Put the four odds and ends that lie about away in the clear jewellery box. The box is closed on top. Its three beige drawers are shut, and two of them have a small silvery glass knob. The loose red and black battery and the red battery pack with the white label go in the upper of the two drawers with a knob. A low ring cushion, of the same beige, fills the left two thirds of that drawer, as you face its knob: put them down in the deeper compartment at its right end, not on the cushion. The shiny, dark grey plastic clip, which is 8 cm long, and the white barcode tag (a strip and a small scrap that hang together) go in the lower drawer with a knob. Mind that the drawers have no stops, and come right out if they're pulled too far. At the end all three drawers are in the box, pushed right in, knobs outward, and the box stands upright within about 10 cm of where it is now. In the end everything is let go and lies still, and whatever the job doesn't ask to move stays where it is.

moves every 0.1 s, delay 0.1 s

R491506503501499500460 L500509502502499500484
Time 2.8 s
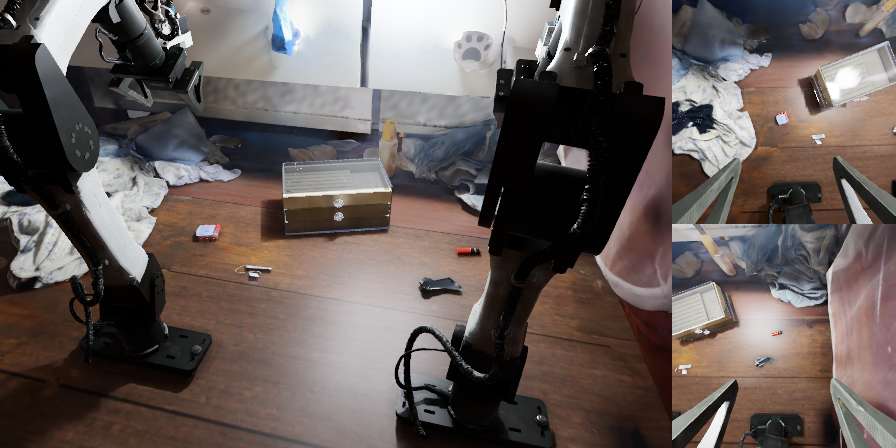C536 R573562402510587549597501477094 L432565433512589543597499476094

R483512506501497500460 L500519504503497499484
R473518509503496500475 L500529507506496499491
R468514511506496499495 L500527511511494498500
R469510511509497498500 L501523515514493498500
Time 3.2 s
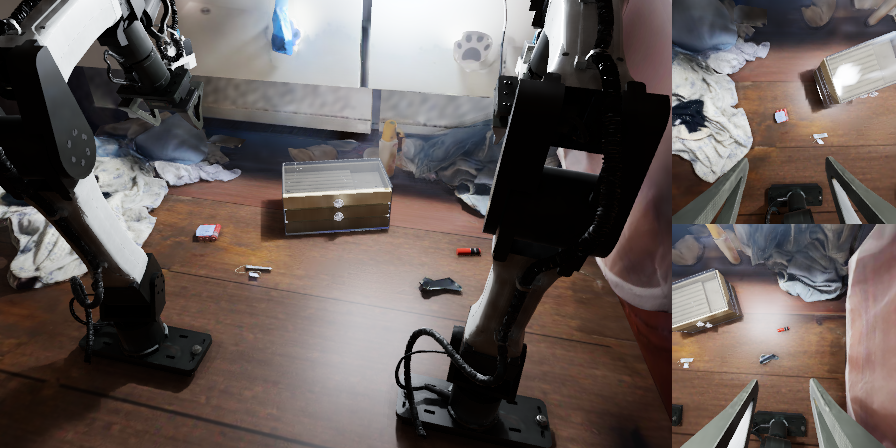C536 R567570404505589546598503483051 L432576432512591540597498477079

R471508513510498498500 L501522519515492498500
R472510515510498498500 L502523521516492498500
R470512517510498498500 L501525522516492498500
R479506515509500498500 L501514520515493498500
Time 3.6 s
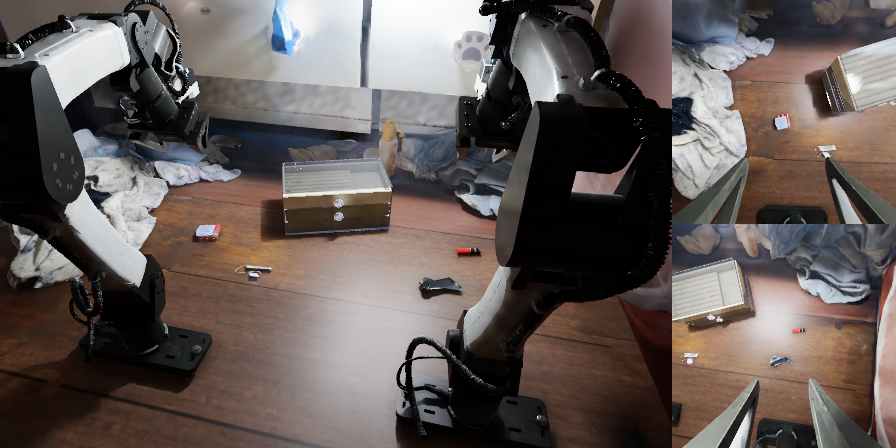C536 R556576406502588548599504490050 L432587434510589545598498482079

R479505516510500499500 L501512522516493497500
R477506517511500499500 L501515523517493497500
R470511516510498499500 L501523520516492497500
R477506514510499500500 L502515519514493498500
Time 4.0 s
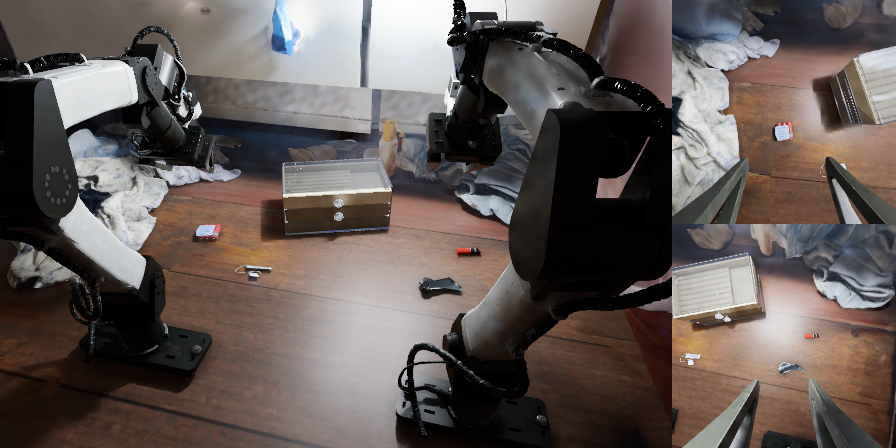C536 R545584409499587550600503496050 L432600436508585553599498488079

R478504516510500500500 L502510521516493498500
R476506518511500500500 L501510523517493498500
R469510518510497500500 L500517521516493497500
R477508516509499500500 L501510519514494497500
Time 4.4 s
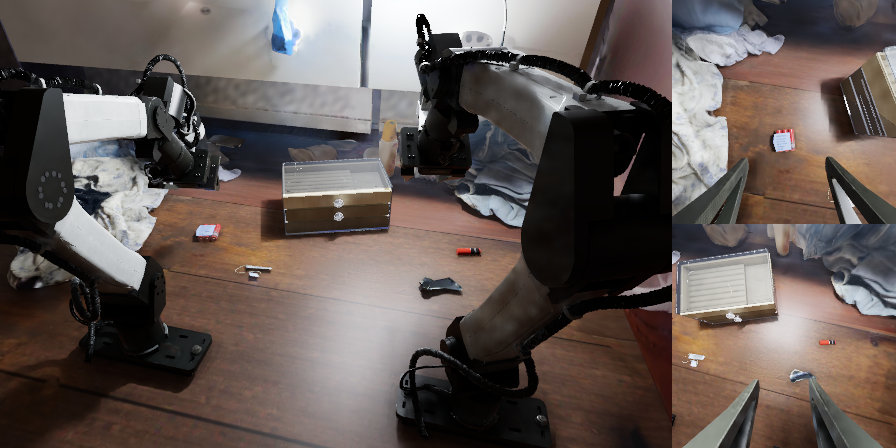C536 R537589412497585553600503501050 L432609438505581558600499492079

R477509518509499500500 L501506519512495498500
R473512520508499500500 L502507518510495498500
R467518521507498500500 L501515514506495499500
R474513519507499501500 L501513511504496499500
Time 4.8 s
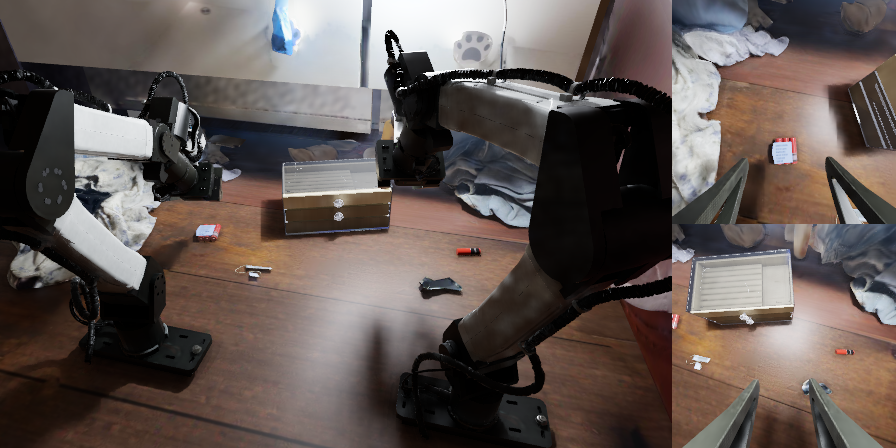C536 R526595415493582556600503508050 L432617441504577563600498497079

R475512519508499501500 L501510510502497499500
R473512520509499501500 L501508509501498499500
R466516520508497501500 L501512506499498499500
R475512517507499501500 L501509504
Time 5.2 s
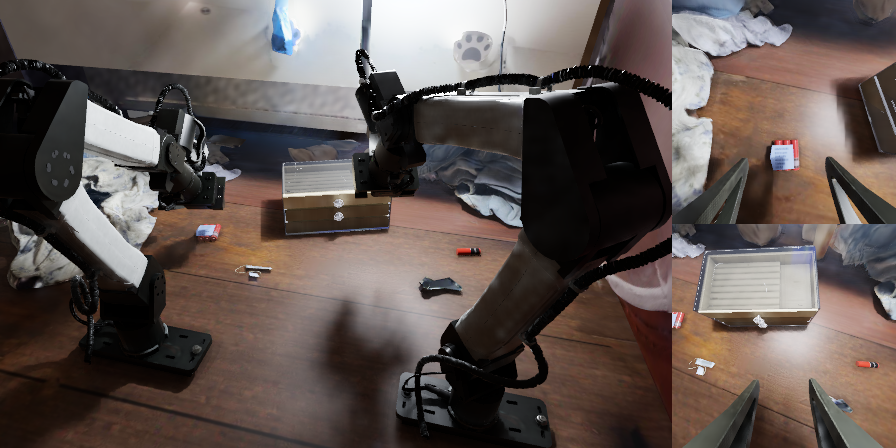C536 R517602418490581558599503513050 L432622442502579561600498499079

R478510519507499501500 L501508503499499500500
R479509520508499501500 L501506503499499500500
R478512520507498501500 L501506503
R484509515506499501500 L501503504
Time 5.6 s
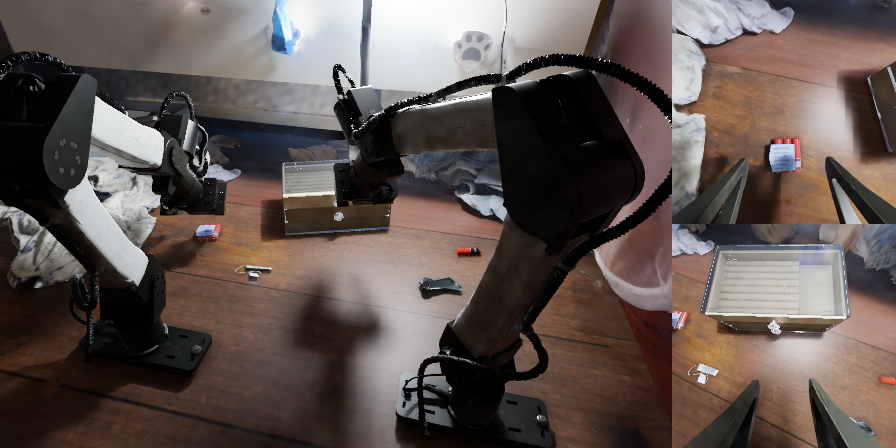C536 R509607422487579560598503517050 L432626441502581558600498499079

R489505516505501500500 L501500505
R492503517504502500500 L501499504
R493505518502503499500 L501499504
R493501518502503499500 L501499503
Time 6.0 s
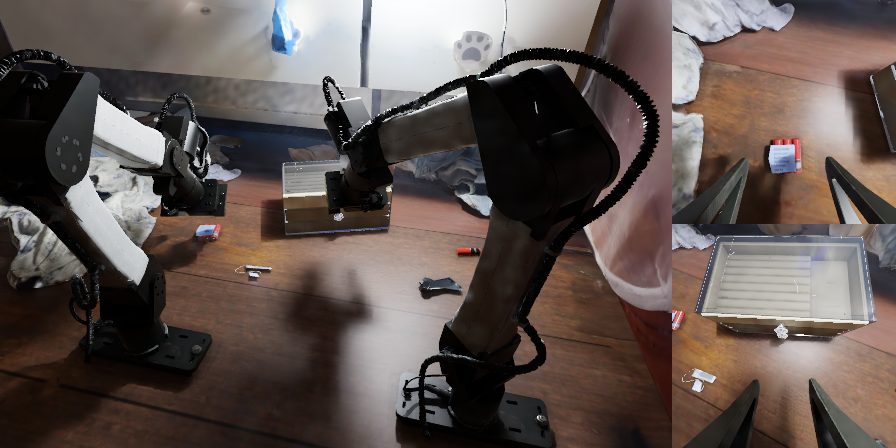C536 R506613424487580559598502518050 L432627442502582558600498499079

R492494518504503500500 L501499503
R493490519505503500500 L501499503
R494492518504503500500 L501499503
R495494518504503500500 L501499503
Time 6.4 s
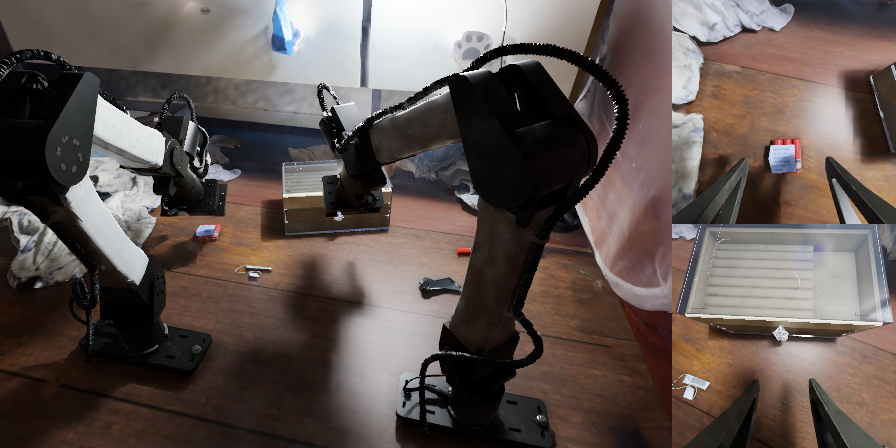C536 R506616426489581557599501517050 L432627442502582558600498499079

R495494516504502500500 L501500503
R496492514504502500500 L500500502
R497489514505502501500
R497488513505502501500
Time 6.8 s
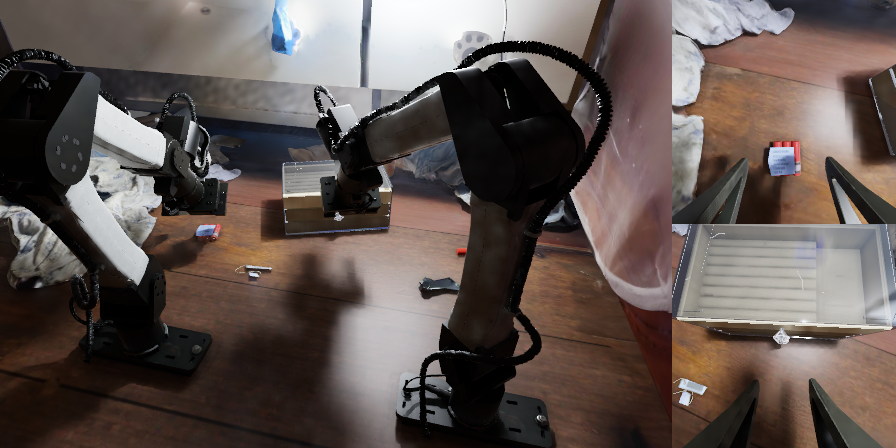C536 R505617428490582556599500516050 L432626442502581559600498499079

R498489512505502501500
R497489512505502501500
R497489512505502501500
R497489512505502501500
R498489512505502501500
R498489512505502501500
R498490510504502501500
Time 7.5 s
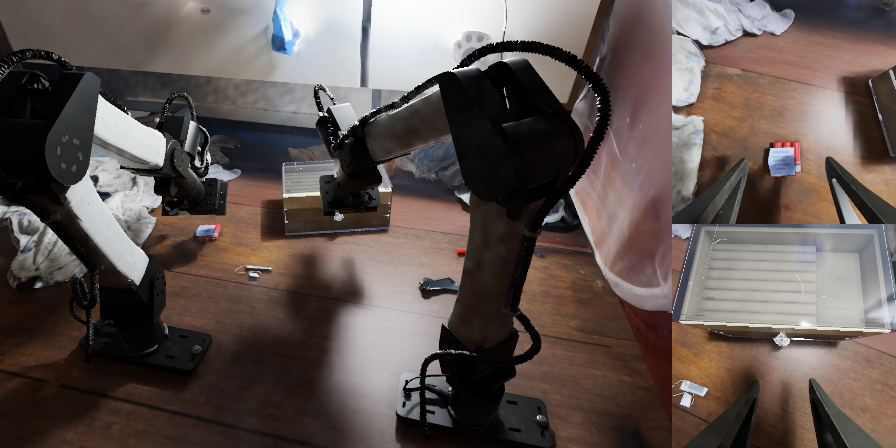C536 R505617428490582557599500516050 L432626442502581559600498500079

R498492508503502500500
R498493508503502500500
R499494507503502500500
R500495506
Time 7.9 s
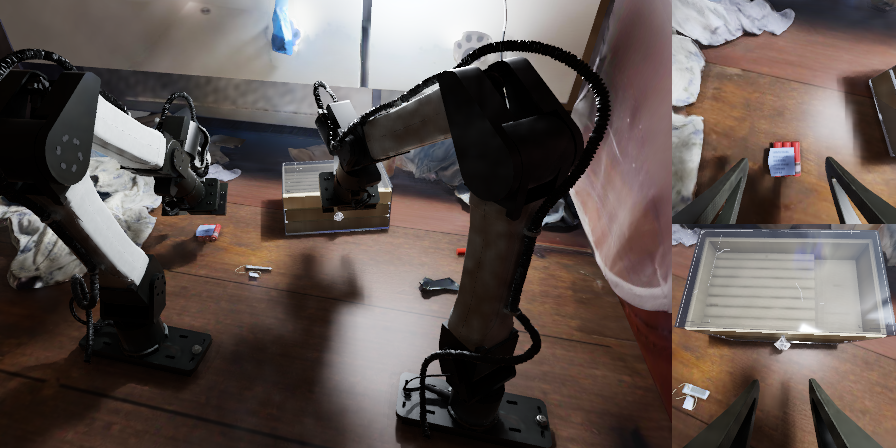C536 R504615430490581558599501516050 L432626442502581559600498500079

R499495506
R499495506
R499495506
R499495506
R499495506
R499495505
R499495504
R499497502
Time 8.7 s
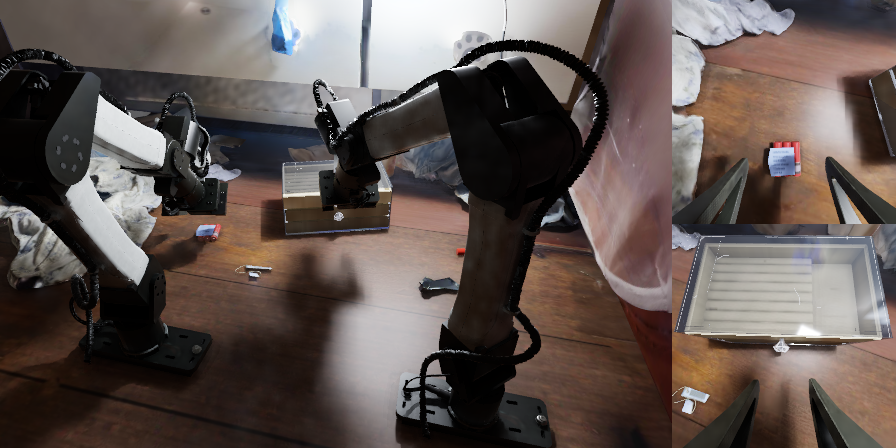C536 R505615430491580559599500514050 L432626442502581559600498500079

R499498502
R499498501
R499498501
R499498501
R499498501
R499498501
R499498501
R499499501
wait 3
R498505508499500500500 L500509497496500500500
R496510514498501499500 L500517495493500501500
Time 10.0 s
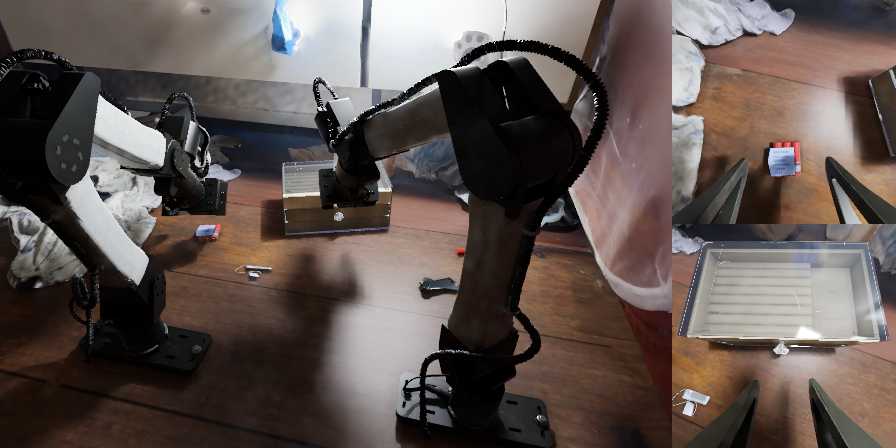C536 R504614431491580560599500514050 L432627442502581559600498500079

R497510514 L500516495493500501500
R498511512 L500514495494500500500
R499509510498501500500 L501512496495500500500
R498507511 L501513496494500500500
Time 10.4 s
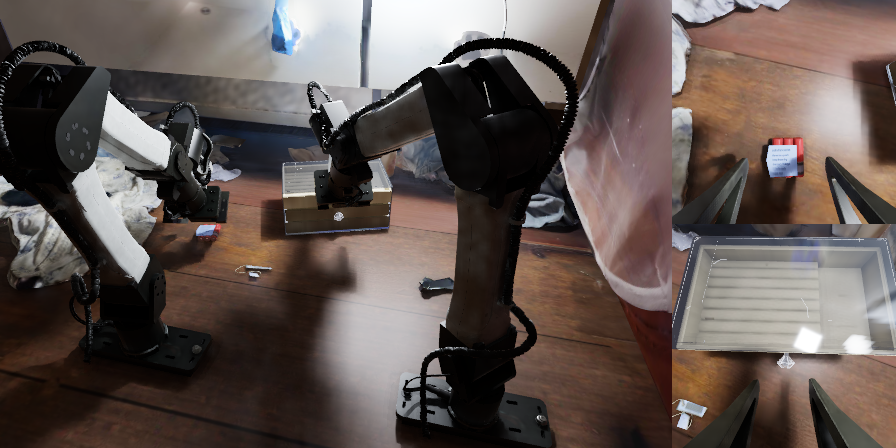C536 R502617435492581559599500514050 L432632441501585553600499500079

R500507511498501500500 L501511496495500500500
R502507508 L501508498496500500500
R502507508498502500500 L501506499497500500500
R502508507 L501507499497500500500
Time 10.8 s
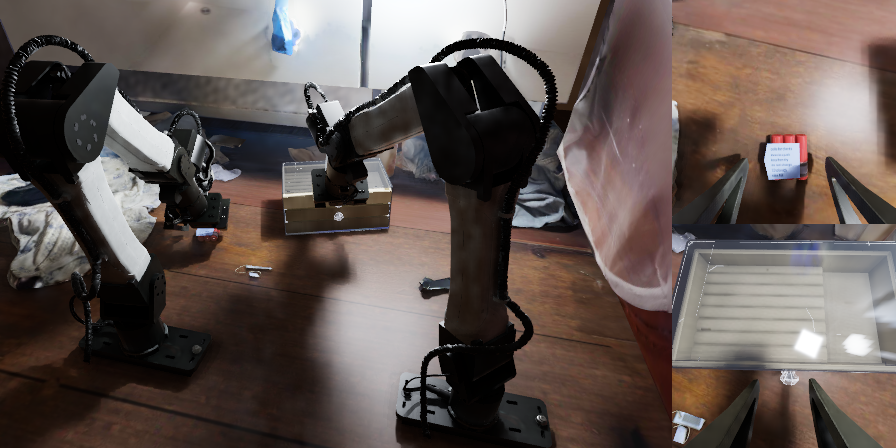C536 R501619438492581558599499514050 L432636440500587549600499500079

R501508507497501499500 L501506499497500500500
R502507505 L501504500
R504506502 L501501501
R506505499 L502499502
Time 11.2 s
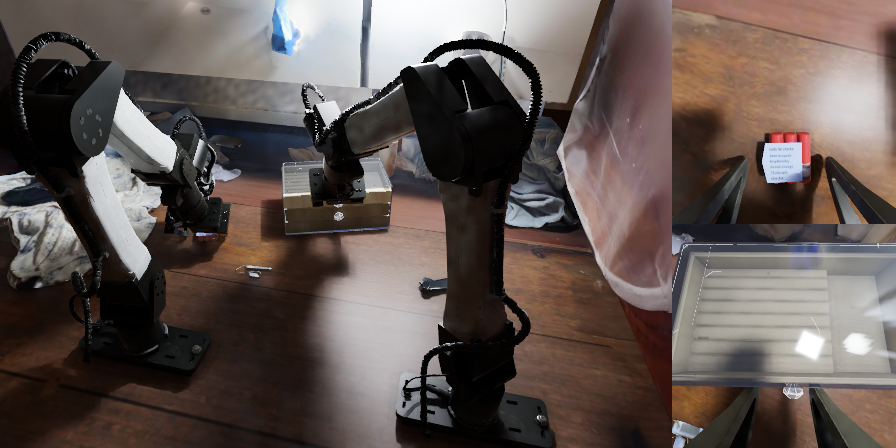C536 R500620441493581558599499513050 L431639439500589545600500500079

R506505499 L502499501
R505505499 L501499501
R505505499
R506505499
R506505499
R506505499
R505505499
R505505499
R505505499
R505504498
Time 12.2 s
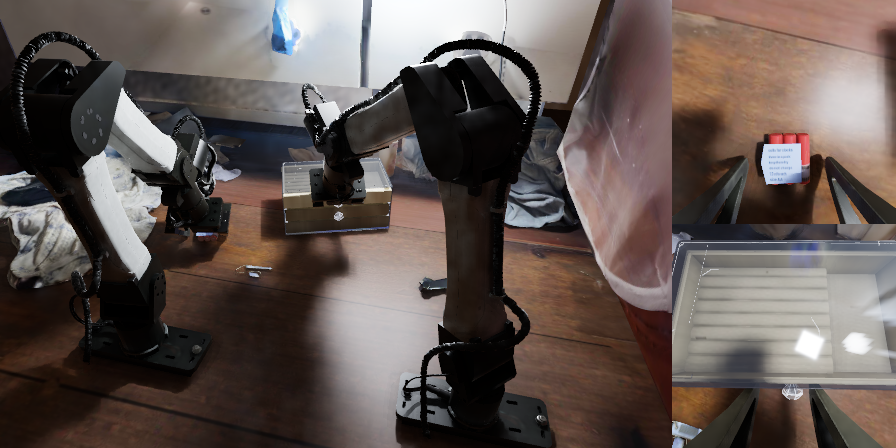C536 R500620441493581558599499513050 L432639439500589545600500500079

R504504498
R504504498
R504504498
R504504498
R504504498
R504504498
R503503498
R501503498
R500502498
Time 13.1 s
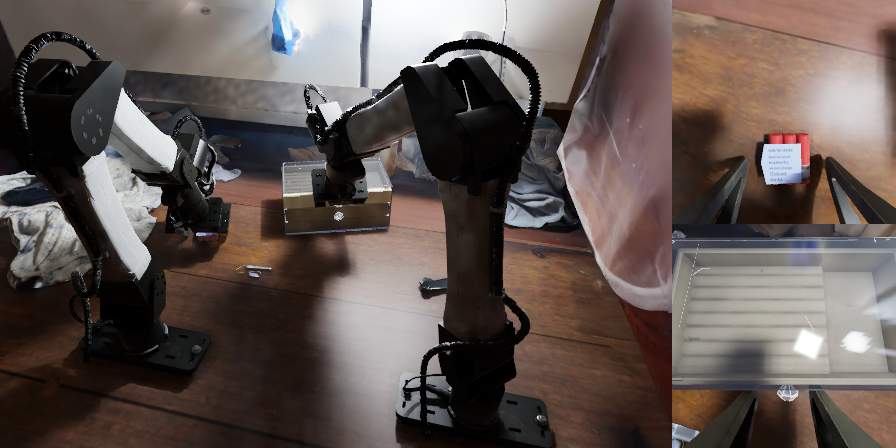C536 R501621441494582557599499512050 L432639439500589545600500500079

R499502497
R499501497
R499501497
R499501497
R499501497
R499501497
R499501498
R499501498
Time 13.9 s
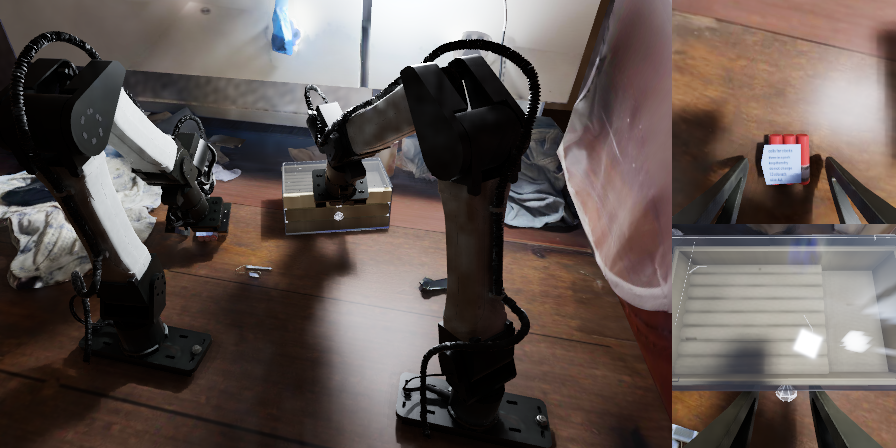C536 R502621441494582557599499512050 L432638439500589545600500500079

R499500498
R498500499
R498500499500500501460 L501500500499500500460
R498500499500500501460 L501500500499500500460
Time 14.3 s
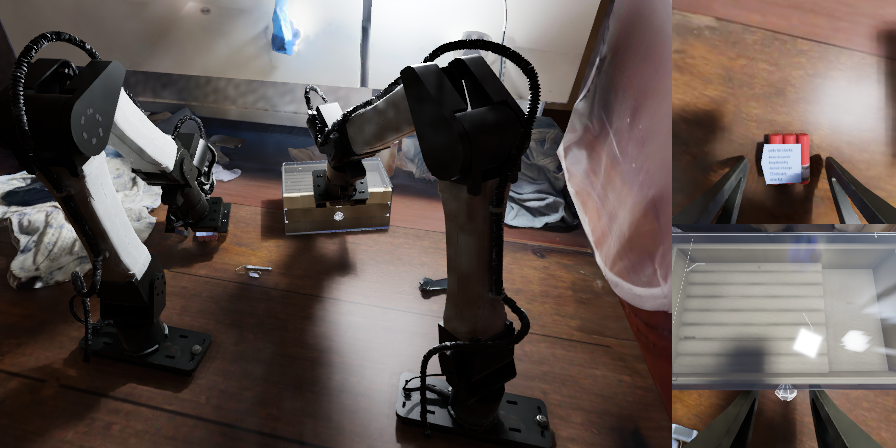C536 R502621441494582556599499512041 L432638439500589545600500500069

R498500499500500501469 L501500500500500500460
R498500499500499501482 L500500499500500500460
R498500499500499501482 L500500499500500500461
R498500499500499501482 L500500500500500500461
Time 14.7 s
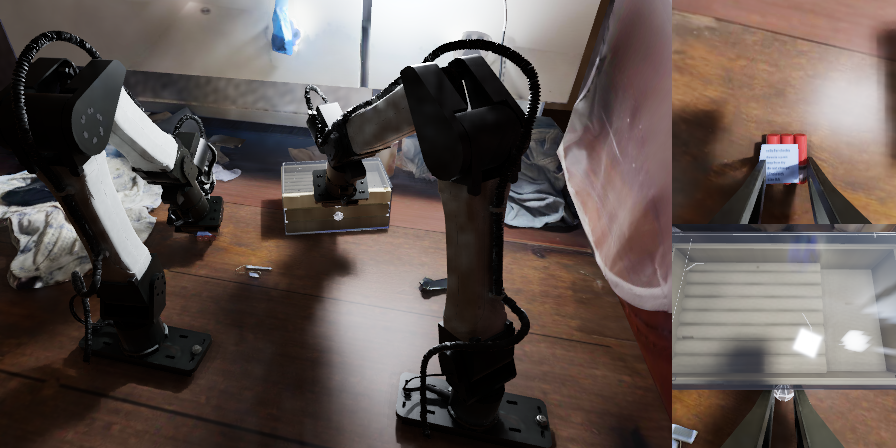C536 R502621441495582556599499512019 L432638439500589545600500500040

R498500499 L500500499500500500461
R498500499
R498500499
R498500499
hold
R500500491
R501500482
R503500473
R505500465
R505500462
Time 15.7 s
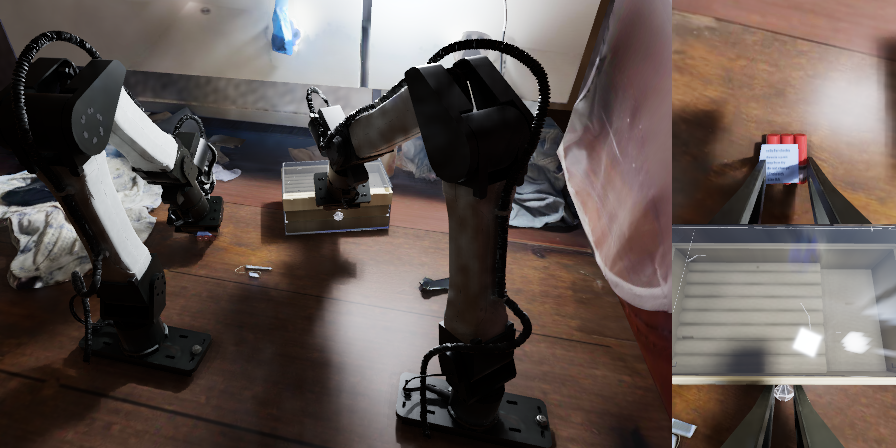C536 R503621438494582557599499512019 L432638439500589545600500500040

R504500462
R504499464
R504499468
R504499472
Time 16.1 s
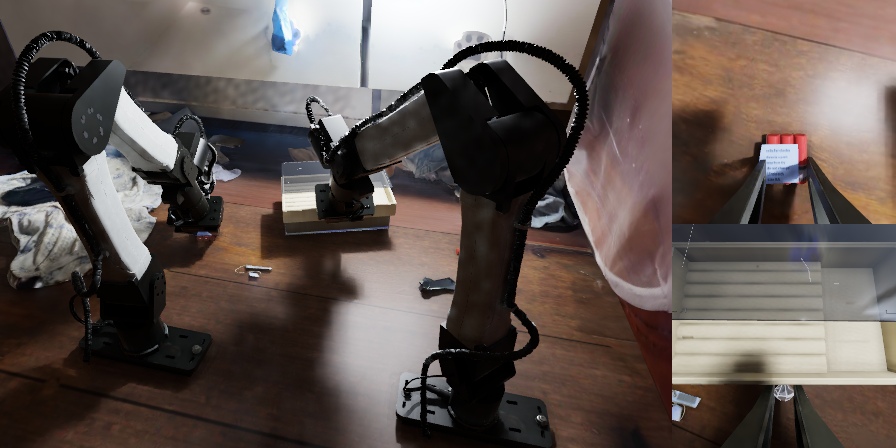C536 R503622428493582557599499513019 L432638439500589545600500500040

R504498476
R504498479
R503498481
R503498483
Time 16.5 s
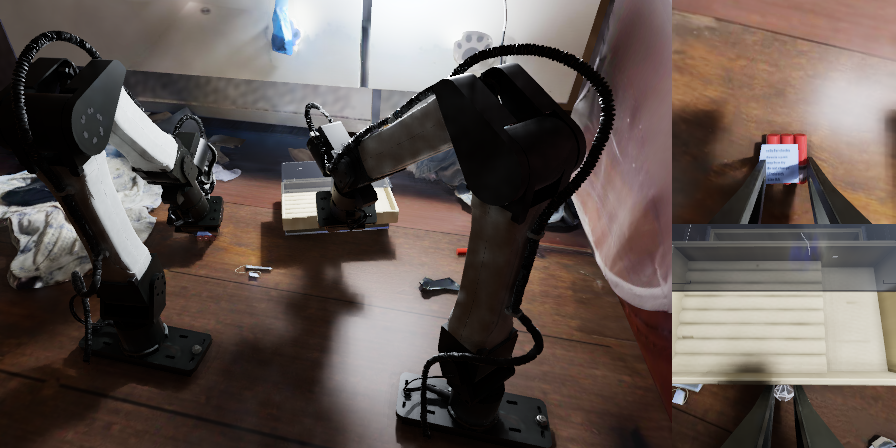C536 R504622422493582557599499512019 L432638439500589545600500500040

R503497489
R502497495
R502497499
R502497499
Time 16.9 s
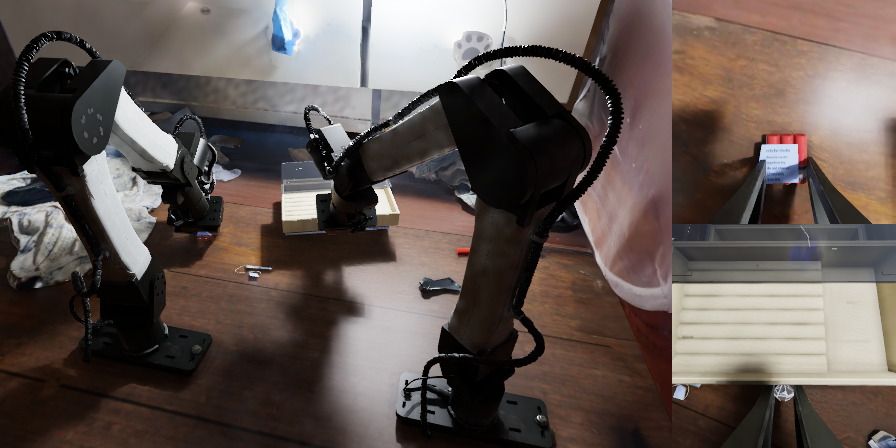C536 R504622421493582557599499512019 L432638439500589545600500500040

R501497499
R501497499
R501497499
R501497499
R501497498
R501497499
R501497499
R501497499
R501497499
R501497499
R501497499
R501497499
R501497499500501499540
R501497499500501499540
R501497500500501500537
R500496502502501500508
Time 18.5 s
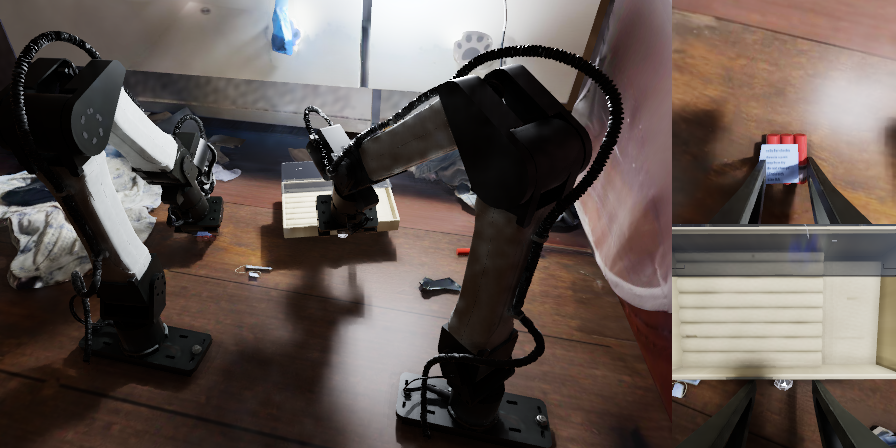C536 R505622420495583555599499512059 L432638439500589545600500500040

R499495503
R499495503
R499495503
R499494504
R499495503 L501491503504500500490
R499495503 L501481506508500499490
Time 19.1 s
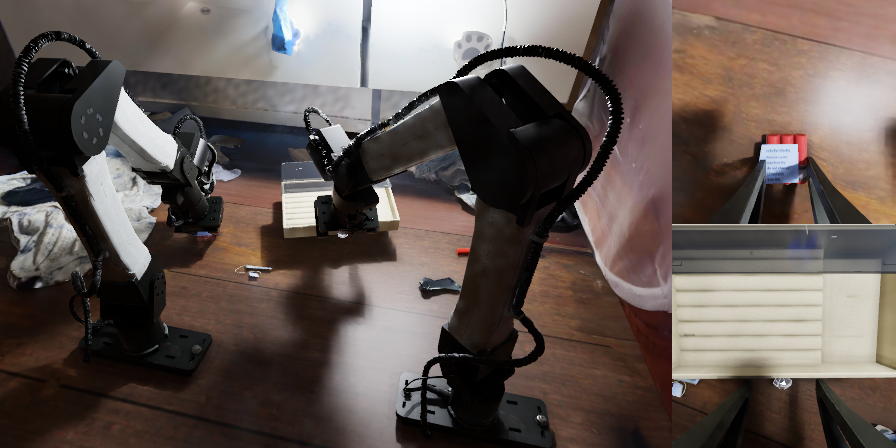C536 R505622420495583555599499512064 L432638439500589545600500500040

R499488499500500500500 L503466511513500499490
R500481495498500500500 L504456515517500498490
R499478494498500500500 L504461514516500499490
R504468487493500500500 L514458510512499498490
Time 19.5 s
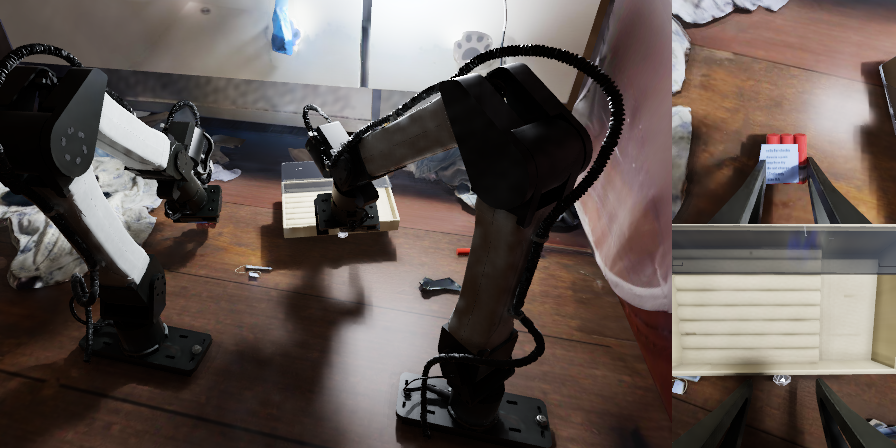C536 R505620419496585553599498511064 L433629441502583556600498500040

R509462479488499499500 L524454507508498498490
R522470484489494499500 L531451505505497498490
R534483488491490499500 L530448509505495497490
R545499493493486497500 L526454506504493497490
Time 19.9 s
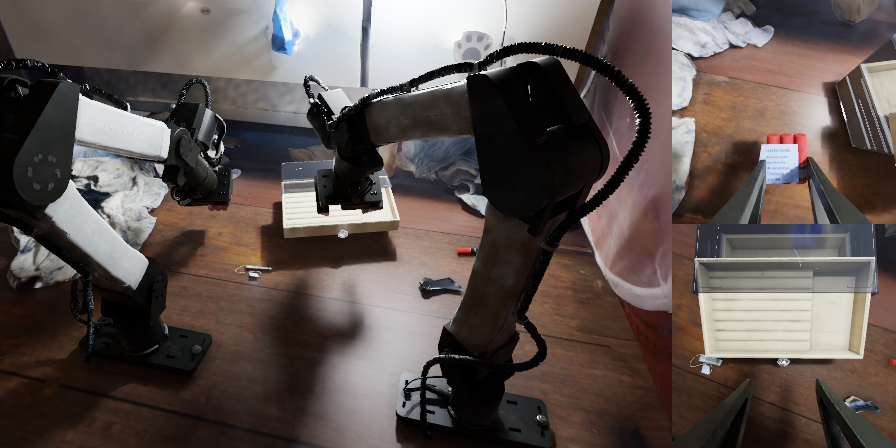C536 R505610417494587548599500513064 L441619441505579561600496496040

R529504494495486497500 L514470503502493498490
R525508495496482497500 L517475502502493499490
R528510497497480498500 L523474503503493499490
R536510500497479499500 L534468505504494498490
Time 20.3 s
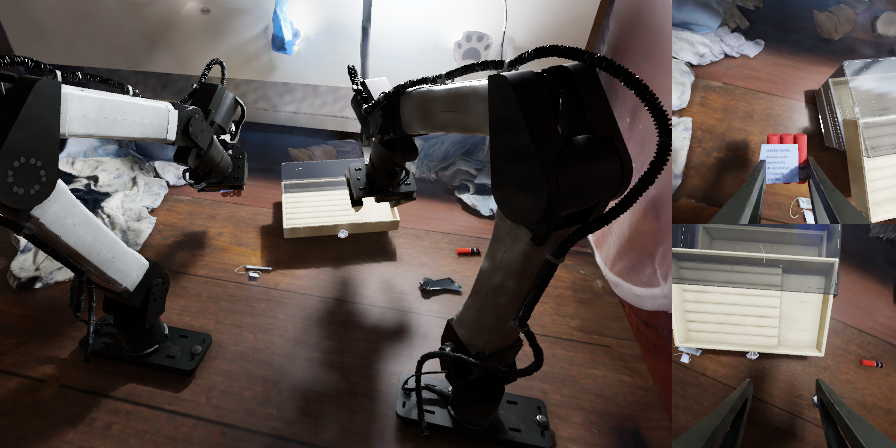C536 R519608418491590543598499521064 L450610440506579561600494499040

R527507499498484499500 L524474508504494498490
R522506499499481499500 L523482507503492498490
R523506500499479500500 L527487505502492499490
R533507504498478500500 L537484505502493499490
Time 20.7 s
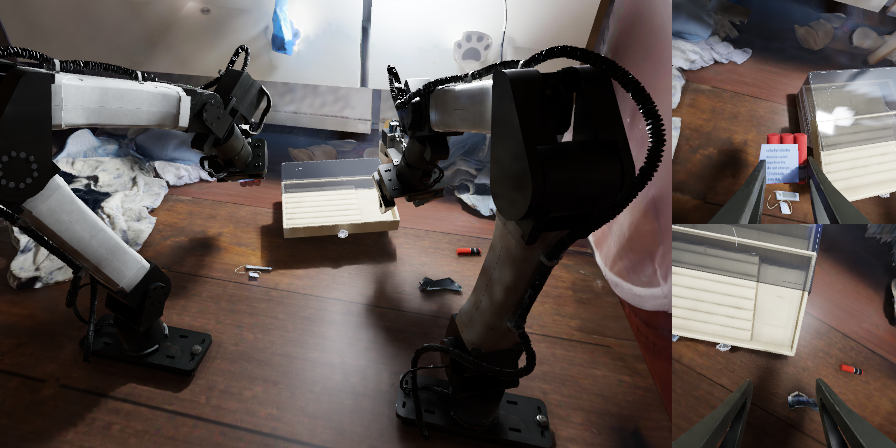C536 R530609420489591540595499530064 L459604439507577563600491500040

R525507503499483500500 L528484508503494498490
R520507505498481500500 L527485508504493498490
R521507507499479500500 L529488507504493499490
R530506510498478501500 L540489506504494499490
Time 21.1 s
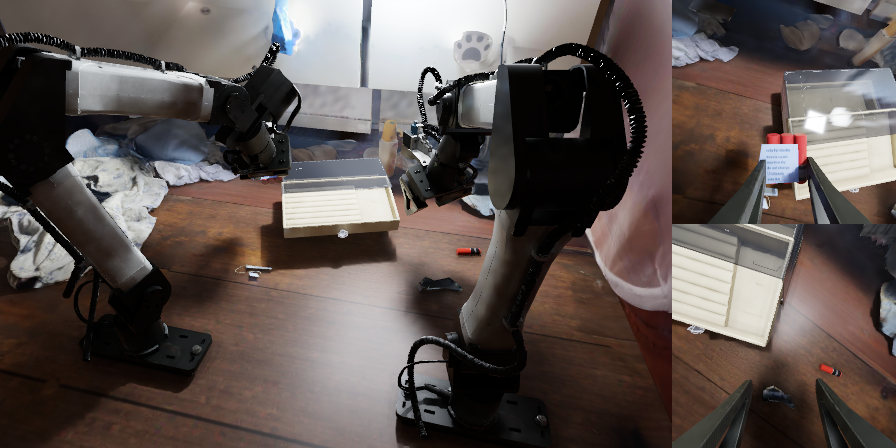C536 R542610421484591537590498543064 L471601438507578563599489502040

R524506507499483501500 L530490507504494499490
R520507505499482501500 L528490508504493499490
R520507504498481502500 L531491507504493499490
R526508507498480502500 L541491507504494498490
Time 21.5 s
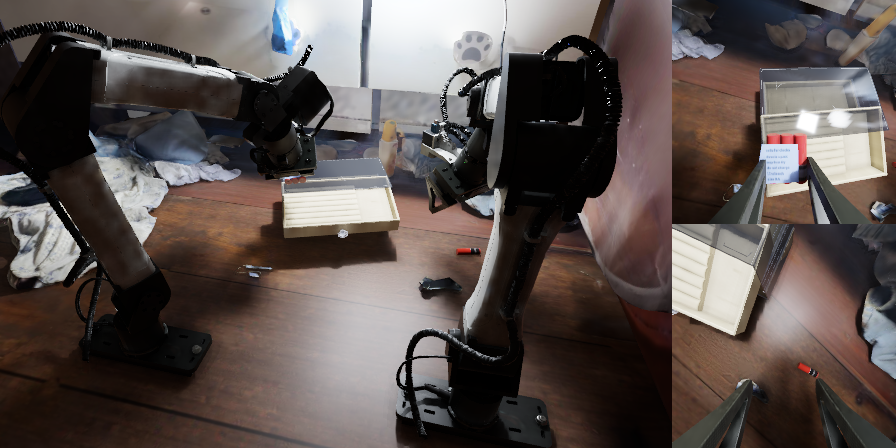C536 R553610424481592534584498554064 L483600437507577563599488503040

R521508505498484502500 L531493506504495499490
R515508501498484502500 L529494506503494499490
R513508500497484503500 L531494506504493499490
R517508503497484503500 L542494505504494499490
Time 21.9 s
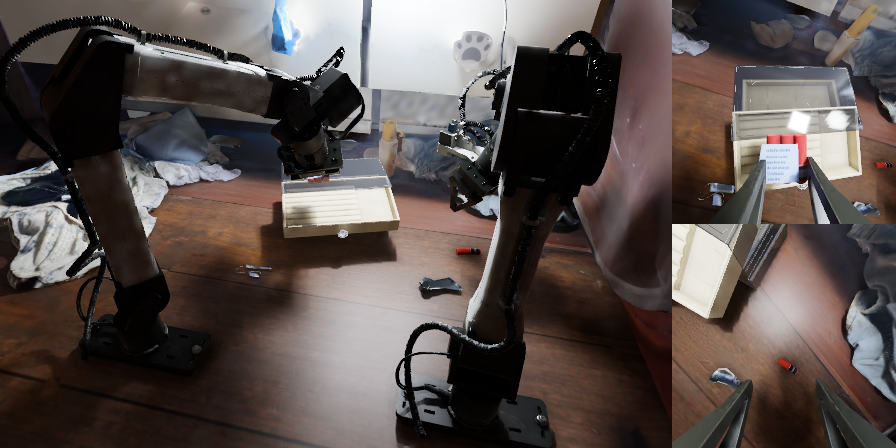C536 R563611427479592532579497562064 L492600436508577564599486504040

R513509501497488503500 L531496505504495500490
R510509499497489503500 L529496505503495500490
R508508498497489504500 L530496505503494500490
R510508501498489504500 L538495506504495500490
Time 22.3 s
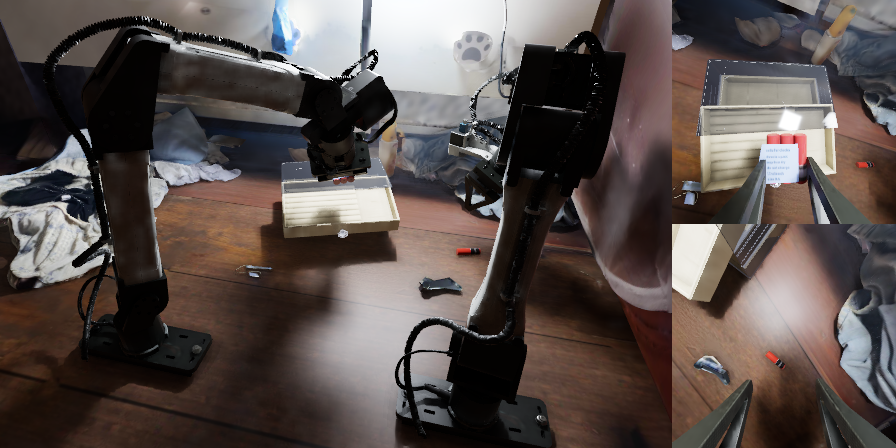C536 R569611429477593529572496569064 L504599435509576564599484506040

R510509500497490504500 L538504503503496501490
R506510498497491505500 L530510503502495503490
R502509498497492505500 L523512505502495504490
R498509496497494505500 L513508506503495503490
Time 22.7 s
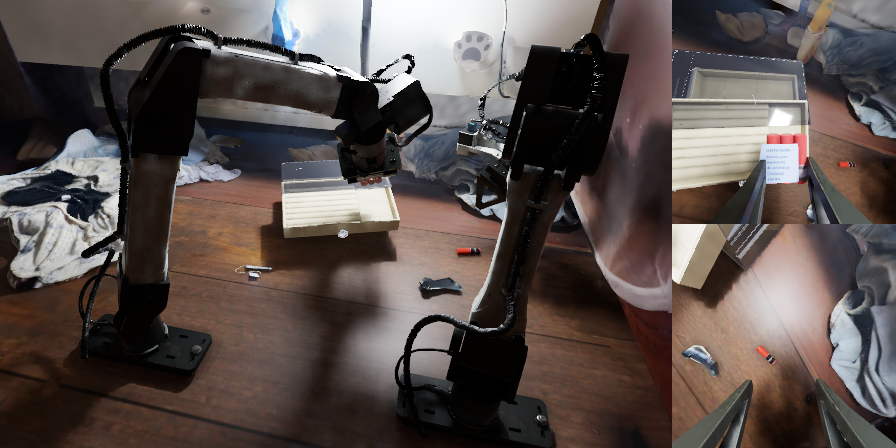C536 R575611430475593527566496575064 L518600434509576564598482508040

R496508496497496505500 L506510507502496504490
R494508496497497505500 L503511507502497505490
R494508497497497505500 L504513508502498506490
R494508498498497505500 L503514508502498507490
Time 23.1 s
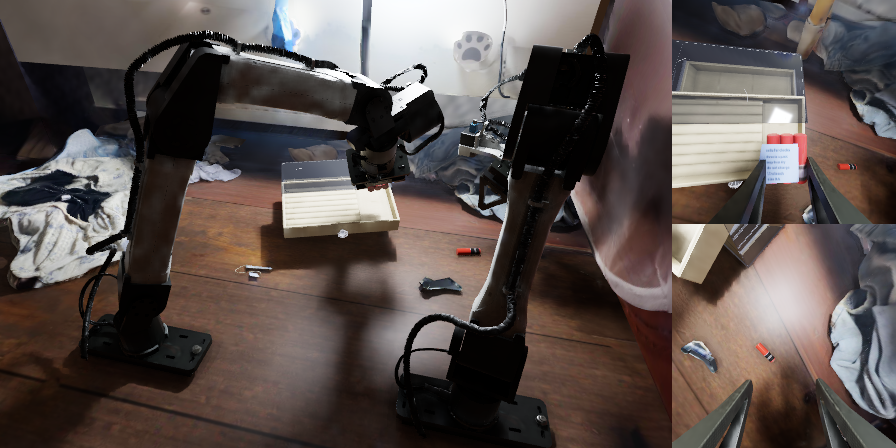C536 R575612430475593526565496576064 L520603434507577564598483510040

R495508498498498505500 L503511507502498506490
R495509498498498505500 L503509507502498505490
R495508498498498505500 L503509507502498505490
R495509498498498505500 L503510507502499505490
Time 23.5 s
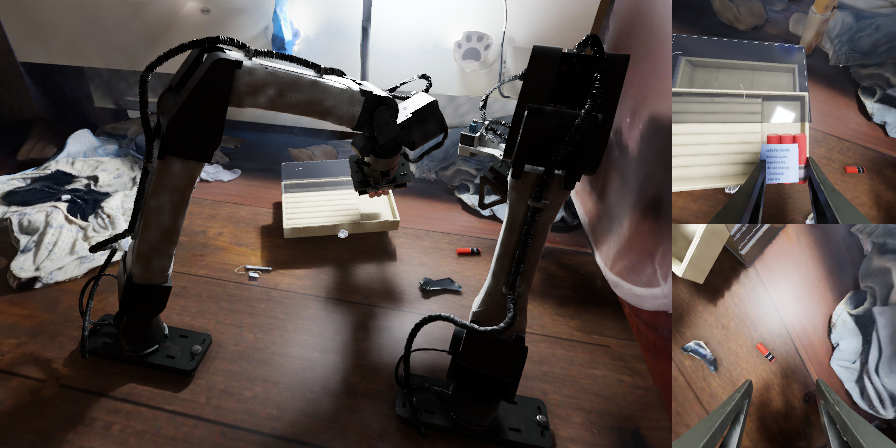C536 R575611430474593526564496576064 L521607435504578563599487510040

R495508498498498505500 L502509507502499505490
R495509498498498505500 L502507506503499504490
R495509498498498505500 L502504506503499504490
R495509498497498505500 L502504506503499504490
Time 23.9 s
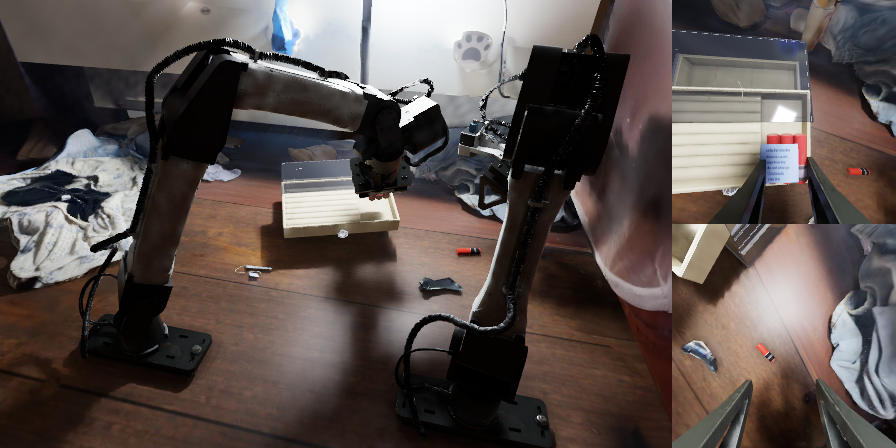C536 R575611430474593526564496576064 L521608435503578562599488510040

R495509498497498505500 L501504506503499504490
R495509498497498505500 L502503507503499504490
R495509498498498505500 L502503507503499504490
R495508498498498505500 L502503507503499504490
R496507498498498504500 L501503507503499504490
R496506497498499504500 L501503507503499504490
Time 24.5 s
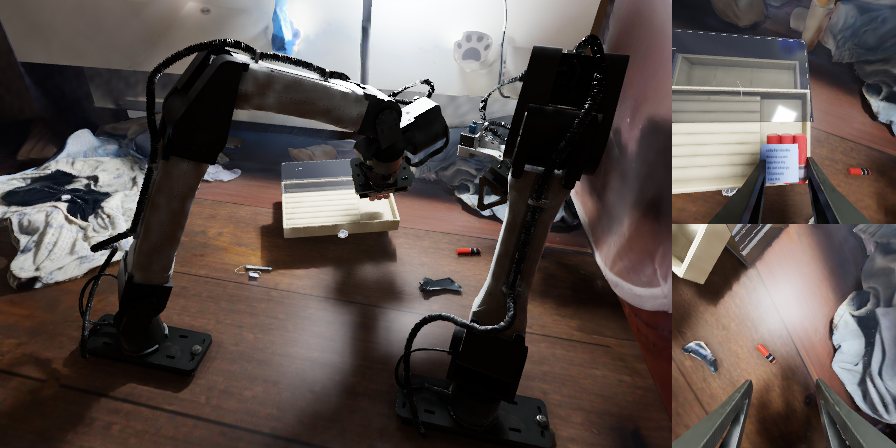C536 R575612430473593525564498577064 L522609435503578562599488510040

R496506497498499504500 L500503505503499503490
R496506498498499504500 L500501504502499503490
R496506498498499503500 L500501504502499502490
R497506498498499503500 L501501504502499502490
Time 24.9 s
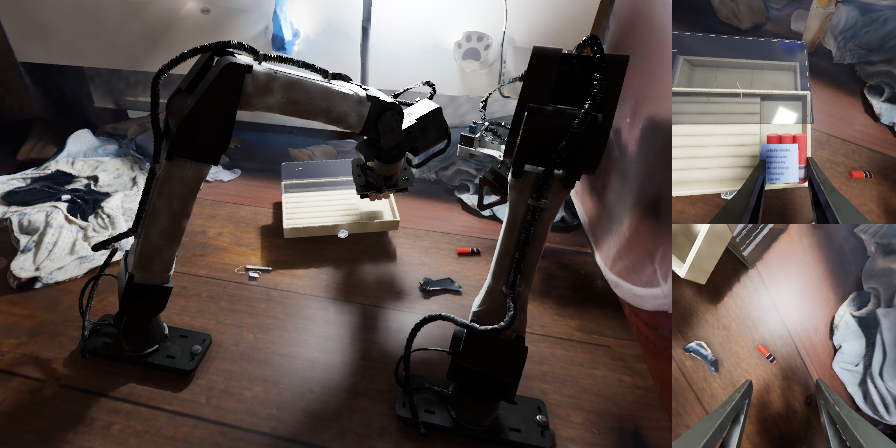C536 R575612430473593525564498577064 L522609435501578563599489511040

R497506498498499503500 L501501504502499502490
R497506498498499503500 L501501504502499502490
R497506498498499503500 L501501504502499502490
R497506498498499503500 L501502504502499502490
R497505498499499503500 L501502504
R498502499 L500502503
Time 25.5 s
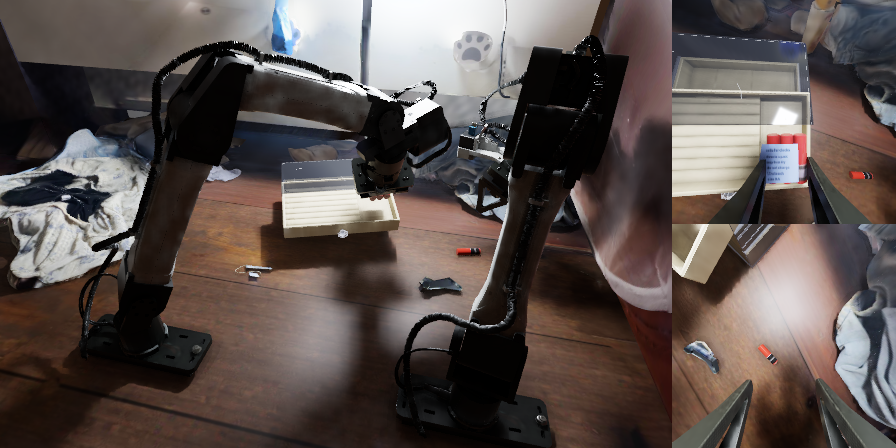C536 R574613430471593524563500577064 L522609436501577563599490511040

L500501503
L500501502
R498501499 L500501502
L500501502
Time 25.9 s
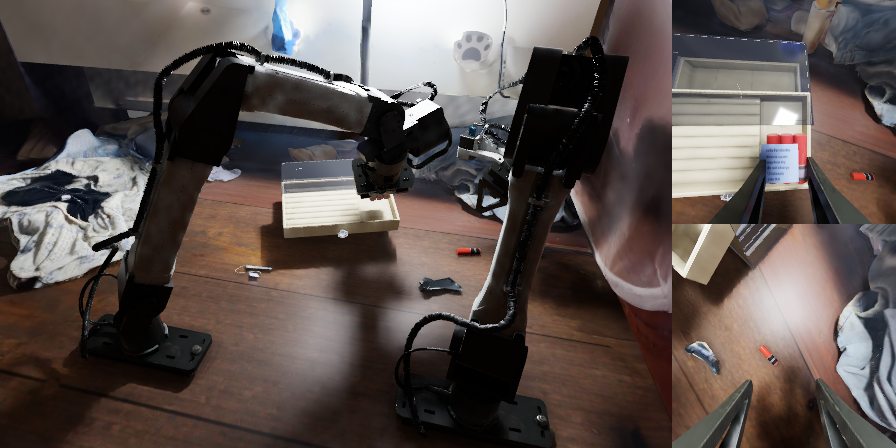C536 R574613430470592524563500578064 L522609436501577564599490511040

L500501502
L500501502
L500501502
hold
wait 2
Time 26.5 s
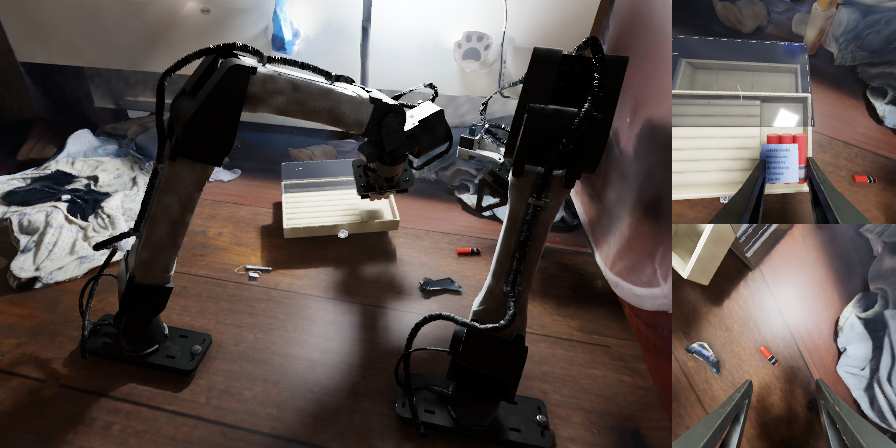C536 R574613430470592524563500578064 L522610436500577564599491511040

hold
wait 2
L501507499499500502490
L502514498498500503490
L501521497498500505490
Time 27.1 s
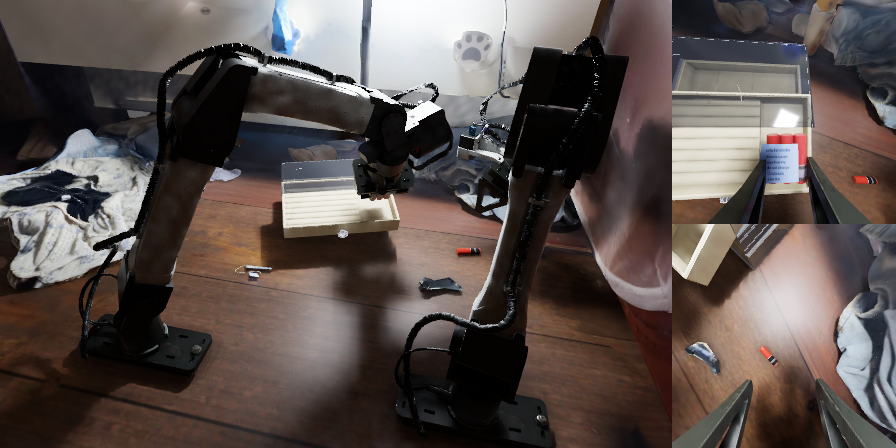C536 R574613430470592524563500578064 L522610436499577564599492511040

L499525497497500506490
L498521501498500505490
L497518505498499504490
L497510505
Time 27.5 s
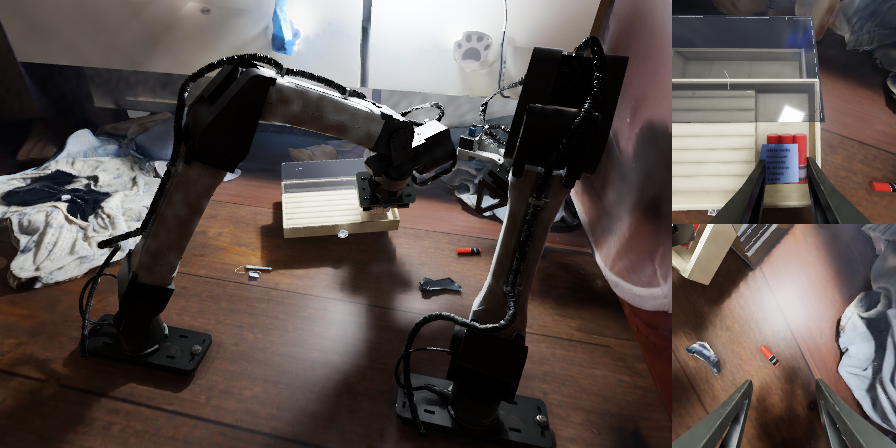C536 R574614430470592524563501578064 L522618436495578562599498511040

L497504509500498500490
L497500510
L497499513500497499490
L497500514500497499490
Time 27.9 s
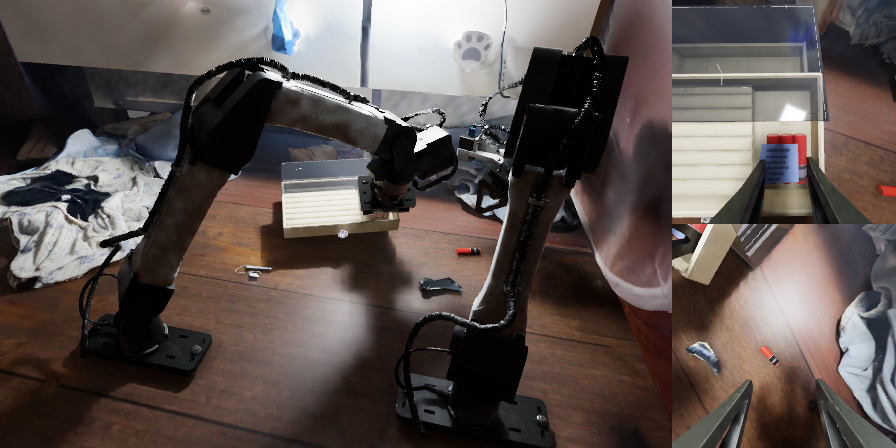C536 R574614430470592524563501578064 L522619436494578562599499511040

L495501515500497499490
L494502514500497499490
L494501514500497499490
L496501512
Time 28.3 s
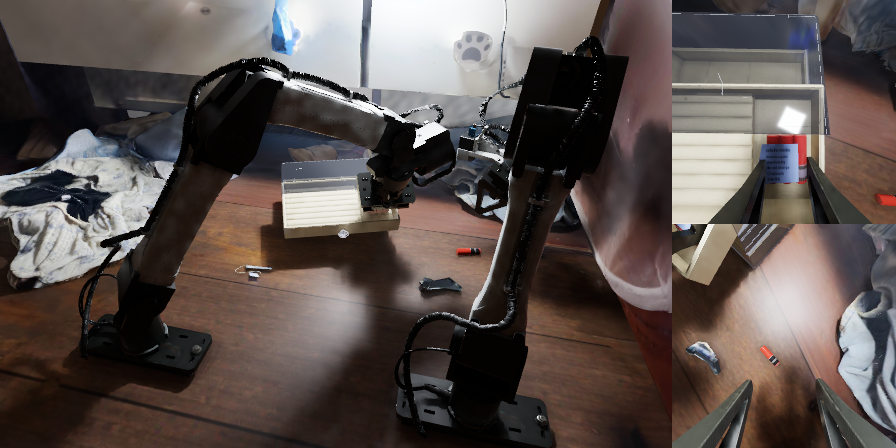C536 R574614430470592524563501578064 L522619438493578562599498513040

L497501509
L498501507
L498501507
L498501507
L497501506
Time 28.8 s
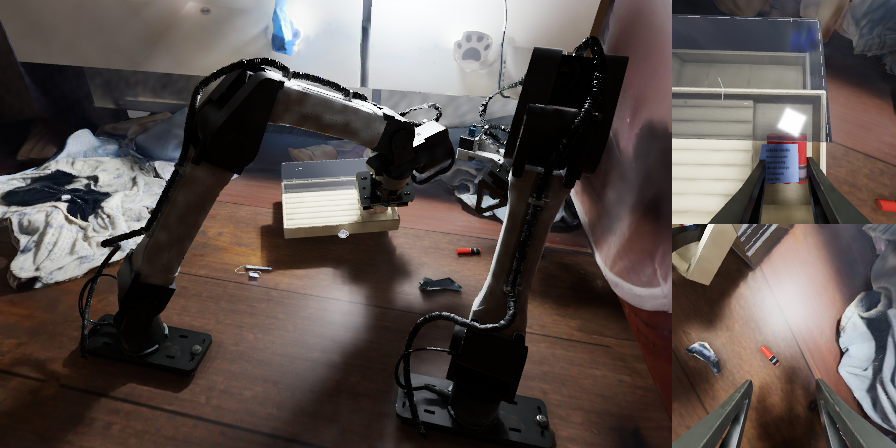C536 R574614430470592524563501578064 L522619440493578562599498515040

L497501506
L497501506
L497501506
L497501506
L497501506
L498501504
hold
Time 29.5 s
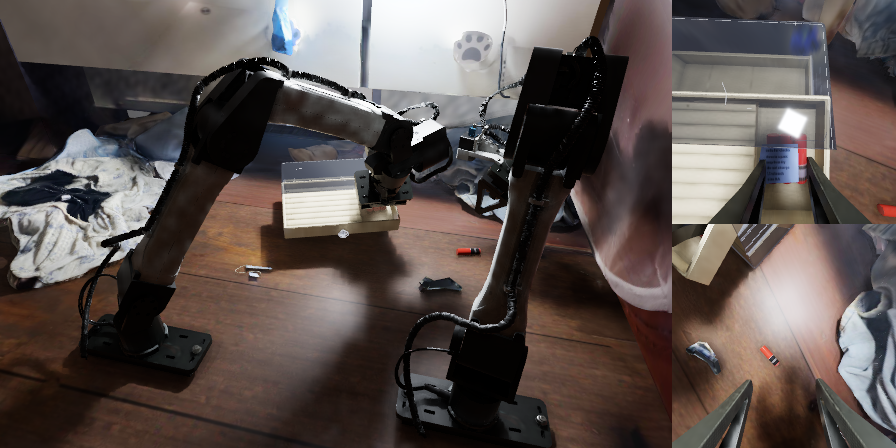C536 R574614430470592524563501578064 L521619441492578562599498516040

hold
hold
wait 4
R500499500500500500480 L501501499500500500514
R501499500500500500480 L501501499500500500508
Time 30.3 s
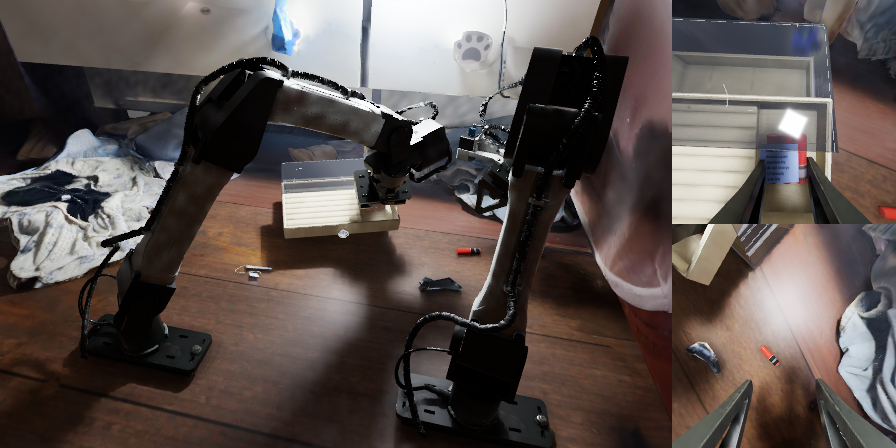C536 R574614430470592524563501578064 L521619441492578562599498516040

R501499500500500500490 L501501500500500500506
hold
hold
hold
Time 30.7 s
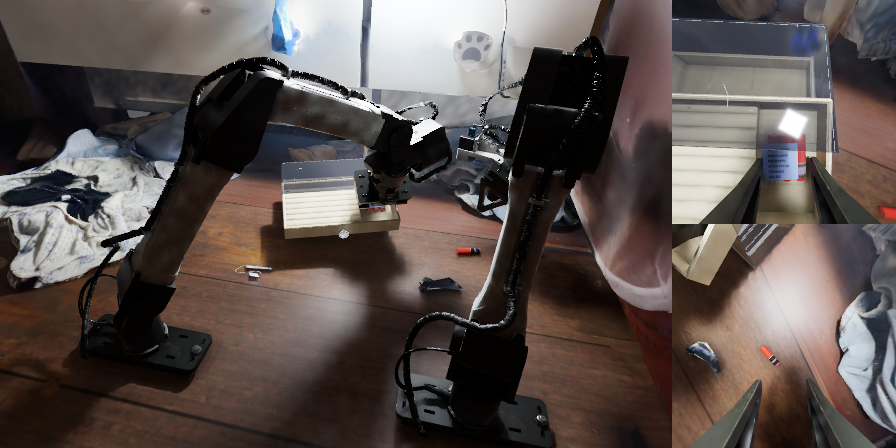C536 R574614430470592524563501578045 L521619441491578562599498516048

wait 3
L502489497501501497500
L502479495502501495500
R499501500501494496500 L503465491503502492500
R497502499502488492500 L503451488505503489500
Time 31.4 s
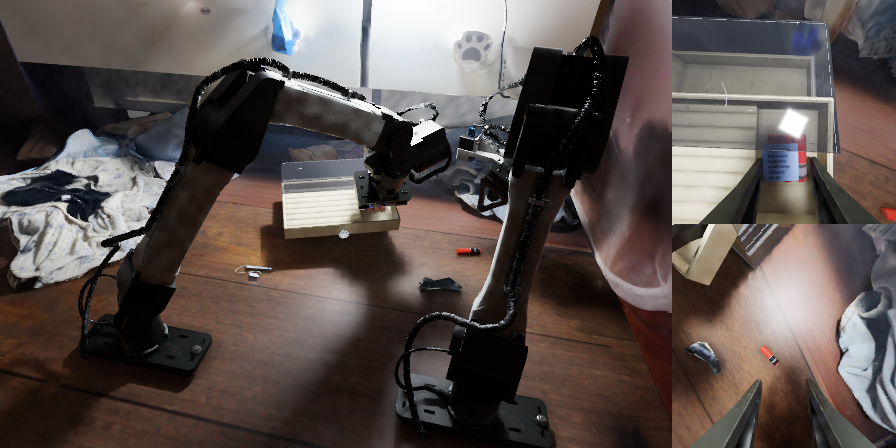C536 R574614430470592524563501578045 L521620441491578562599498516048

R497502499502487492500 L501450489505503489500
R498504498503484488500 L496453486504506490500
R497505498503480485500 L492462485503510493500
R497505498504477482500 L484474485500516498500
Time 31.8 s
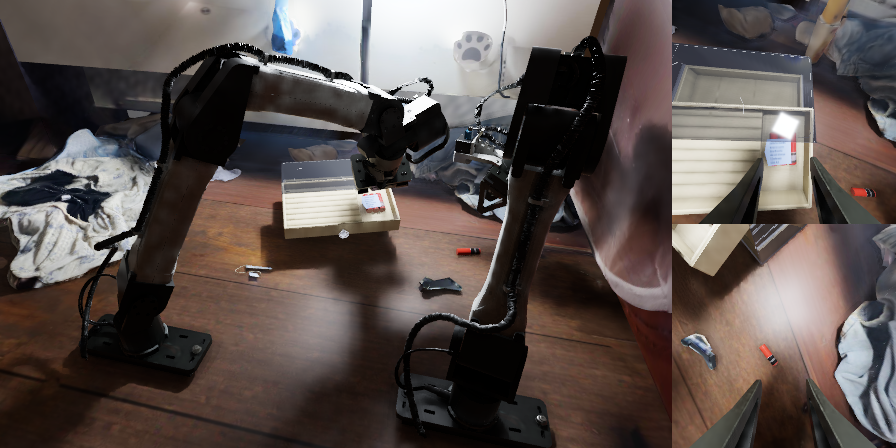C536 R573615429471593522553497585045 L520608440499576565598489514048

R500502501507476480500 L483479487498522500500
R502500502508475479500 L481483488498526501500
R504498503509475479500 L479486492497528502500
R505498504510475479500 L477488493497529502500
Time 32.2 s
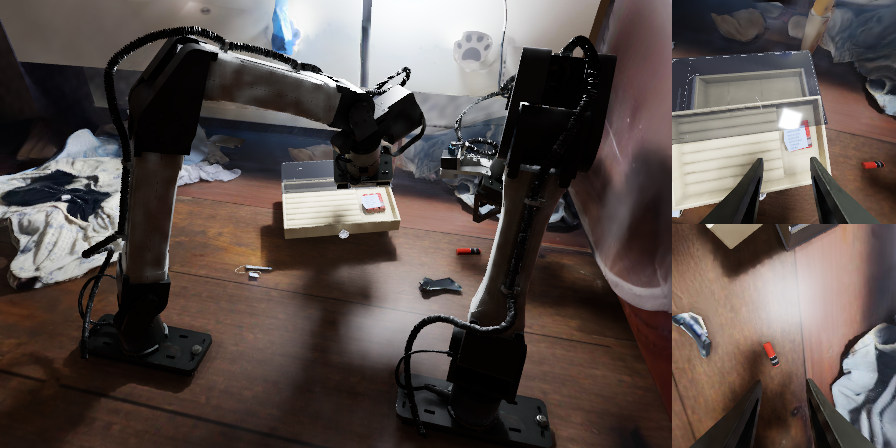C536 R570618428477596517531490595045 L513605436507578562600494497048

R505499504510475479500 L479488492497530502500
R504503504507479482500 L480489490498531502500
R503505505505483484500 L481489489498532502500
R502514504501489489500 L481489489498532502500
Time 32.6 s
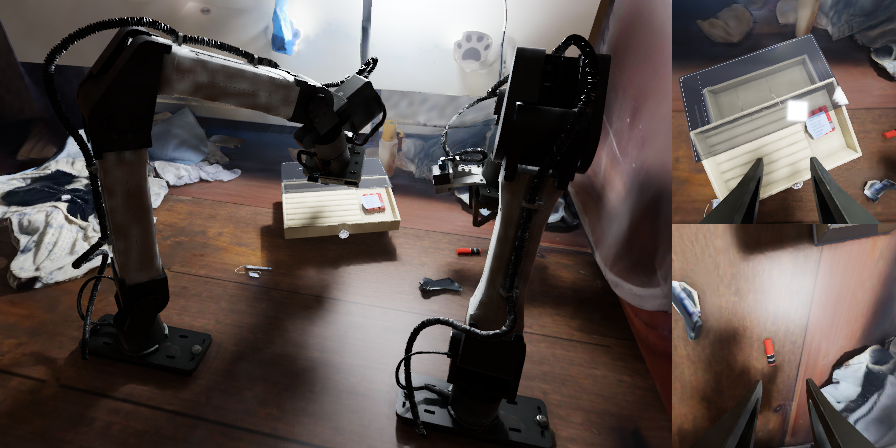C536 R569620427484597518507483598045 L502605435516582555596500473048

R502522501497494492500 L481490489497532502500
R504523501496497494500 L481491488497533502500
R504526500494498495500 L479492485497533502500
R504523500495499496500 L477494482496533503500
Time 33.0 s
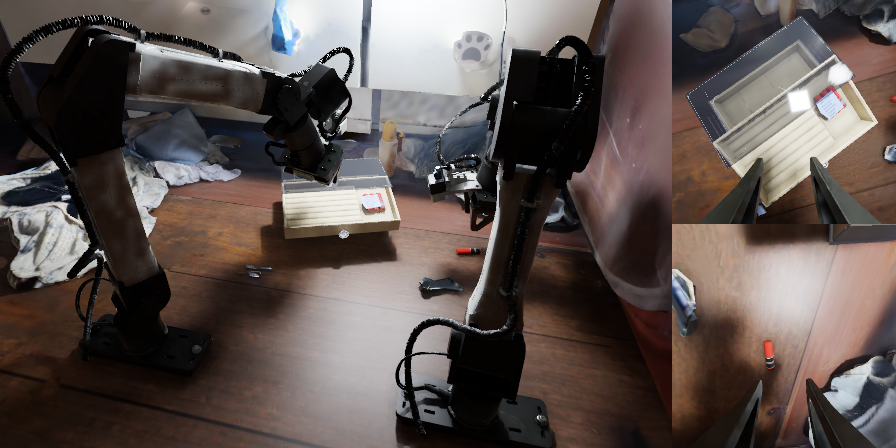C536 R568623427486598515500484599045 L494604435524585547586504450048

R504516500497499495500 L475496480496534504500
R504510501499499495500 L474498478495534505500
R504509502499499495500 L473500476494534505500
R504509501499499495500 L474499475494534505500
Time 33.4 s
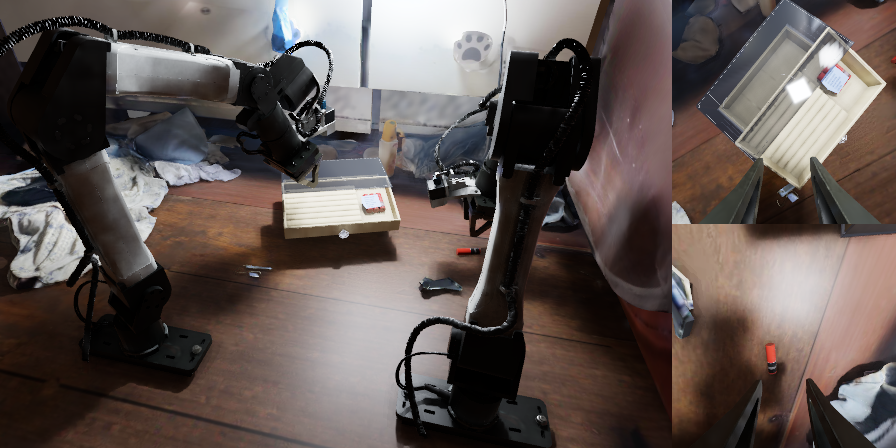C536 R568626427486598513499487599045 L485603435529588538570507429048

R504509501499499495500 L474499474493534505500
R504509501499499495500 L474497473494534504500
R504509501499500495500 L474494474494534503500
R504509501499500495500 L476491476495534502500
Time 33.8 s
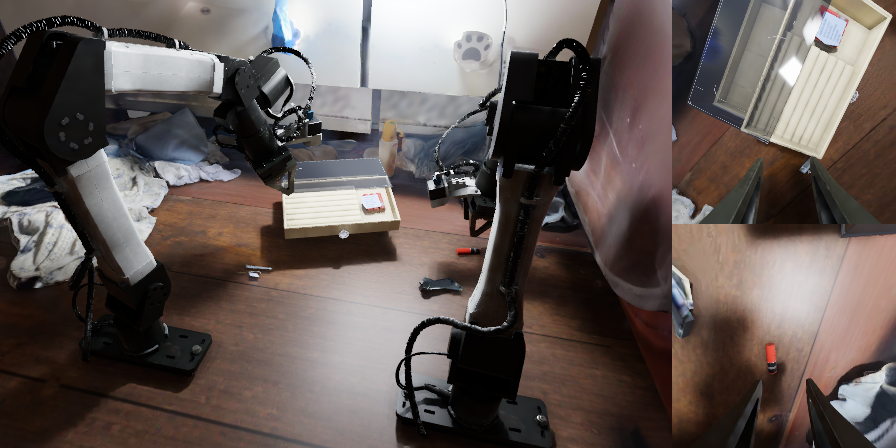C536 R568626427486598513499487599045 L475606433529593524549508413048

R503508501499500496500 L477489477495534502500
R502507500499500497500 L477490476495534502500
R502507500498500497500 L478493476494532502500
R502507500498500497500 L485497477493525501500
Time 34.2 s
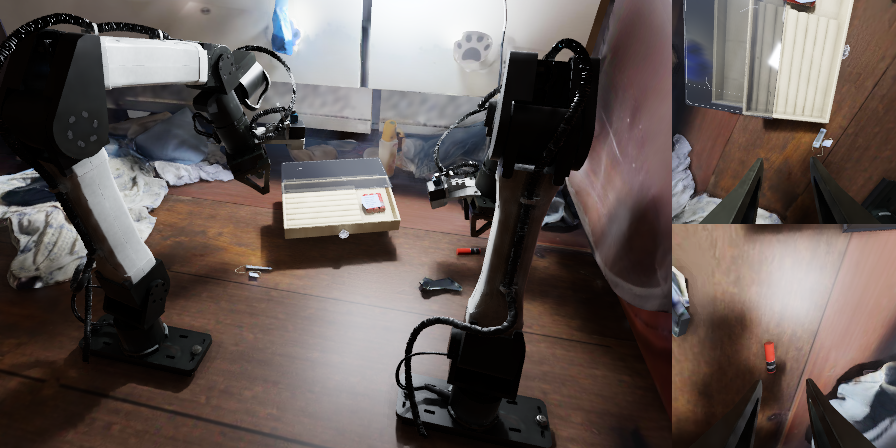C536 R569626427488598513499487599045 L467604432528595516526509404048

R502507500499500497500 L489498477492522500500
R502507500499500497500 L491498478493520499500
R502507500499500497500 L491497480493517499500
R502506500499500497500 L493496482493515498500
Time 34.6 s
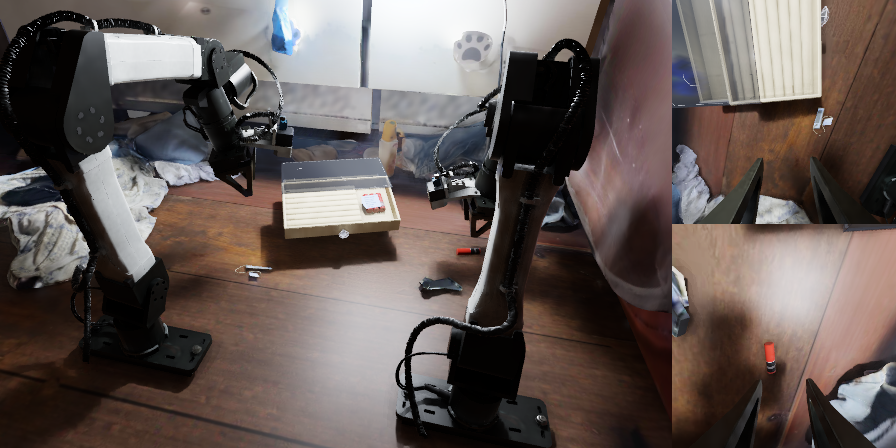C536 R569626427488598513499487599045 L460604430525596508506507400048

R502506500499500497500 L496496482493512498500
R502506500499500497500 L497496482494511498500
R502506500499500497500 L496496482494510498500
R502506500499500497500 L495496483494510498500
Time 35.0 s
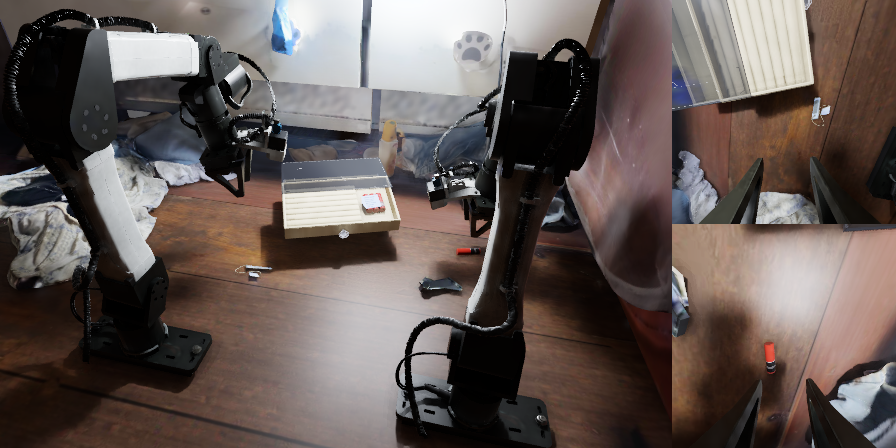C536 R569626427488598513499487599045 L457604429523597503493505400048

R501506500 L495496484494509498500
R501505500 L498497484494506497500
R501503500 L501497484494504497500
L502497485494503497500
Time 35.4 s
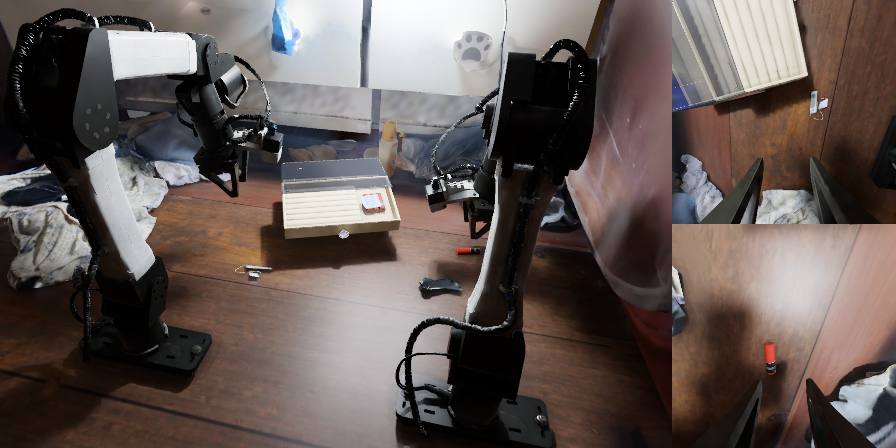C536 R569627427490599512498487599045 L455604428522597501487504401048

L502497485494502497500
L503497485494502497500
L503496485494501497500
L503496486494501497500
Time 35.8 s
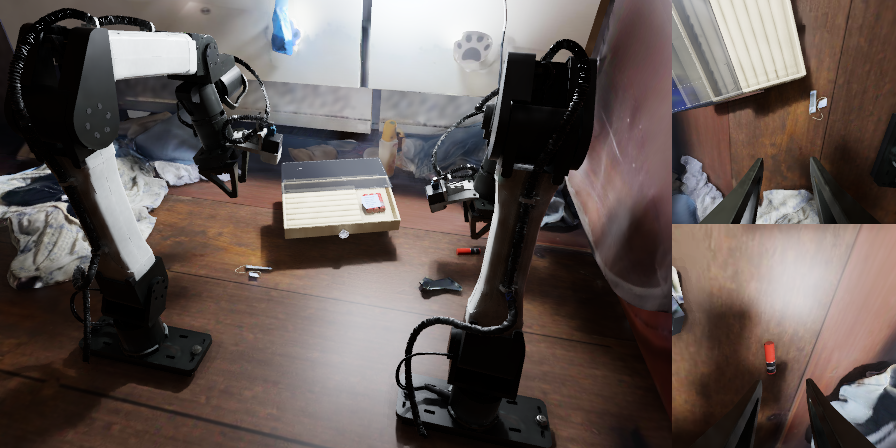C536 R569627427490599512498487599045 L455604428522598501486504401048

L503496486495501497500
L503496486495501497500
L503497485495501497500
L503497485495501497500
L503496485495501497500
L503497485495501497500
R499509497497499501500 L503497485495501497500
R499517495494499502500 L502497485495501497500
R499517495495498502500 L503497485495501497500
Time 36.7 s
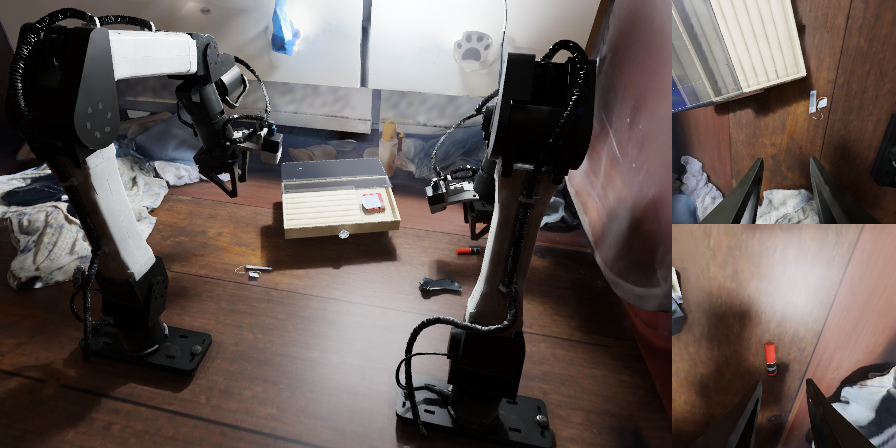C536 R569628427490599512498488599045 L455604428522598501486504401048

R499516495495498502500 L503496485495501497500
R500511496496498501500 L503497485495501497500
R500511496496498501500 L503497485495501497500
R500511496497497501500 L503497485494501497500
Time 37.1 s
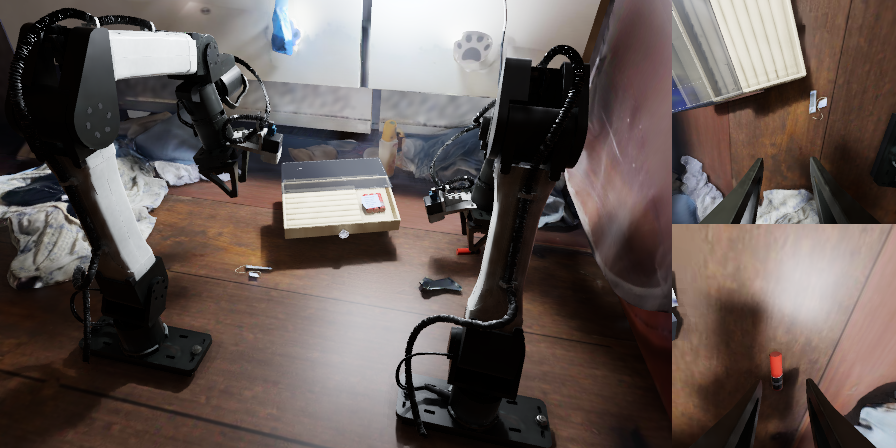C536 R569634426488599505498494600045 L455604428522598501486504401048

R500508497498497501500 L502497485495501497500
R500507497498497501500 L503496485495501497500
R500508496497497501500 L503497485495501497500
R500509495497497501500 L503497485495501497500
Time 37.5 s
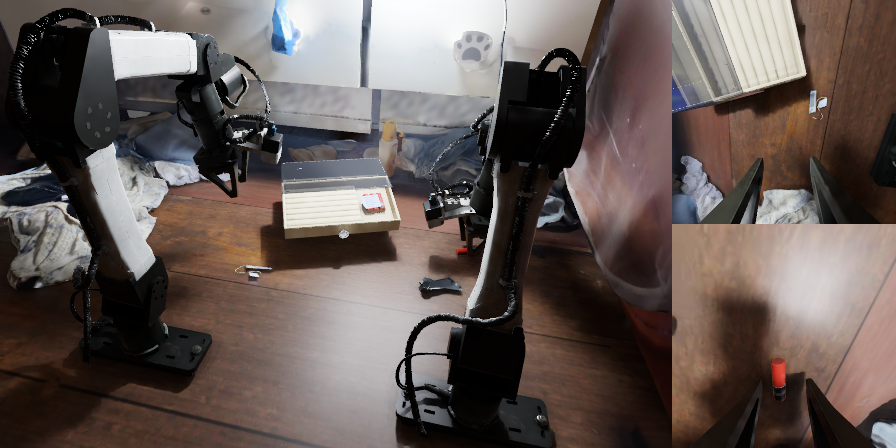C536 R568638425487599502497498600045 L455604428522598501486504401048

R500506496497497501500 L503496485495501497500
R501503497499497501500 L502497485495501497500
R501501498 L503497485495501497500
R501499498 L503496485495501497500
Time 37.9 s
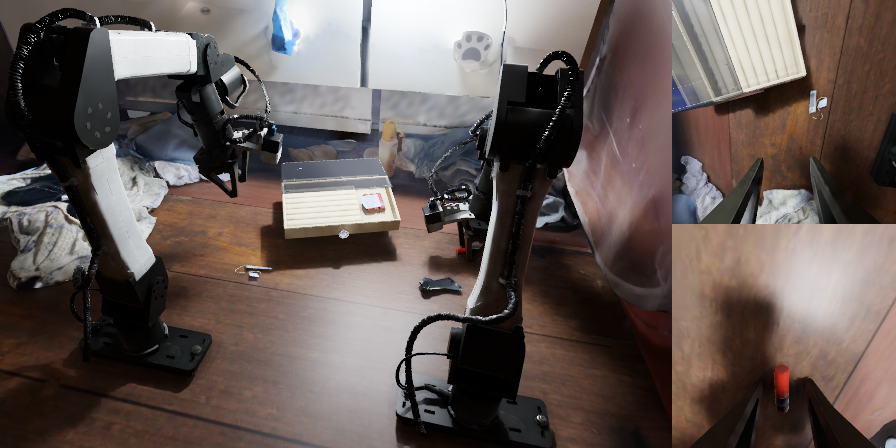C536 R568640424487599499496500600045 L455604428522598501486504401048

R501499498 L503497485494501497500
R501499498 L503497485495501497500
R501499498 L503496485495501497500
R501499498 L503497485495501497500
R501499498 L503497485495501497500
L503497485495501497500
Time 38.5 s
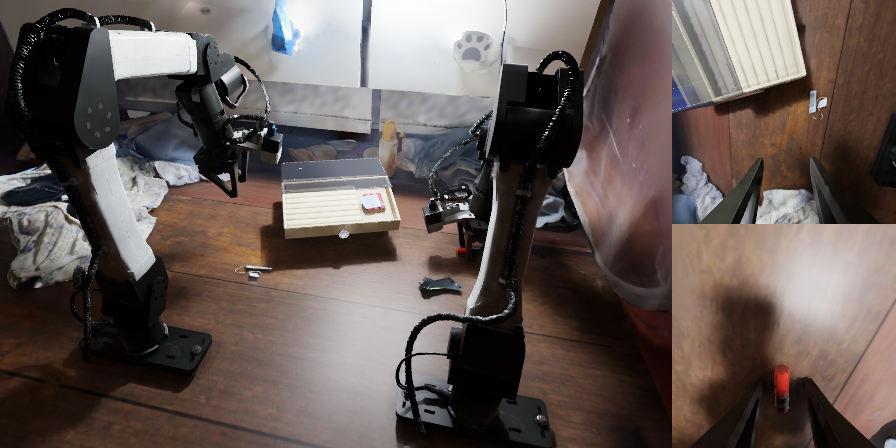C536 R568640424486599499496500600045 L455604428522598501486504401048

L503497485495501497500
L502497485494501497500
L503497486495501497500
L503497489496501497500
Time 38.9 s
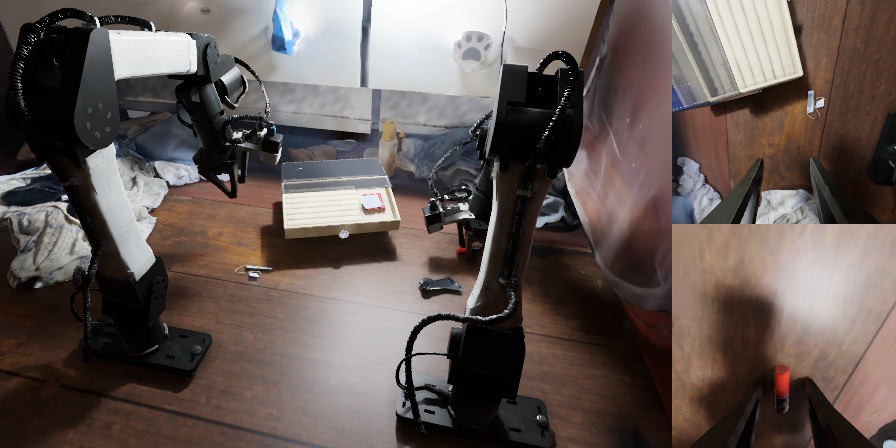C536 R568640424486599499494500600045 L455604427522598499486503401048

L503497491497501497500
L503497492498501497500
L503497493498501497500
L503497493498501497500
L503497493498501497500
L503497493498501497500
L503497493498501497500
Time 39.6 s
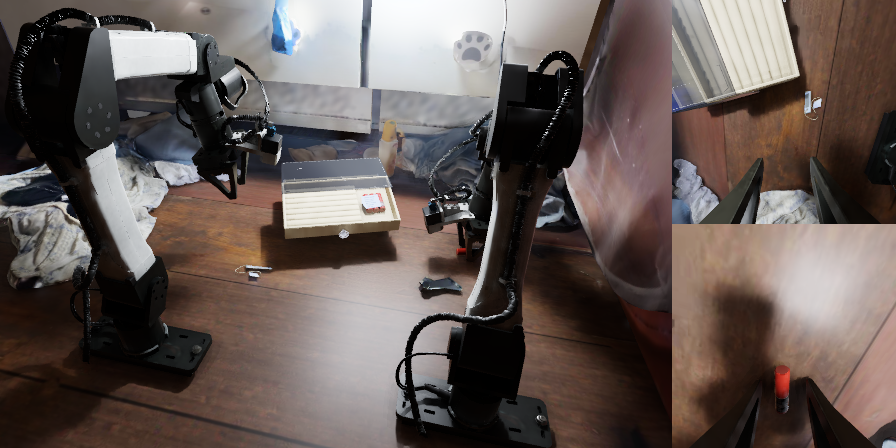C536 R568640424486599499494500600045 L455604426522597498485501401048

L502497494498500497500
L501497495
L500498497
L500498498
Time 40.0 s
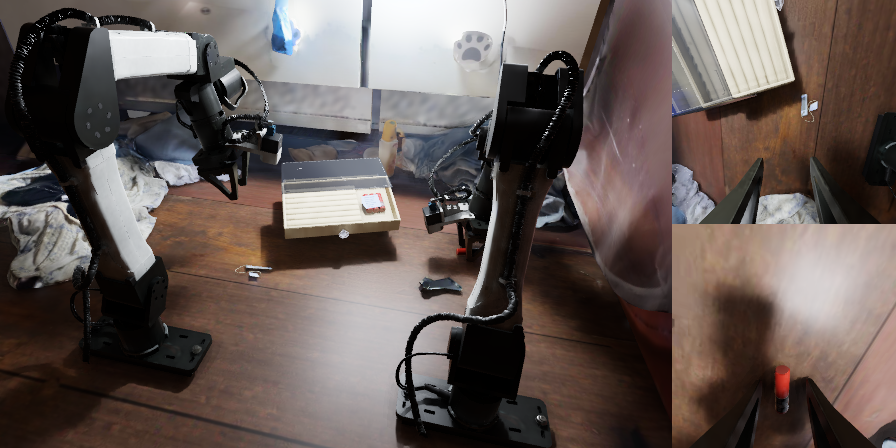C536 R568640424486599499493500600045 L456604425524597495484499401048

L499498498
L499498499
L499498499
L499498499
L499498499
L499498499
L499498499
L499498499
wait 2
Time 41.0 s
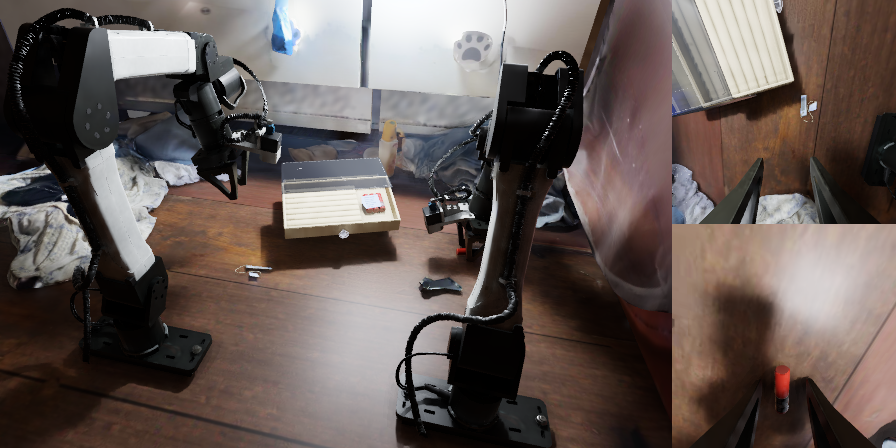C536 R568640424486599499493500600045 L456603425525597495485499401048

hold
hold
hold
R499500499499500500460
R499500500499500500460
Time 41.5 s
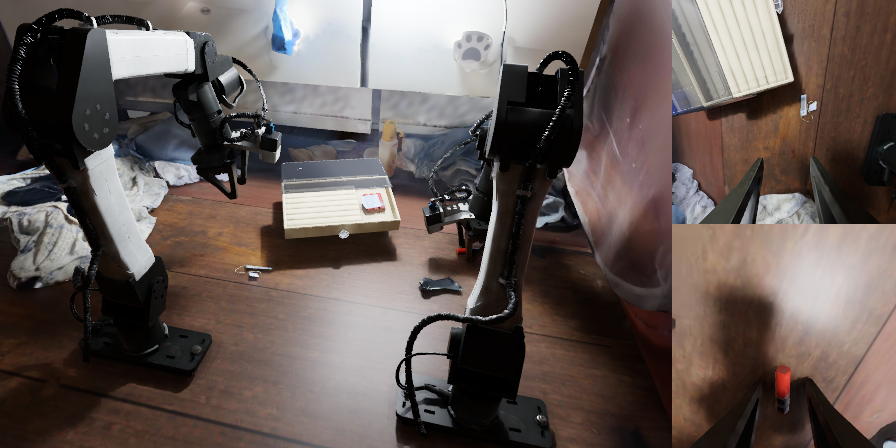C536 R568640424486599499493500600045 L456603425525597496485500401048

R500500501500500500477
R500500502500501500488
R501500502501501499488
R500500502501500499488
R500500503
R501500503
R501500503
R501500503
R501500503
R501500503
R502489505504501498490
R503479508507501498490
R501460512514501496490
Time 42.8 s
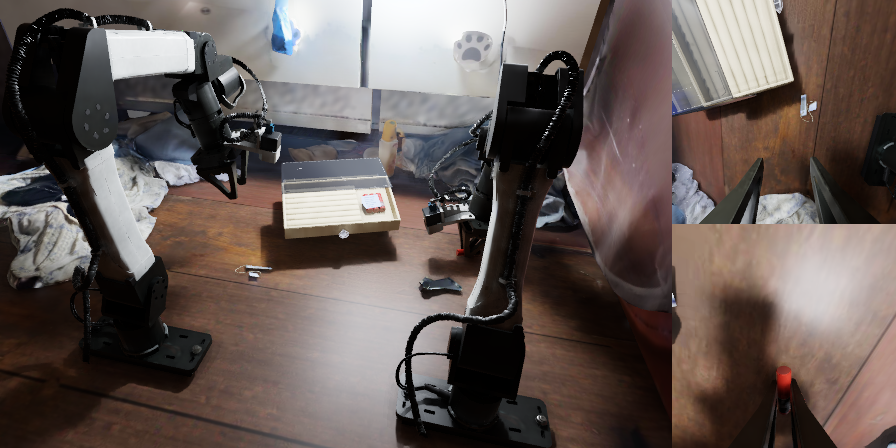C536 R568640423486599498493501600013 L456603425525597496485500401048

R499441516520501494490
R483431517519500496490
R468430518516500499490
R451439514511499502490
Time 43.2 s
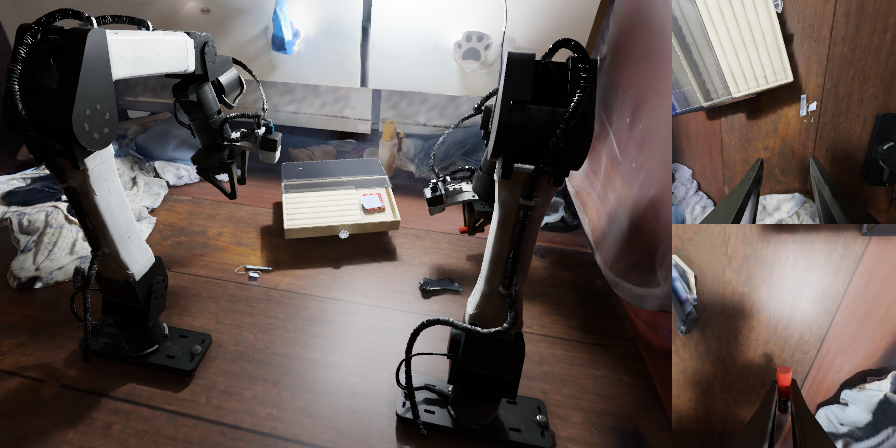C536 R568627425490599511493488599013 L456603425525597496485499401048

R445441512509500504490
R449447510509501505490
R454453510509503505490
R457459510509503506490
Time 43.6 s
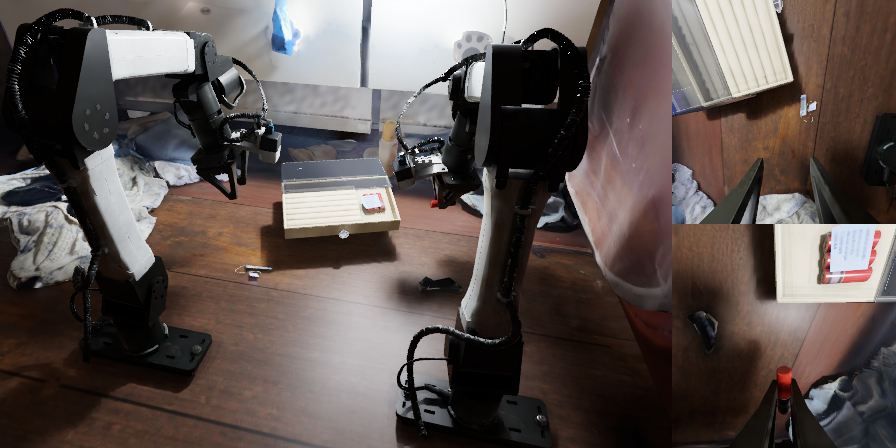C536 R552613428489598517488482598013 L456603425525597496485499401048

R467467510508503505490
R465470511509503505490
R461471512510502506490
R454470513511502506490
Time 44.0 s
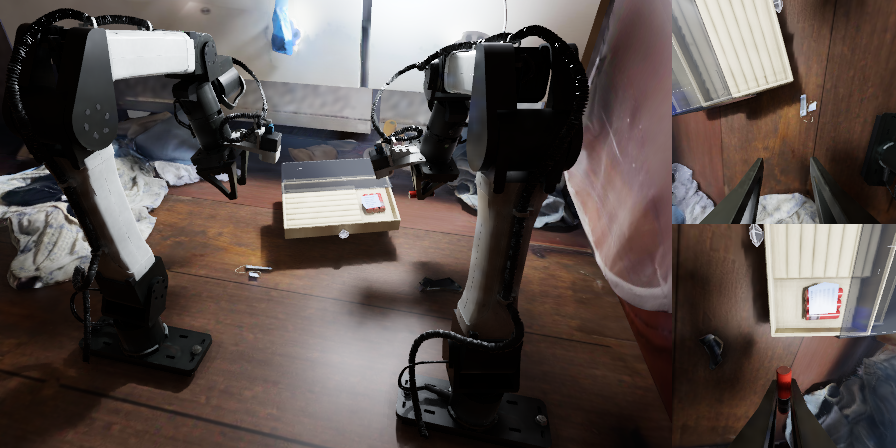C536 R539608428486597518488480597013 L456603424525597496485499401048

R453475516512502506490
R458480518511502505490
R466483520511503505490
R478483521511504504490
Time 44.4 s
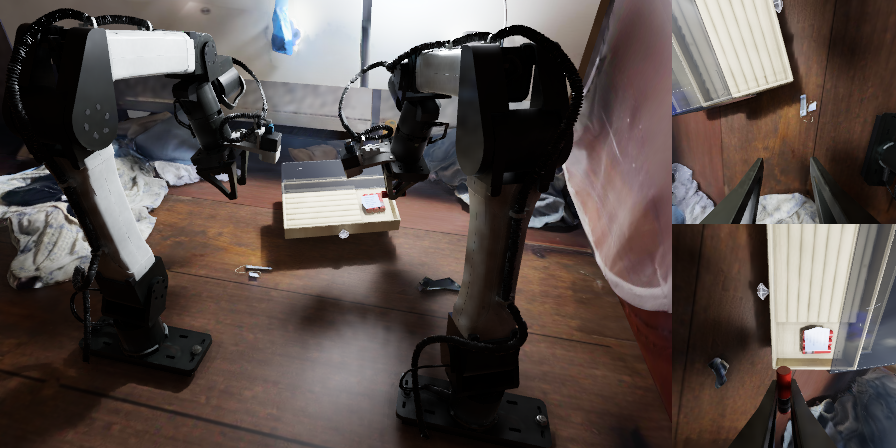C536 R526607426484597517486480597013 L456603424525597496485499401048

R486490523509504503490
R491495523507503502490
R491499523506503502490
R491502523505502501490
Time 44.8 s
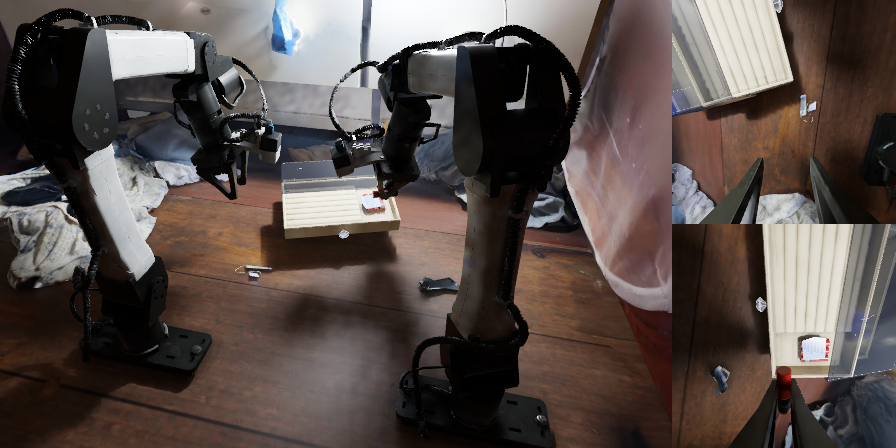C536 R523607426483597518488480597013 L456603424525597496485499401048

R491502523505502501490
R492501523505501501490
R492500523505501501490
R493500523505501501490
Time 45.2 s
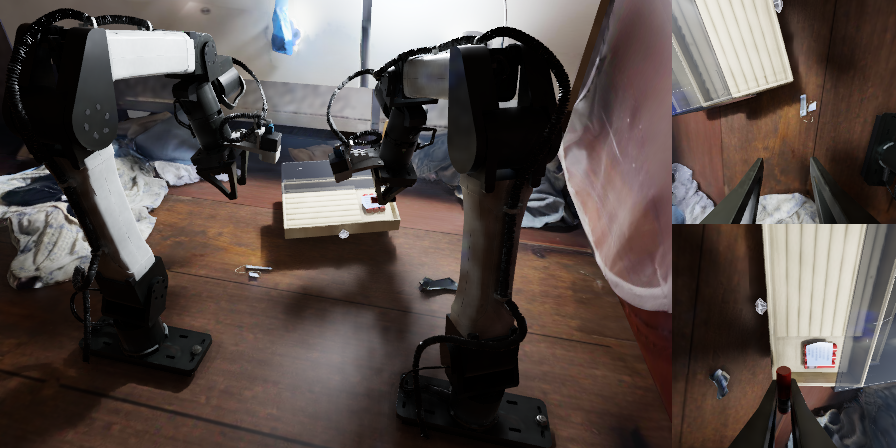C536 R522610427484598514488484598013 L456603424525597496485499401048

R493500521505501501490
R493498520506501501490
R493495519507501501490
R493494519507501501490
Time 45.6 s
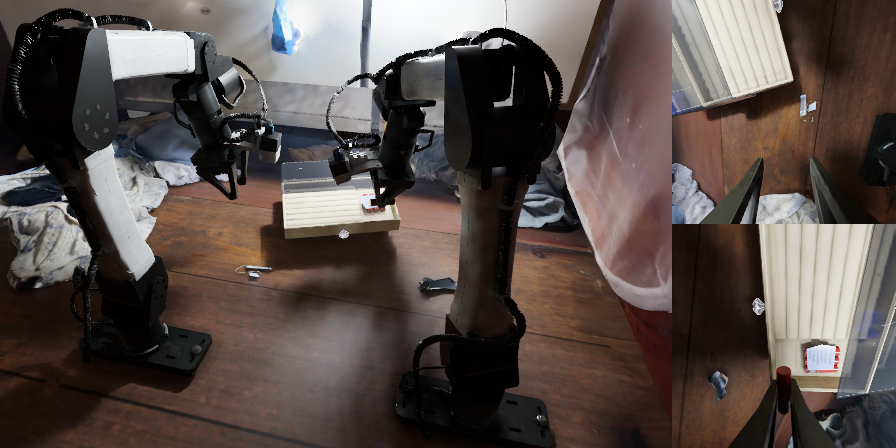C536 R522612427484598512488486598013 L456603424525597496485499401048

R494494519507501501490
R494494520507501501490
R494494519507501501490
R494494520507502501490
R494494520507502501490
R494494520507501501490
R494494520507501501490
R494494520507501501490
R494494520507501501490
R494494519507501501490
R500500500500500500490
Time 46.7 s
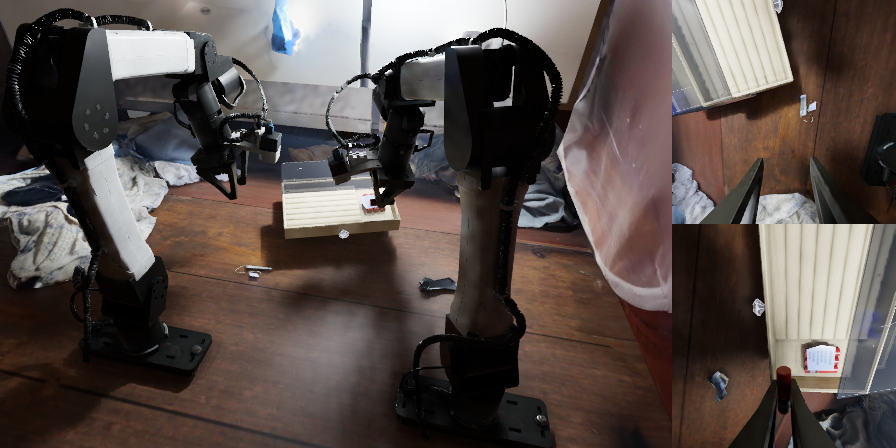C536 R522612428484598513489485598013 L456603424525597496485499401048

R500500500
hold
hold
hold
hold
R500500500
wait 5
R499502503
R498504505501500500490
R497506507
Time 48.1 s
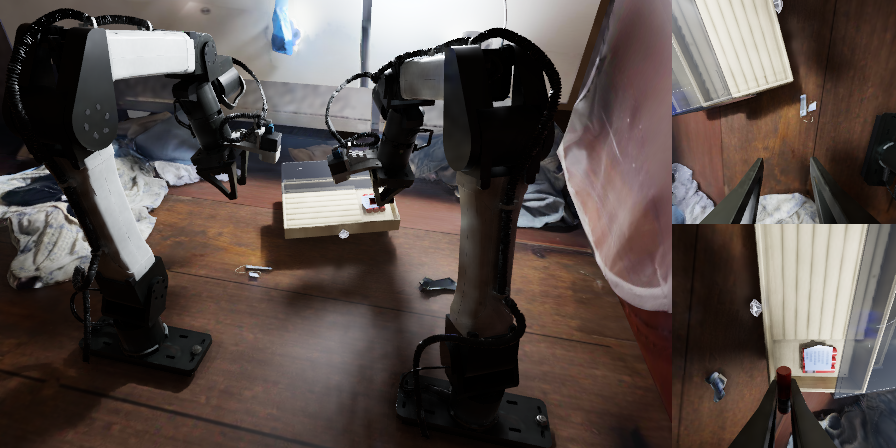C536 R522612428484598513489485598013 L456603424525597496485499401048

R497506508
R496506510503500501490
R495506512504500501490
R495504511505500501490
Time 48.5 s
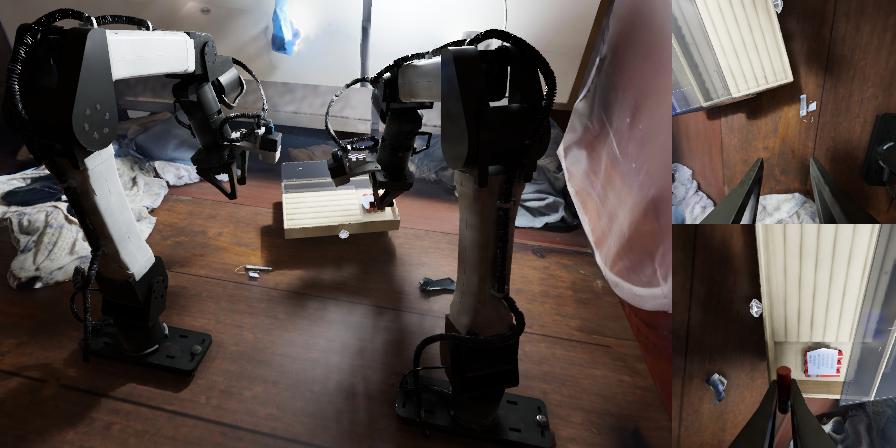C536 R522614428484598511489487599013 L456603424525597496485499401048

R496504510504500501490
R496503508503500501490
R497504506
R497504506
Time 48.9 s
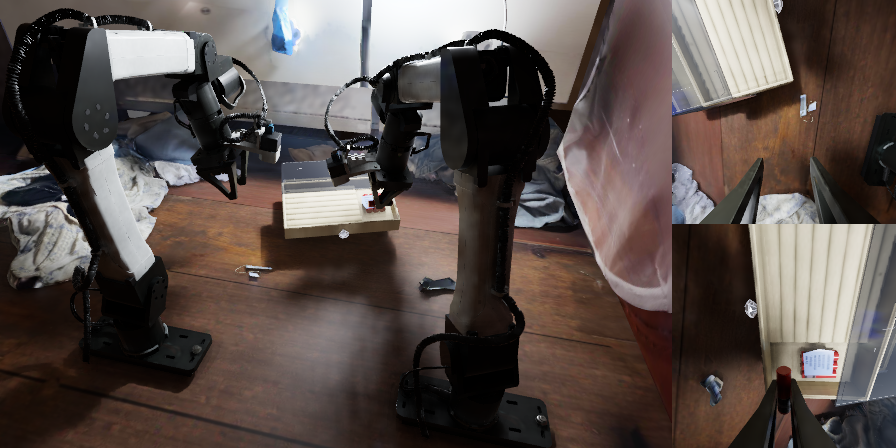C536 R521614429484598512489486598013 L456603424525597496485499401048

R497503506
R497503506
R497503506
R497503506
R497503506
R497503505
R498503503
R498502501
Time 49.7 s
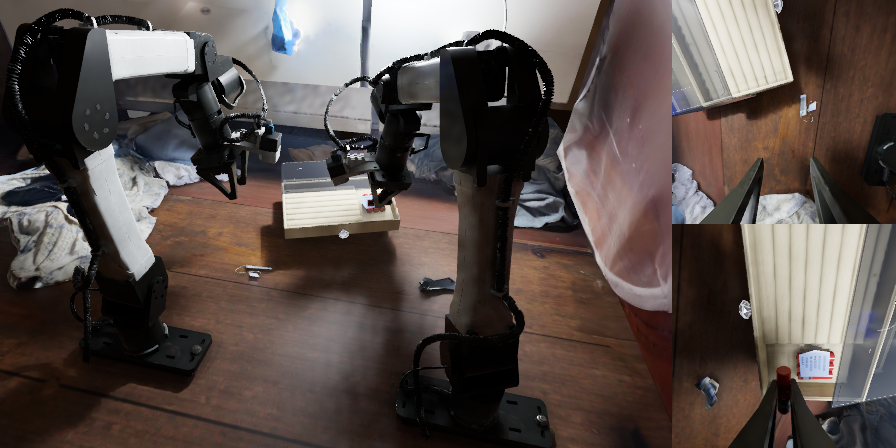C536 R521614430484598514489484598013 L456603424525597496485499401048

R499502499
R500502498
R500502498
R500502498
R500502498
R500502498
R500502498
R500502498
R500502498
R500501498
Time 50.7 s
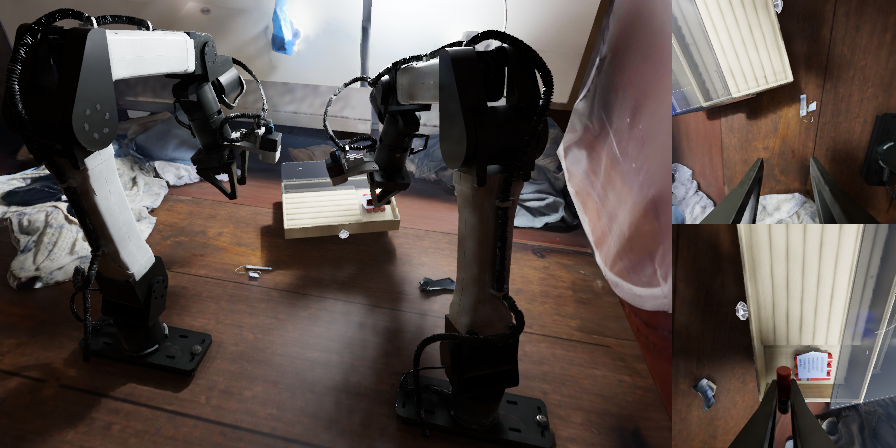C536 R521615431483597515489483598013 L456603424525597496485499401048

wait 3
R500506500499500499490
R500512500497500499490
R500512500497500499490
R500512500497500499490
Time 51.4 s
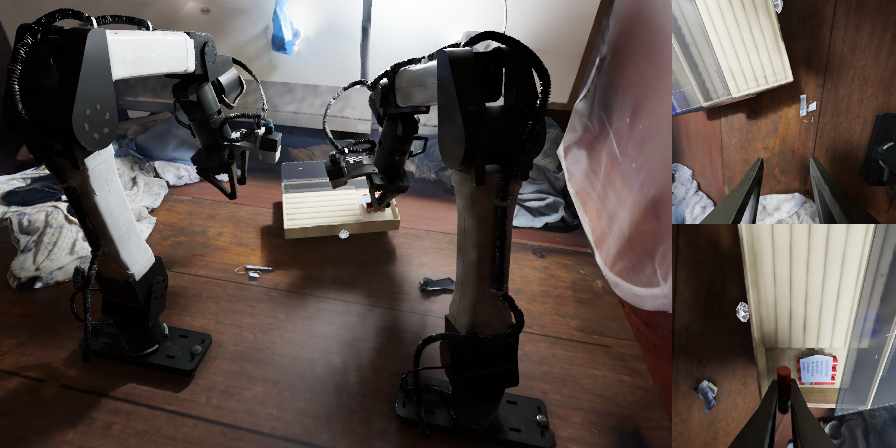C536 R520616431484598513489485598013 L456603424525597496485499401048

R500509500498500499490
R500508500498500499490
R501509500497500499490
R501509499497500499490
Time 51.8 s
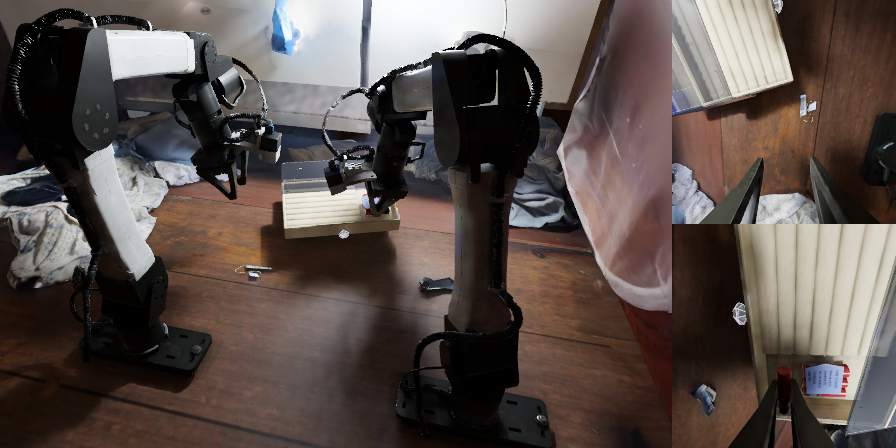C536 R520620430484598510488488599013 L456603424525597496485499401048

R501509500497500499490
R501506500
R501503500
hold
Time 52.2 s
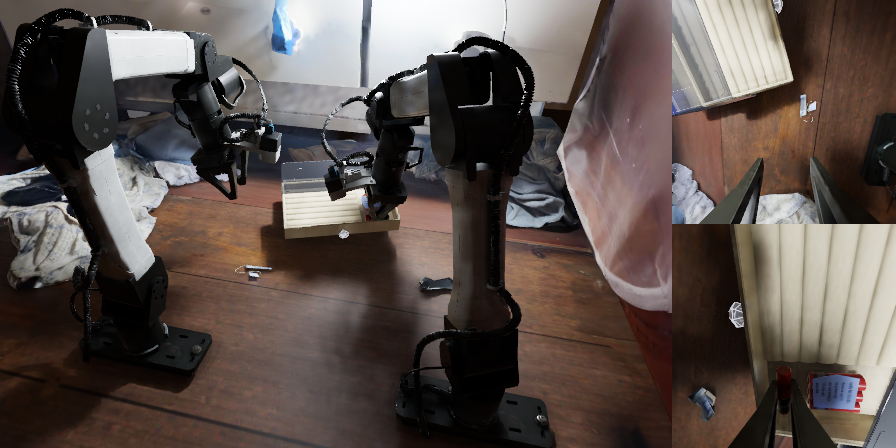C536 R520623430485599507488492599013 L456603424525597496485499401048

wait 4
R501499500500500499514
R501499500500500500508
R501499501500500500506
hold
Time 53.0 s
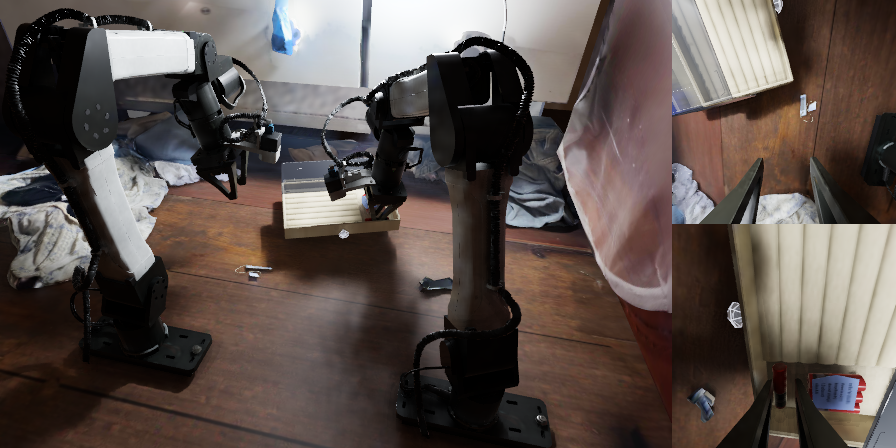C536 R520623430485599507488491599022 L456603424525597496485499401048

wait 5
R501489502503500500500
R500479502506500501500
R500462502511500502500
R500444503516500503500
R499439500519501505500
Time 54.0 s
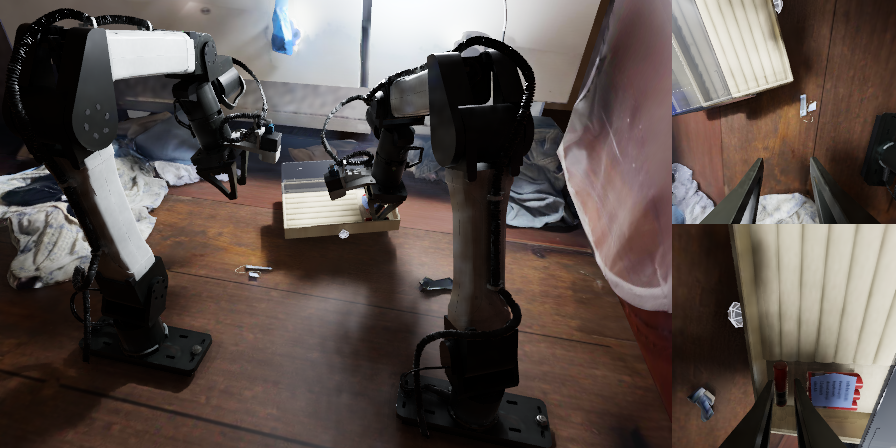C536 R520621430485598509488489599021 L456603424525597496485499401048

R497444496519502505500
R496464492513510507500
R494481492508516509500
R491490493505521511500
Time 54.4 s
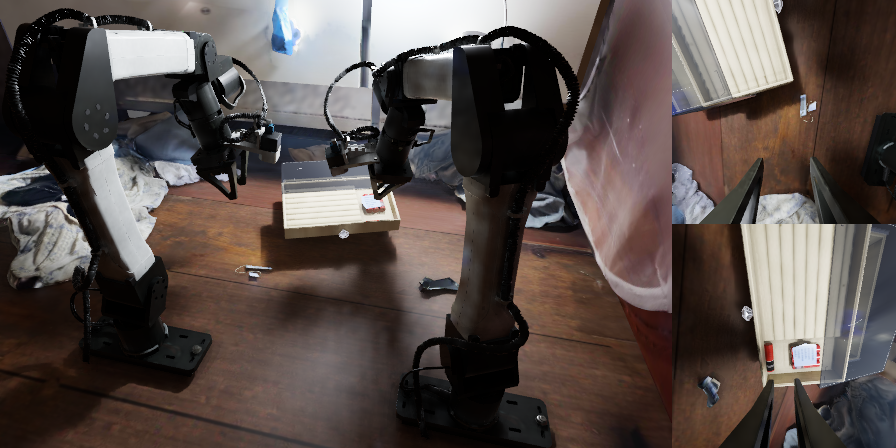C536 R520608429481595523494475597021 L456603424525597496485499401048

R489490494506524513500
R488488494507525514500
R487486495508526515500
R487486496508526516500
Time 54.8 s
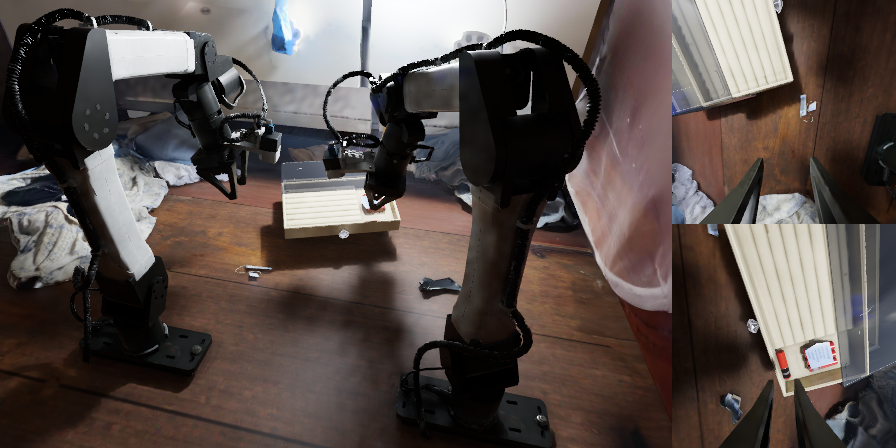C536 R518611424480594527517476596021 L456603424525597496485499401048

R487488497508526516500
R487488497508527516500
R487488498509527515500
R488488499509527515500
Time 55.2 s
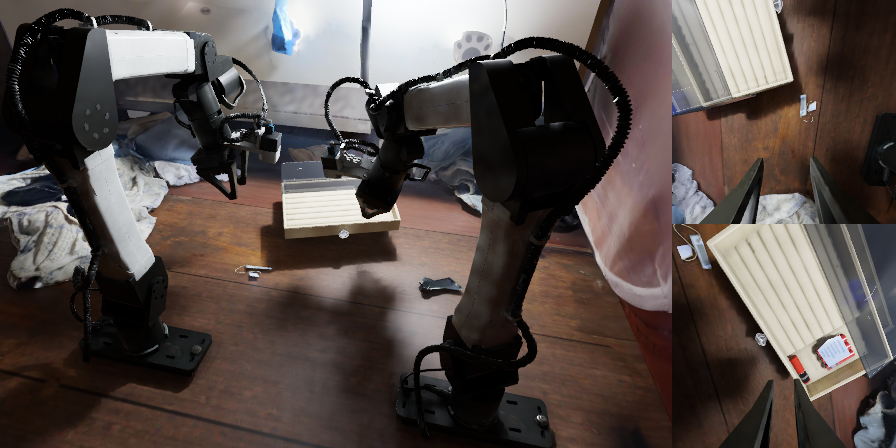C536 R515613420476592533542479588021 L456603424525597496485499401047

R489487500510528515500
R491487500510529515500
R491487501510529515500
R491487501510529515500
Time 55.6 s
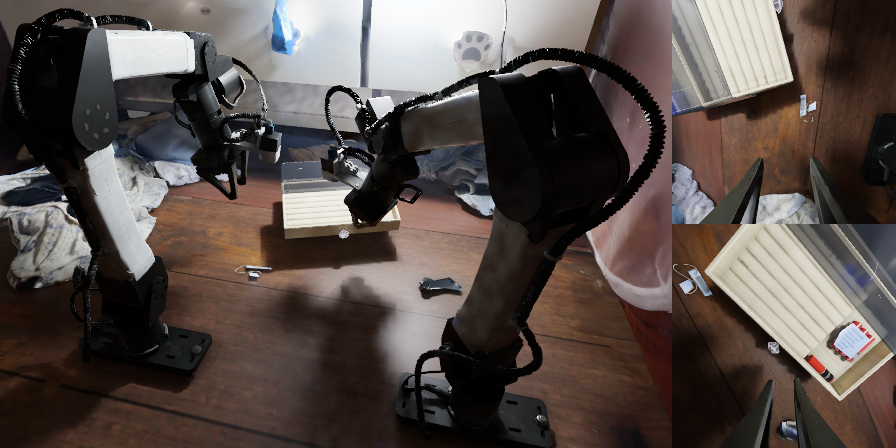C536 R512615415476589539564484575021 L456603424525597496485499401047

R492487502510529515500
R492487502510529515500
R493486502510530515500
R493486503510530515500
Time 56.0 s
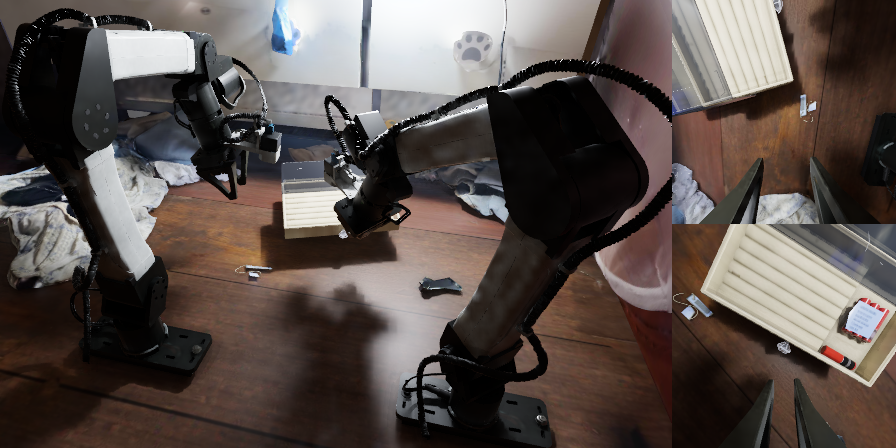C536 R509617412478586545580490559021 L456603424525597496485499401047

R494487503510530516500
R495488504511530516500
R496489505511531516500
R496493507509526512500
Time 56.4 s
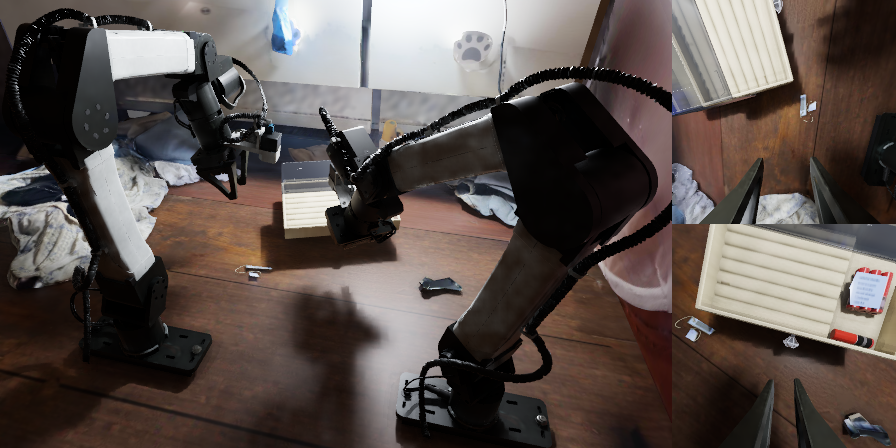C536 R506620408482584552594498535021 L456603424525597496485499401047

R497497509506522508500
R499496510506515505500
R500502511504511501500
R500502512503507500500
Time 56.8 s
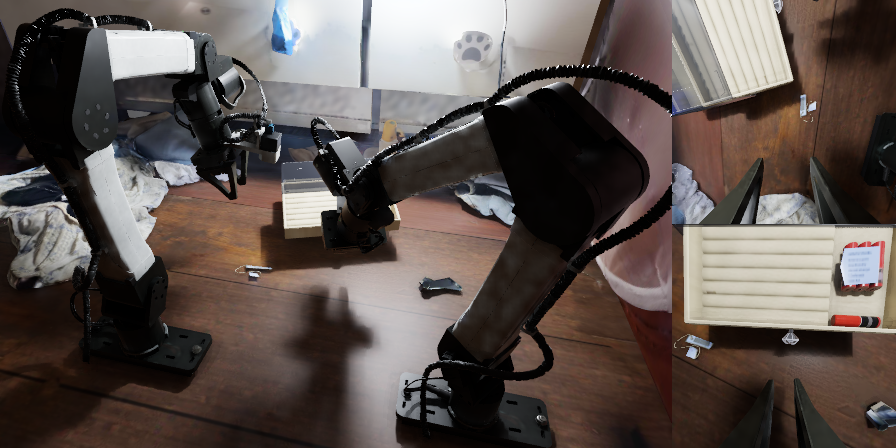C536 R505622408487583554598503518021 L456603424525597496485499401047

R499502513503505499500
R497498514504504500500
R496494515505504500500
R495491517506504501500
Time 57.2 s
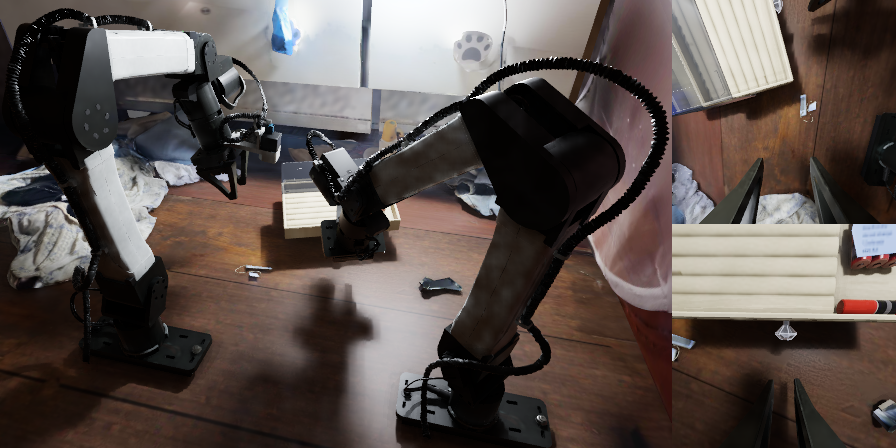C536 R506628407492586550599500515021 L456603424525597496485499401047

R495491518506503500500
R496492517506503500500
R496490516506503500500
R497487516507503501500
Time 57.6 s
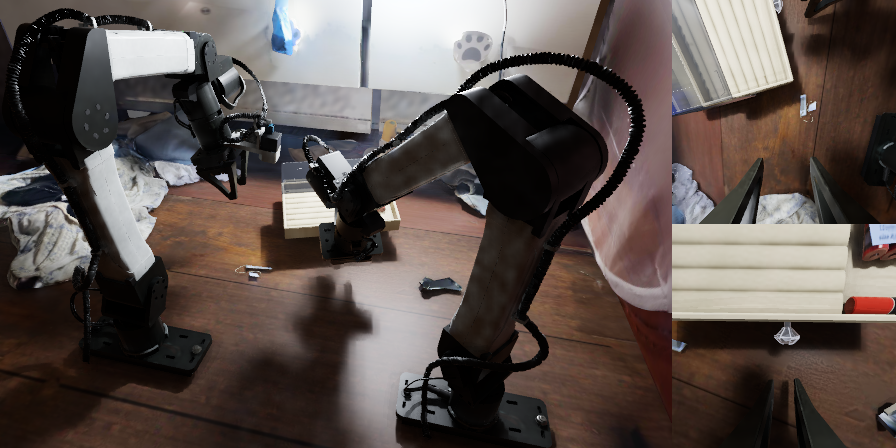C536 R506630408494588548599499514021 L456603424525597496485499401047

R497485516508503502500
R497485515508502502500
R497486514508502502500
R497486514508502502500
R497486514508502502500
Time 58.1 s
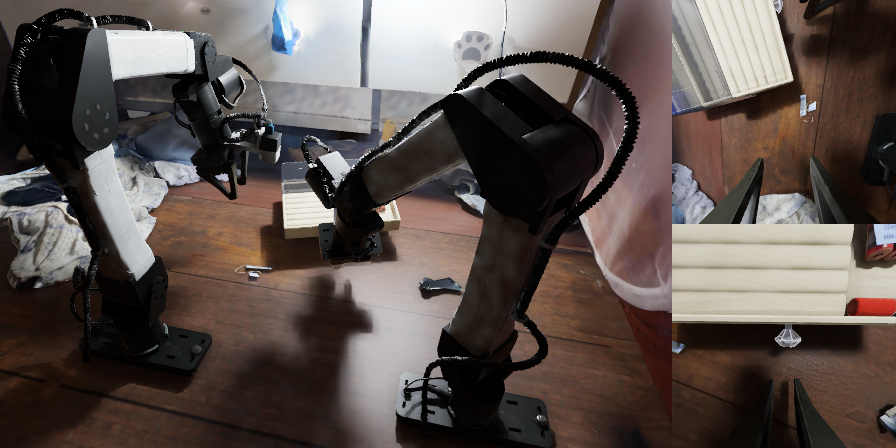C536 R506631408494588548599499514021 L456603424525597496485499401047

R497486513507502501500
R497486513507502501500
R498486513507502501500
R498486513507503501500
R498486513507503501500
R498486513507502501500
R498486513507502501500
R498486513507502501500
R498486513507502501500
R498486513507502501529
R498487512507502502529
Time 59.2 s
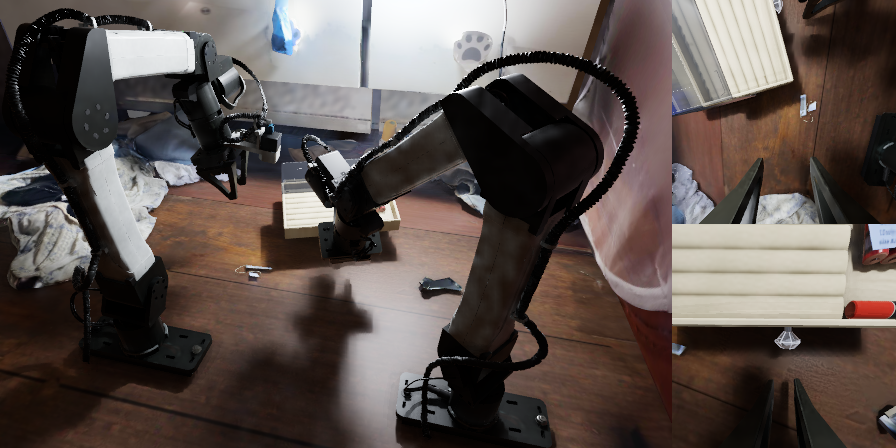C536 R506630409495587549599499514027 L456603424525597496485499401047

R498490510505502502515
R498492506504501501500
R498493504503501501500
R498494504
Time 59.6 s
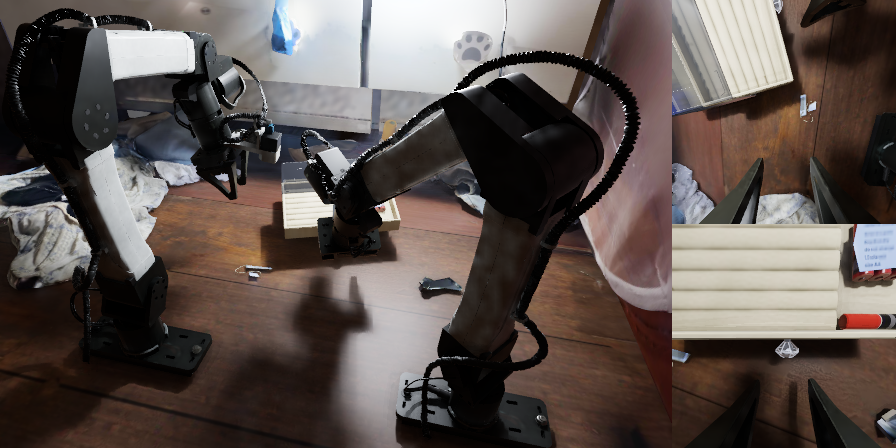C536 R505629411495585552599498513049 L456603424525597496485499401047

R498494513
R497494522
R496494529
R497496531
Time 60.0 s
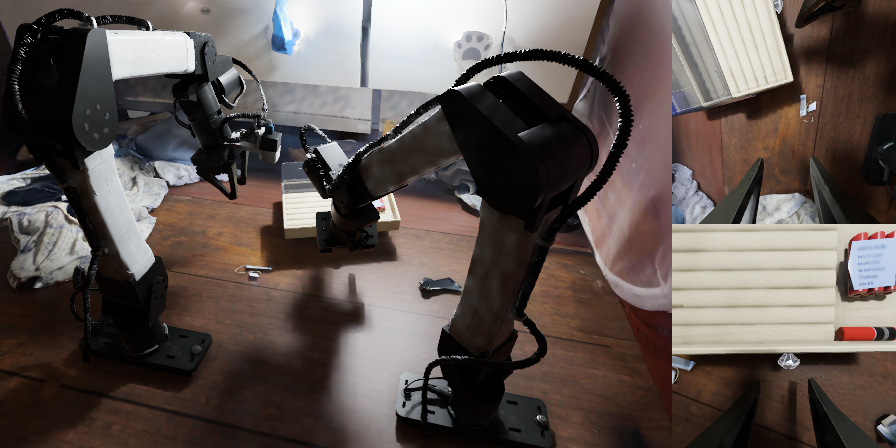C536 R504627413495584553599499512049 L456603424525597496485499401047

R496495527
R494493523499497501500
R494492521499496501500
R495490524499497501500
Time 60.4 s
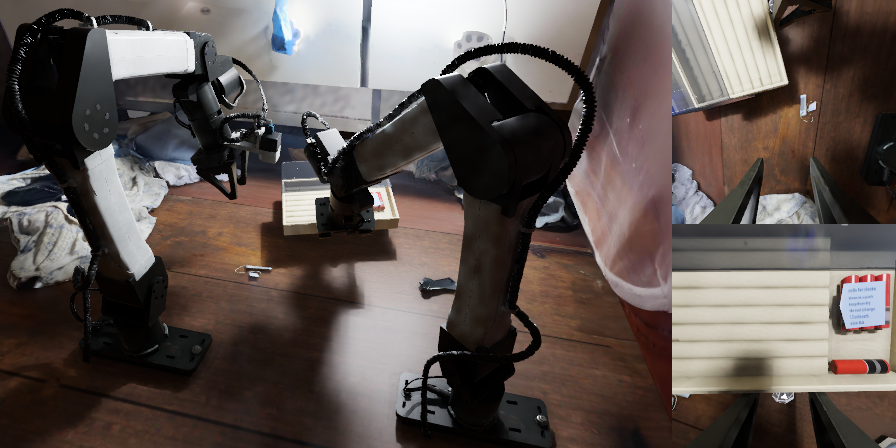C536 R504626423496584554600498510049 L456603424525597496485499401047

R494492528500497502500
R495496527498497501500
R496502519497496501500
R497504514496496500500
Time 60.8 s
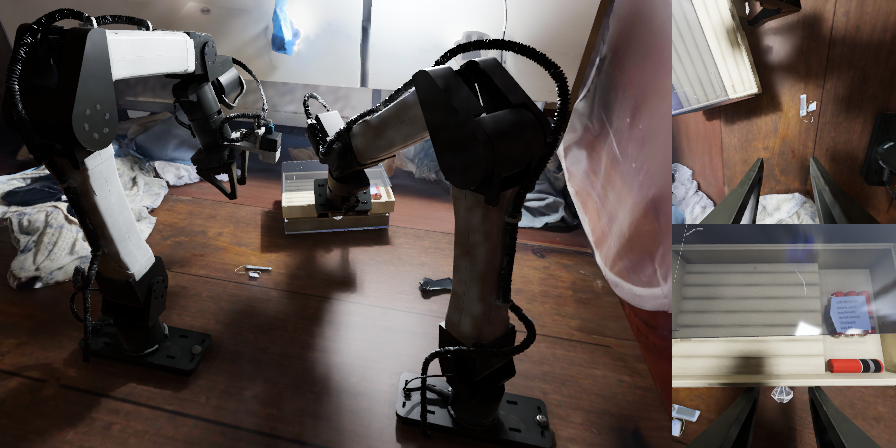C536 R503621433496582557600499509049 L456603424525597496485499401047

R497505510496496500500
R496504510496496501500
R496504508496496501500
R497505506496496501500
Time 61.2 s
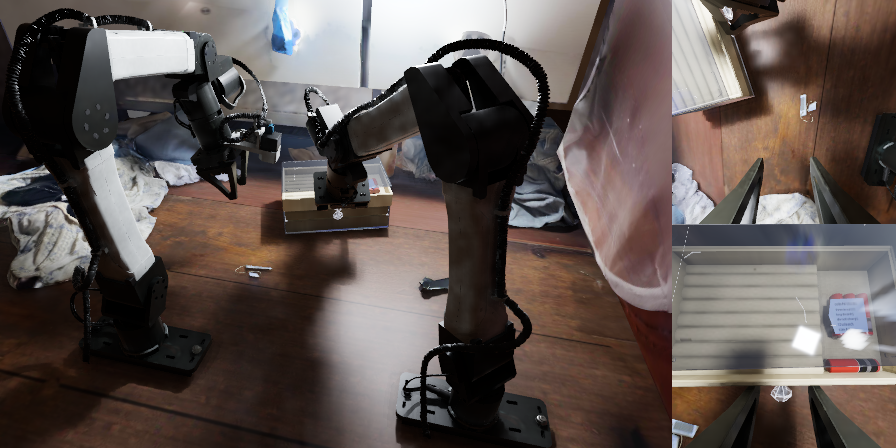C536 R503621439496582557600498509049 L456603424525597496485499401047

R497505505496496501500
R497505504496497501500
R497505505496497501500
R497505504496497501500
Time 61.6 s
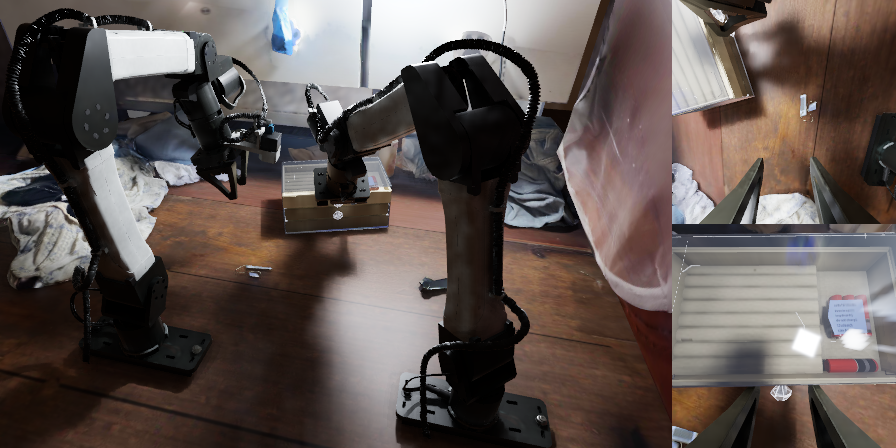C536 R503621442496582556600498510049 L456603424525597496485499401047

R497506501496497501500
R497505500497497501500
R498505500498497501500
R498505500498497501500
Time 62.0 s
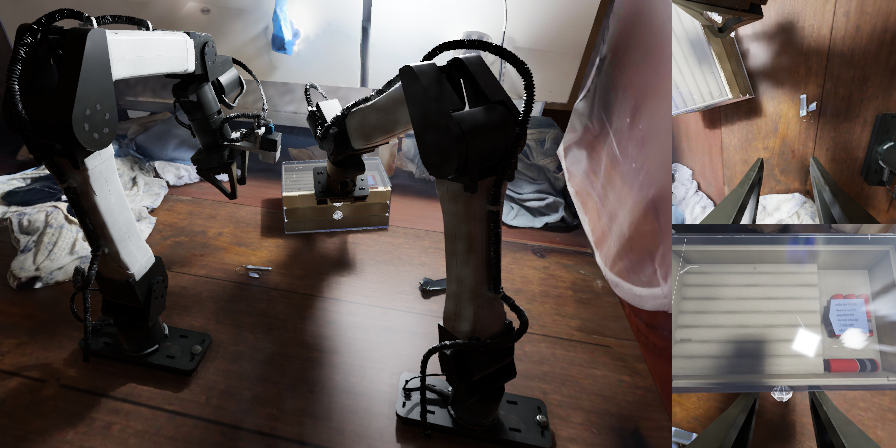C536 R502621442496583555599498510049 L456603424525597496485499401047

R498505500498498501500
R498505500498498502500
R498505500498498501500
R498505500498498501500
R498505500498498502500
R498505500498498502500
R497505500498498502500
R497505500498498501500
R498505500498498501500
R499504491497497501500
R500503481497496501500
R501504474497495501500
R502504470497495501500
R500497474499495502500
R496493480501495503500
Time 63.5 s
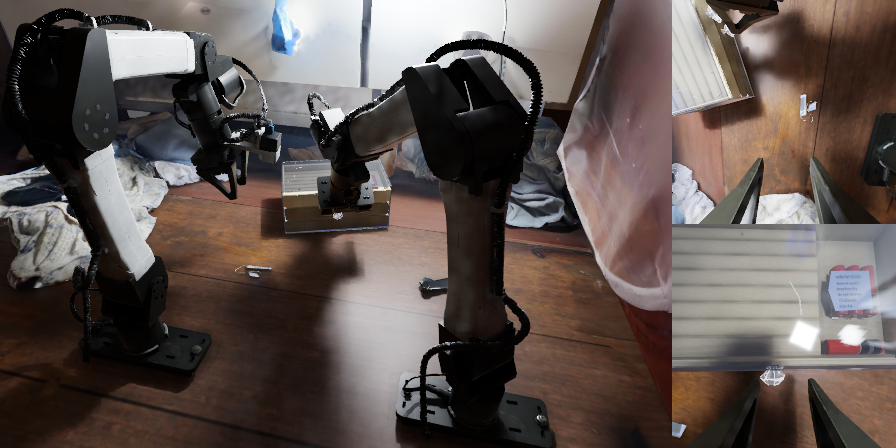C536 R505624437498585552599496511049 L456603424525597496485499401047

R494494484507495504500
R494497488512495505500
R495498492519496506500
R494494499525497506500
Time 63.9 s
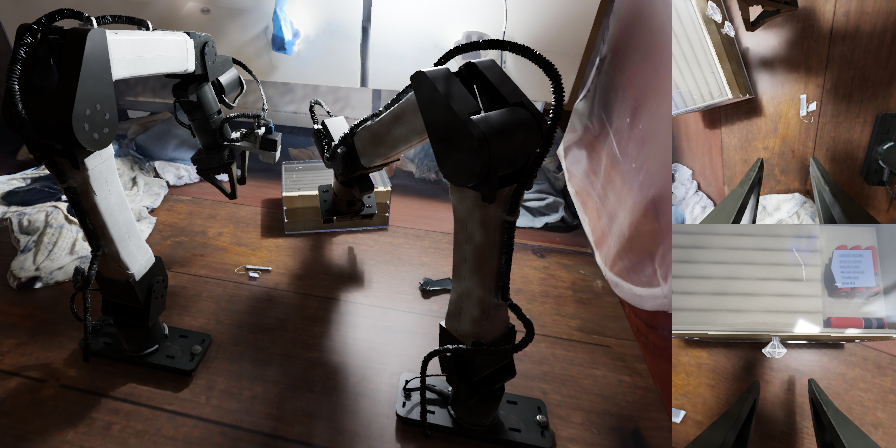C536 R505626432495583555599497513049 L456603424525597496485499401047

R494489504530498506500
R493484509532499507500
R493481512534499508500
R493479513535499508500
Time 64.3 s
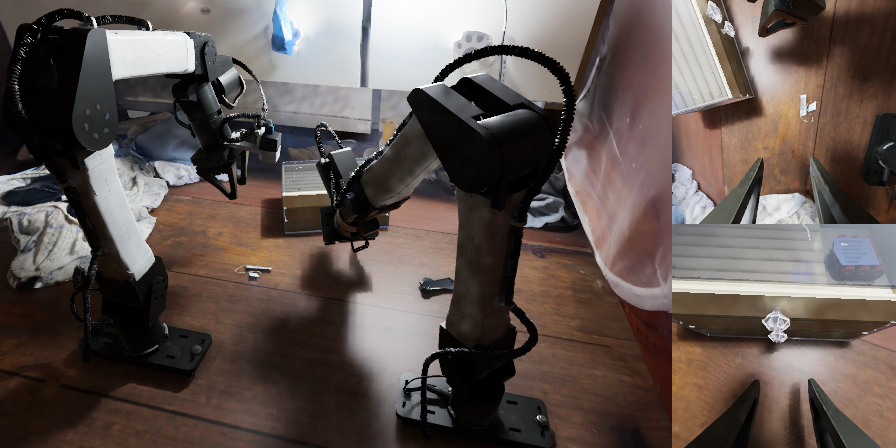C536 R505630429492570570599497514049 L456603424525597496485499401047

R494479512527499507500
R494483510518499505500
R496485507511499503500
R498492502507499501500
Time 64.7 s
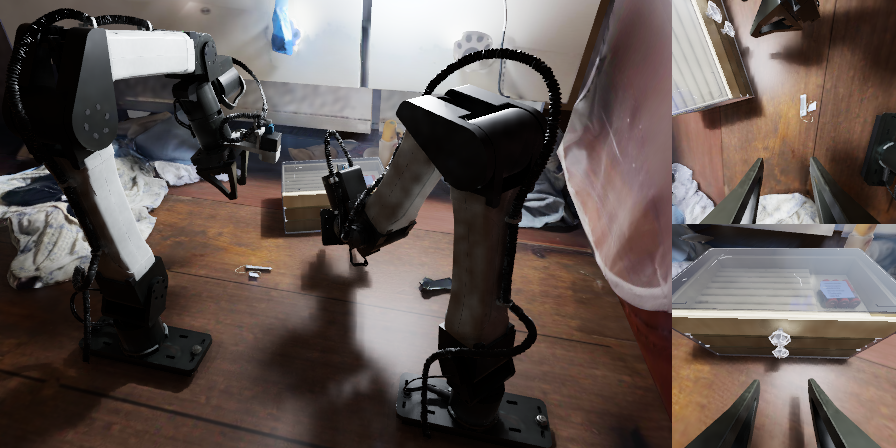C536 R504626433488552584599500514049 L456603424525597496485499401047

R499498498504499500500
R500502496
R500504495
R500505494
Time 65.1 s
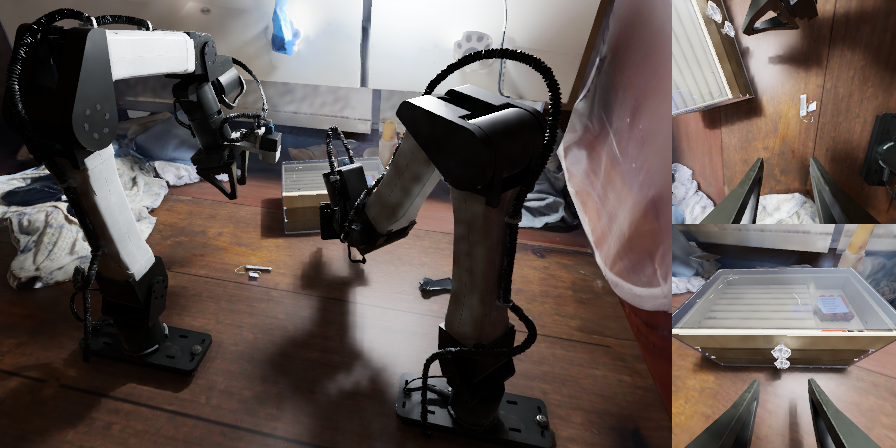C536 R504623434488548587599501513049 L456603424525597496485499401047

R500506494
R500507494
R500507494
R500507494
R500507494
R499509501499499498500
R498511508
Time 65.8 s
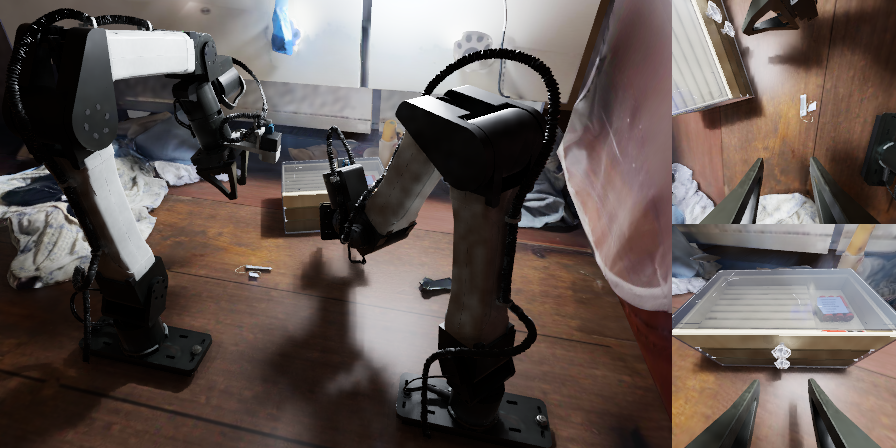C536 R504624434488548587599501514049 L456603424525597496485499401047

R497508510
R496500515501501500500
R493492519503501502500
R494491519503501502500
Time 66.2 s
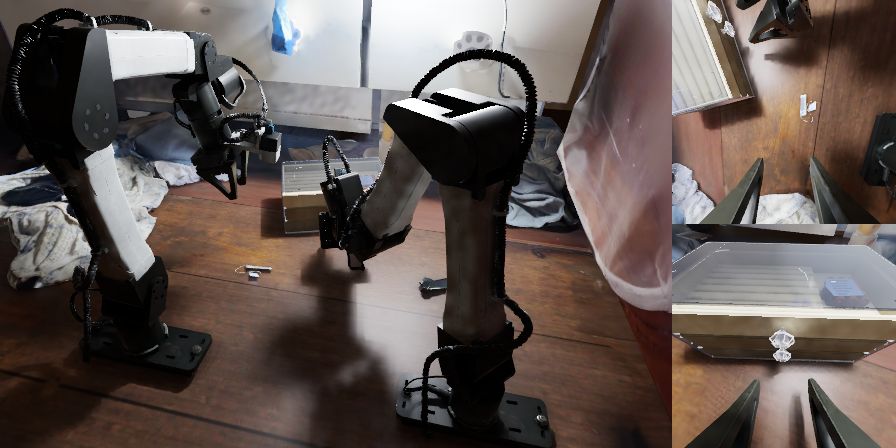C536 R503629435489551585599498514049 L456603424525597496485499401047

R496495517502501502500
R498496514
R499496514
R498495515502501501500
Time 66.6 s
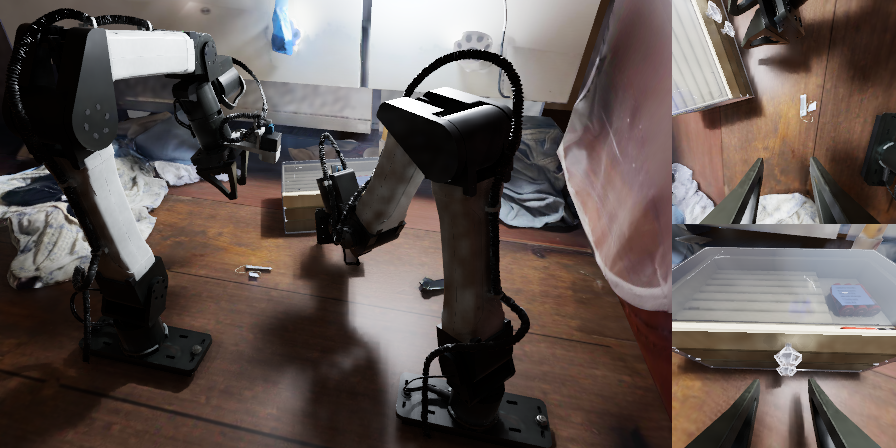C536 R502630438489551585599498514049 L456603424525597496485499401047

R497495515
R497494513
R499494510
R500493508
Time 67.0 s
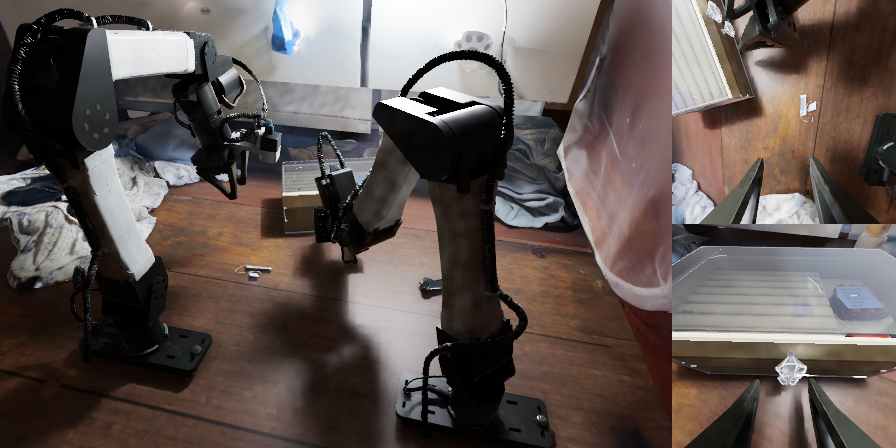C536 R501630440490551585599498513049 L456603424525597496485499401047

R500493508
R500493508
R500493508
R500493508
R500493508
R500494506
R499497503
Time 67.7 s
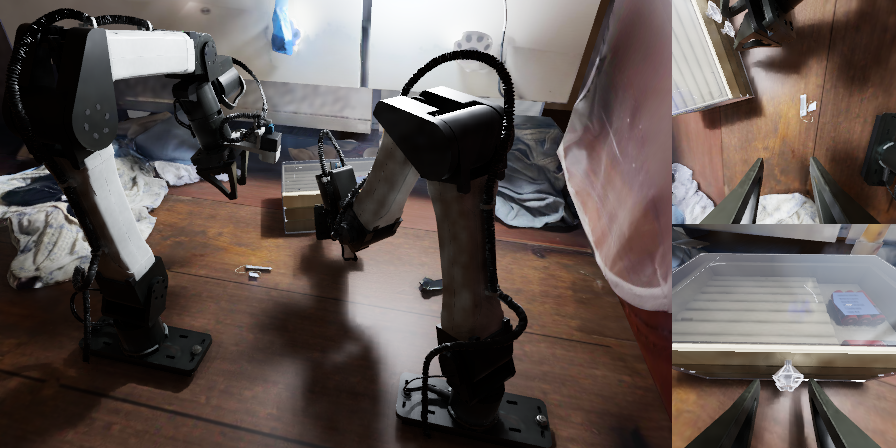C536 R501629441490550586599498512049 L456603424525597496485499401047

hold
R498499501
hold
R498499501
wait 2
R499500500500500501460
R499500500500500501460
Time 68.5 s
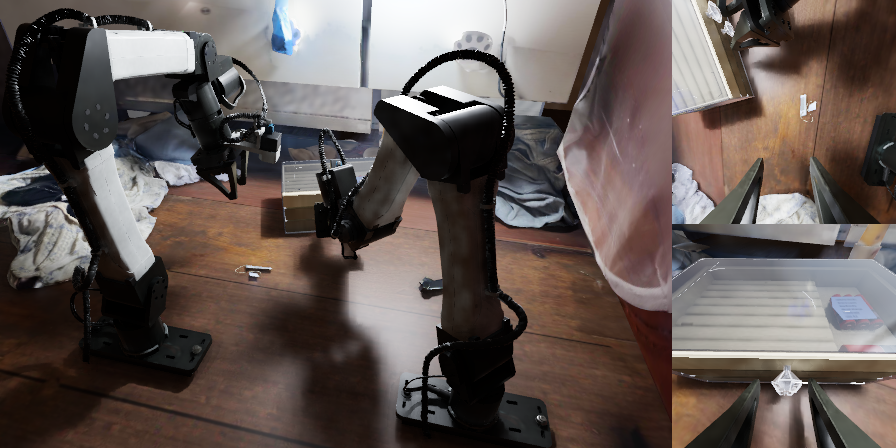C536 R501629442490549586599499512049 L456603424525597496485499401047

R499500500500500501471
R499500500500500501482
R499500500500500501482
R499500500500500501482
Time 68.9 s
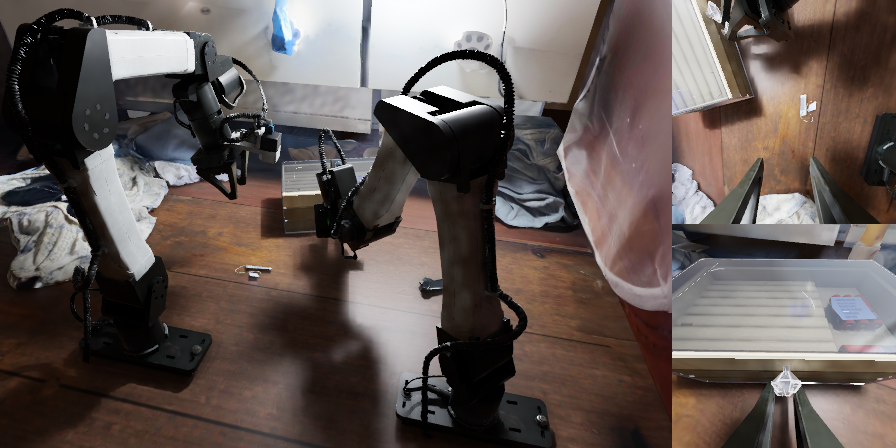C536 R501629442490549586599498512019 L456603424525597496485499401047

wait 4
R500500491
R501500482
R503501472
R506500464
R507500458
R507500458
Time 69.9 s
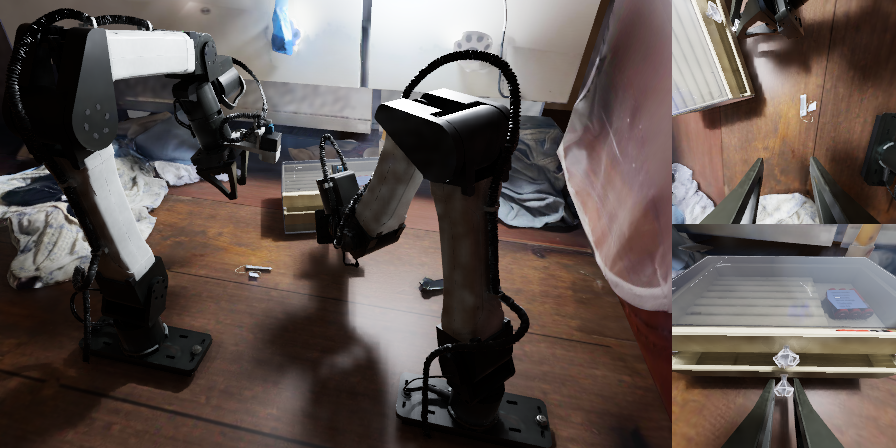C536 R502629437490548587599498512019 L456603424525597496485499401047

R507500460
R506499464
R506499470
R506499474
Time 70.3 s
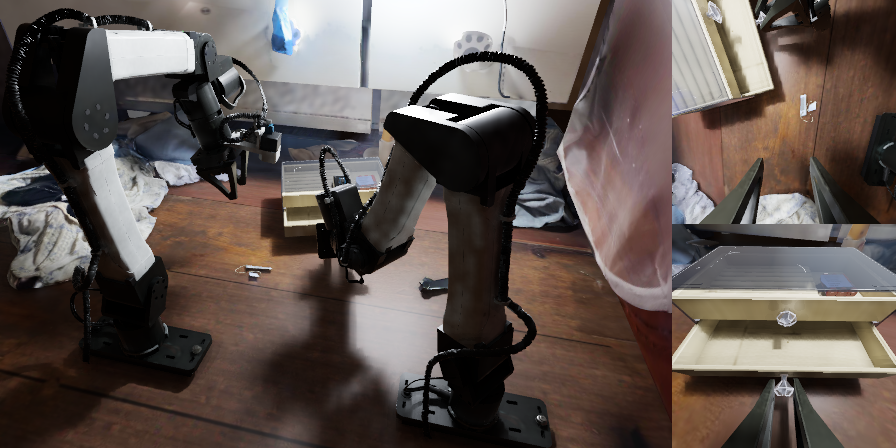C536 R503629427490548587599498512019 L456603424525597496485499401047

R505498477
R505498478
R505498480
R505498483
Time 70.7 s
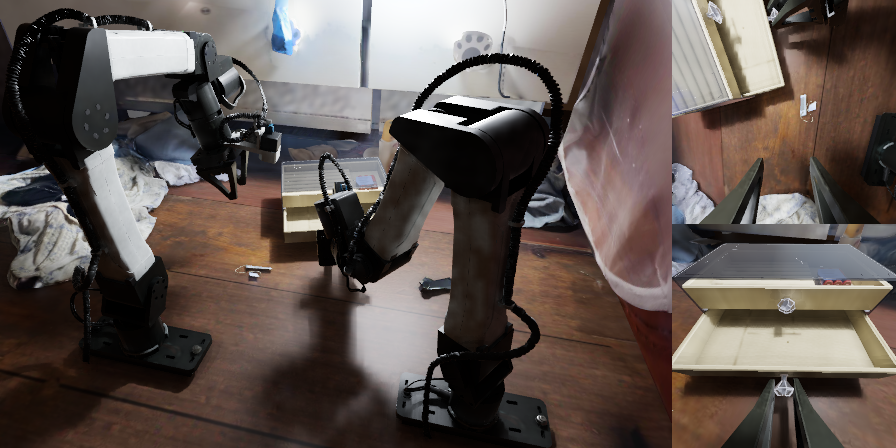C536 R503629422490548587599499512019 L456603424525597496485499401047

R504498490
R504499495
R503498499
R503498499
R502498499
R501498498
R501498498
R501498498
R501498498
R501498498
R501498498
R501498498
R501498498
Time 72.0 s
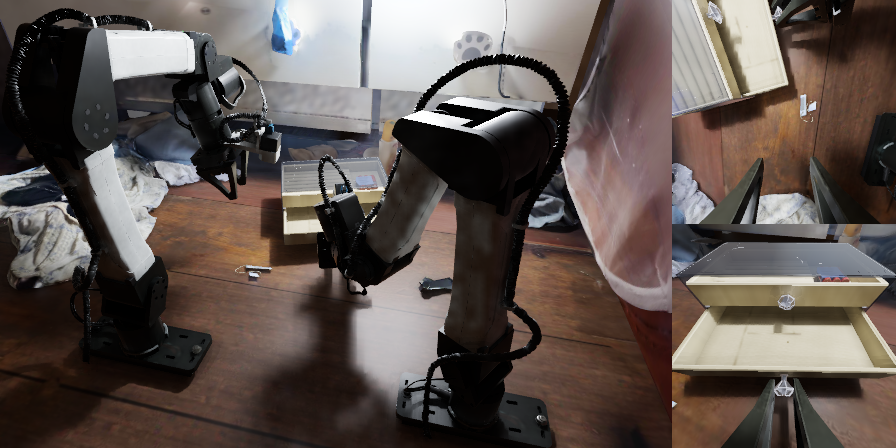C536 R504629421490549587599499512019 L456603424525597496485499401047

R500499499
R500499499
hold
hold
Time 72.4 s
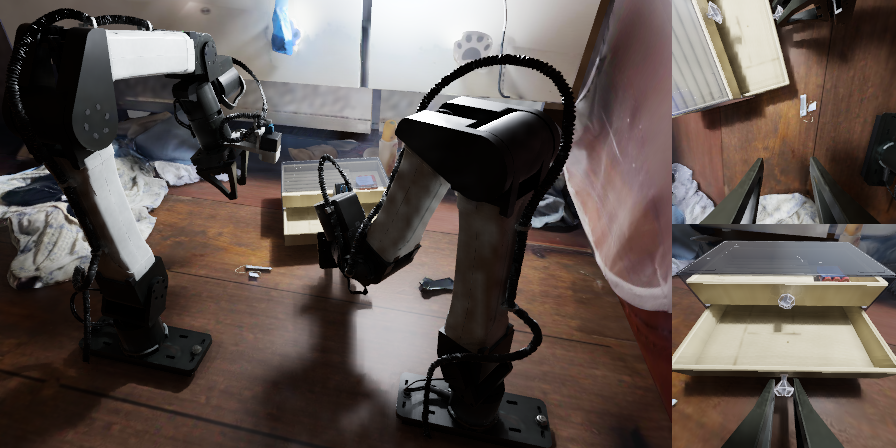C536 R504629420490549586599498512019 L456603424525597496485499401047

R500499500500500500540 L500500500500500500513
R500499500500500500540 L500500500500500500513
R500499500500500500537 L500500500500500500507
R500501499500500500508
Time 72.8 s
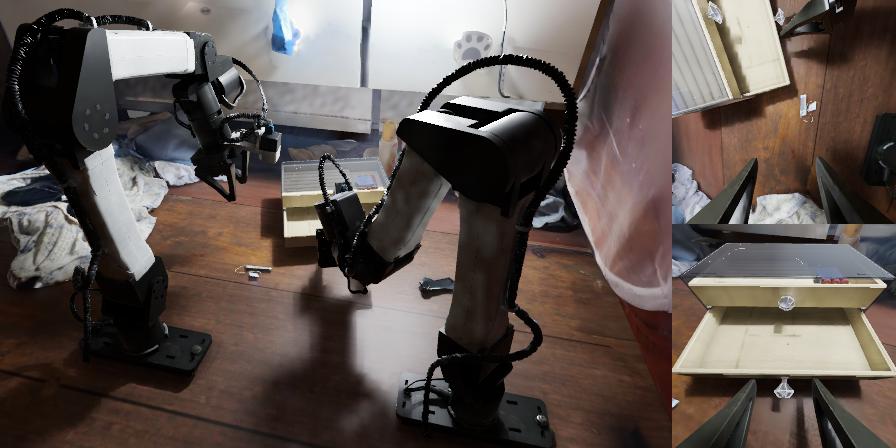C536 R504628420490549587599499512059 L456603424525597496485499401059

hold
hold
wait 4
R501493494497500500500
R502484489494500499500
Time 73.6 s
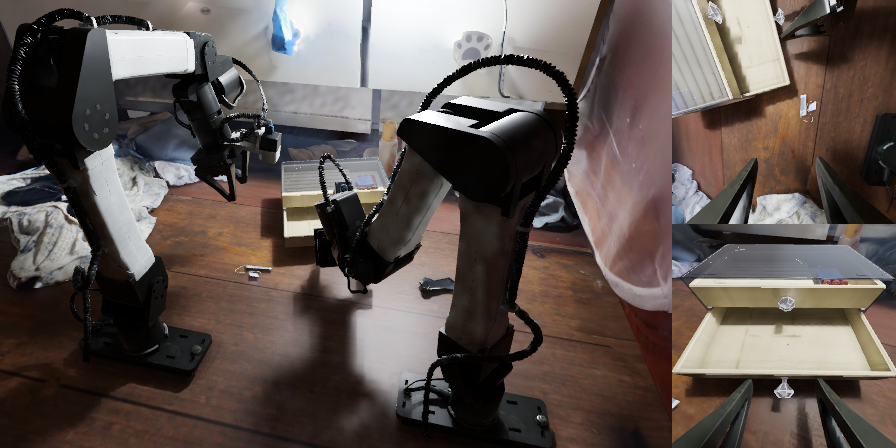C536 R504628420490549587599499512064 L456603424525597496485499401059

R505473482489501499500
R507468478485501498500
R505483480486500497500
R510501480485495490500
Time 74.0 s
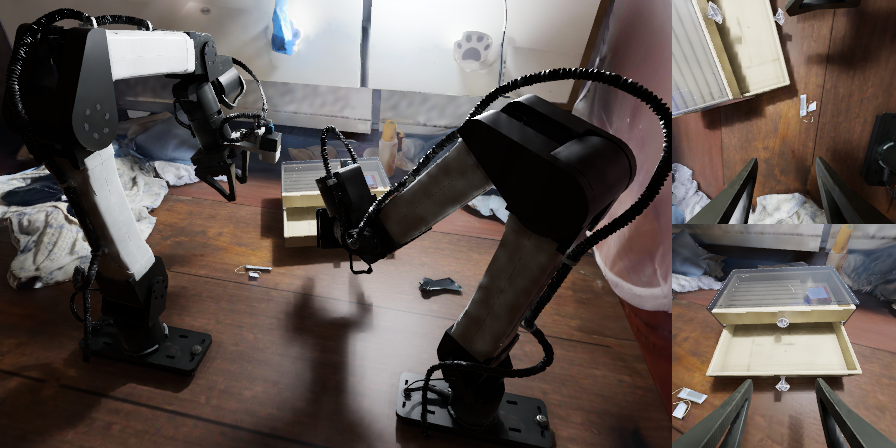C536 R505617418490551586599502510064 L456603424525597496485499401059

R515516480484489484500
R519513483486484481500 L505506497504500501500
R520503489490480481500 L510512494508499501500
R520501491491477480500 L517521490515498501500
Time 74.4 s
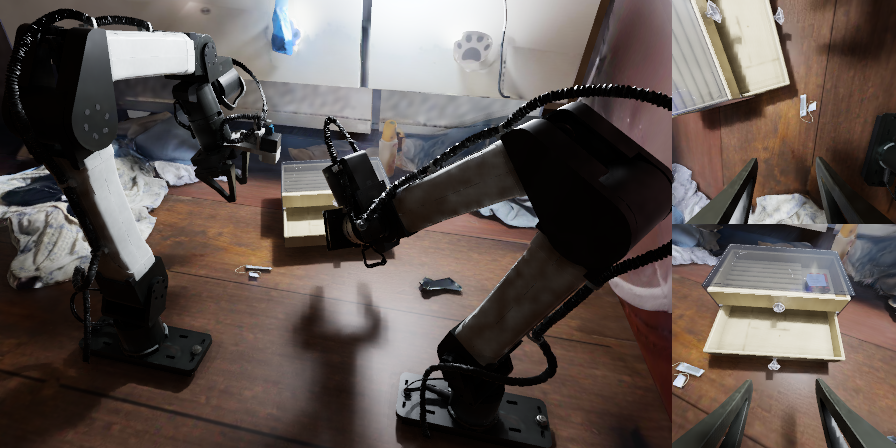C536 R508616413490562578599496516064 L456603424525597496485499401059

R518504491491475479500 L524524491522497501500
R517504491491474479500 L525527496527495500500
R516502491491473480500 L526527503530493499500
R516500492492472480500 L520528510522492501500
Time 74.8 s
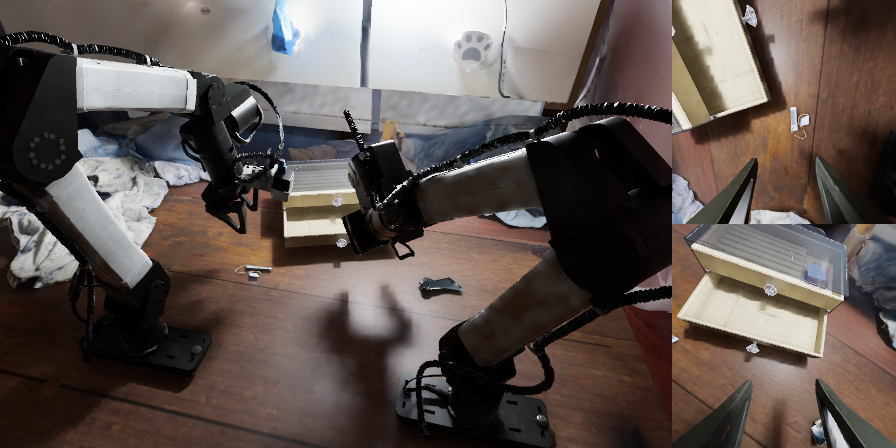C536 R518616412489570570591479535064 L462614413522597508481512403059

R516500491492472481500 L517526514515491503500
R516500491492472481500 L511523518507492505500
R516501490492472481500 L505525514502493506500
R516500490492471482500 L502522510499495506500
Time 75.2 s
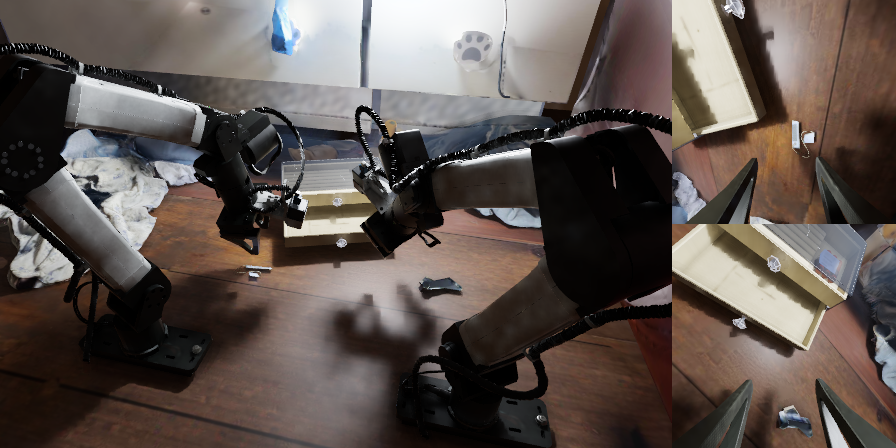C536 R525617411488576563579468553064 L466622412519597517483521404059

R516500490491471482500 L501518507500497505500
R517500490491472482500 L501511506501498503500
R516502490491472482500 L502506506503498501500
R517506488489472482500 L502503506503498501500
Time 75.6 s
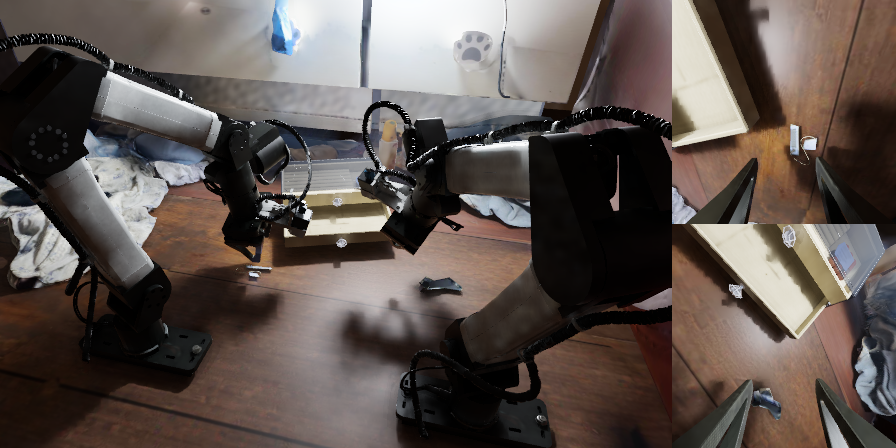C536 R533615410490582556556458571064 L465628413513598514484515402059

R518508488488472482500 L502503506503498501500
R519508488488472482500 L501503505503499501500
R518507488488473482500 L501503505503499501500
R517509487488473482500 L501503505503499501500
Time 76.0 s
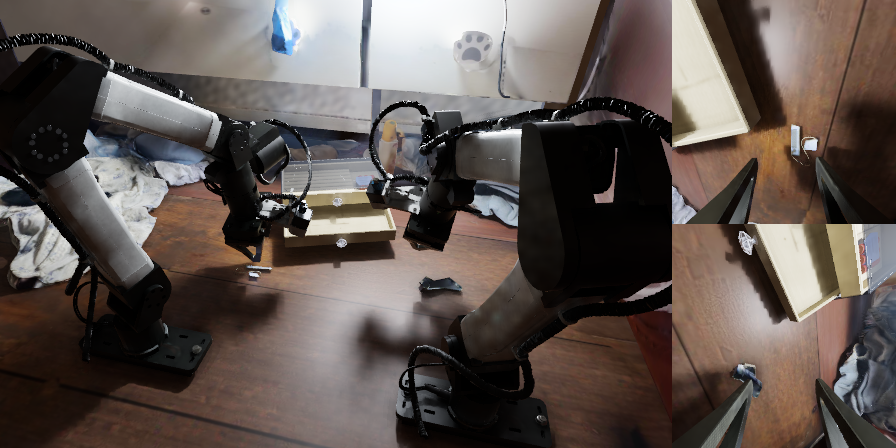C536 R540615409494587549531455584064 L465628413513598514485516402059

R516510488488473483500 L501503505503499501500
R516515487486476484500 L501503505503499501500
R516518488485479486500 L501503505503499501500
R512521488484485490500 L501503504
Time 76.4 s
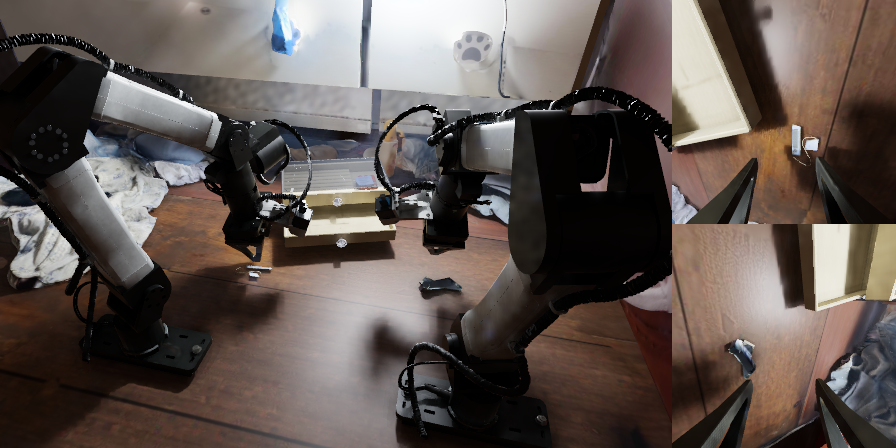C536 R545617407498591541505459591064 L465628414513598515485517403059

R509522488484490493500 L501503503
R506520489486494496500 L501502502
R506517490487496497500
R505514491489498498500
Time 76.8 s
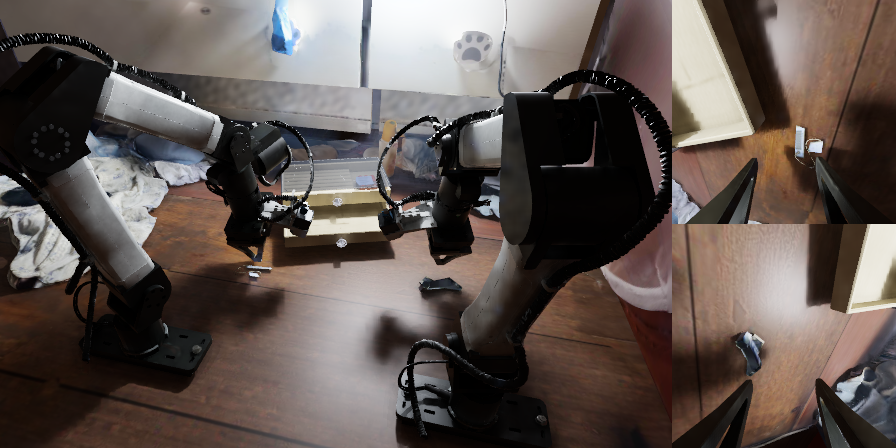C536 R547622406499595531495469595064 L466629415512598517486518403059

R504513491490498498500
R503513491490498498500
R503514490489499498500
R503513491490499499500
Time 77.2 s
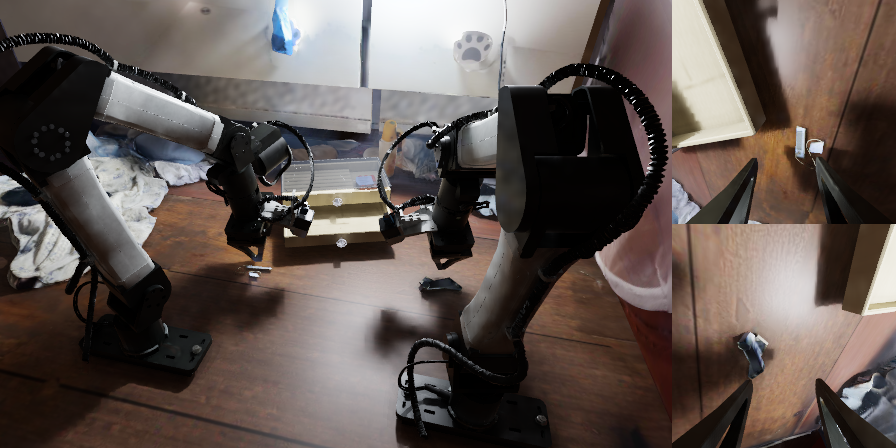C536 R548625405499596527494473596064 L466629415512598517486518403059

R503510491491499499500
R503506492493499499500
R503505492493499498500
R503505492493499498500
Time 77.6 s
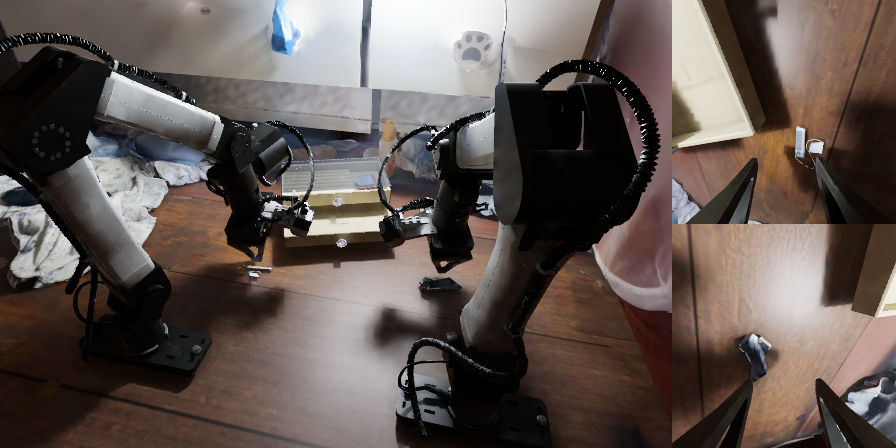C536 R548626405500597525494475597064 L466629415512598517486518403059

R503505492493499498500
R502505492493499499500
R502506492493499499500
R502505492494499499500
R502504493495499499500
R502504493495499499500
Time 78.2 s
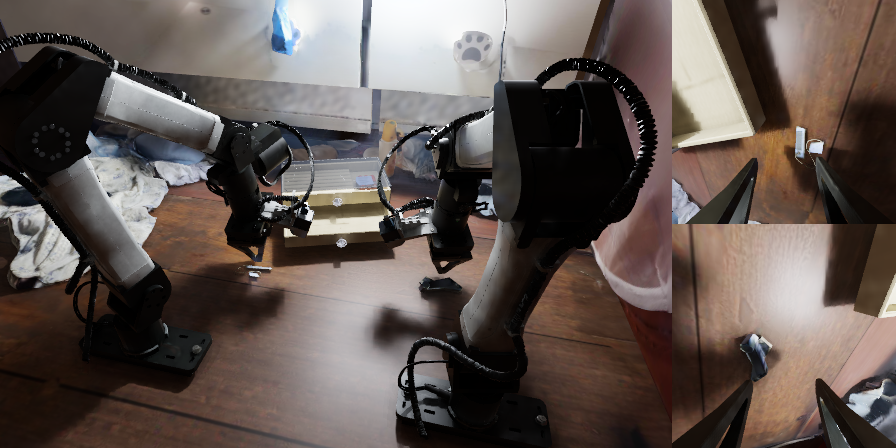C536 R548627405500597524494476597064 L466629415512598517486518403059

R502504493495499499500
R502504493495499499500
R502504493495499499500
R502503494496499499500
R501502496497500499500
R501501498
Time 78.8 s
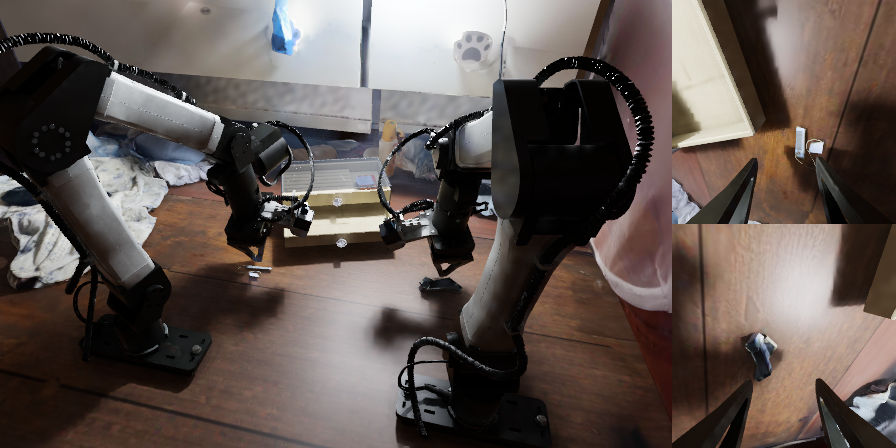C536 R548627404500598521493479598064 L466629415512598517486518403059

hold
hold
hold
R499507496496500500500 L498506496497500502500
R499514494493500500500 L497513493495500504500
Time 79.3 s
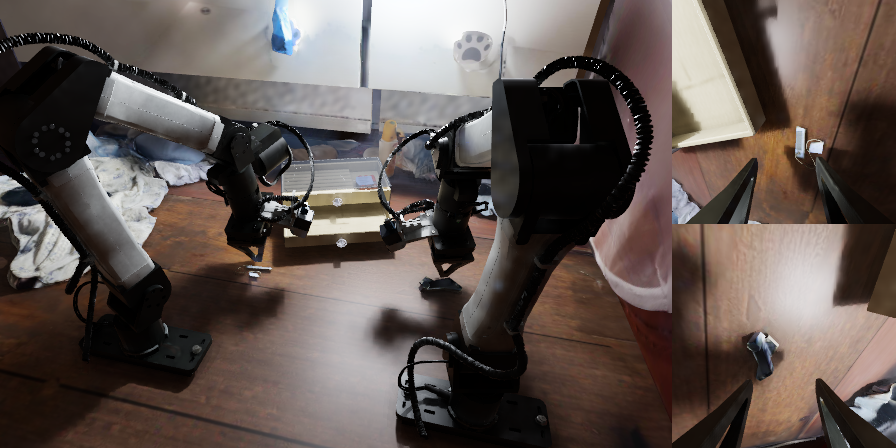C536 R548628403501598519492481598064 L466629415512598516486518403059

R498520492491500500500 L495519491492500506500
R498520491490500500500 L494520490492500506500
R498516492492500501500 L494517491493500506500
R499513493493500501500 L495514492494500505500
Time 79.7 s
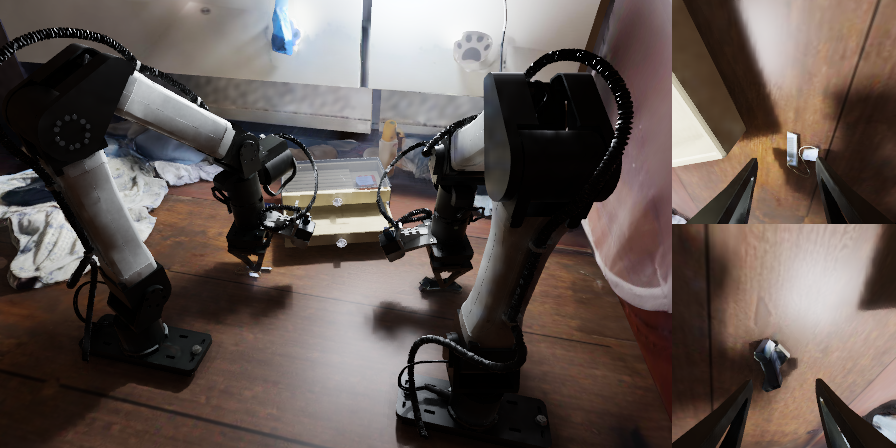C536 R548634401501600510492490599064 L465635413506599509484510402059

R498511494495500501500 L496511493495500504500
R498510495495500500500 L496510494496500503500
R498509495495500500500 L497508495497500503500
R498507496496500500500 L498507496497500502500
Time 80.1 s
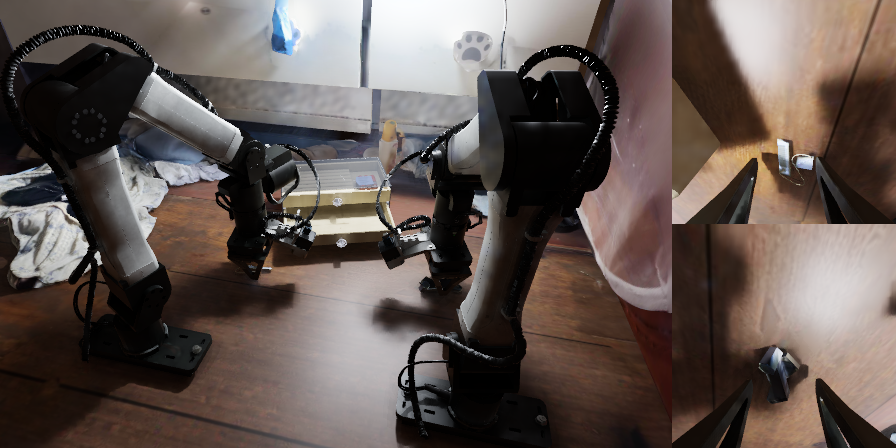C536 R548637400501600504492496600064 L464638411502600504484505401059

R498507496497500500500 L498507496497500502500
R498507495496501500500 L497507496497499502500
R498507496496501501500 L497506496497499502500
R498505496 L498505497
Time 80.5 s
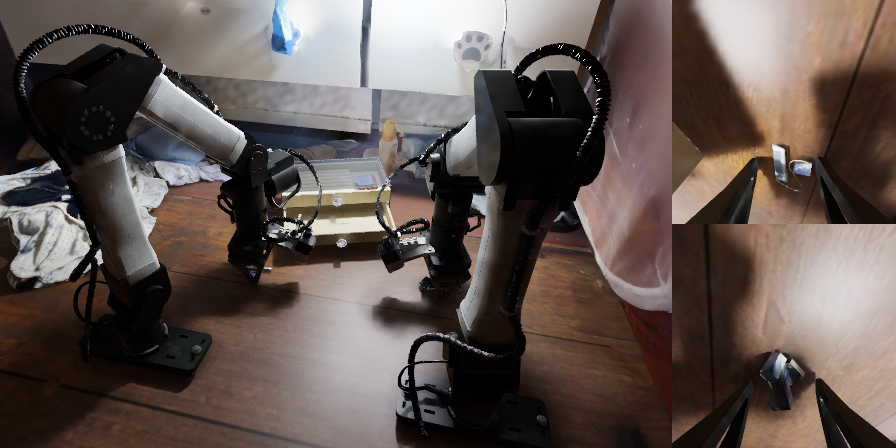C536 R548639399501600501492499600064 L464640410501600502484502401059

R498502497 L498505497
R498501498 L498505497
R499501498 L498505497
R499501497 L498505497
R498501497 L498505497
R498501497 L498505497
R498501497 L498505497
R498501497 L498505497
R498501497 L498505497
R498501497 L498505497
R499501497 L498505497
R499501497 L498505497
R499501497499500500460 L498505497498500502460
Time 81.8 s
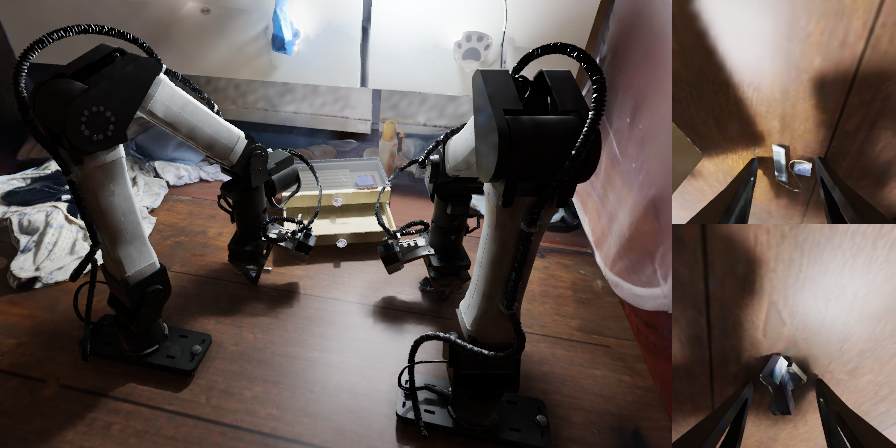C536 R548640399501600500492501600064 L464640410500600502484502401059

R499501497499500500460 L498505497498500502460
R499501497499500500460 L498504498499500501460
R499501497499500500470 L498504499499499501466
R499501497499500500471 L498504500499499501466
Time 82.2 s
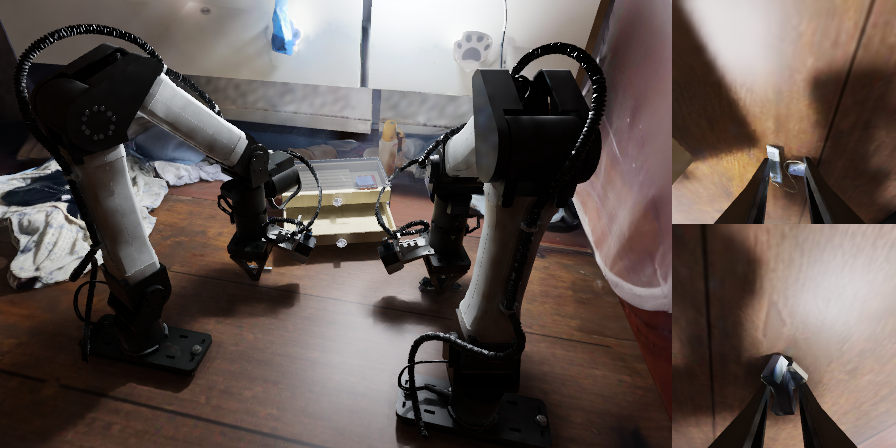C536 R548640399501600499492501600030 L463640409500600500484500401035

R499501497499500500471 L498504500499499501466
R499501497 L498504500
R499501498 L498504500
R499501497 L498504500
R499501497 L498504500
R499501498 L498504500
R499501497 L498504500
R499501497 L498504500
R499501498 L498504500
R499501498 L498504500
R499501498 L498504500
R499501497 L498504500
R499501498 L498504500
R499501498 L498504500
R499491501504500500490 L498494501504499498490
R499481505509500500490 L500483502508499494490
R500465512517500501490 L501468504514500489490
R502451518524500501490 L504455507519500485490
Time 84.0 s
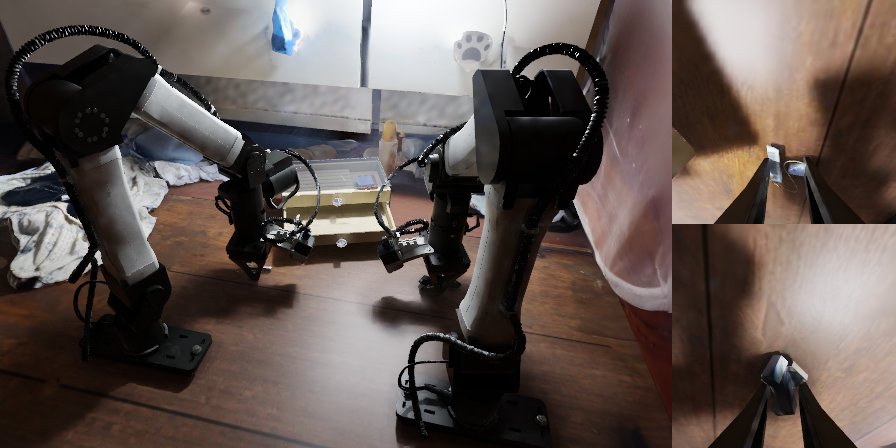C536 R548638400501600503493497600029 L463638409503600504484504401035

R510448527520500501490 L505449509521500483490
R517451532513499501490 L504451507521500484490
R522459537506498501490 L505461505517499487490
R522465539503497502490 L507470505513499490490
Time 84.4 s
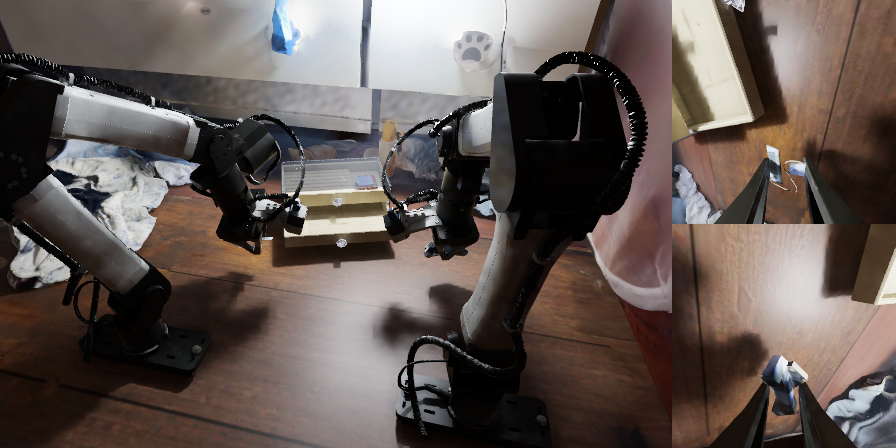C536 R550624406502598520494480598029 L465624411519595524487526404035

R520474533499496503490 L510475507511498491490
R511484519498495503490 L507483507508498494490
R509484516499495503490 L518480514506495495490
R509483516500495503490 L528477520503492497490
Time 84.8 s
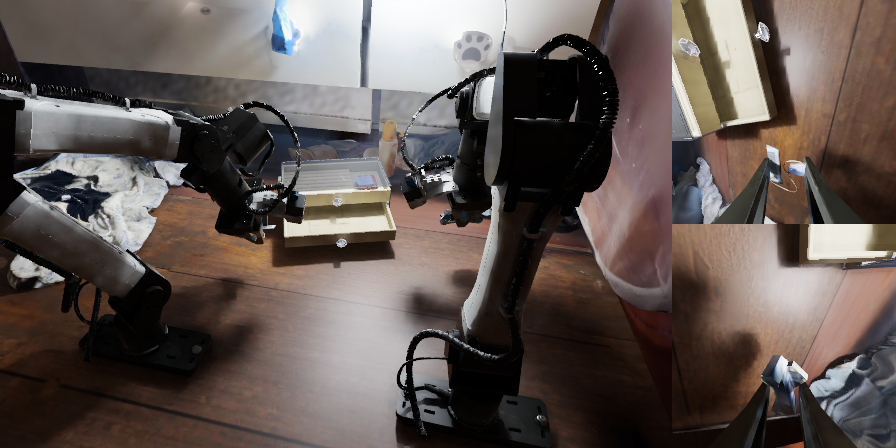C536 R558615418503598521494479598029 L467618411526591532489536407035

R513480523500496504490 L538472525502490498490
R513481524501497504490 L541472528502488498490
R510484520501497504490 L538476526501486499490
R508486516500496504490 L535481523499486501490
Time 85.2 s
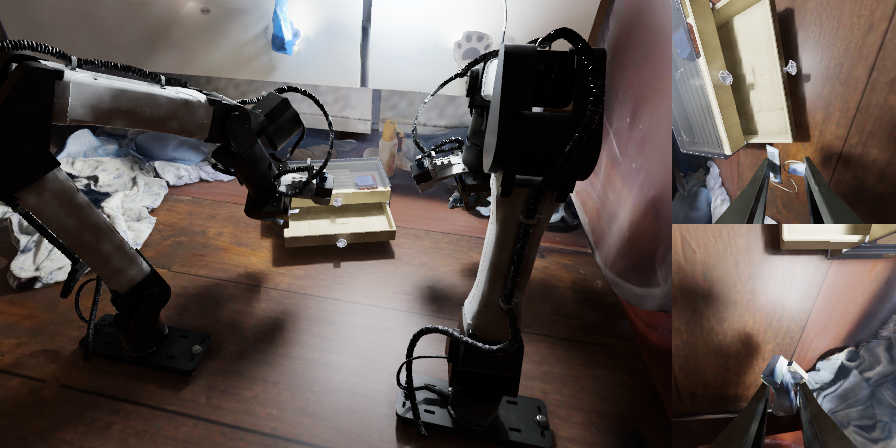C536 R563610424502598520492480598029 L478613417525591534494536407035

R506488513500497503490 L530490523497486503490
R505490512501497503490 L523497522496487504490
R503492509501497503490 L516502519496488505490
R502494507501498503490 L507506514496491506490
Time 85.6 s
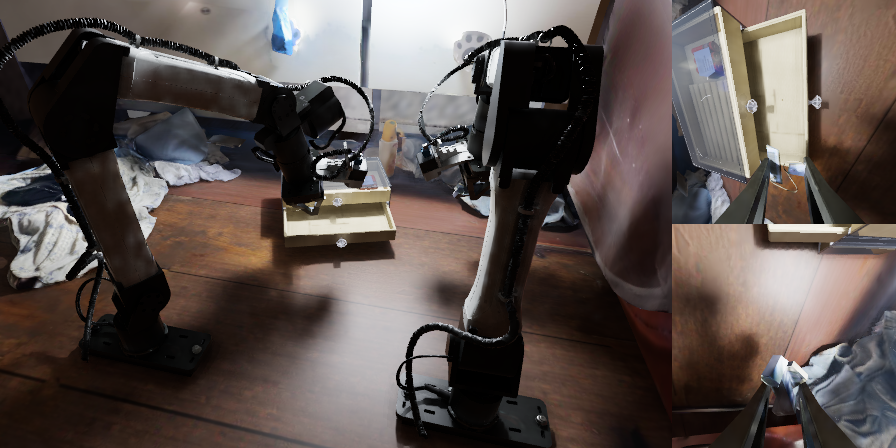C536 R565606428501598518491482598029 L491612425519592533505533406035

R502496506502498503490 L501507510497493505490
R501497505502498503490 L497506508498495505490
R500497505503498503490 L496505508498496504490
R500497506503498503490 L497502509499497504490
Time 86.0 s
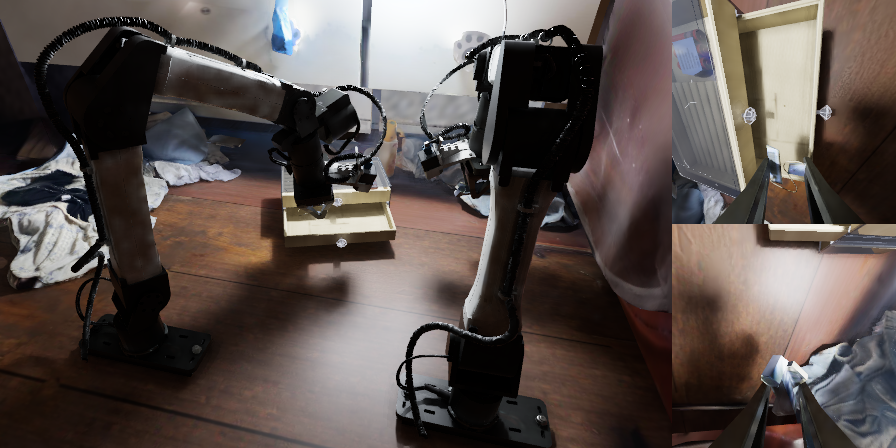C536 R566606428501599517491483598029 L493616427513595530509529405035

R500497506503498503490 L497501508499497503490
R500497506503499503490 L496501509499497503490
R500497506503499503490 L495502509499497503490
R500497506503499503490 L495501509499497503490
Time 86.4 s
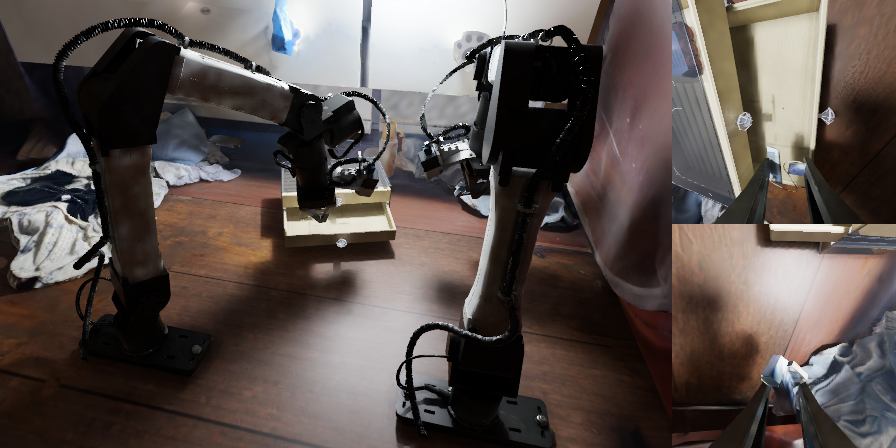C536 R566606428501599517490483598029 L494618428510595528509527404035

R500497506503499503490 L495499508500497502490
R500497506503499503490 L495496508501497502490
R500497506503499503490 L495495507
R500497506503499502490 L495494507
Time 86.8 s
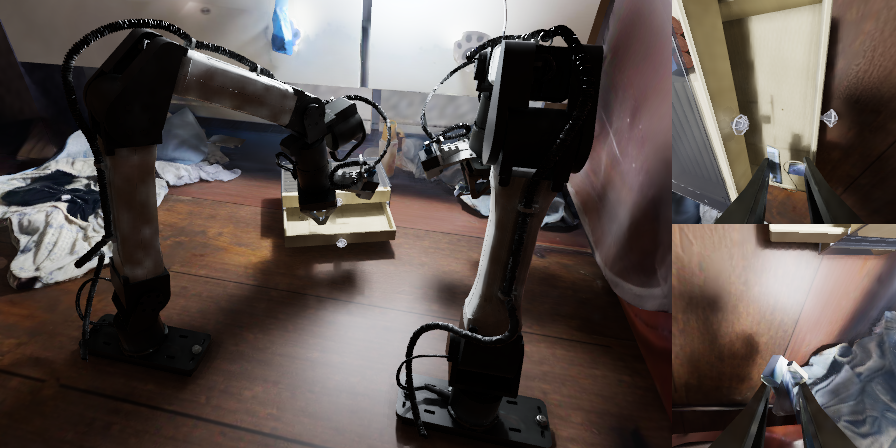C536 R566606428500598517490483598029 L494620429509596527509527404035

R500497505503499502490 L496495507
R500498504 L496495507
R500498504 L496495507
R500499504 L496494507
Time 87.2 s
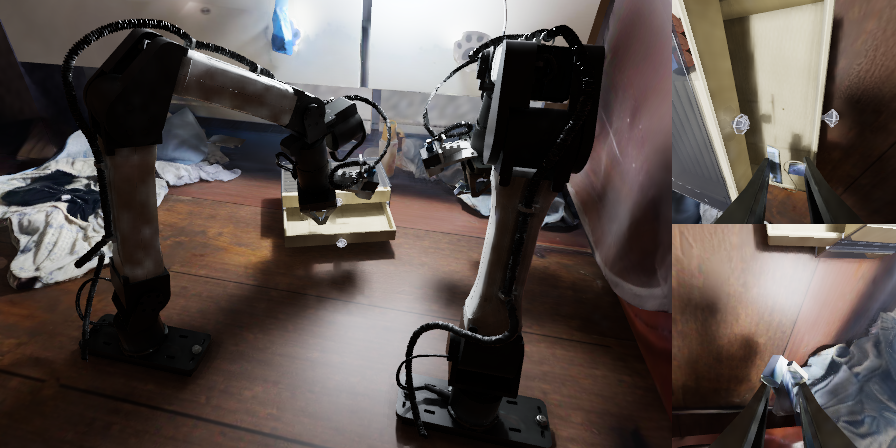C536 R566605429498598518490482598029 L494620429509596528509527404035

R500499504 L496494507
R501499504 L496495506
R501499504 L495497504
R501499504 L495498504
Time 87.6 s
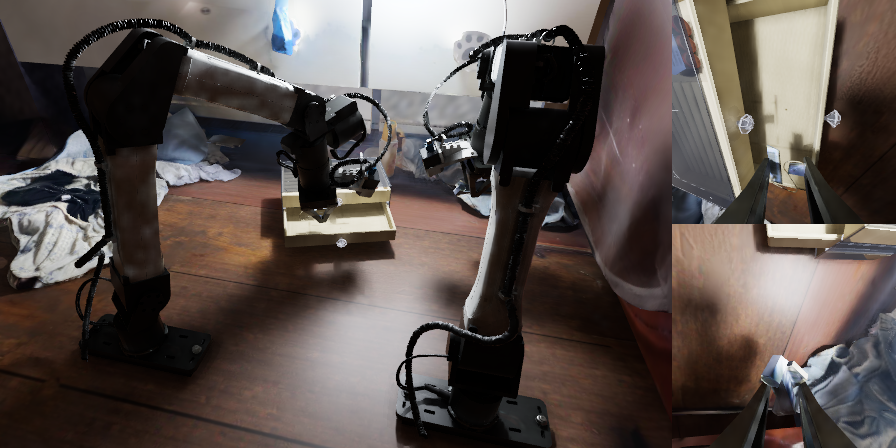C536 R566605429498598518490481598029 L494619429508596528510528404035

R501499504 L496498503
R501499504 L497498502
R501499504 L497498502
R501499503 L497498503
R501499503 L498498503
R501499502 L498498503
R501499502 L498498503
R501499502 L498498503
R500499502 L498498503
L498499502
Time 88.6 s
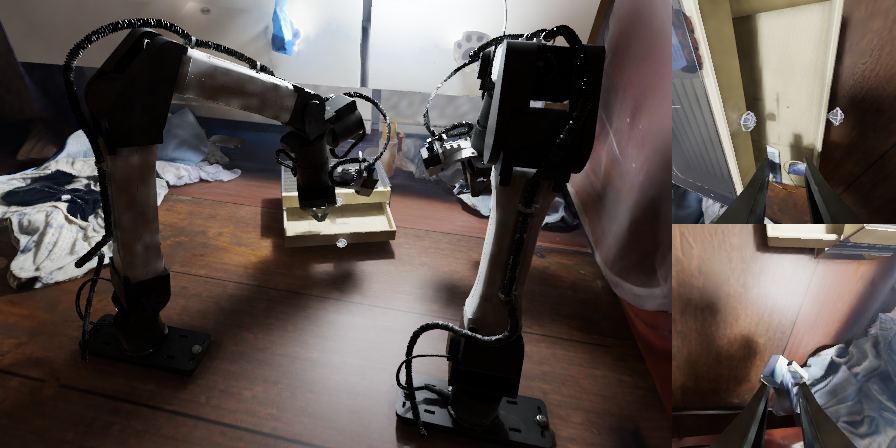C536 R566605429498598519490481598029 L493619430508596528510528404035

L498500501
hold
hold
hold
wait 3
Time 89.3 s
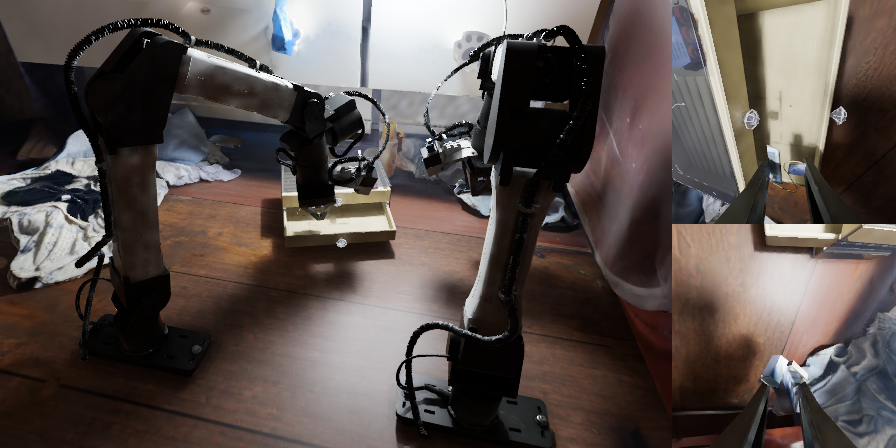C536 R566605429498598519490481598029 L493618430507596529511528405035

L497505502498499501490
L495510505497498502490
L494515505496498503490
L496516503496499503490
L500511500497500502490
L501509499
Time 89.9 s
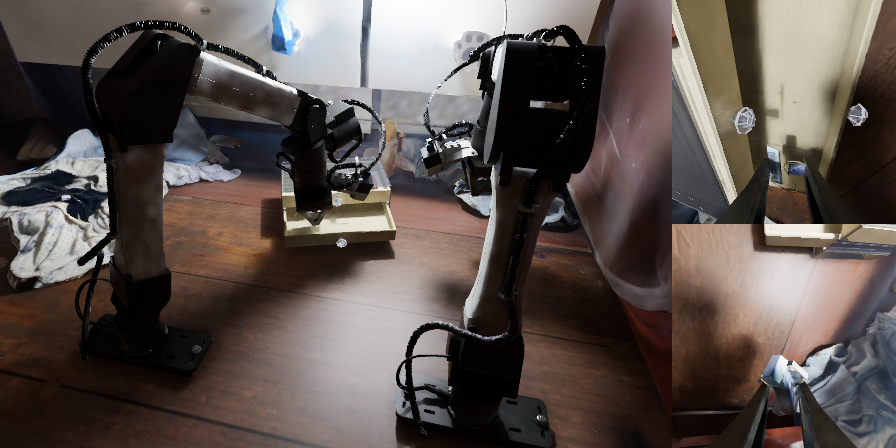C536 R566605429498598519490481598029 L490623432503597526513525404035

L502507499498501501490
L502508499498501501490
L501510498498501502490
L501509498498501502490
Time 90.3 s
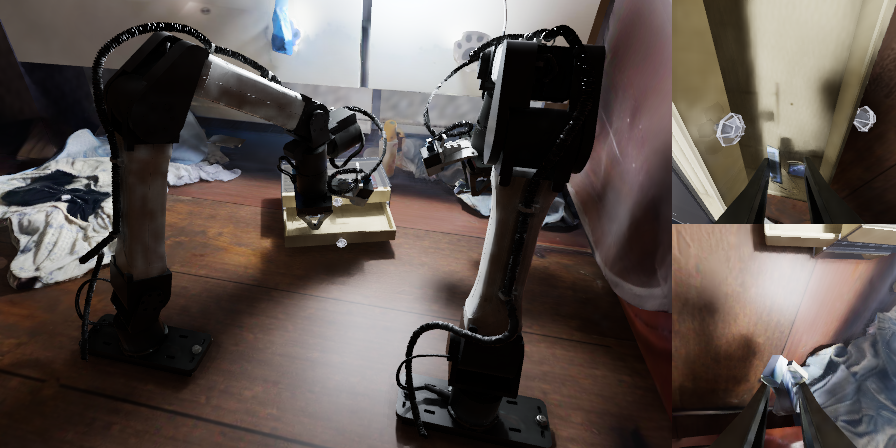C536 R566605429498598519490481598029 L490626432500597523512523403035

L501508498498501501490
L501507499
L502504499
L502502499
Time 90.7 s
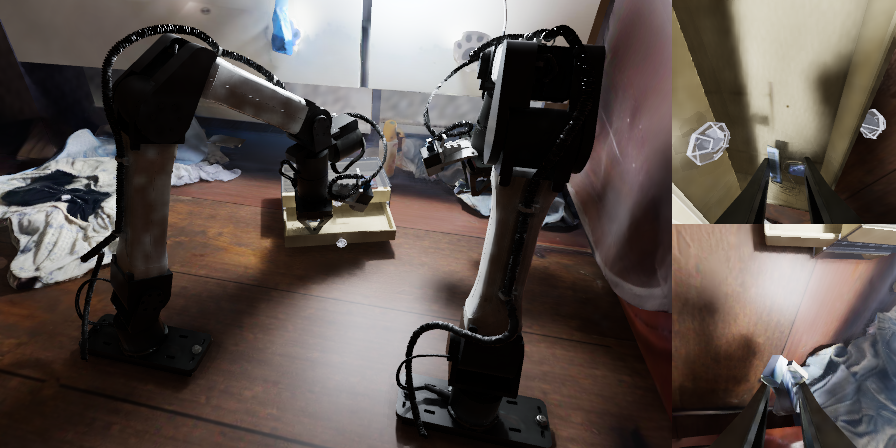C536 R566605429498598519490481598029 L490628432498598521512522403035

L502502499
L502502499
L502502499
L502502499
L503502499
L502502499
L502502499
L502501499
L502501499
L502501499
L502502499
L502502499499501500514
L502502499499501500511
L502501499499501500509
L503500500
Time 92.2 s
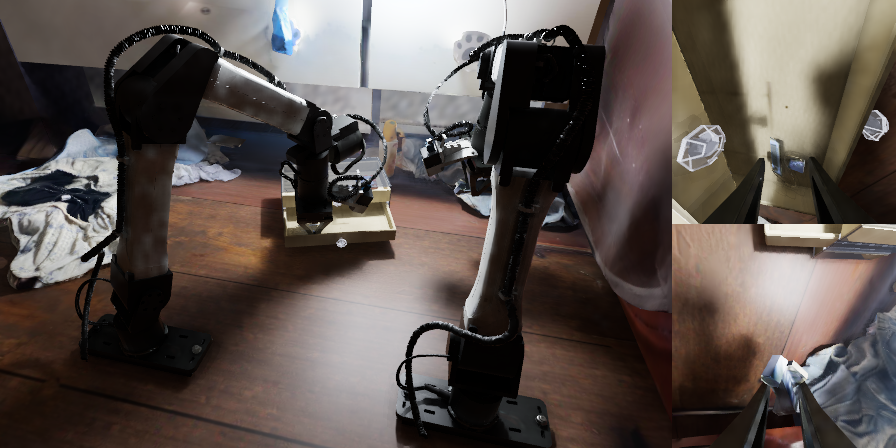C536 R566605429498598519490481598029 L489629431497598521512521403045

L503499500
L503499500
L503498500
L503498500
L502490499502501497500
L502481497504501495500
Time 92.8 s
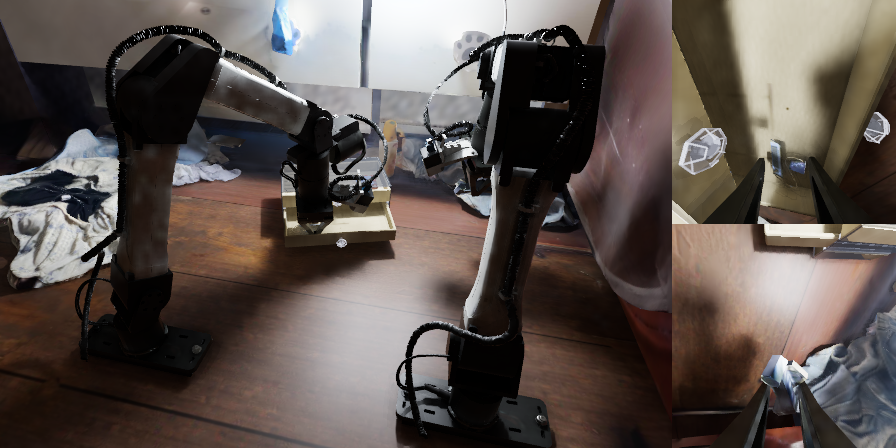C536 R566605429498598519490481598029 L490629432498598521512521403045

L502467495507502492500
L502453493510502488500
L502456493509502489500
L499456492509502489500
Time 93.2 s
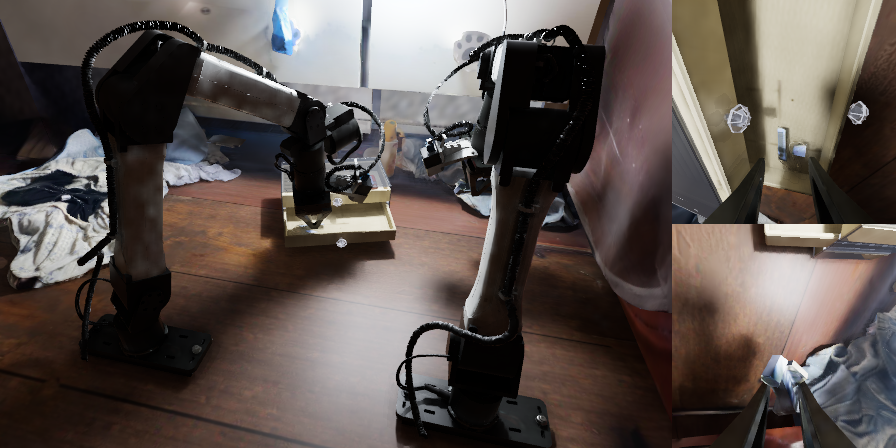C536 R566605429498598519490481598029 L490621432504596527513526404045

L496460488508503490500
L494466487507503492500
R494500500 L485466485505503494500
R488500499501499500490 L475470482502503497500
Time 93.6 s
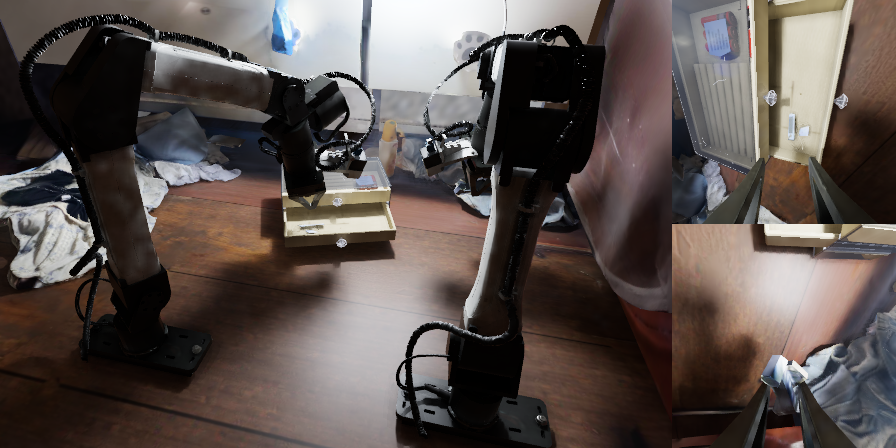C536 R566605429498598519490481598029 L489609431513593535516533407045

R484500499 L466475479
R473501498503500501490 L461476478
R466501496504501501490 L459477478
R463498495506501502490 L460479476498503501500
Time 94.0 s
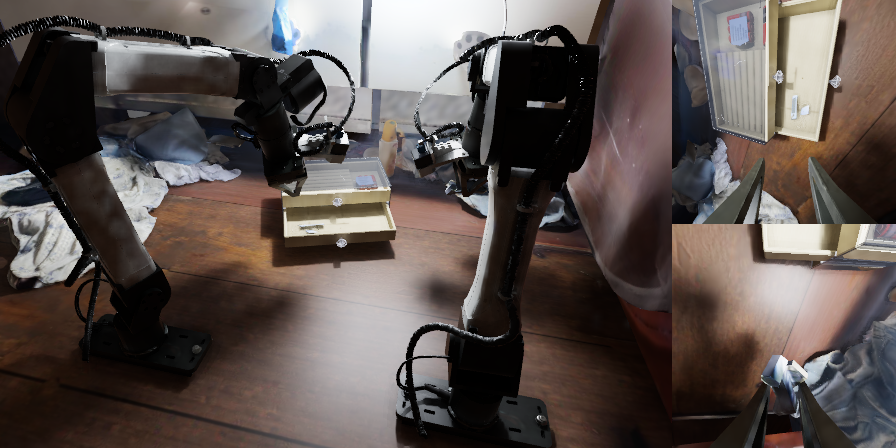C536 R562606430497598520488480597029 L481601428515592537517535408045

R460494497508502502490 L461481476498504501500
R459493498509502502490 L463483476498504501500
R457495499509503502490 L464484476498504501500
R457495499509503502490 L467486477497504501500
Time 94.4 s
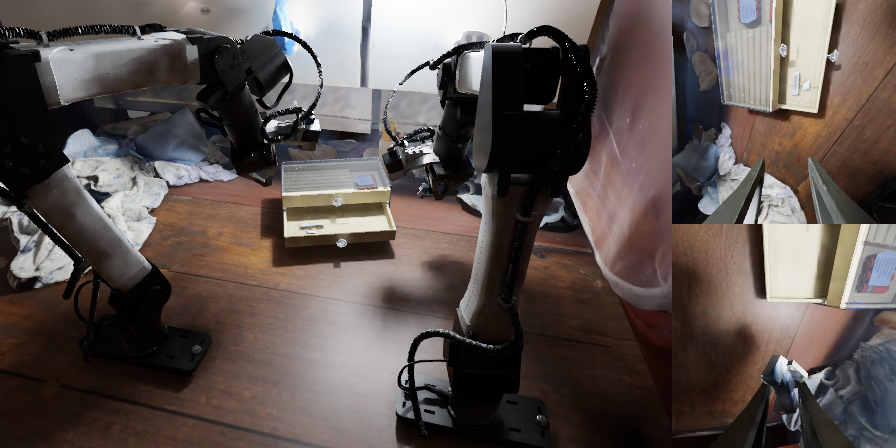C536 R548607429494597523486476596029 L470593424514591538518536408045

R458496500509504502490 L471488478497504500500
R460495500510504501490 L474488480498505500500
R461496501510505501490 L478487482499505499500
R462496502511505500490 L481486483499505499500
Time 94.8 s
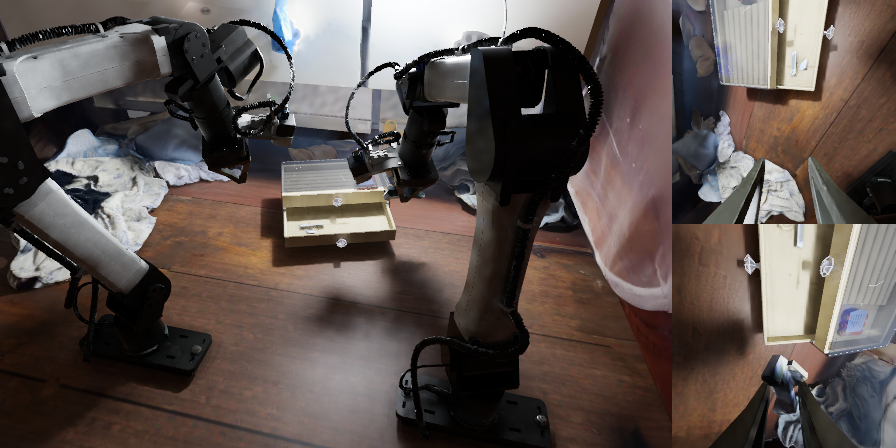C536 R532607428490595528485471594029 L460590420513592537518534408045

R469495504510505500490 L485486485500505498500
R476502507507506499490 L489486487500505498500
R484507510505506498490 L492487489501504497500
R488513511503506497490 L494488490501504497500
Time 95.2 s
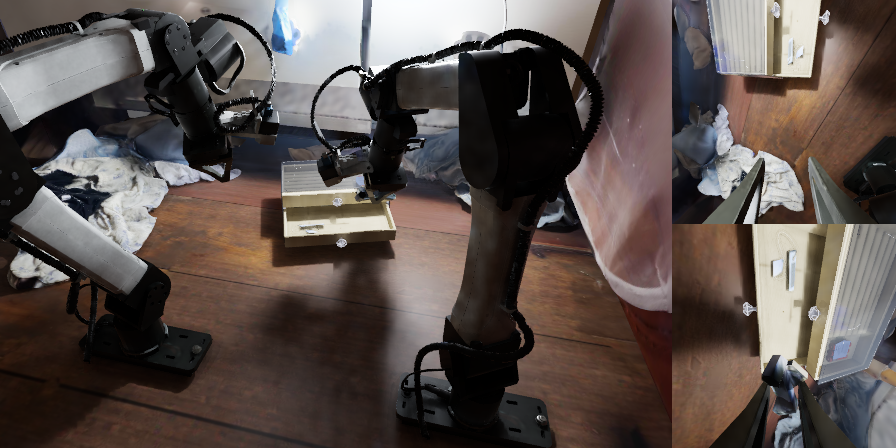C536 R518608428488593534485465592029 L453587417512593535516533407045

R494514510501505497490 L497490492502504497500
R499516511500505497490 L500490493502504497500
R502514511500504497490 L502491494502504497500
R502513512500504497490 L502491494502503497500
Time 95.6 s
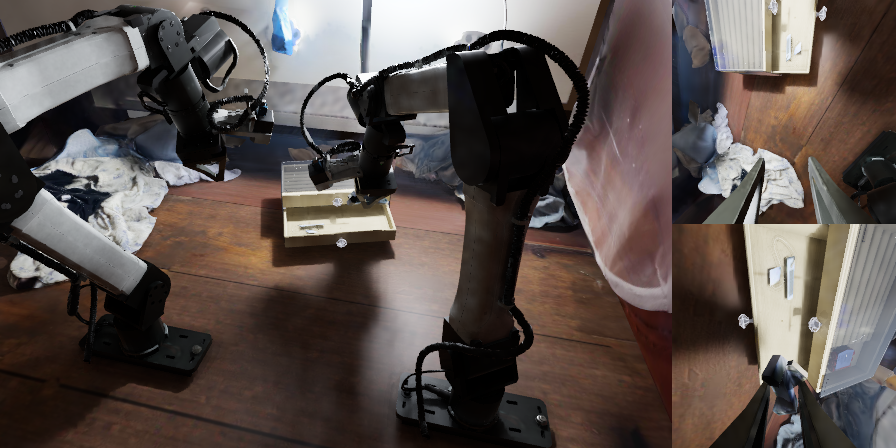C536 R515612429489594532487466593029 L452586416512593534516532407045

R502512512500503496490 L502492495502503497500
R502508513501503497490 L502492495502503497500
R502506513502503497490 L502492495503503497500
R502505513502503497490 L502492495503503497500
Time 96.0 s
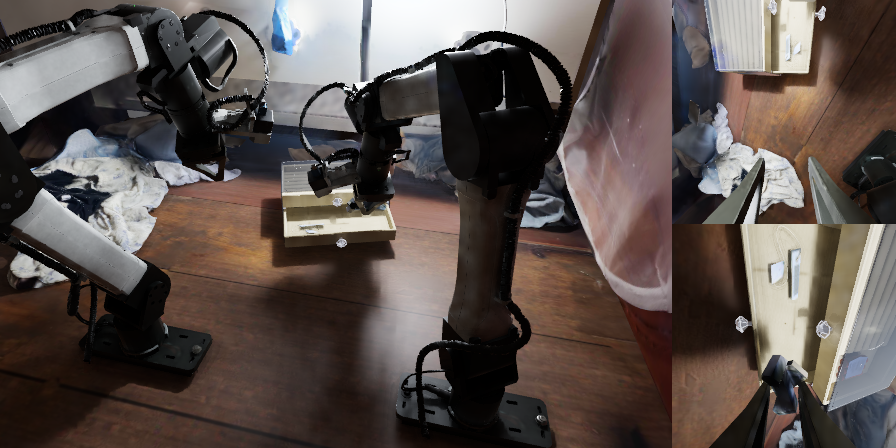C536 R515616429491595529487470594029 L452586416512593534515532406045

R502507513501503497490 L502492495502503497500
R503505512501503497490 L502492495502503497500
R503503510502503497490 L502492495502503497500
R503501508502503497490 L502492496503502497500
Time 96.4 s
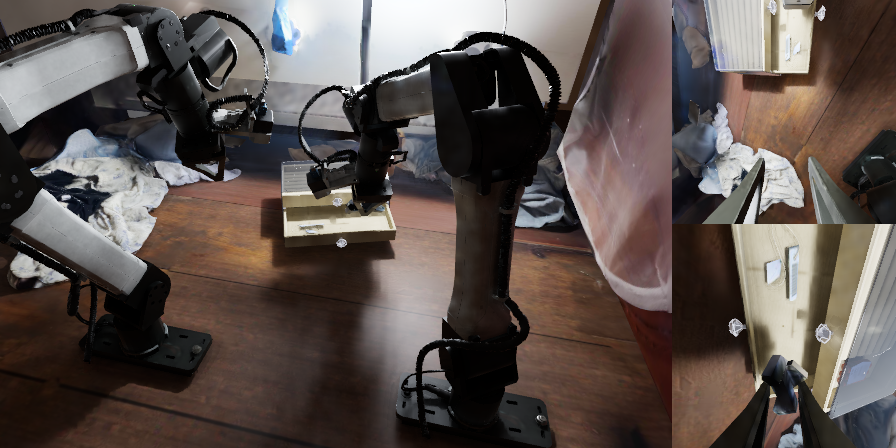C536 R514617431491596528487471595029 L451586416512593534515532406045

R504500507502503497490 L502492496503502497500
R504500507502502497490 L502493496502502497500
R504501507502502497490 L502494497502502497500
R504501507502502497490 L502495497502502497500
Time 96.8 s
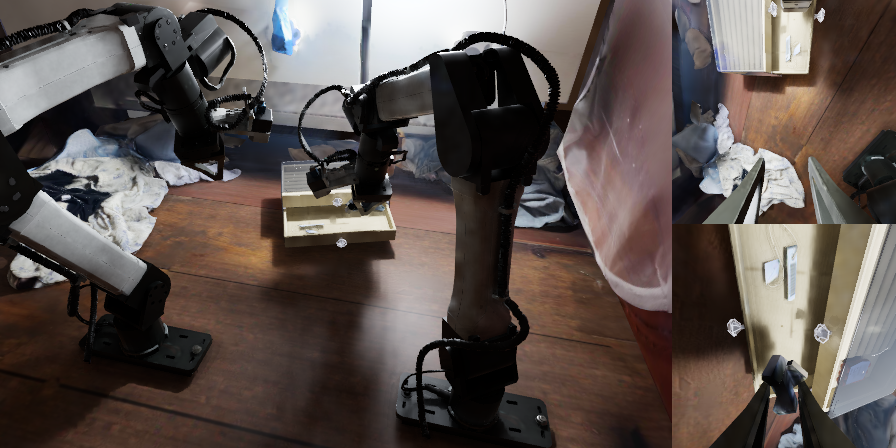C536 R514617431491596528488471595029 L451586415513593534515533407045

R504501507502502497490 L502495497502502498500
R504501507502502497490 L502495497502502498500
R504501507502502497490 L502495497501502498500
R503501506502502498490 L502495497501502498500
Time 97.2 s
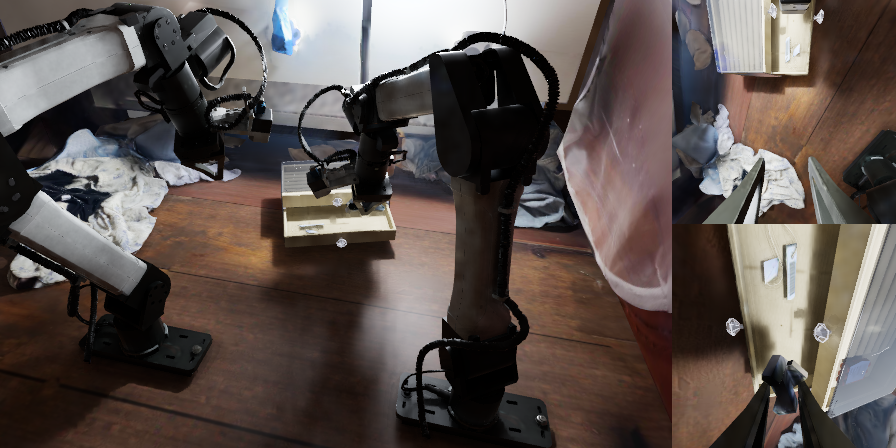C536 R515617431492596528488471595029 L452585415513593534515533407045

R502501504 L502495497502502498500
R501500503 L502496498
R501500502 L502496498
L502496498
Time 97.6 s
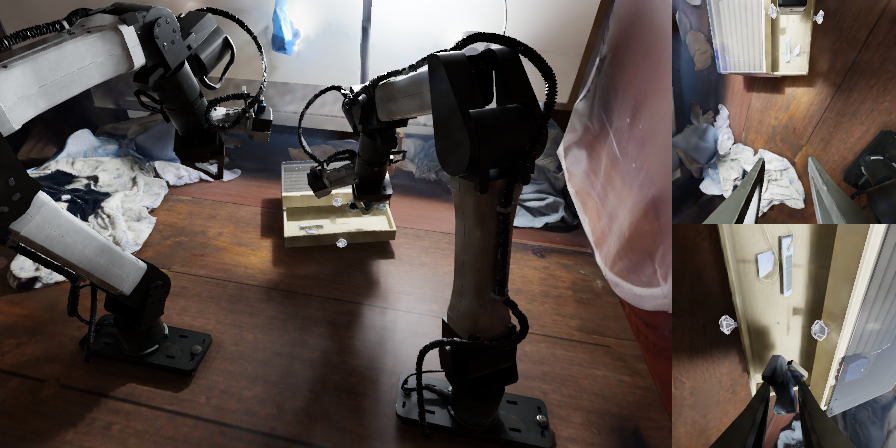C536 R515618432494595530488470595029 L452585415513593534515533407045

L502496498
L502496498
L502497498
L502498498
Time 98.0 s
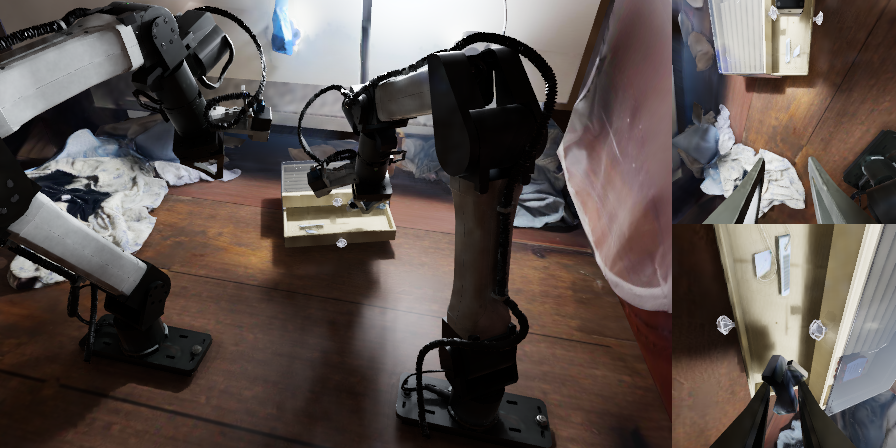C536 R515618433494595530489469594028 L452585415514593535514533407045

hold
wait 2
R500506502498500499490
R501512504497501499490
R501518505495501498490
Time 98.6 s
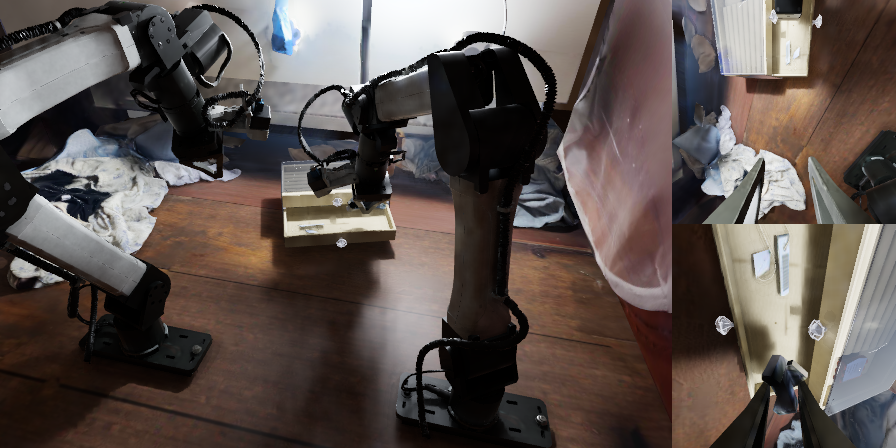C536 R515618433494595530489470595028 L452584414515592536514534407045

R500517505496501498490
R499509505
R499506504499500499490
R499505503498500500490
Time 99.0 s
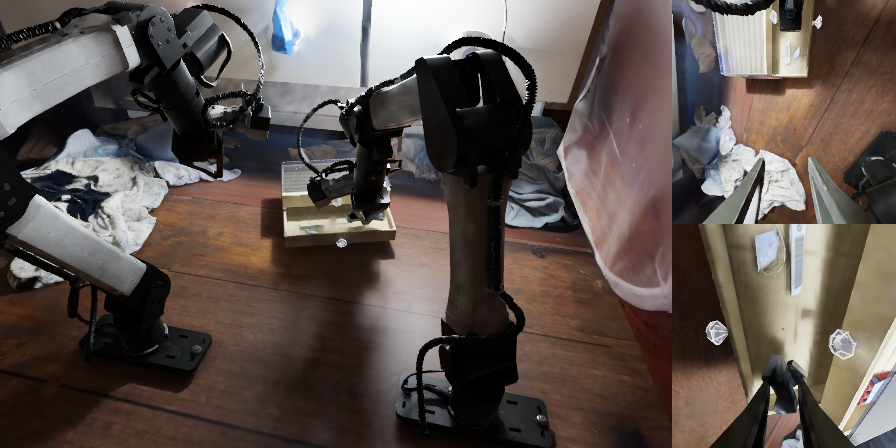C536 R515624433497597525489475596028 L452584414515592536514534407045

R500508503
R500508502497500499490
R499507501
R500507501497500499490
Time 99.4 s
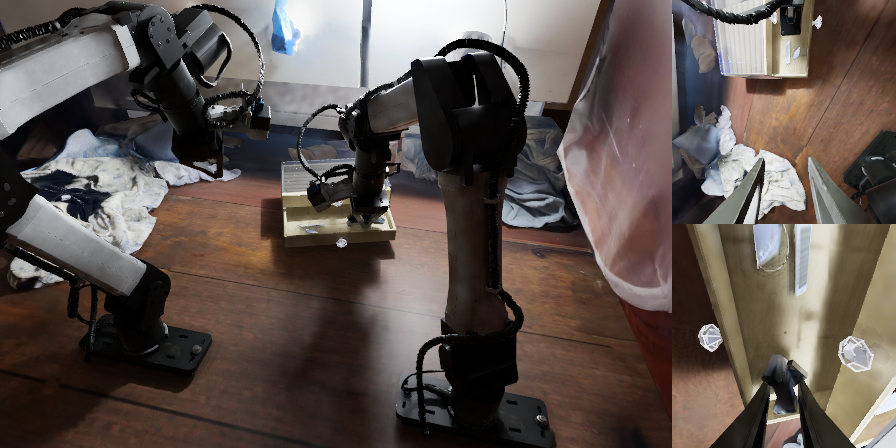C536 R515627433497597523489477597028 L452584414515592536514534407045

R500506500
R500503501
hold
hold
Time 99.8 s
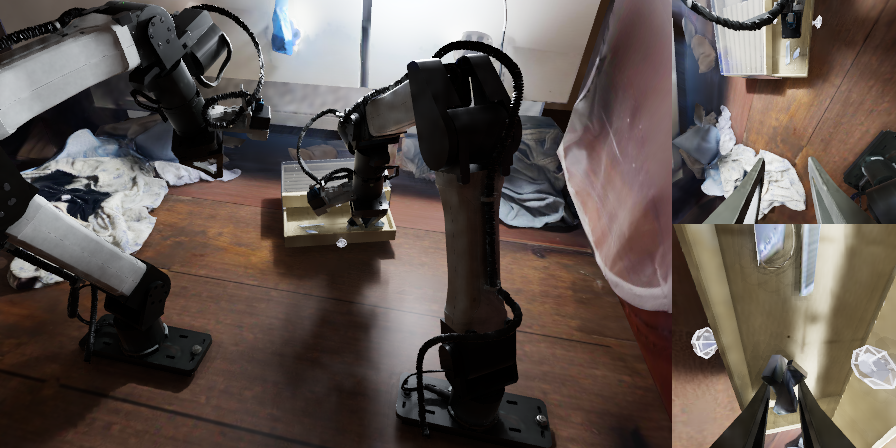C536 R515629433498598521488479597028 L452584414515592536514534407045

hold
hold
hold
hold
R501501498
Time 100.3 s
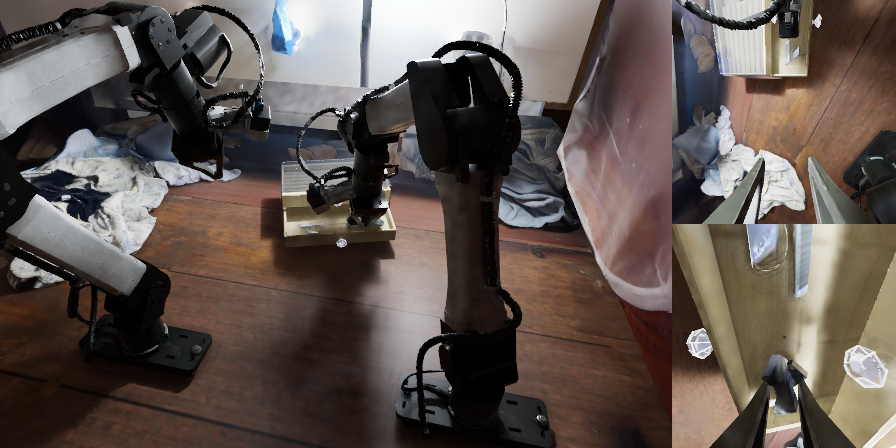C536 R515629434498598521488478597028 L452584414515592536514534407045

R501501498
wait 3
R500500499499500500514
R500500499499500500511
R500500498499500500509
R501501497
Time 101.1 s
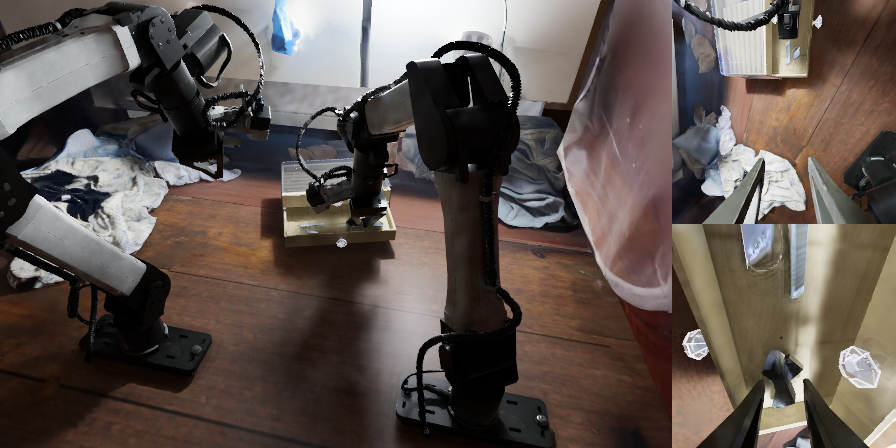C536 R515629435498598522488478597039 L452584414515592536514534407045

R501501497
R501501497
R501501497
R501501497
R501491495502500501500
R501482494504500502500
R501464492509499503500
R501447490513499505500
R500441487516499506500
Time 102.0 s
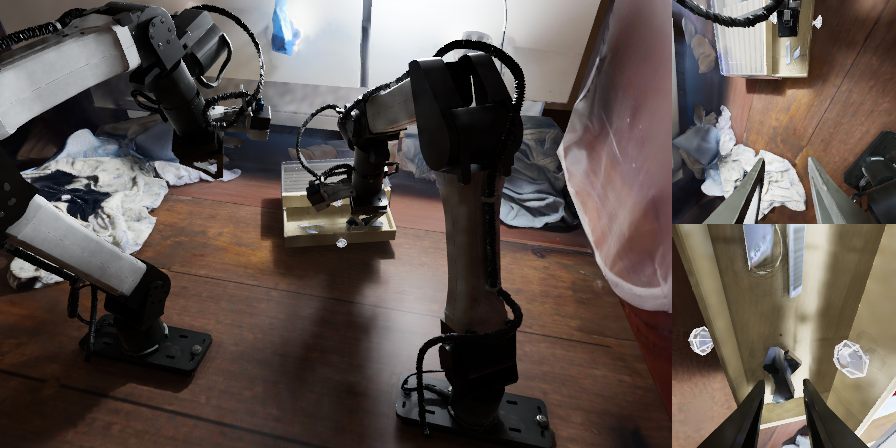C536 R515625434497597525489475596039 L452584414515592536514534407045

R498447485516499506500
R498469484511505509500
R497485486508511513500
R493493490508515517500
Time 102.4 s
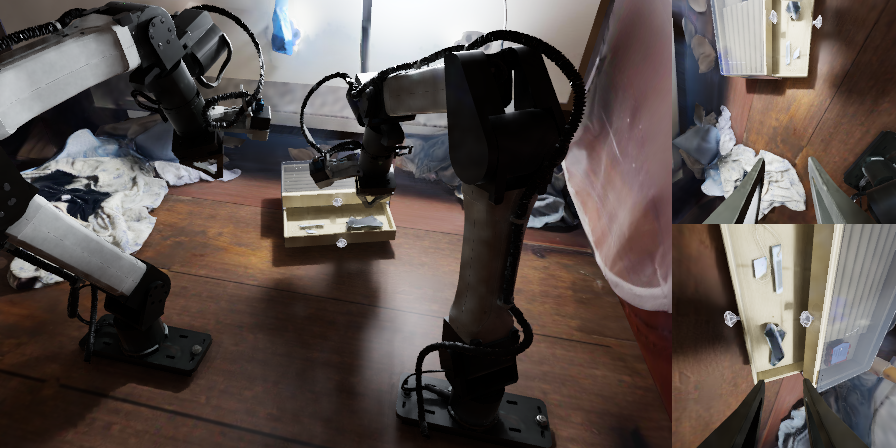C536 R516611430492593537493463593039 L452584414515592536514534407045

R490492493509517521500
R486489495511517524500
R483487496513518525500
R482487496513518526500
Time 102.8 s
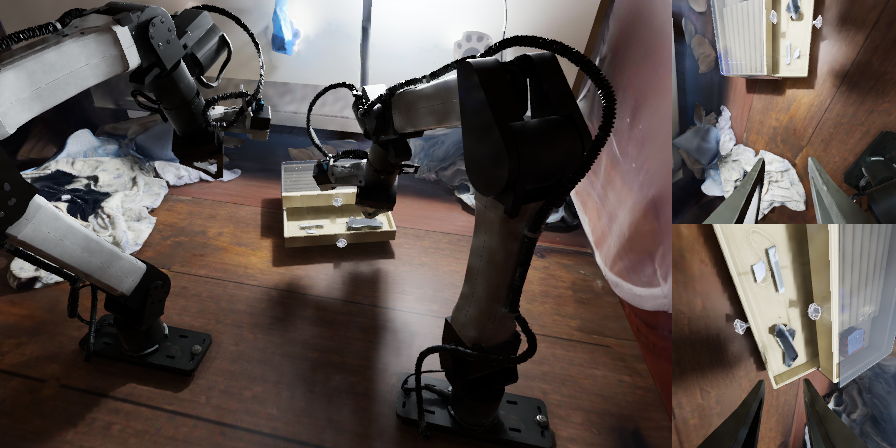C536 R517614426489591540511461592039 L452584414515592536514534407045

R481488497513518526500
R479487497513517527500
R479487498514517527500
R479486498514518527500
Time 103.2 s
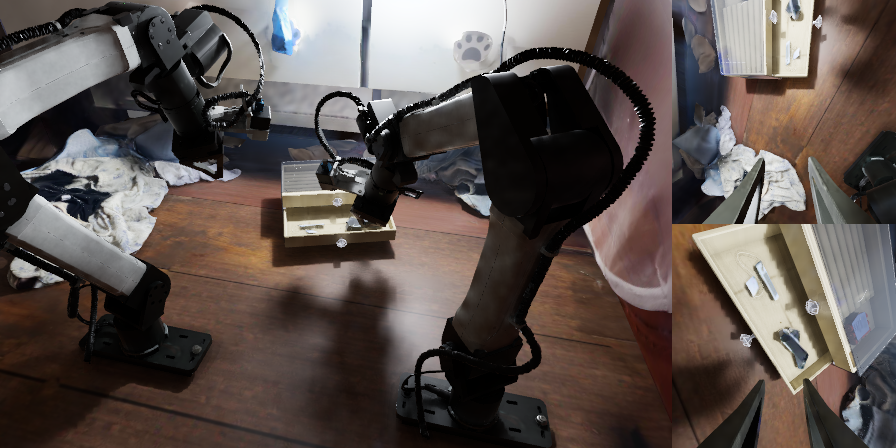C536 R515616422483585549539460583039 L452584414515592536514534407045

R480485498515518527500
R482484499515518527500
R484483500515519526500
R486482501515520526500
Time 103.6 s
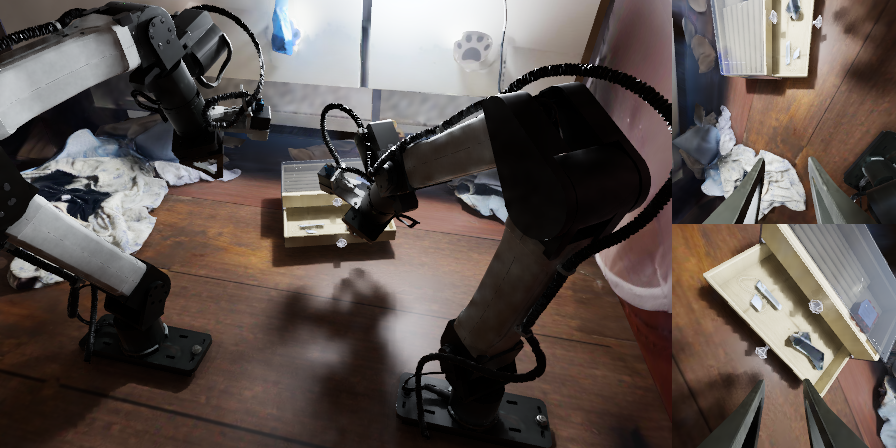C536 R512619417476579557560466572039 L452584414515592536514534407045

R487481501516521525500
R489481501516521525500
R490480501516522526500
R491480502517522526500
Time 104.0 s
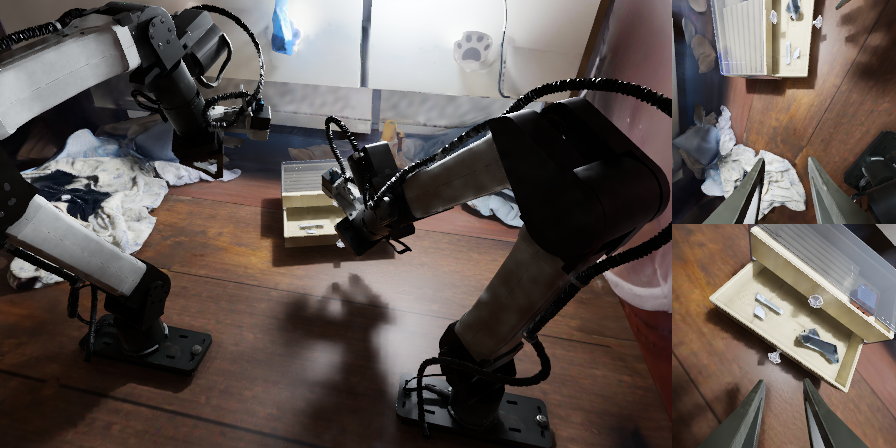C536 R509621414474572564575473560039 L452584414515592536514534407045

R492479501517523526500
R493479502517523526500
R494478503517524527500
R496480504516524528500
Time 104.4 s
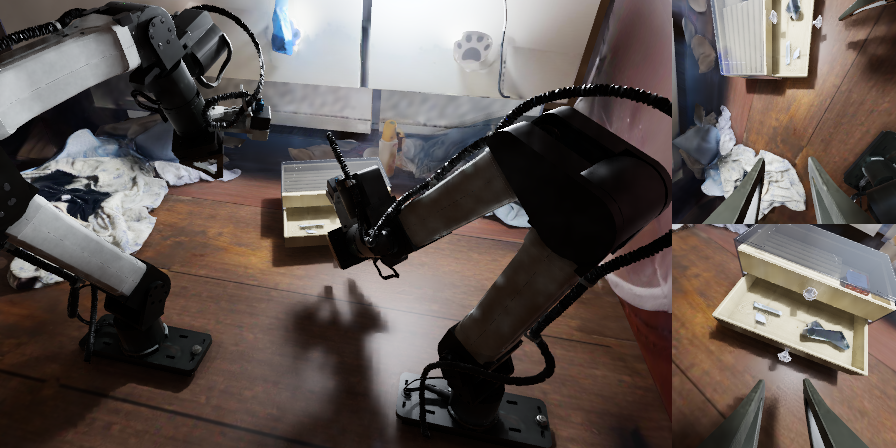C536 R506623411477562575590485540039 L452584414515592536514534407045

R498484504515524527500
R499493503511521520500
R499499502508517514500
R500501505506513509500
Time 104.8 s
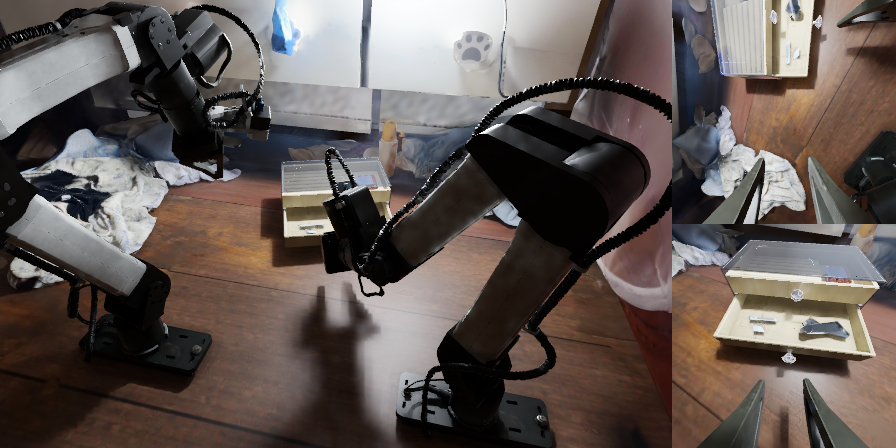C536 R504623410481554582597498523039 L452584414515592536514534407045

R502502506504509505500
R501499507504506503500
R498495508505504503500
R497492509506503503500
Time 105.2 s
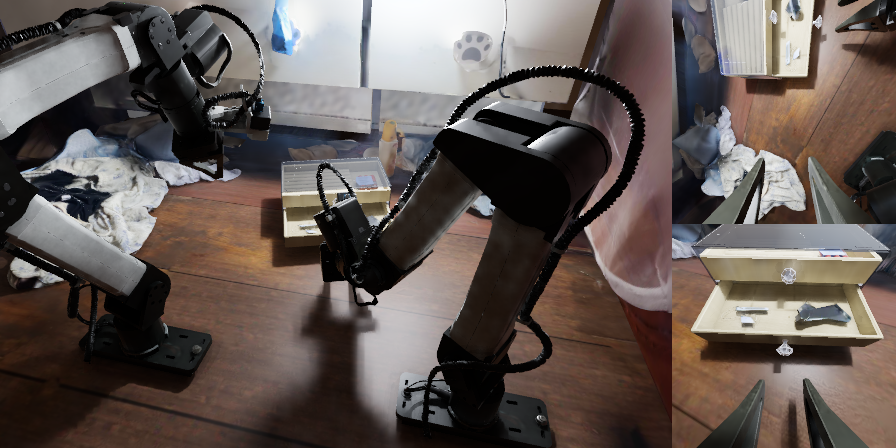C536 R505630410489557582599498515039 L452584414515592536514534407045

R495491510506503504500
R495490510506503504500
R495490511506503504500
R495489510506502504500
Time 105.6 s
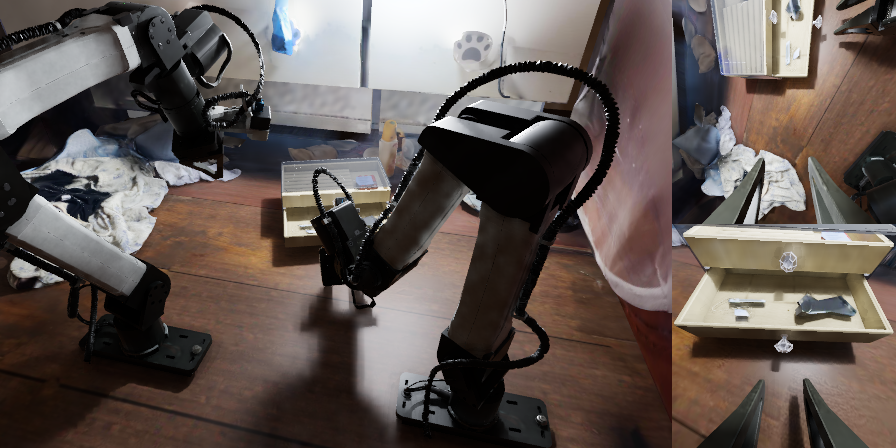C536 R505632410491559581599496514039 L452584414515592536514534407045

R496487509507502504500
R496485508507502505500
R495484508507502505500
R495484508507502505500
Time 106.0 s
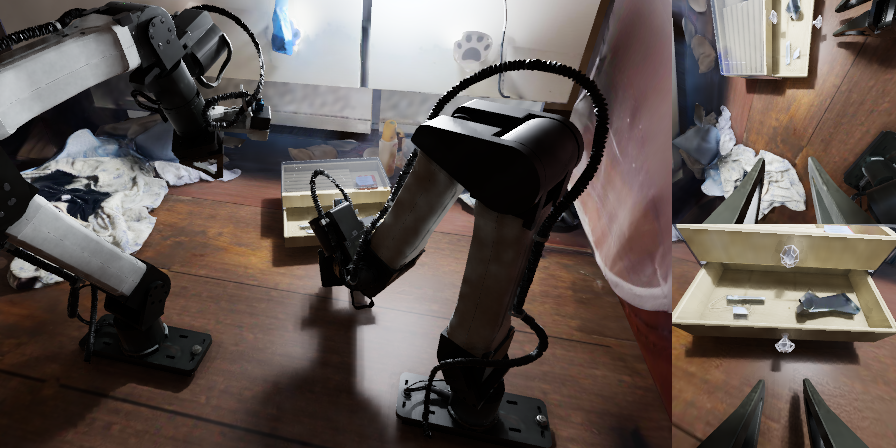C536 R505633410492559580599496514039 L452584414515592536514534407045

R495484508507502505500
R497485507507502504500
R497486507507502504500
R497487506506502504500
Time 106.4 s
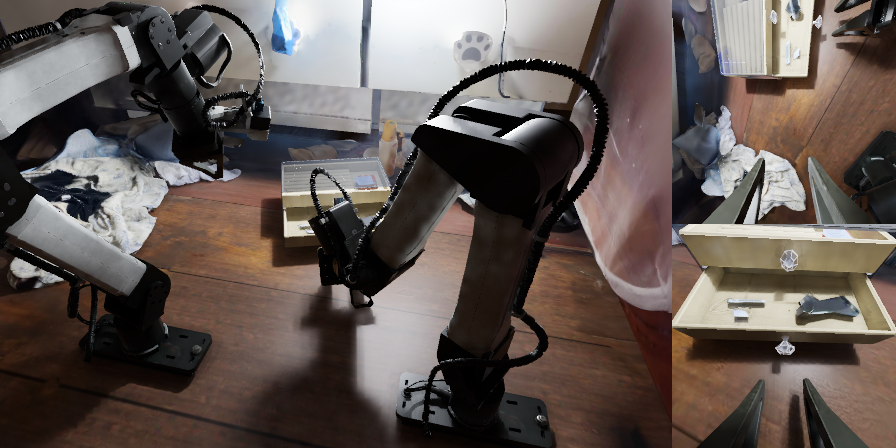C536 R505633411492559581599496513039 L452584414515592536514534407045

R497487506506501504500
R497488506505501504500
R497488506505501504500
R497488505505501503500
R496488505505501503500
R496489505505501503500
R497489505505501503500
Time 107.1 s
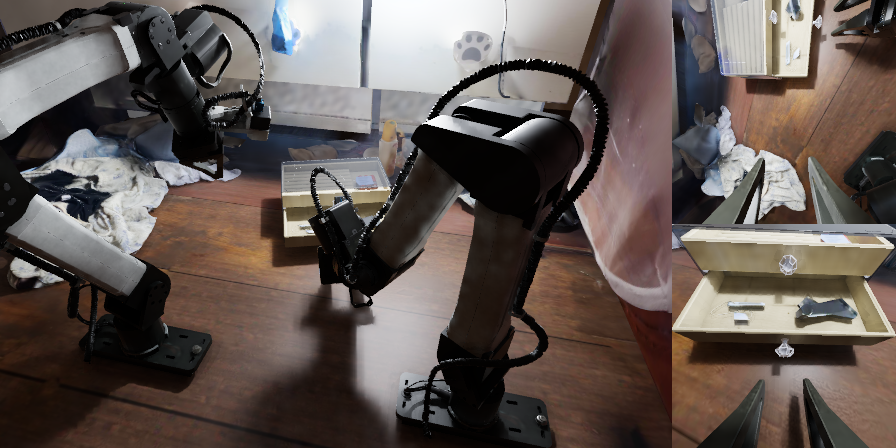C536 R505632411492558581599496512039 L452584414515592536514534407045

R498489505505501503500
R498490504505501503500
R498490504505501503500
R498490504505501503500
R498490504505501503500
R498490504505501503500
R498491503504501503500
R499494502503500502500
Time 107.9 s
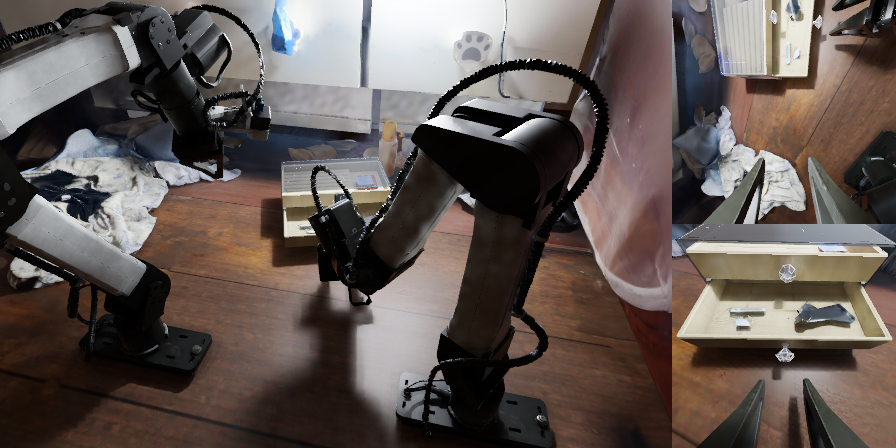C536 R504631412492555583599498511039 L452584414515592536514534407045

R499496500
R500498499
hold
hold
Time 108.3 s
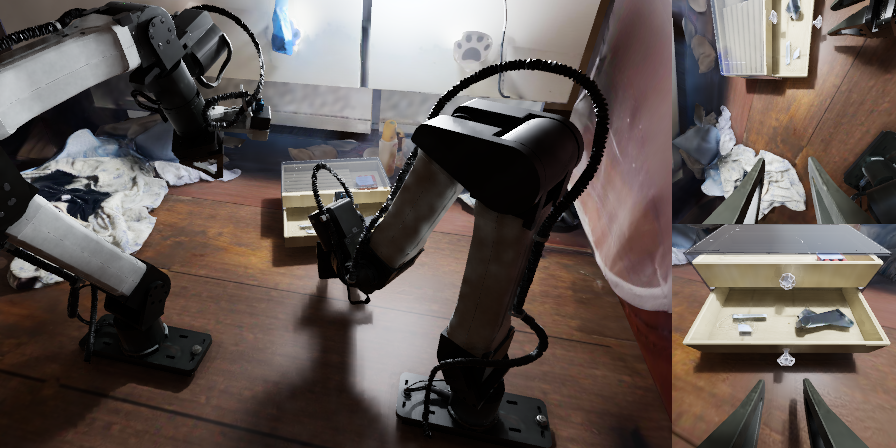C536 R504630413491554584599499511039 L452584414515592536514534407045

hold
R501500498
R501500498
R501500498
R501500498
R501500498
R501500498
R501502506500500500511
R500504514499500500511
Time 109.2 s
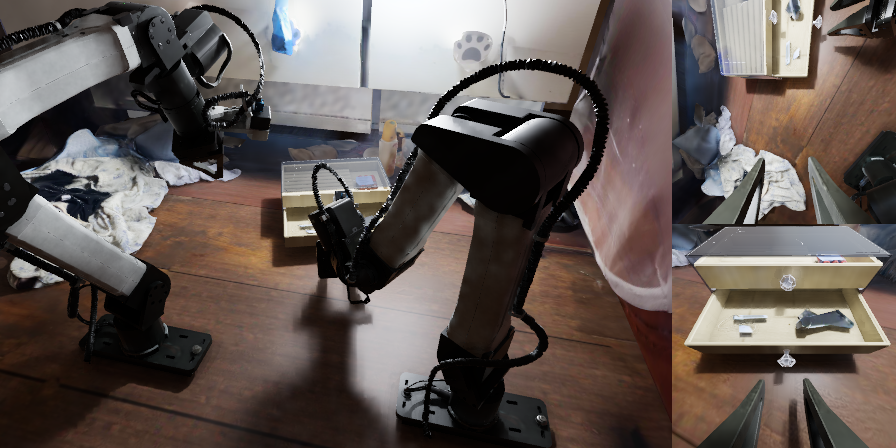C536 R504629413491553584599499511039 L452584414515592536514534407045

R499505522499499500506
R495506528
R489502529500496501500
R486498528500495502500
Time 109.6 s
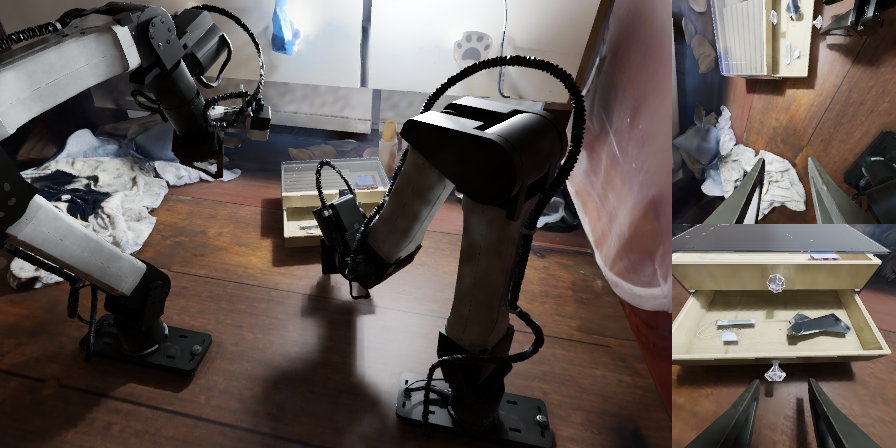C536 R506631418495554584600498508049 L452584414515592536514534407045

R487498526500495502500
R488498526500495501500
R488498530500496501500
R488497534500496501500
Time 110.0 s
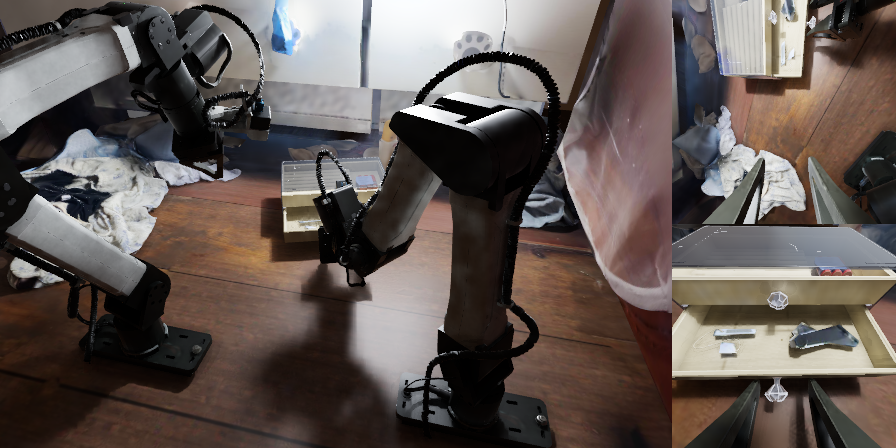C536 R505631424494554584600498509049 L452584414515592536514534407045

R488497536499496502500
R489499532499496501500
R491503524497495500500
R492507518496495499500
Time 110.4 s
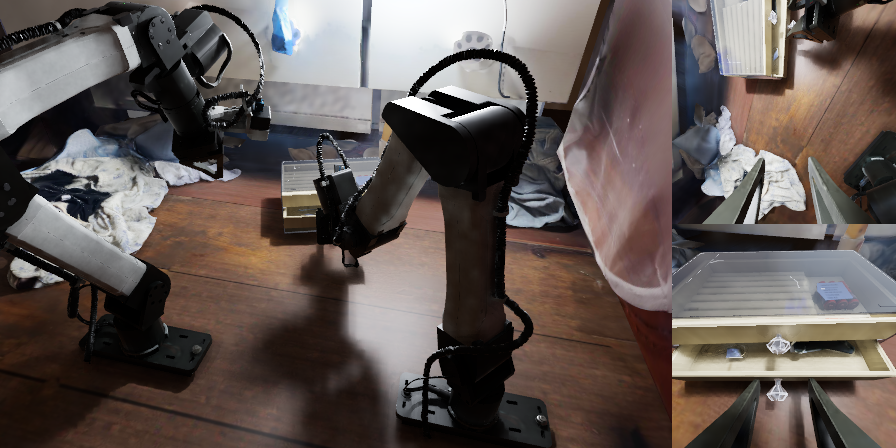C536 R503628436494551586600499508049 L452584414515592536514534407045

R493509515496495499500
R493509514496495499500
R493509513496496499500
R493509511496496499500
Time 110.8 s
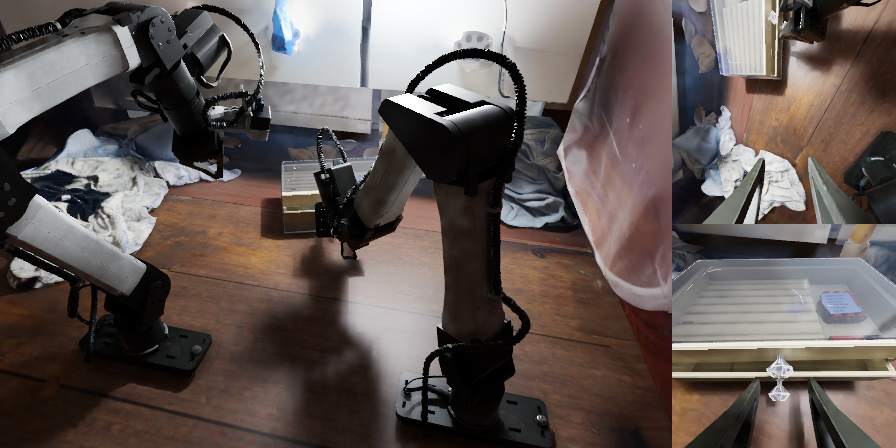C536 R502627440493551586600499508049 L452584414515592536514534407045

R494509511496496499500
R494509511495496499500
R495509511495496499500
R495509508495496500500
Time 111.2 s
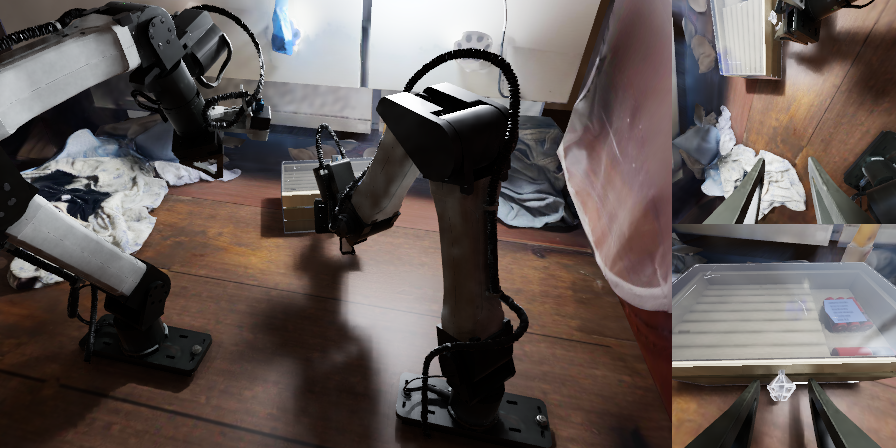C536 R502627442493551586600499508049 L452584414515592536514534407045

R495510505496496500500
R495510505496496500500
R495510505496496500500
R495509504496496500500
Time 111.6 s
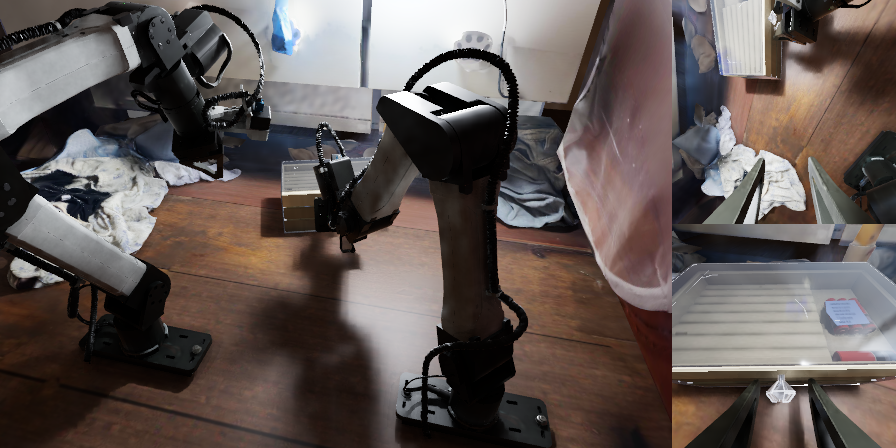C536 R502627443493551585600499509049 L452584414515592536514534407045

R495508504497496500500
R495508504497496500500
R495508504497497500500
R495508504497497500500
R496508504497497500500
R495508504497497500500
R495508504497497500500
R496508504497497500500
R496508504497497500500
R497507495496496499500
R498506485496495499500
R499500472497493500500
R502492461498492500500
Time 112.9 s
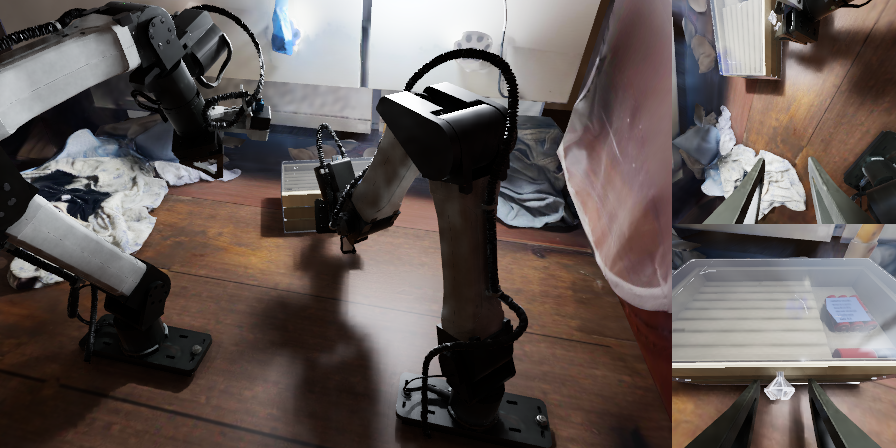C536 R502628443493552585600499509049 L452584414515592536514534407045

R497484467500492502500
R494473473504492504500
R495471474505492505500
R497473474505492505500
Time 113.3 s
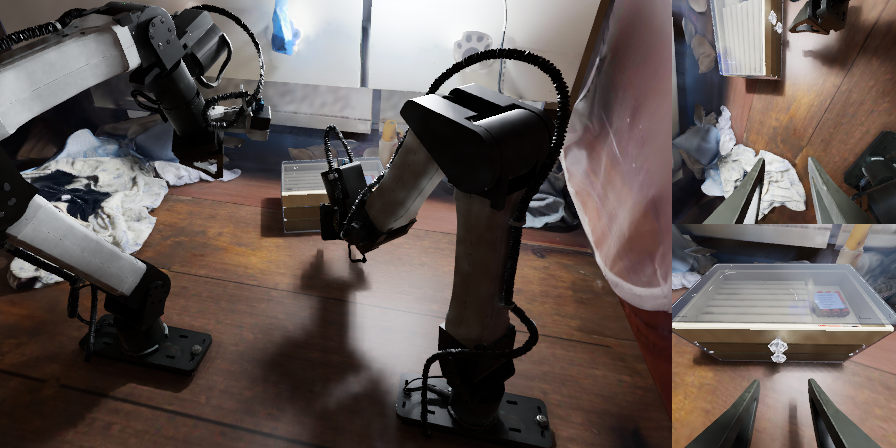C536 R504623432489550586599500513049 L452584414515592536514534407045

R495472478505493505500
R494480484504493504500
R494487486502494503500
R495497490500494501500
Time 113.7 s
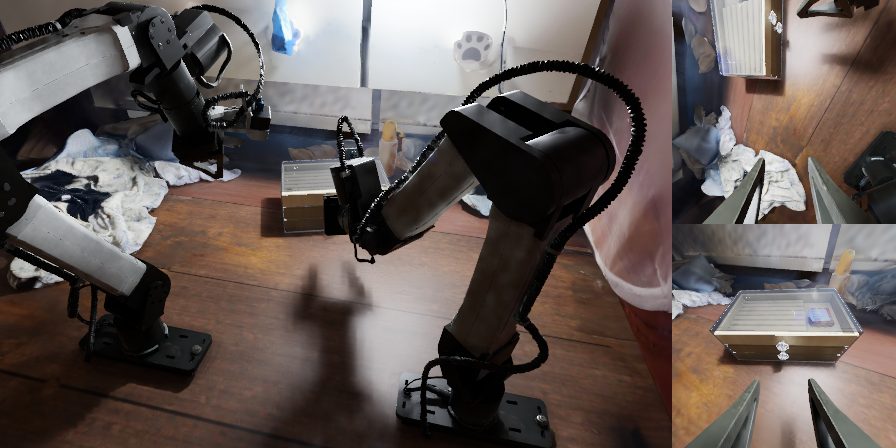C536 R505613426484542589599504516049 L452584414515592536514534407045

R494499493499495500500
R494501495498495500500
R494502495498495500500
R494502495498495500500
R494502495498495500500
R494502495498495500500
R494502495498495500500
R495502496498496500500
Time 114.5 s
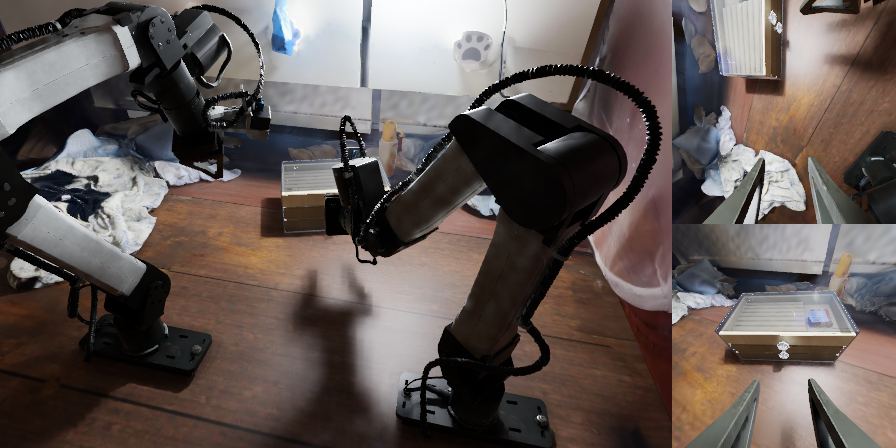C536 R505612425483541590599505516049 L452584414515592536514534407044

R496503496498497499500
R498503498
R498503498
R499502499
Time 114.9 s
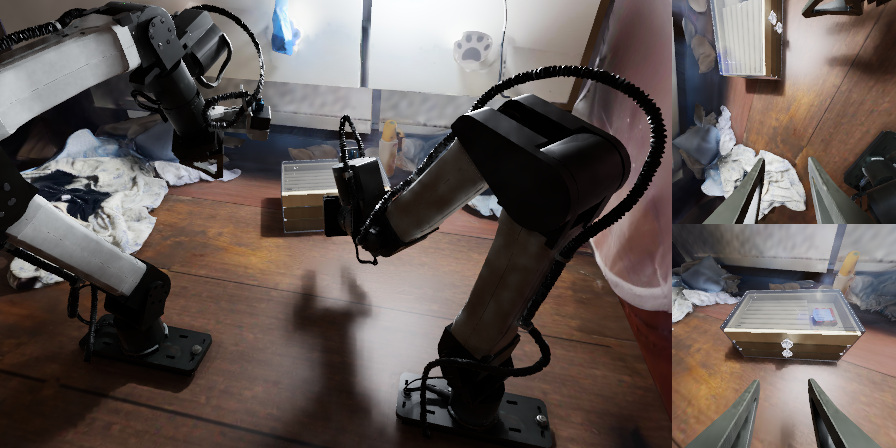C536 R504612424481542589598505519049 L452584414515592536514534407044

hold
hold
hold
hold
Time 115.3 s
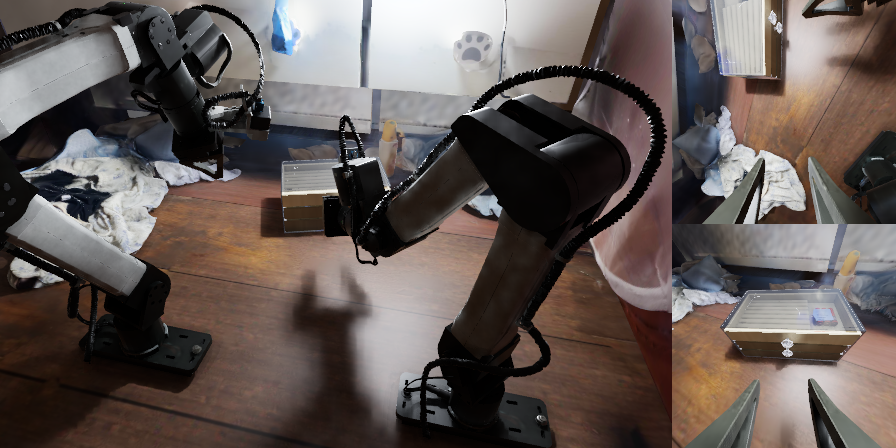C536 R504612424481542589598505519049 L452584414515592536514534407044

hold
hold
hold
hold
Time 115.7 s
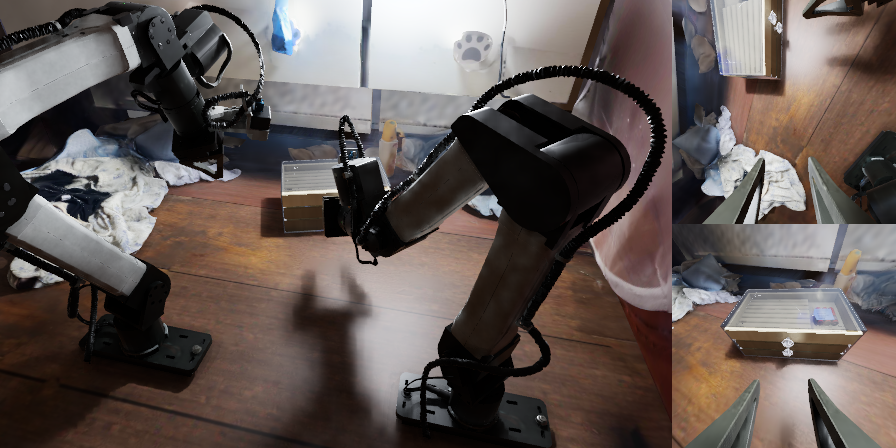C536 R504613424480543588598505519049 L452584414515592536514534407044

hold
hold
hold
hold
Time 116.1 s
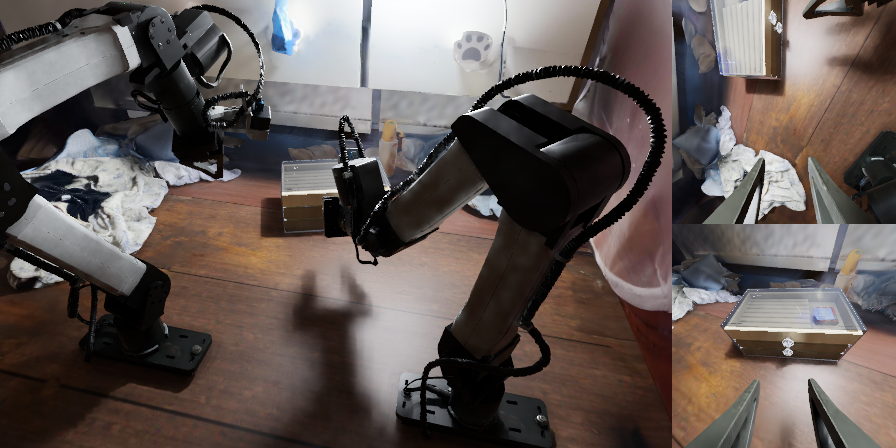C536 R504613424480543588598505520049 L452584414515592536514534407044

done
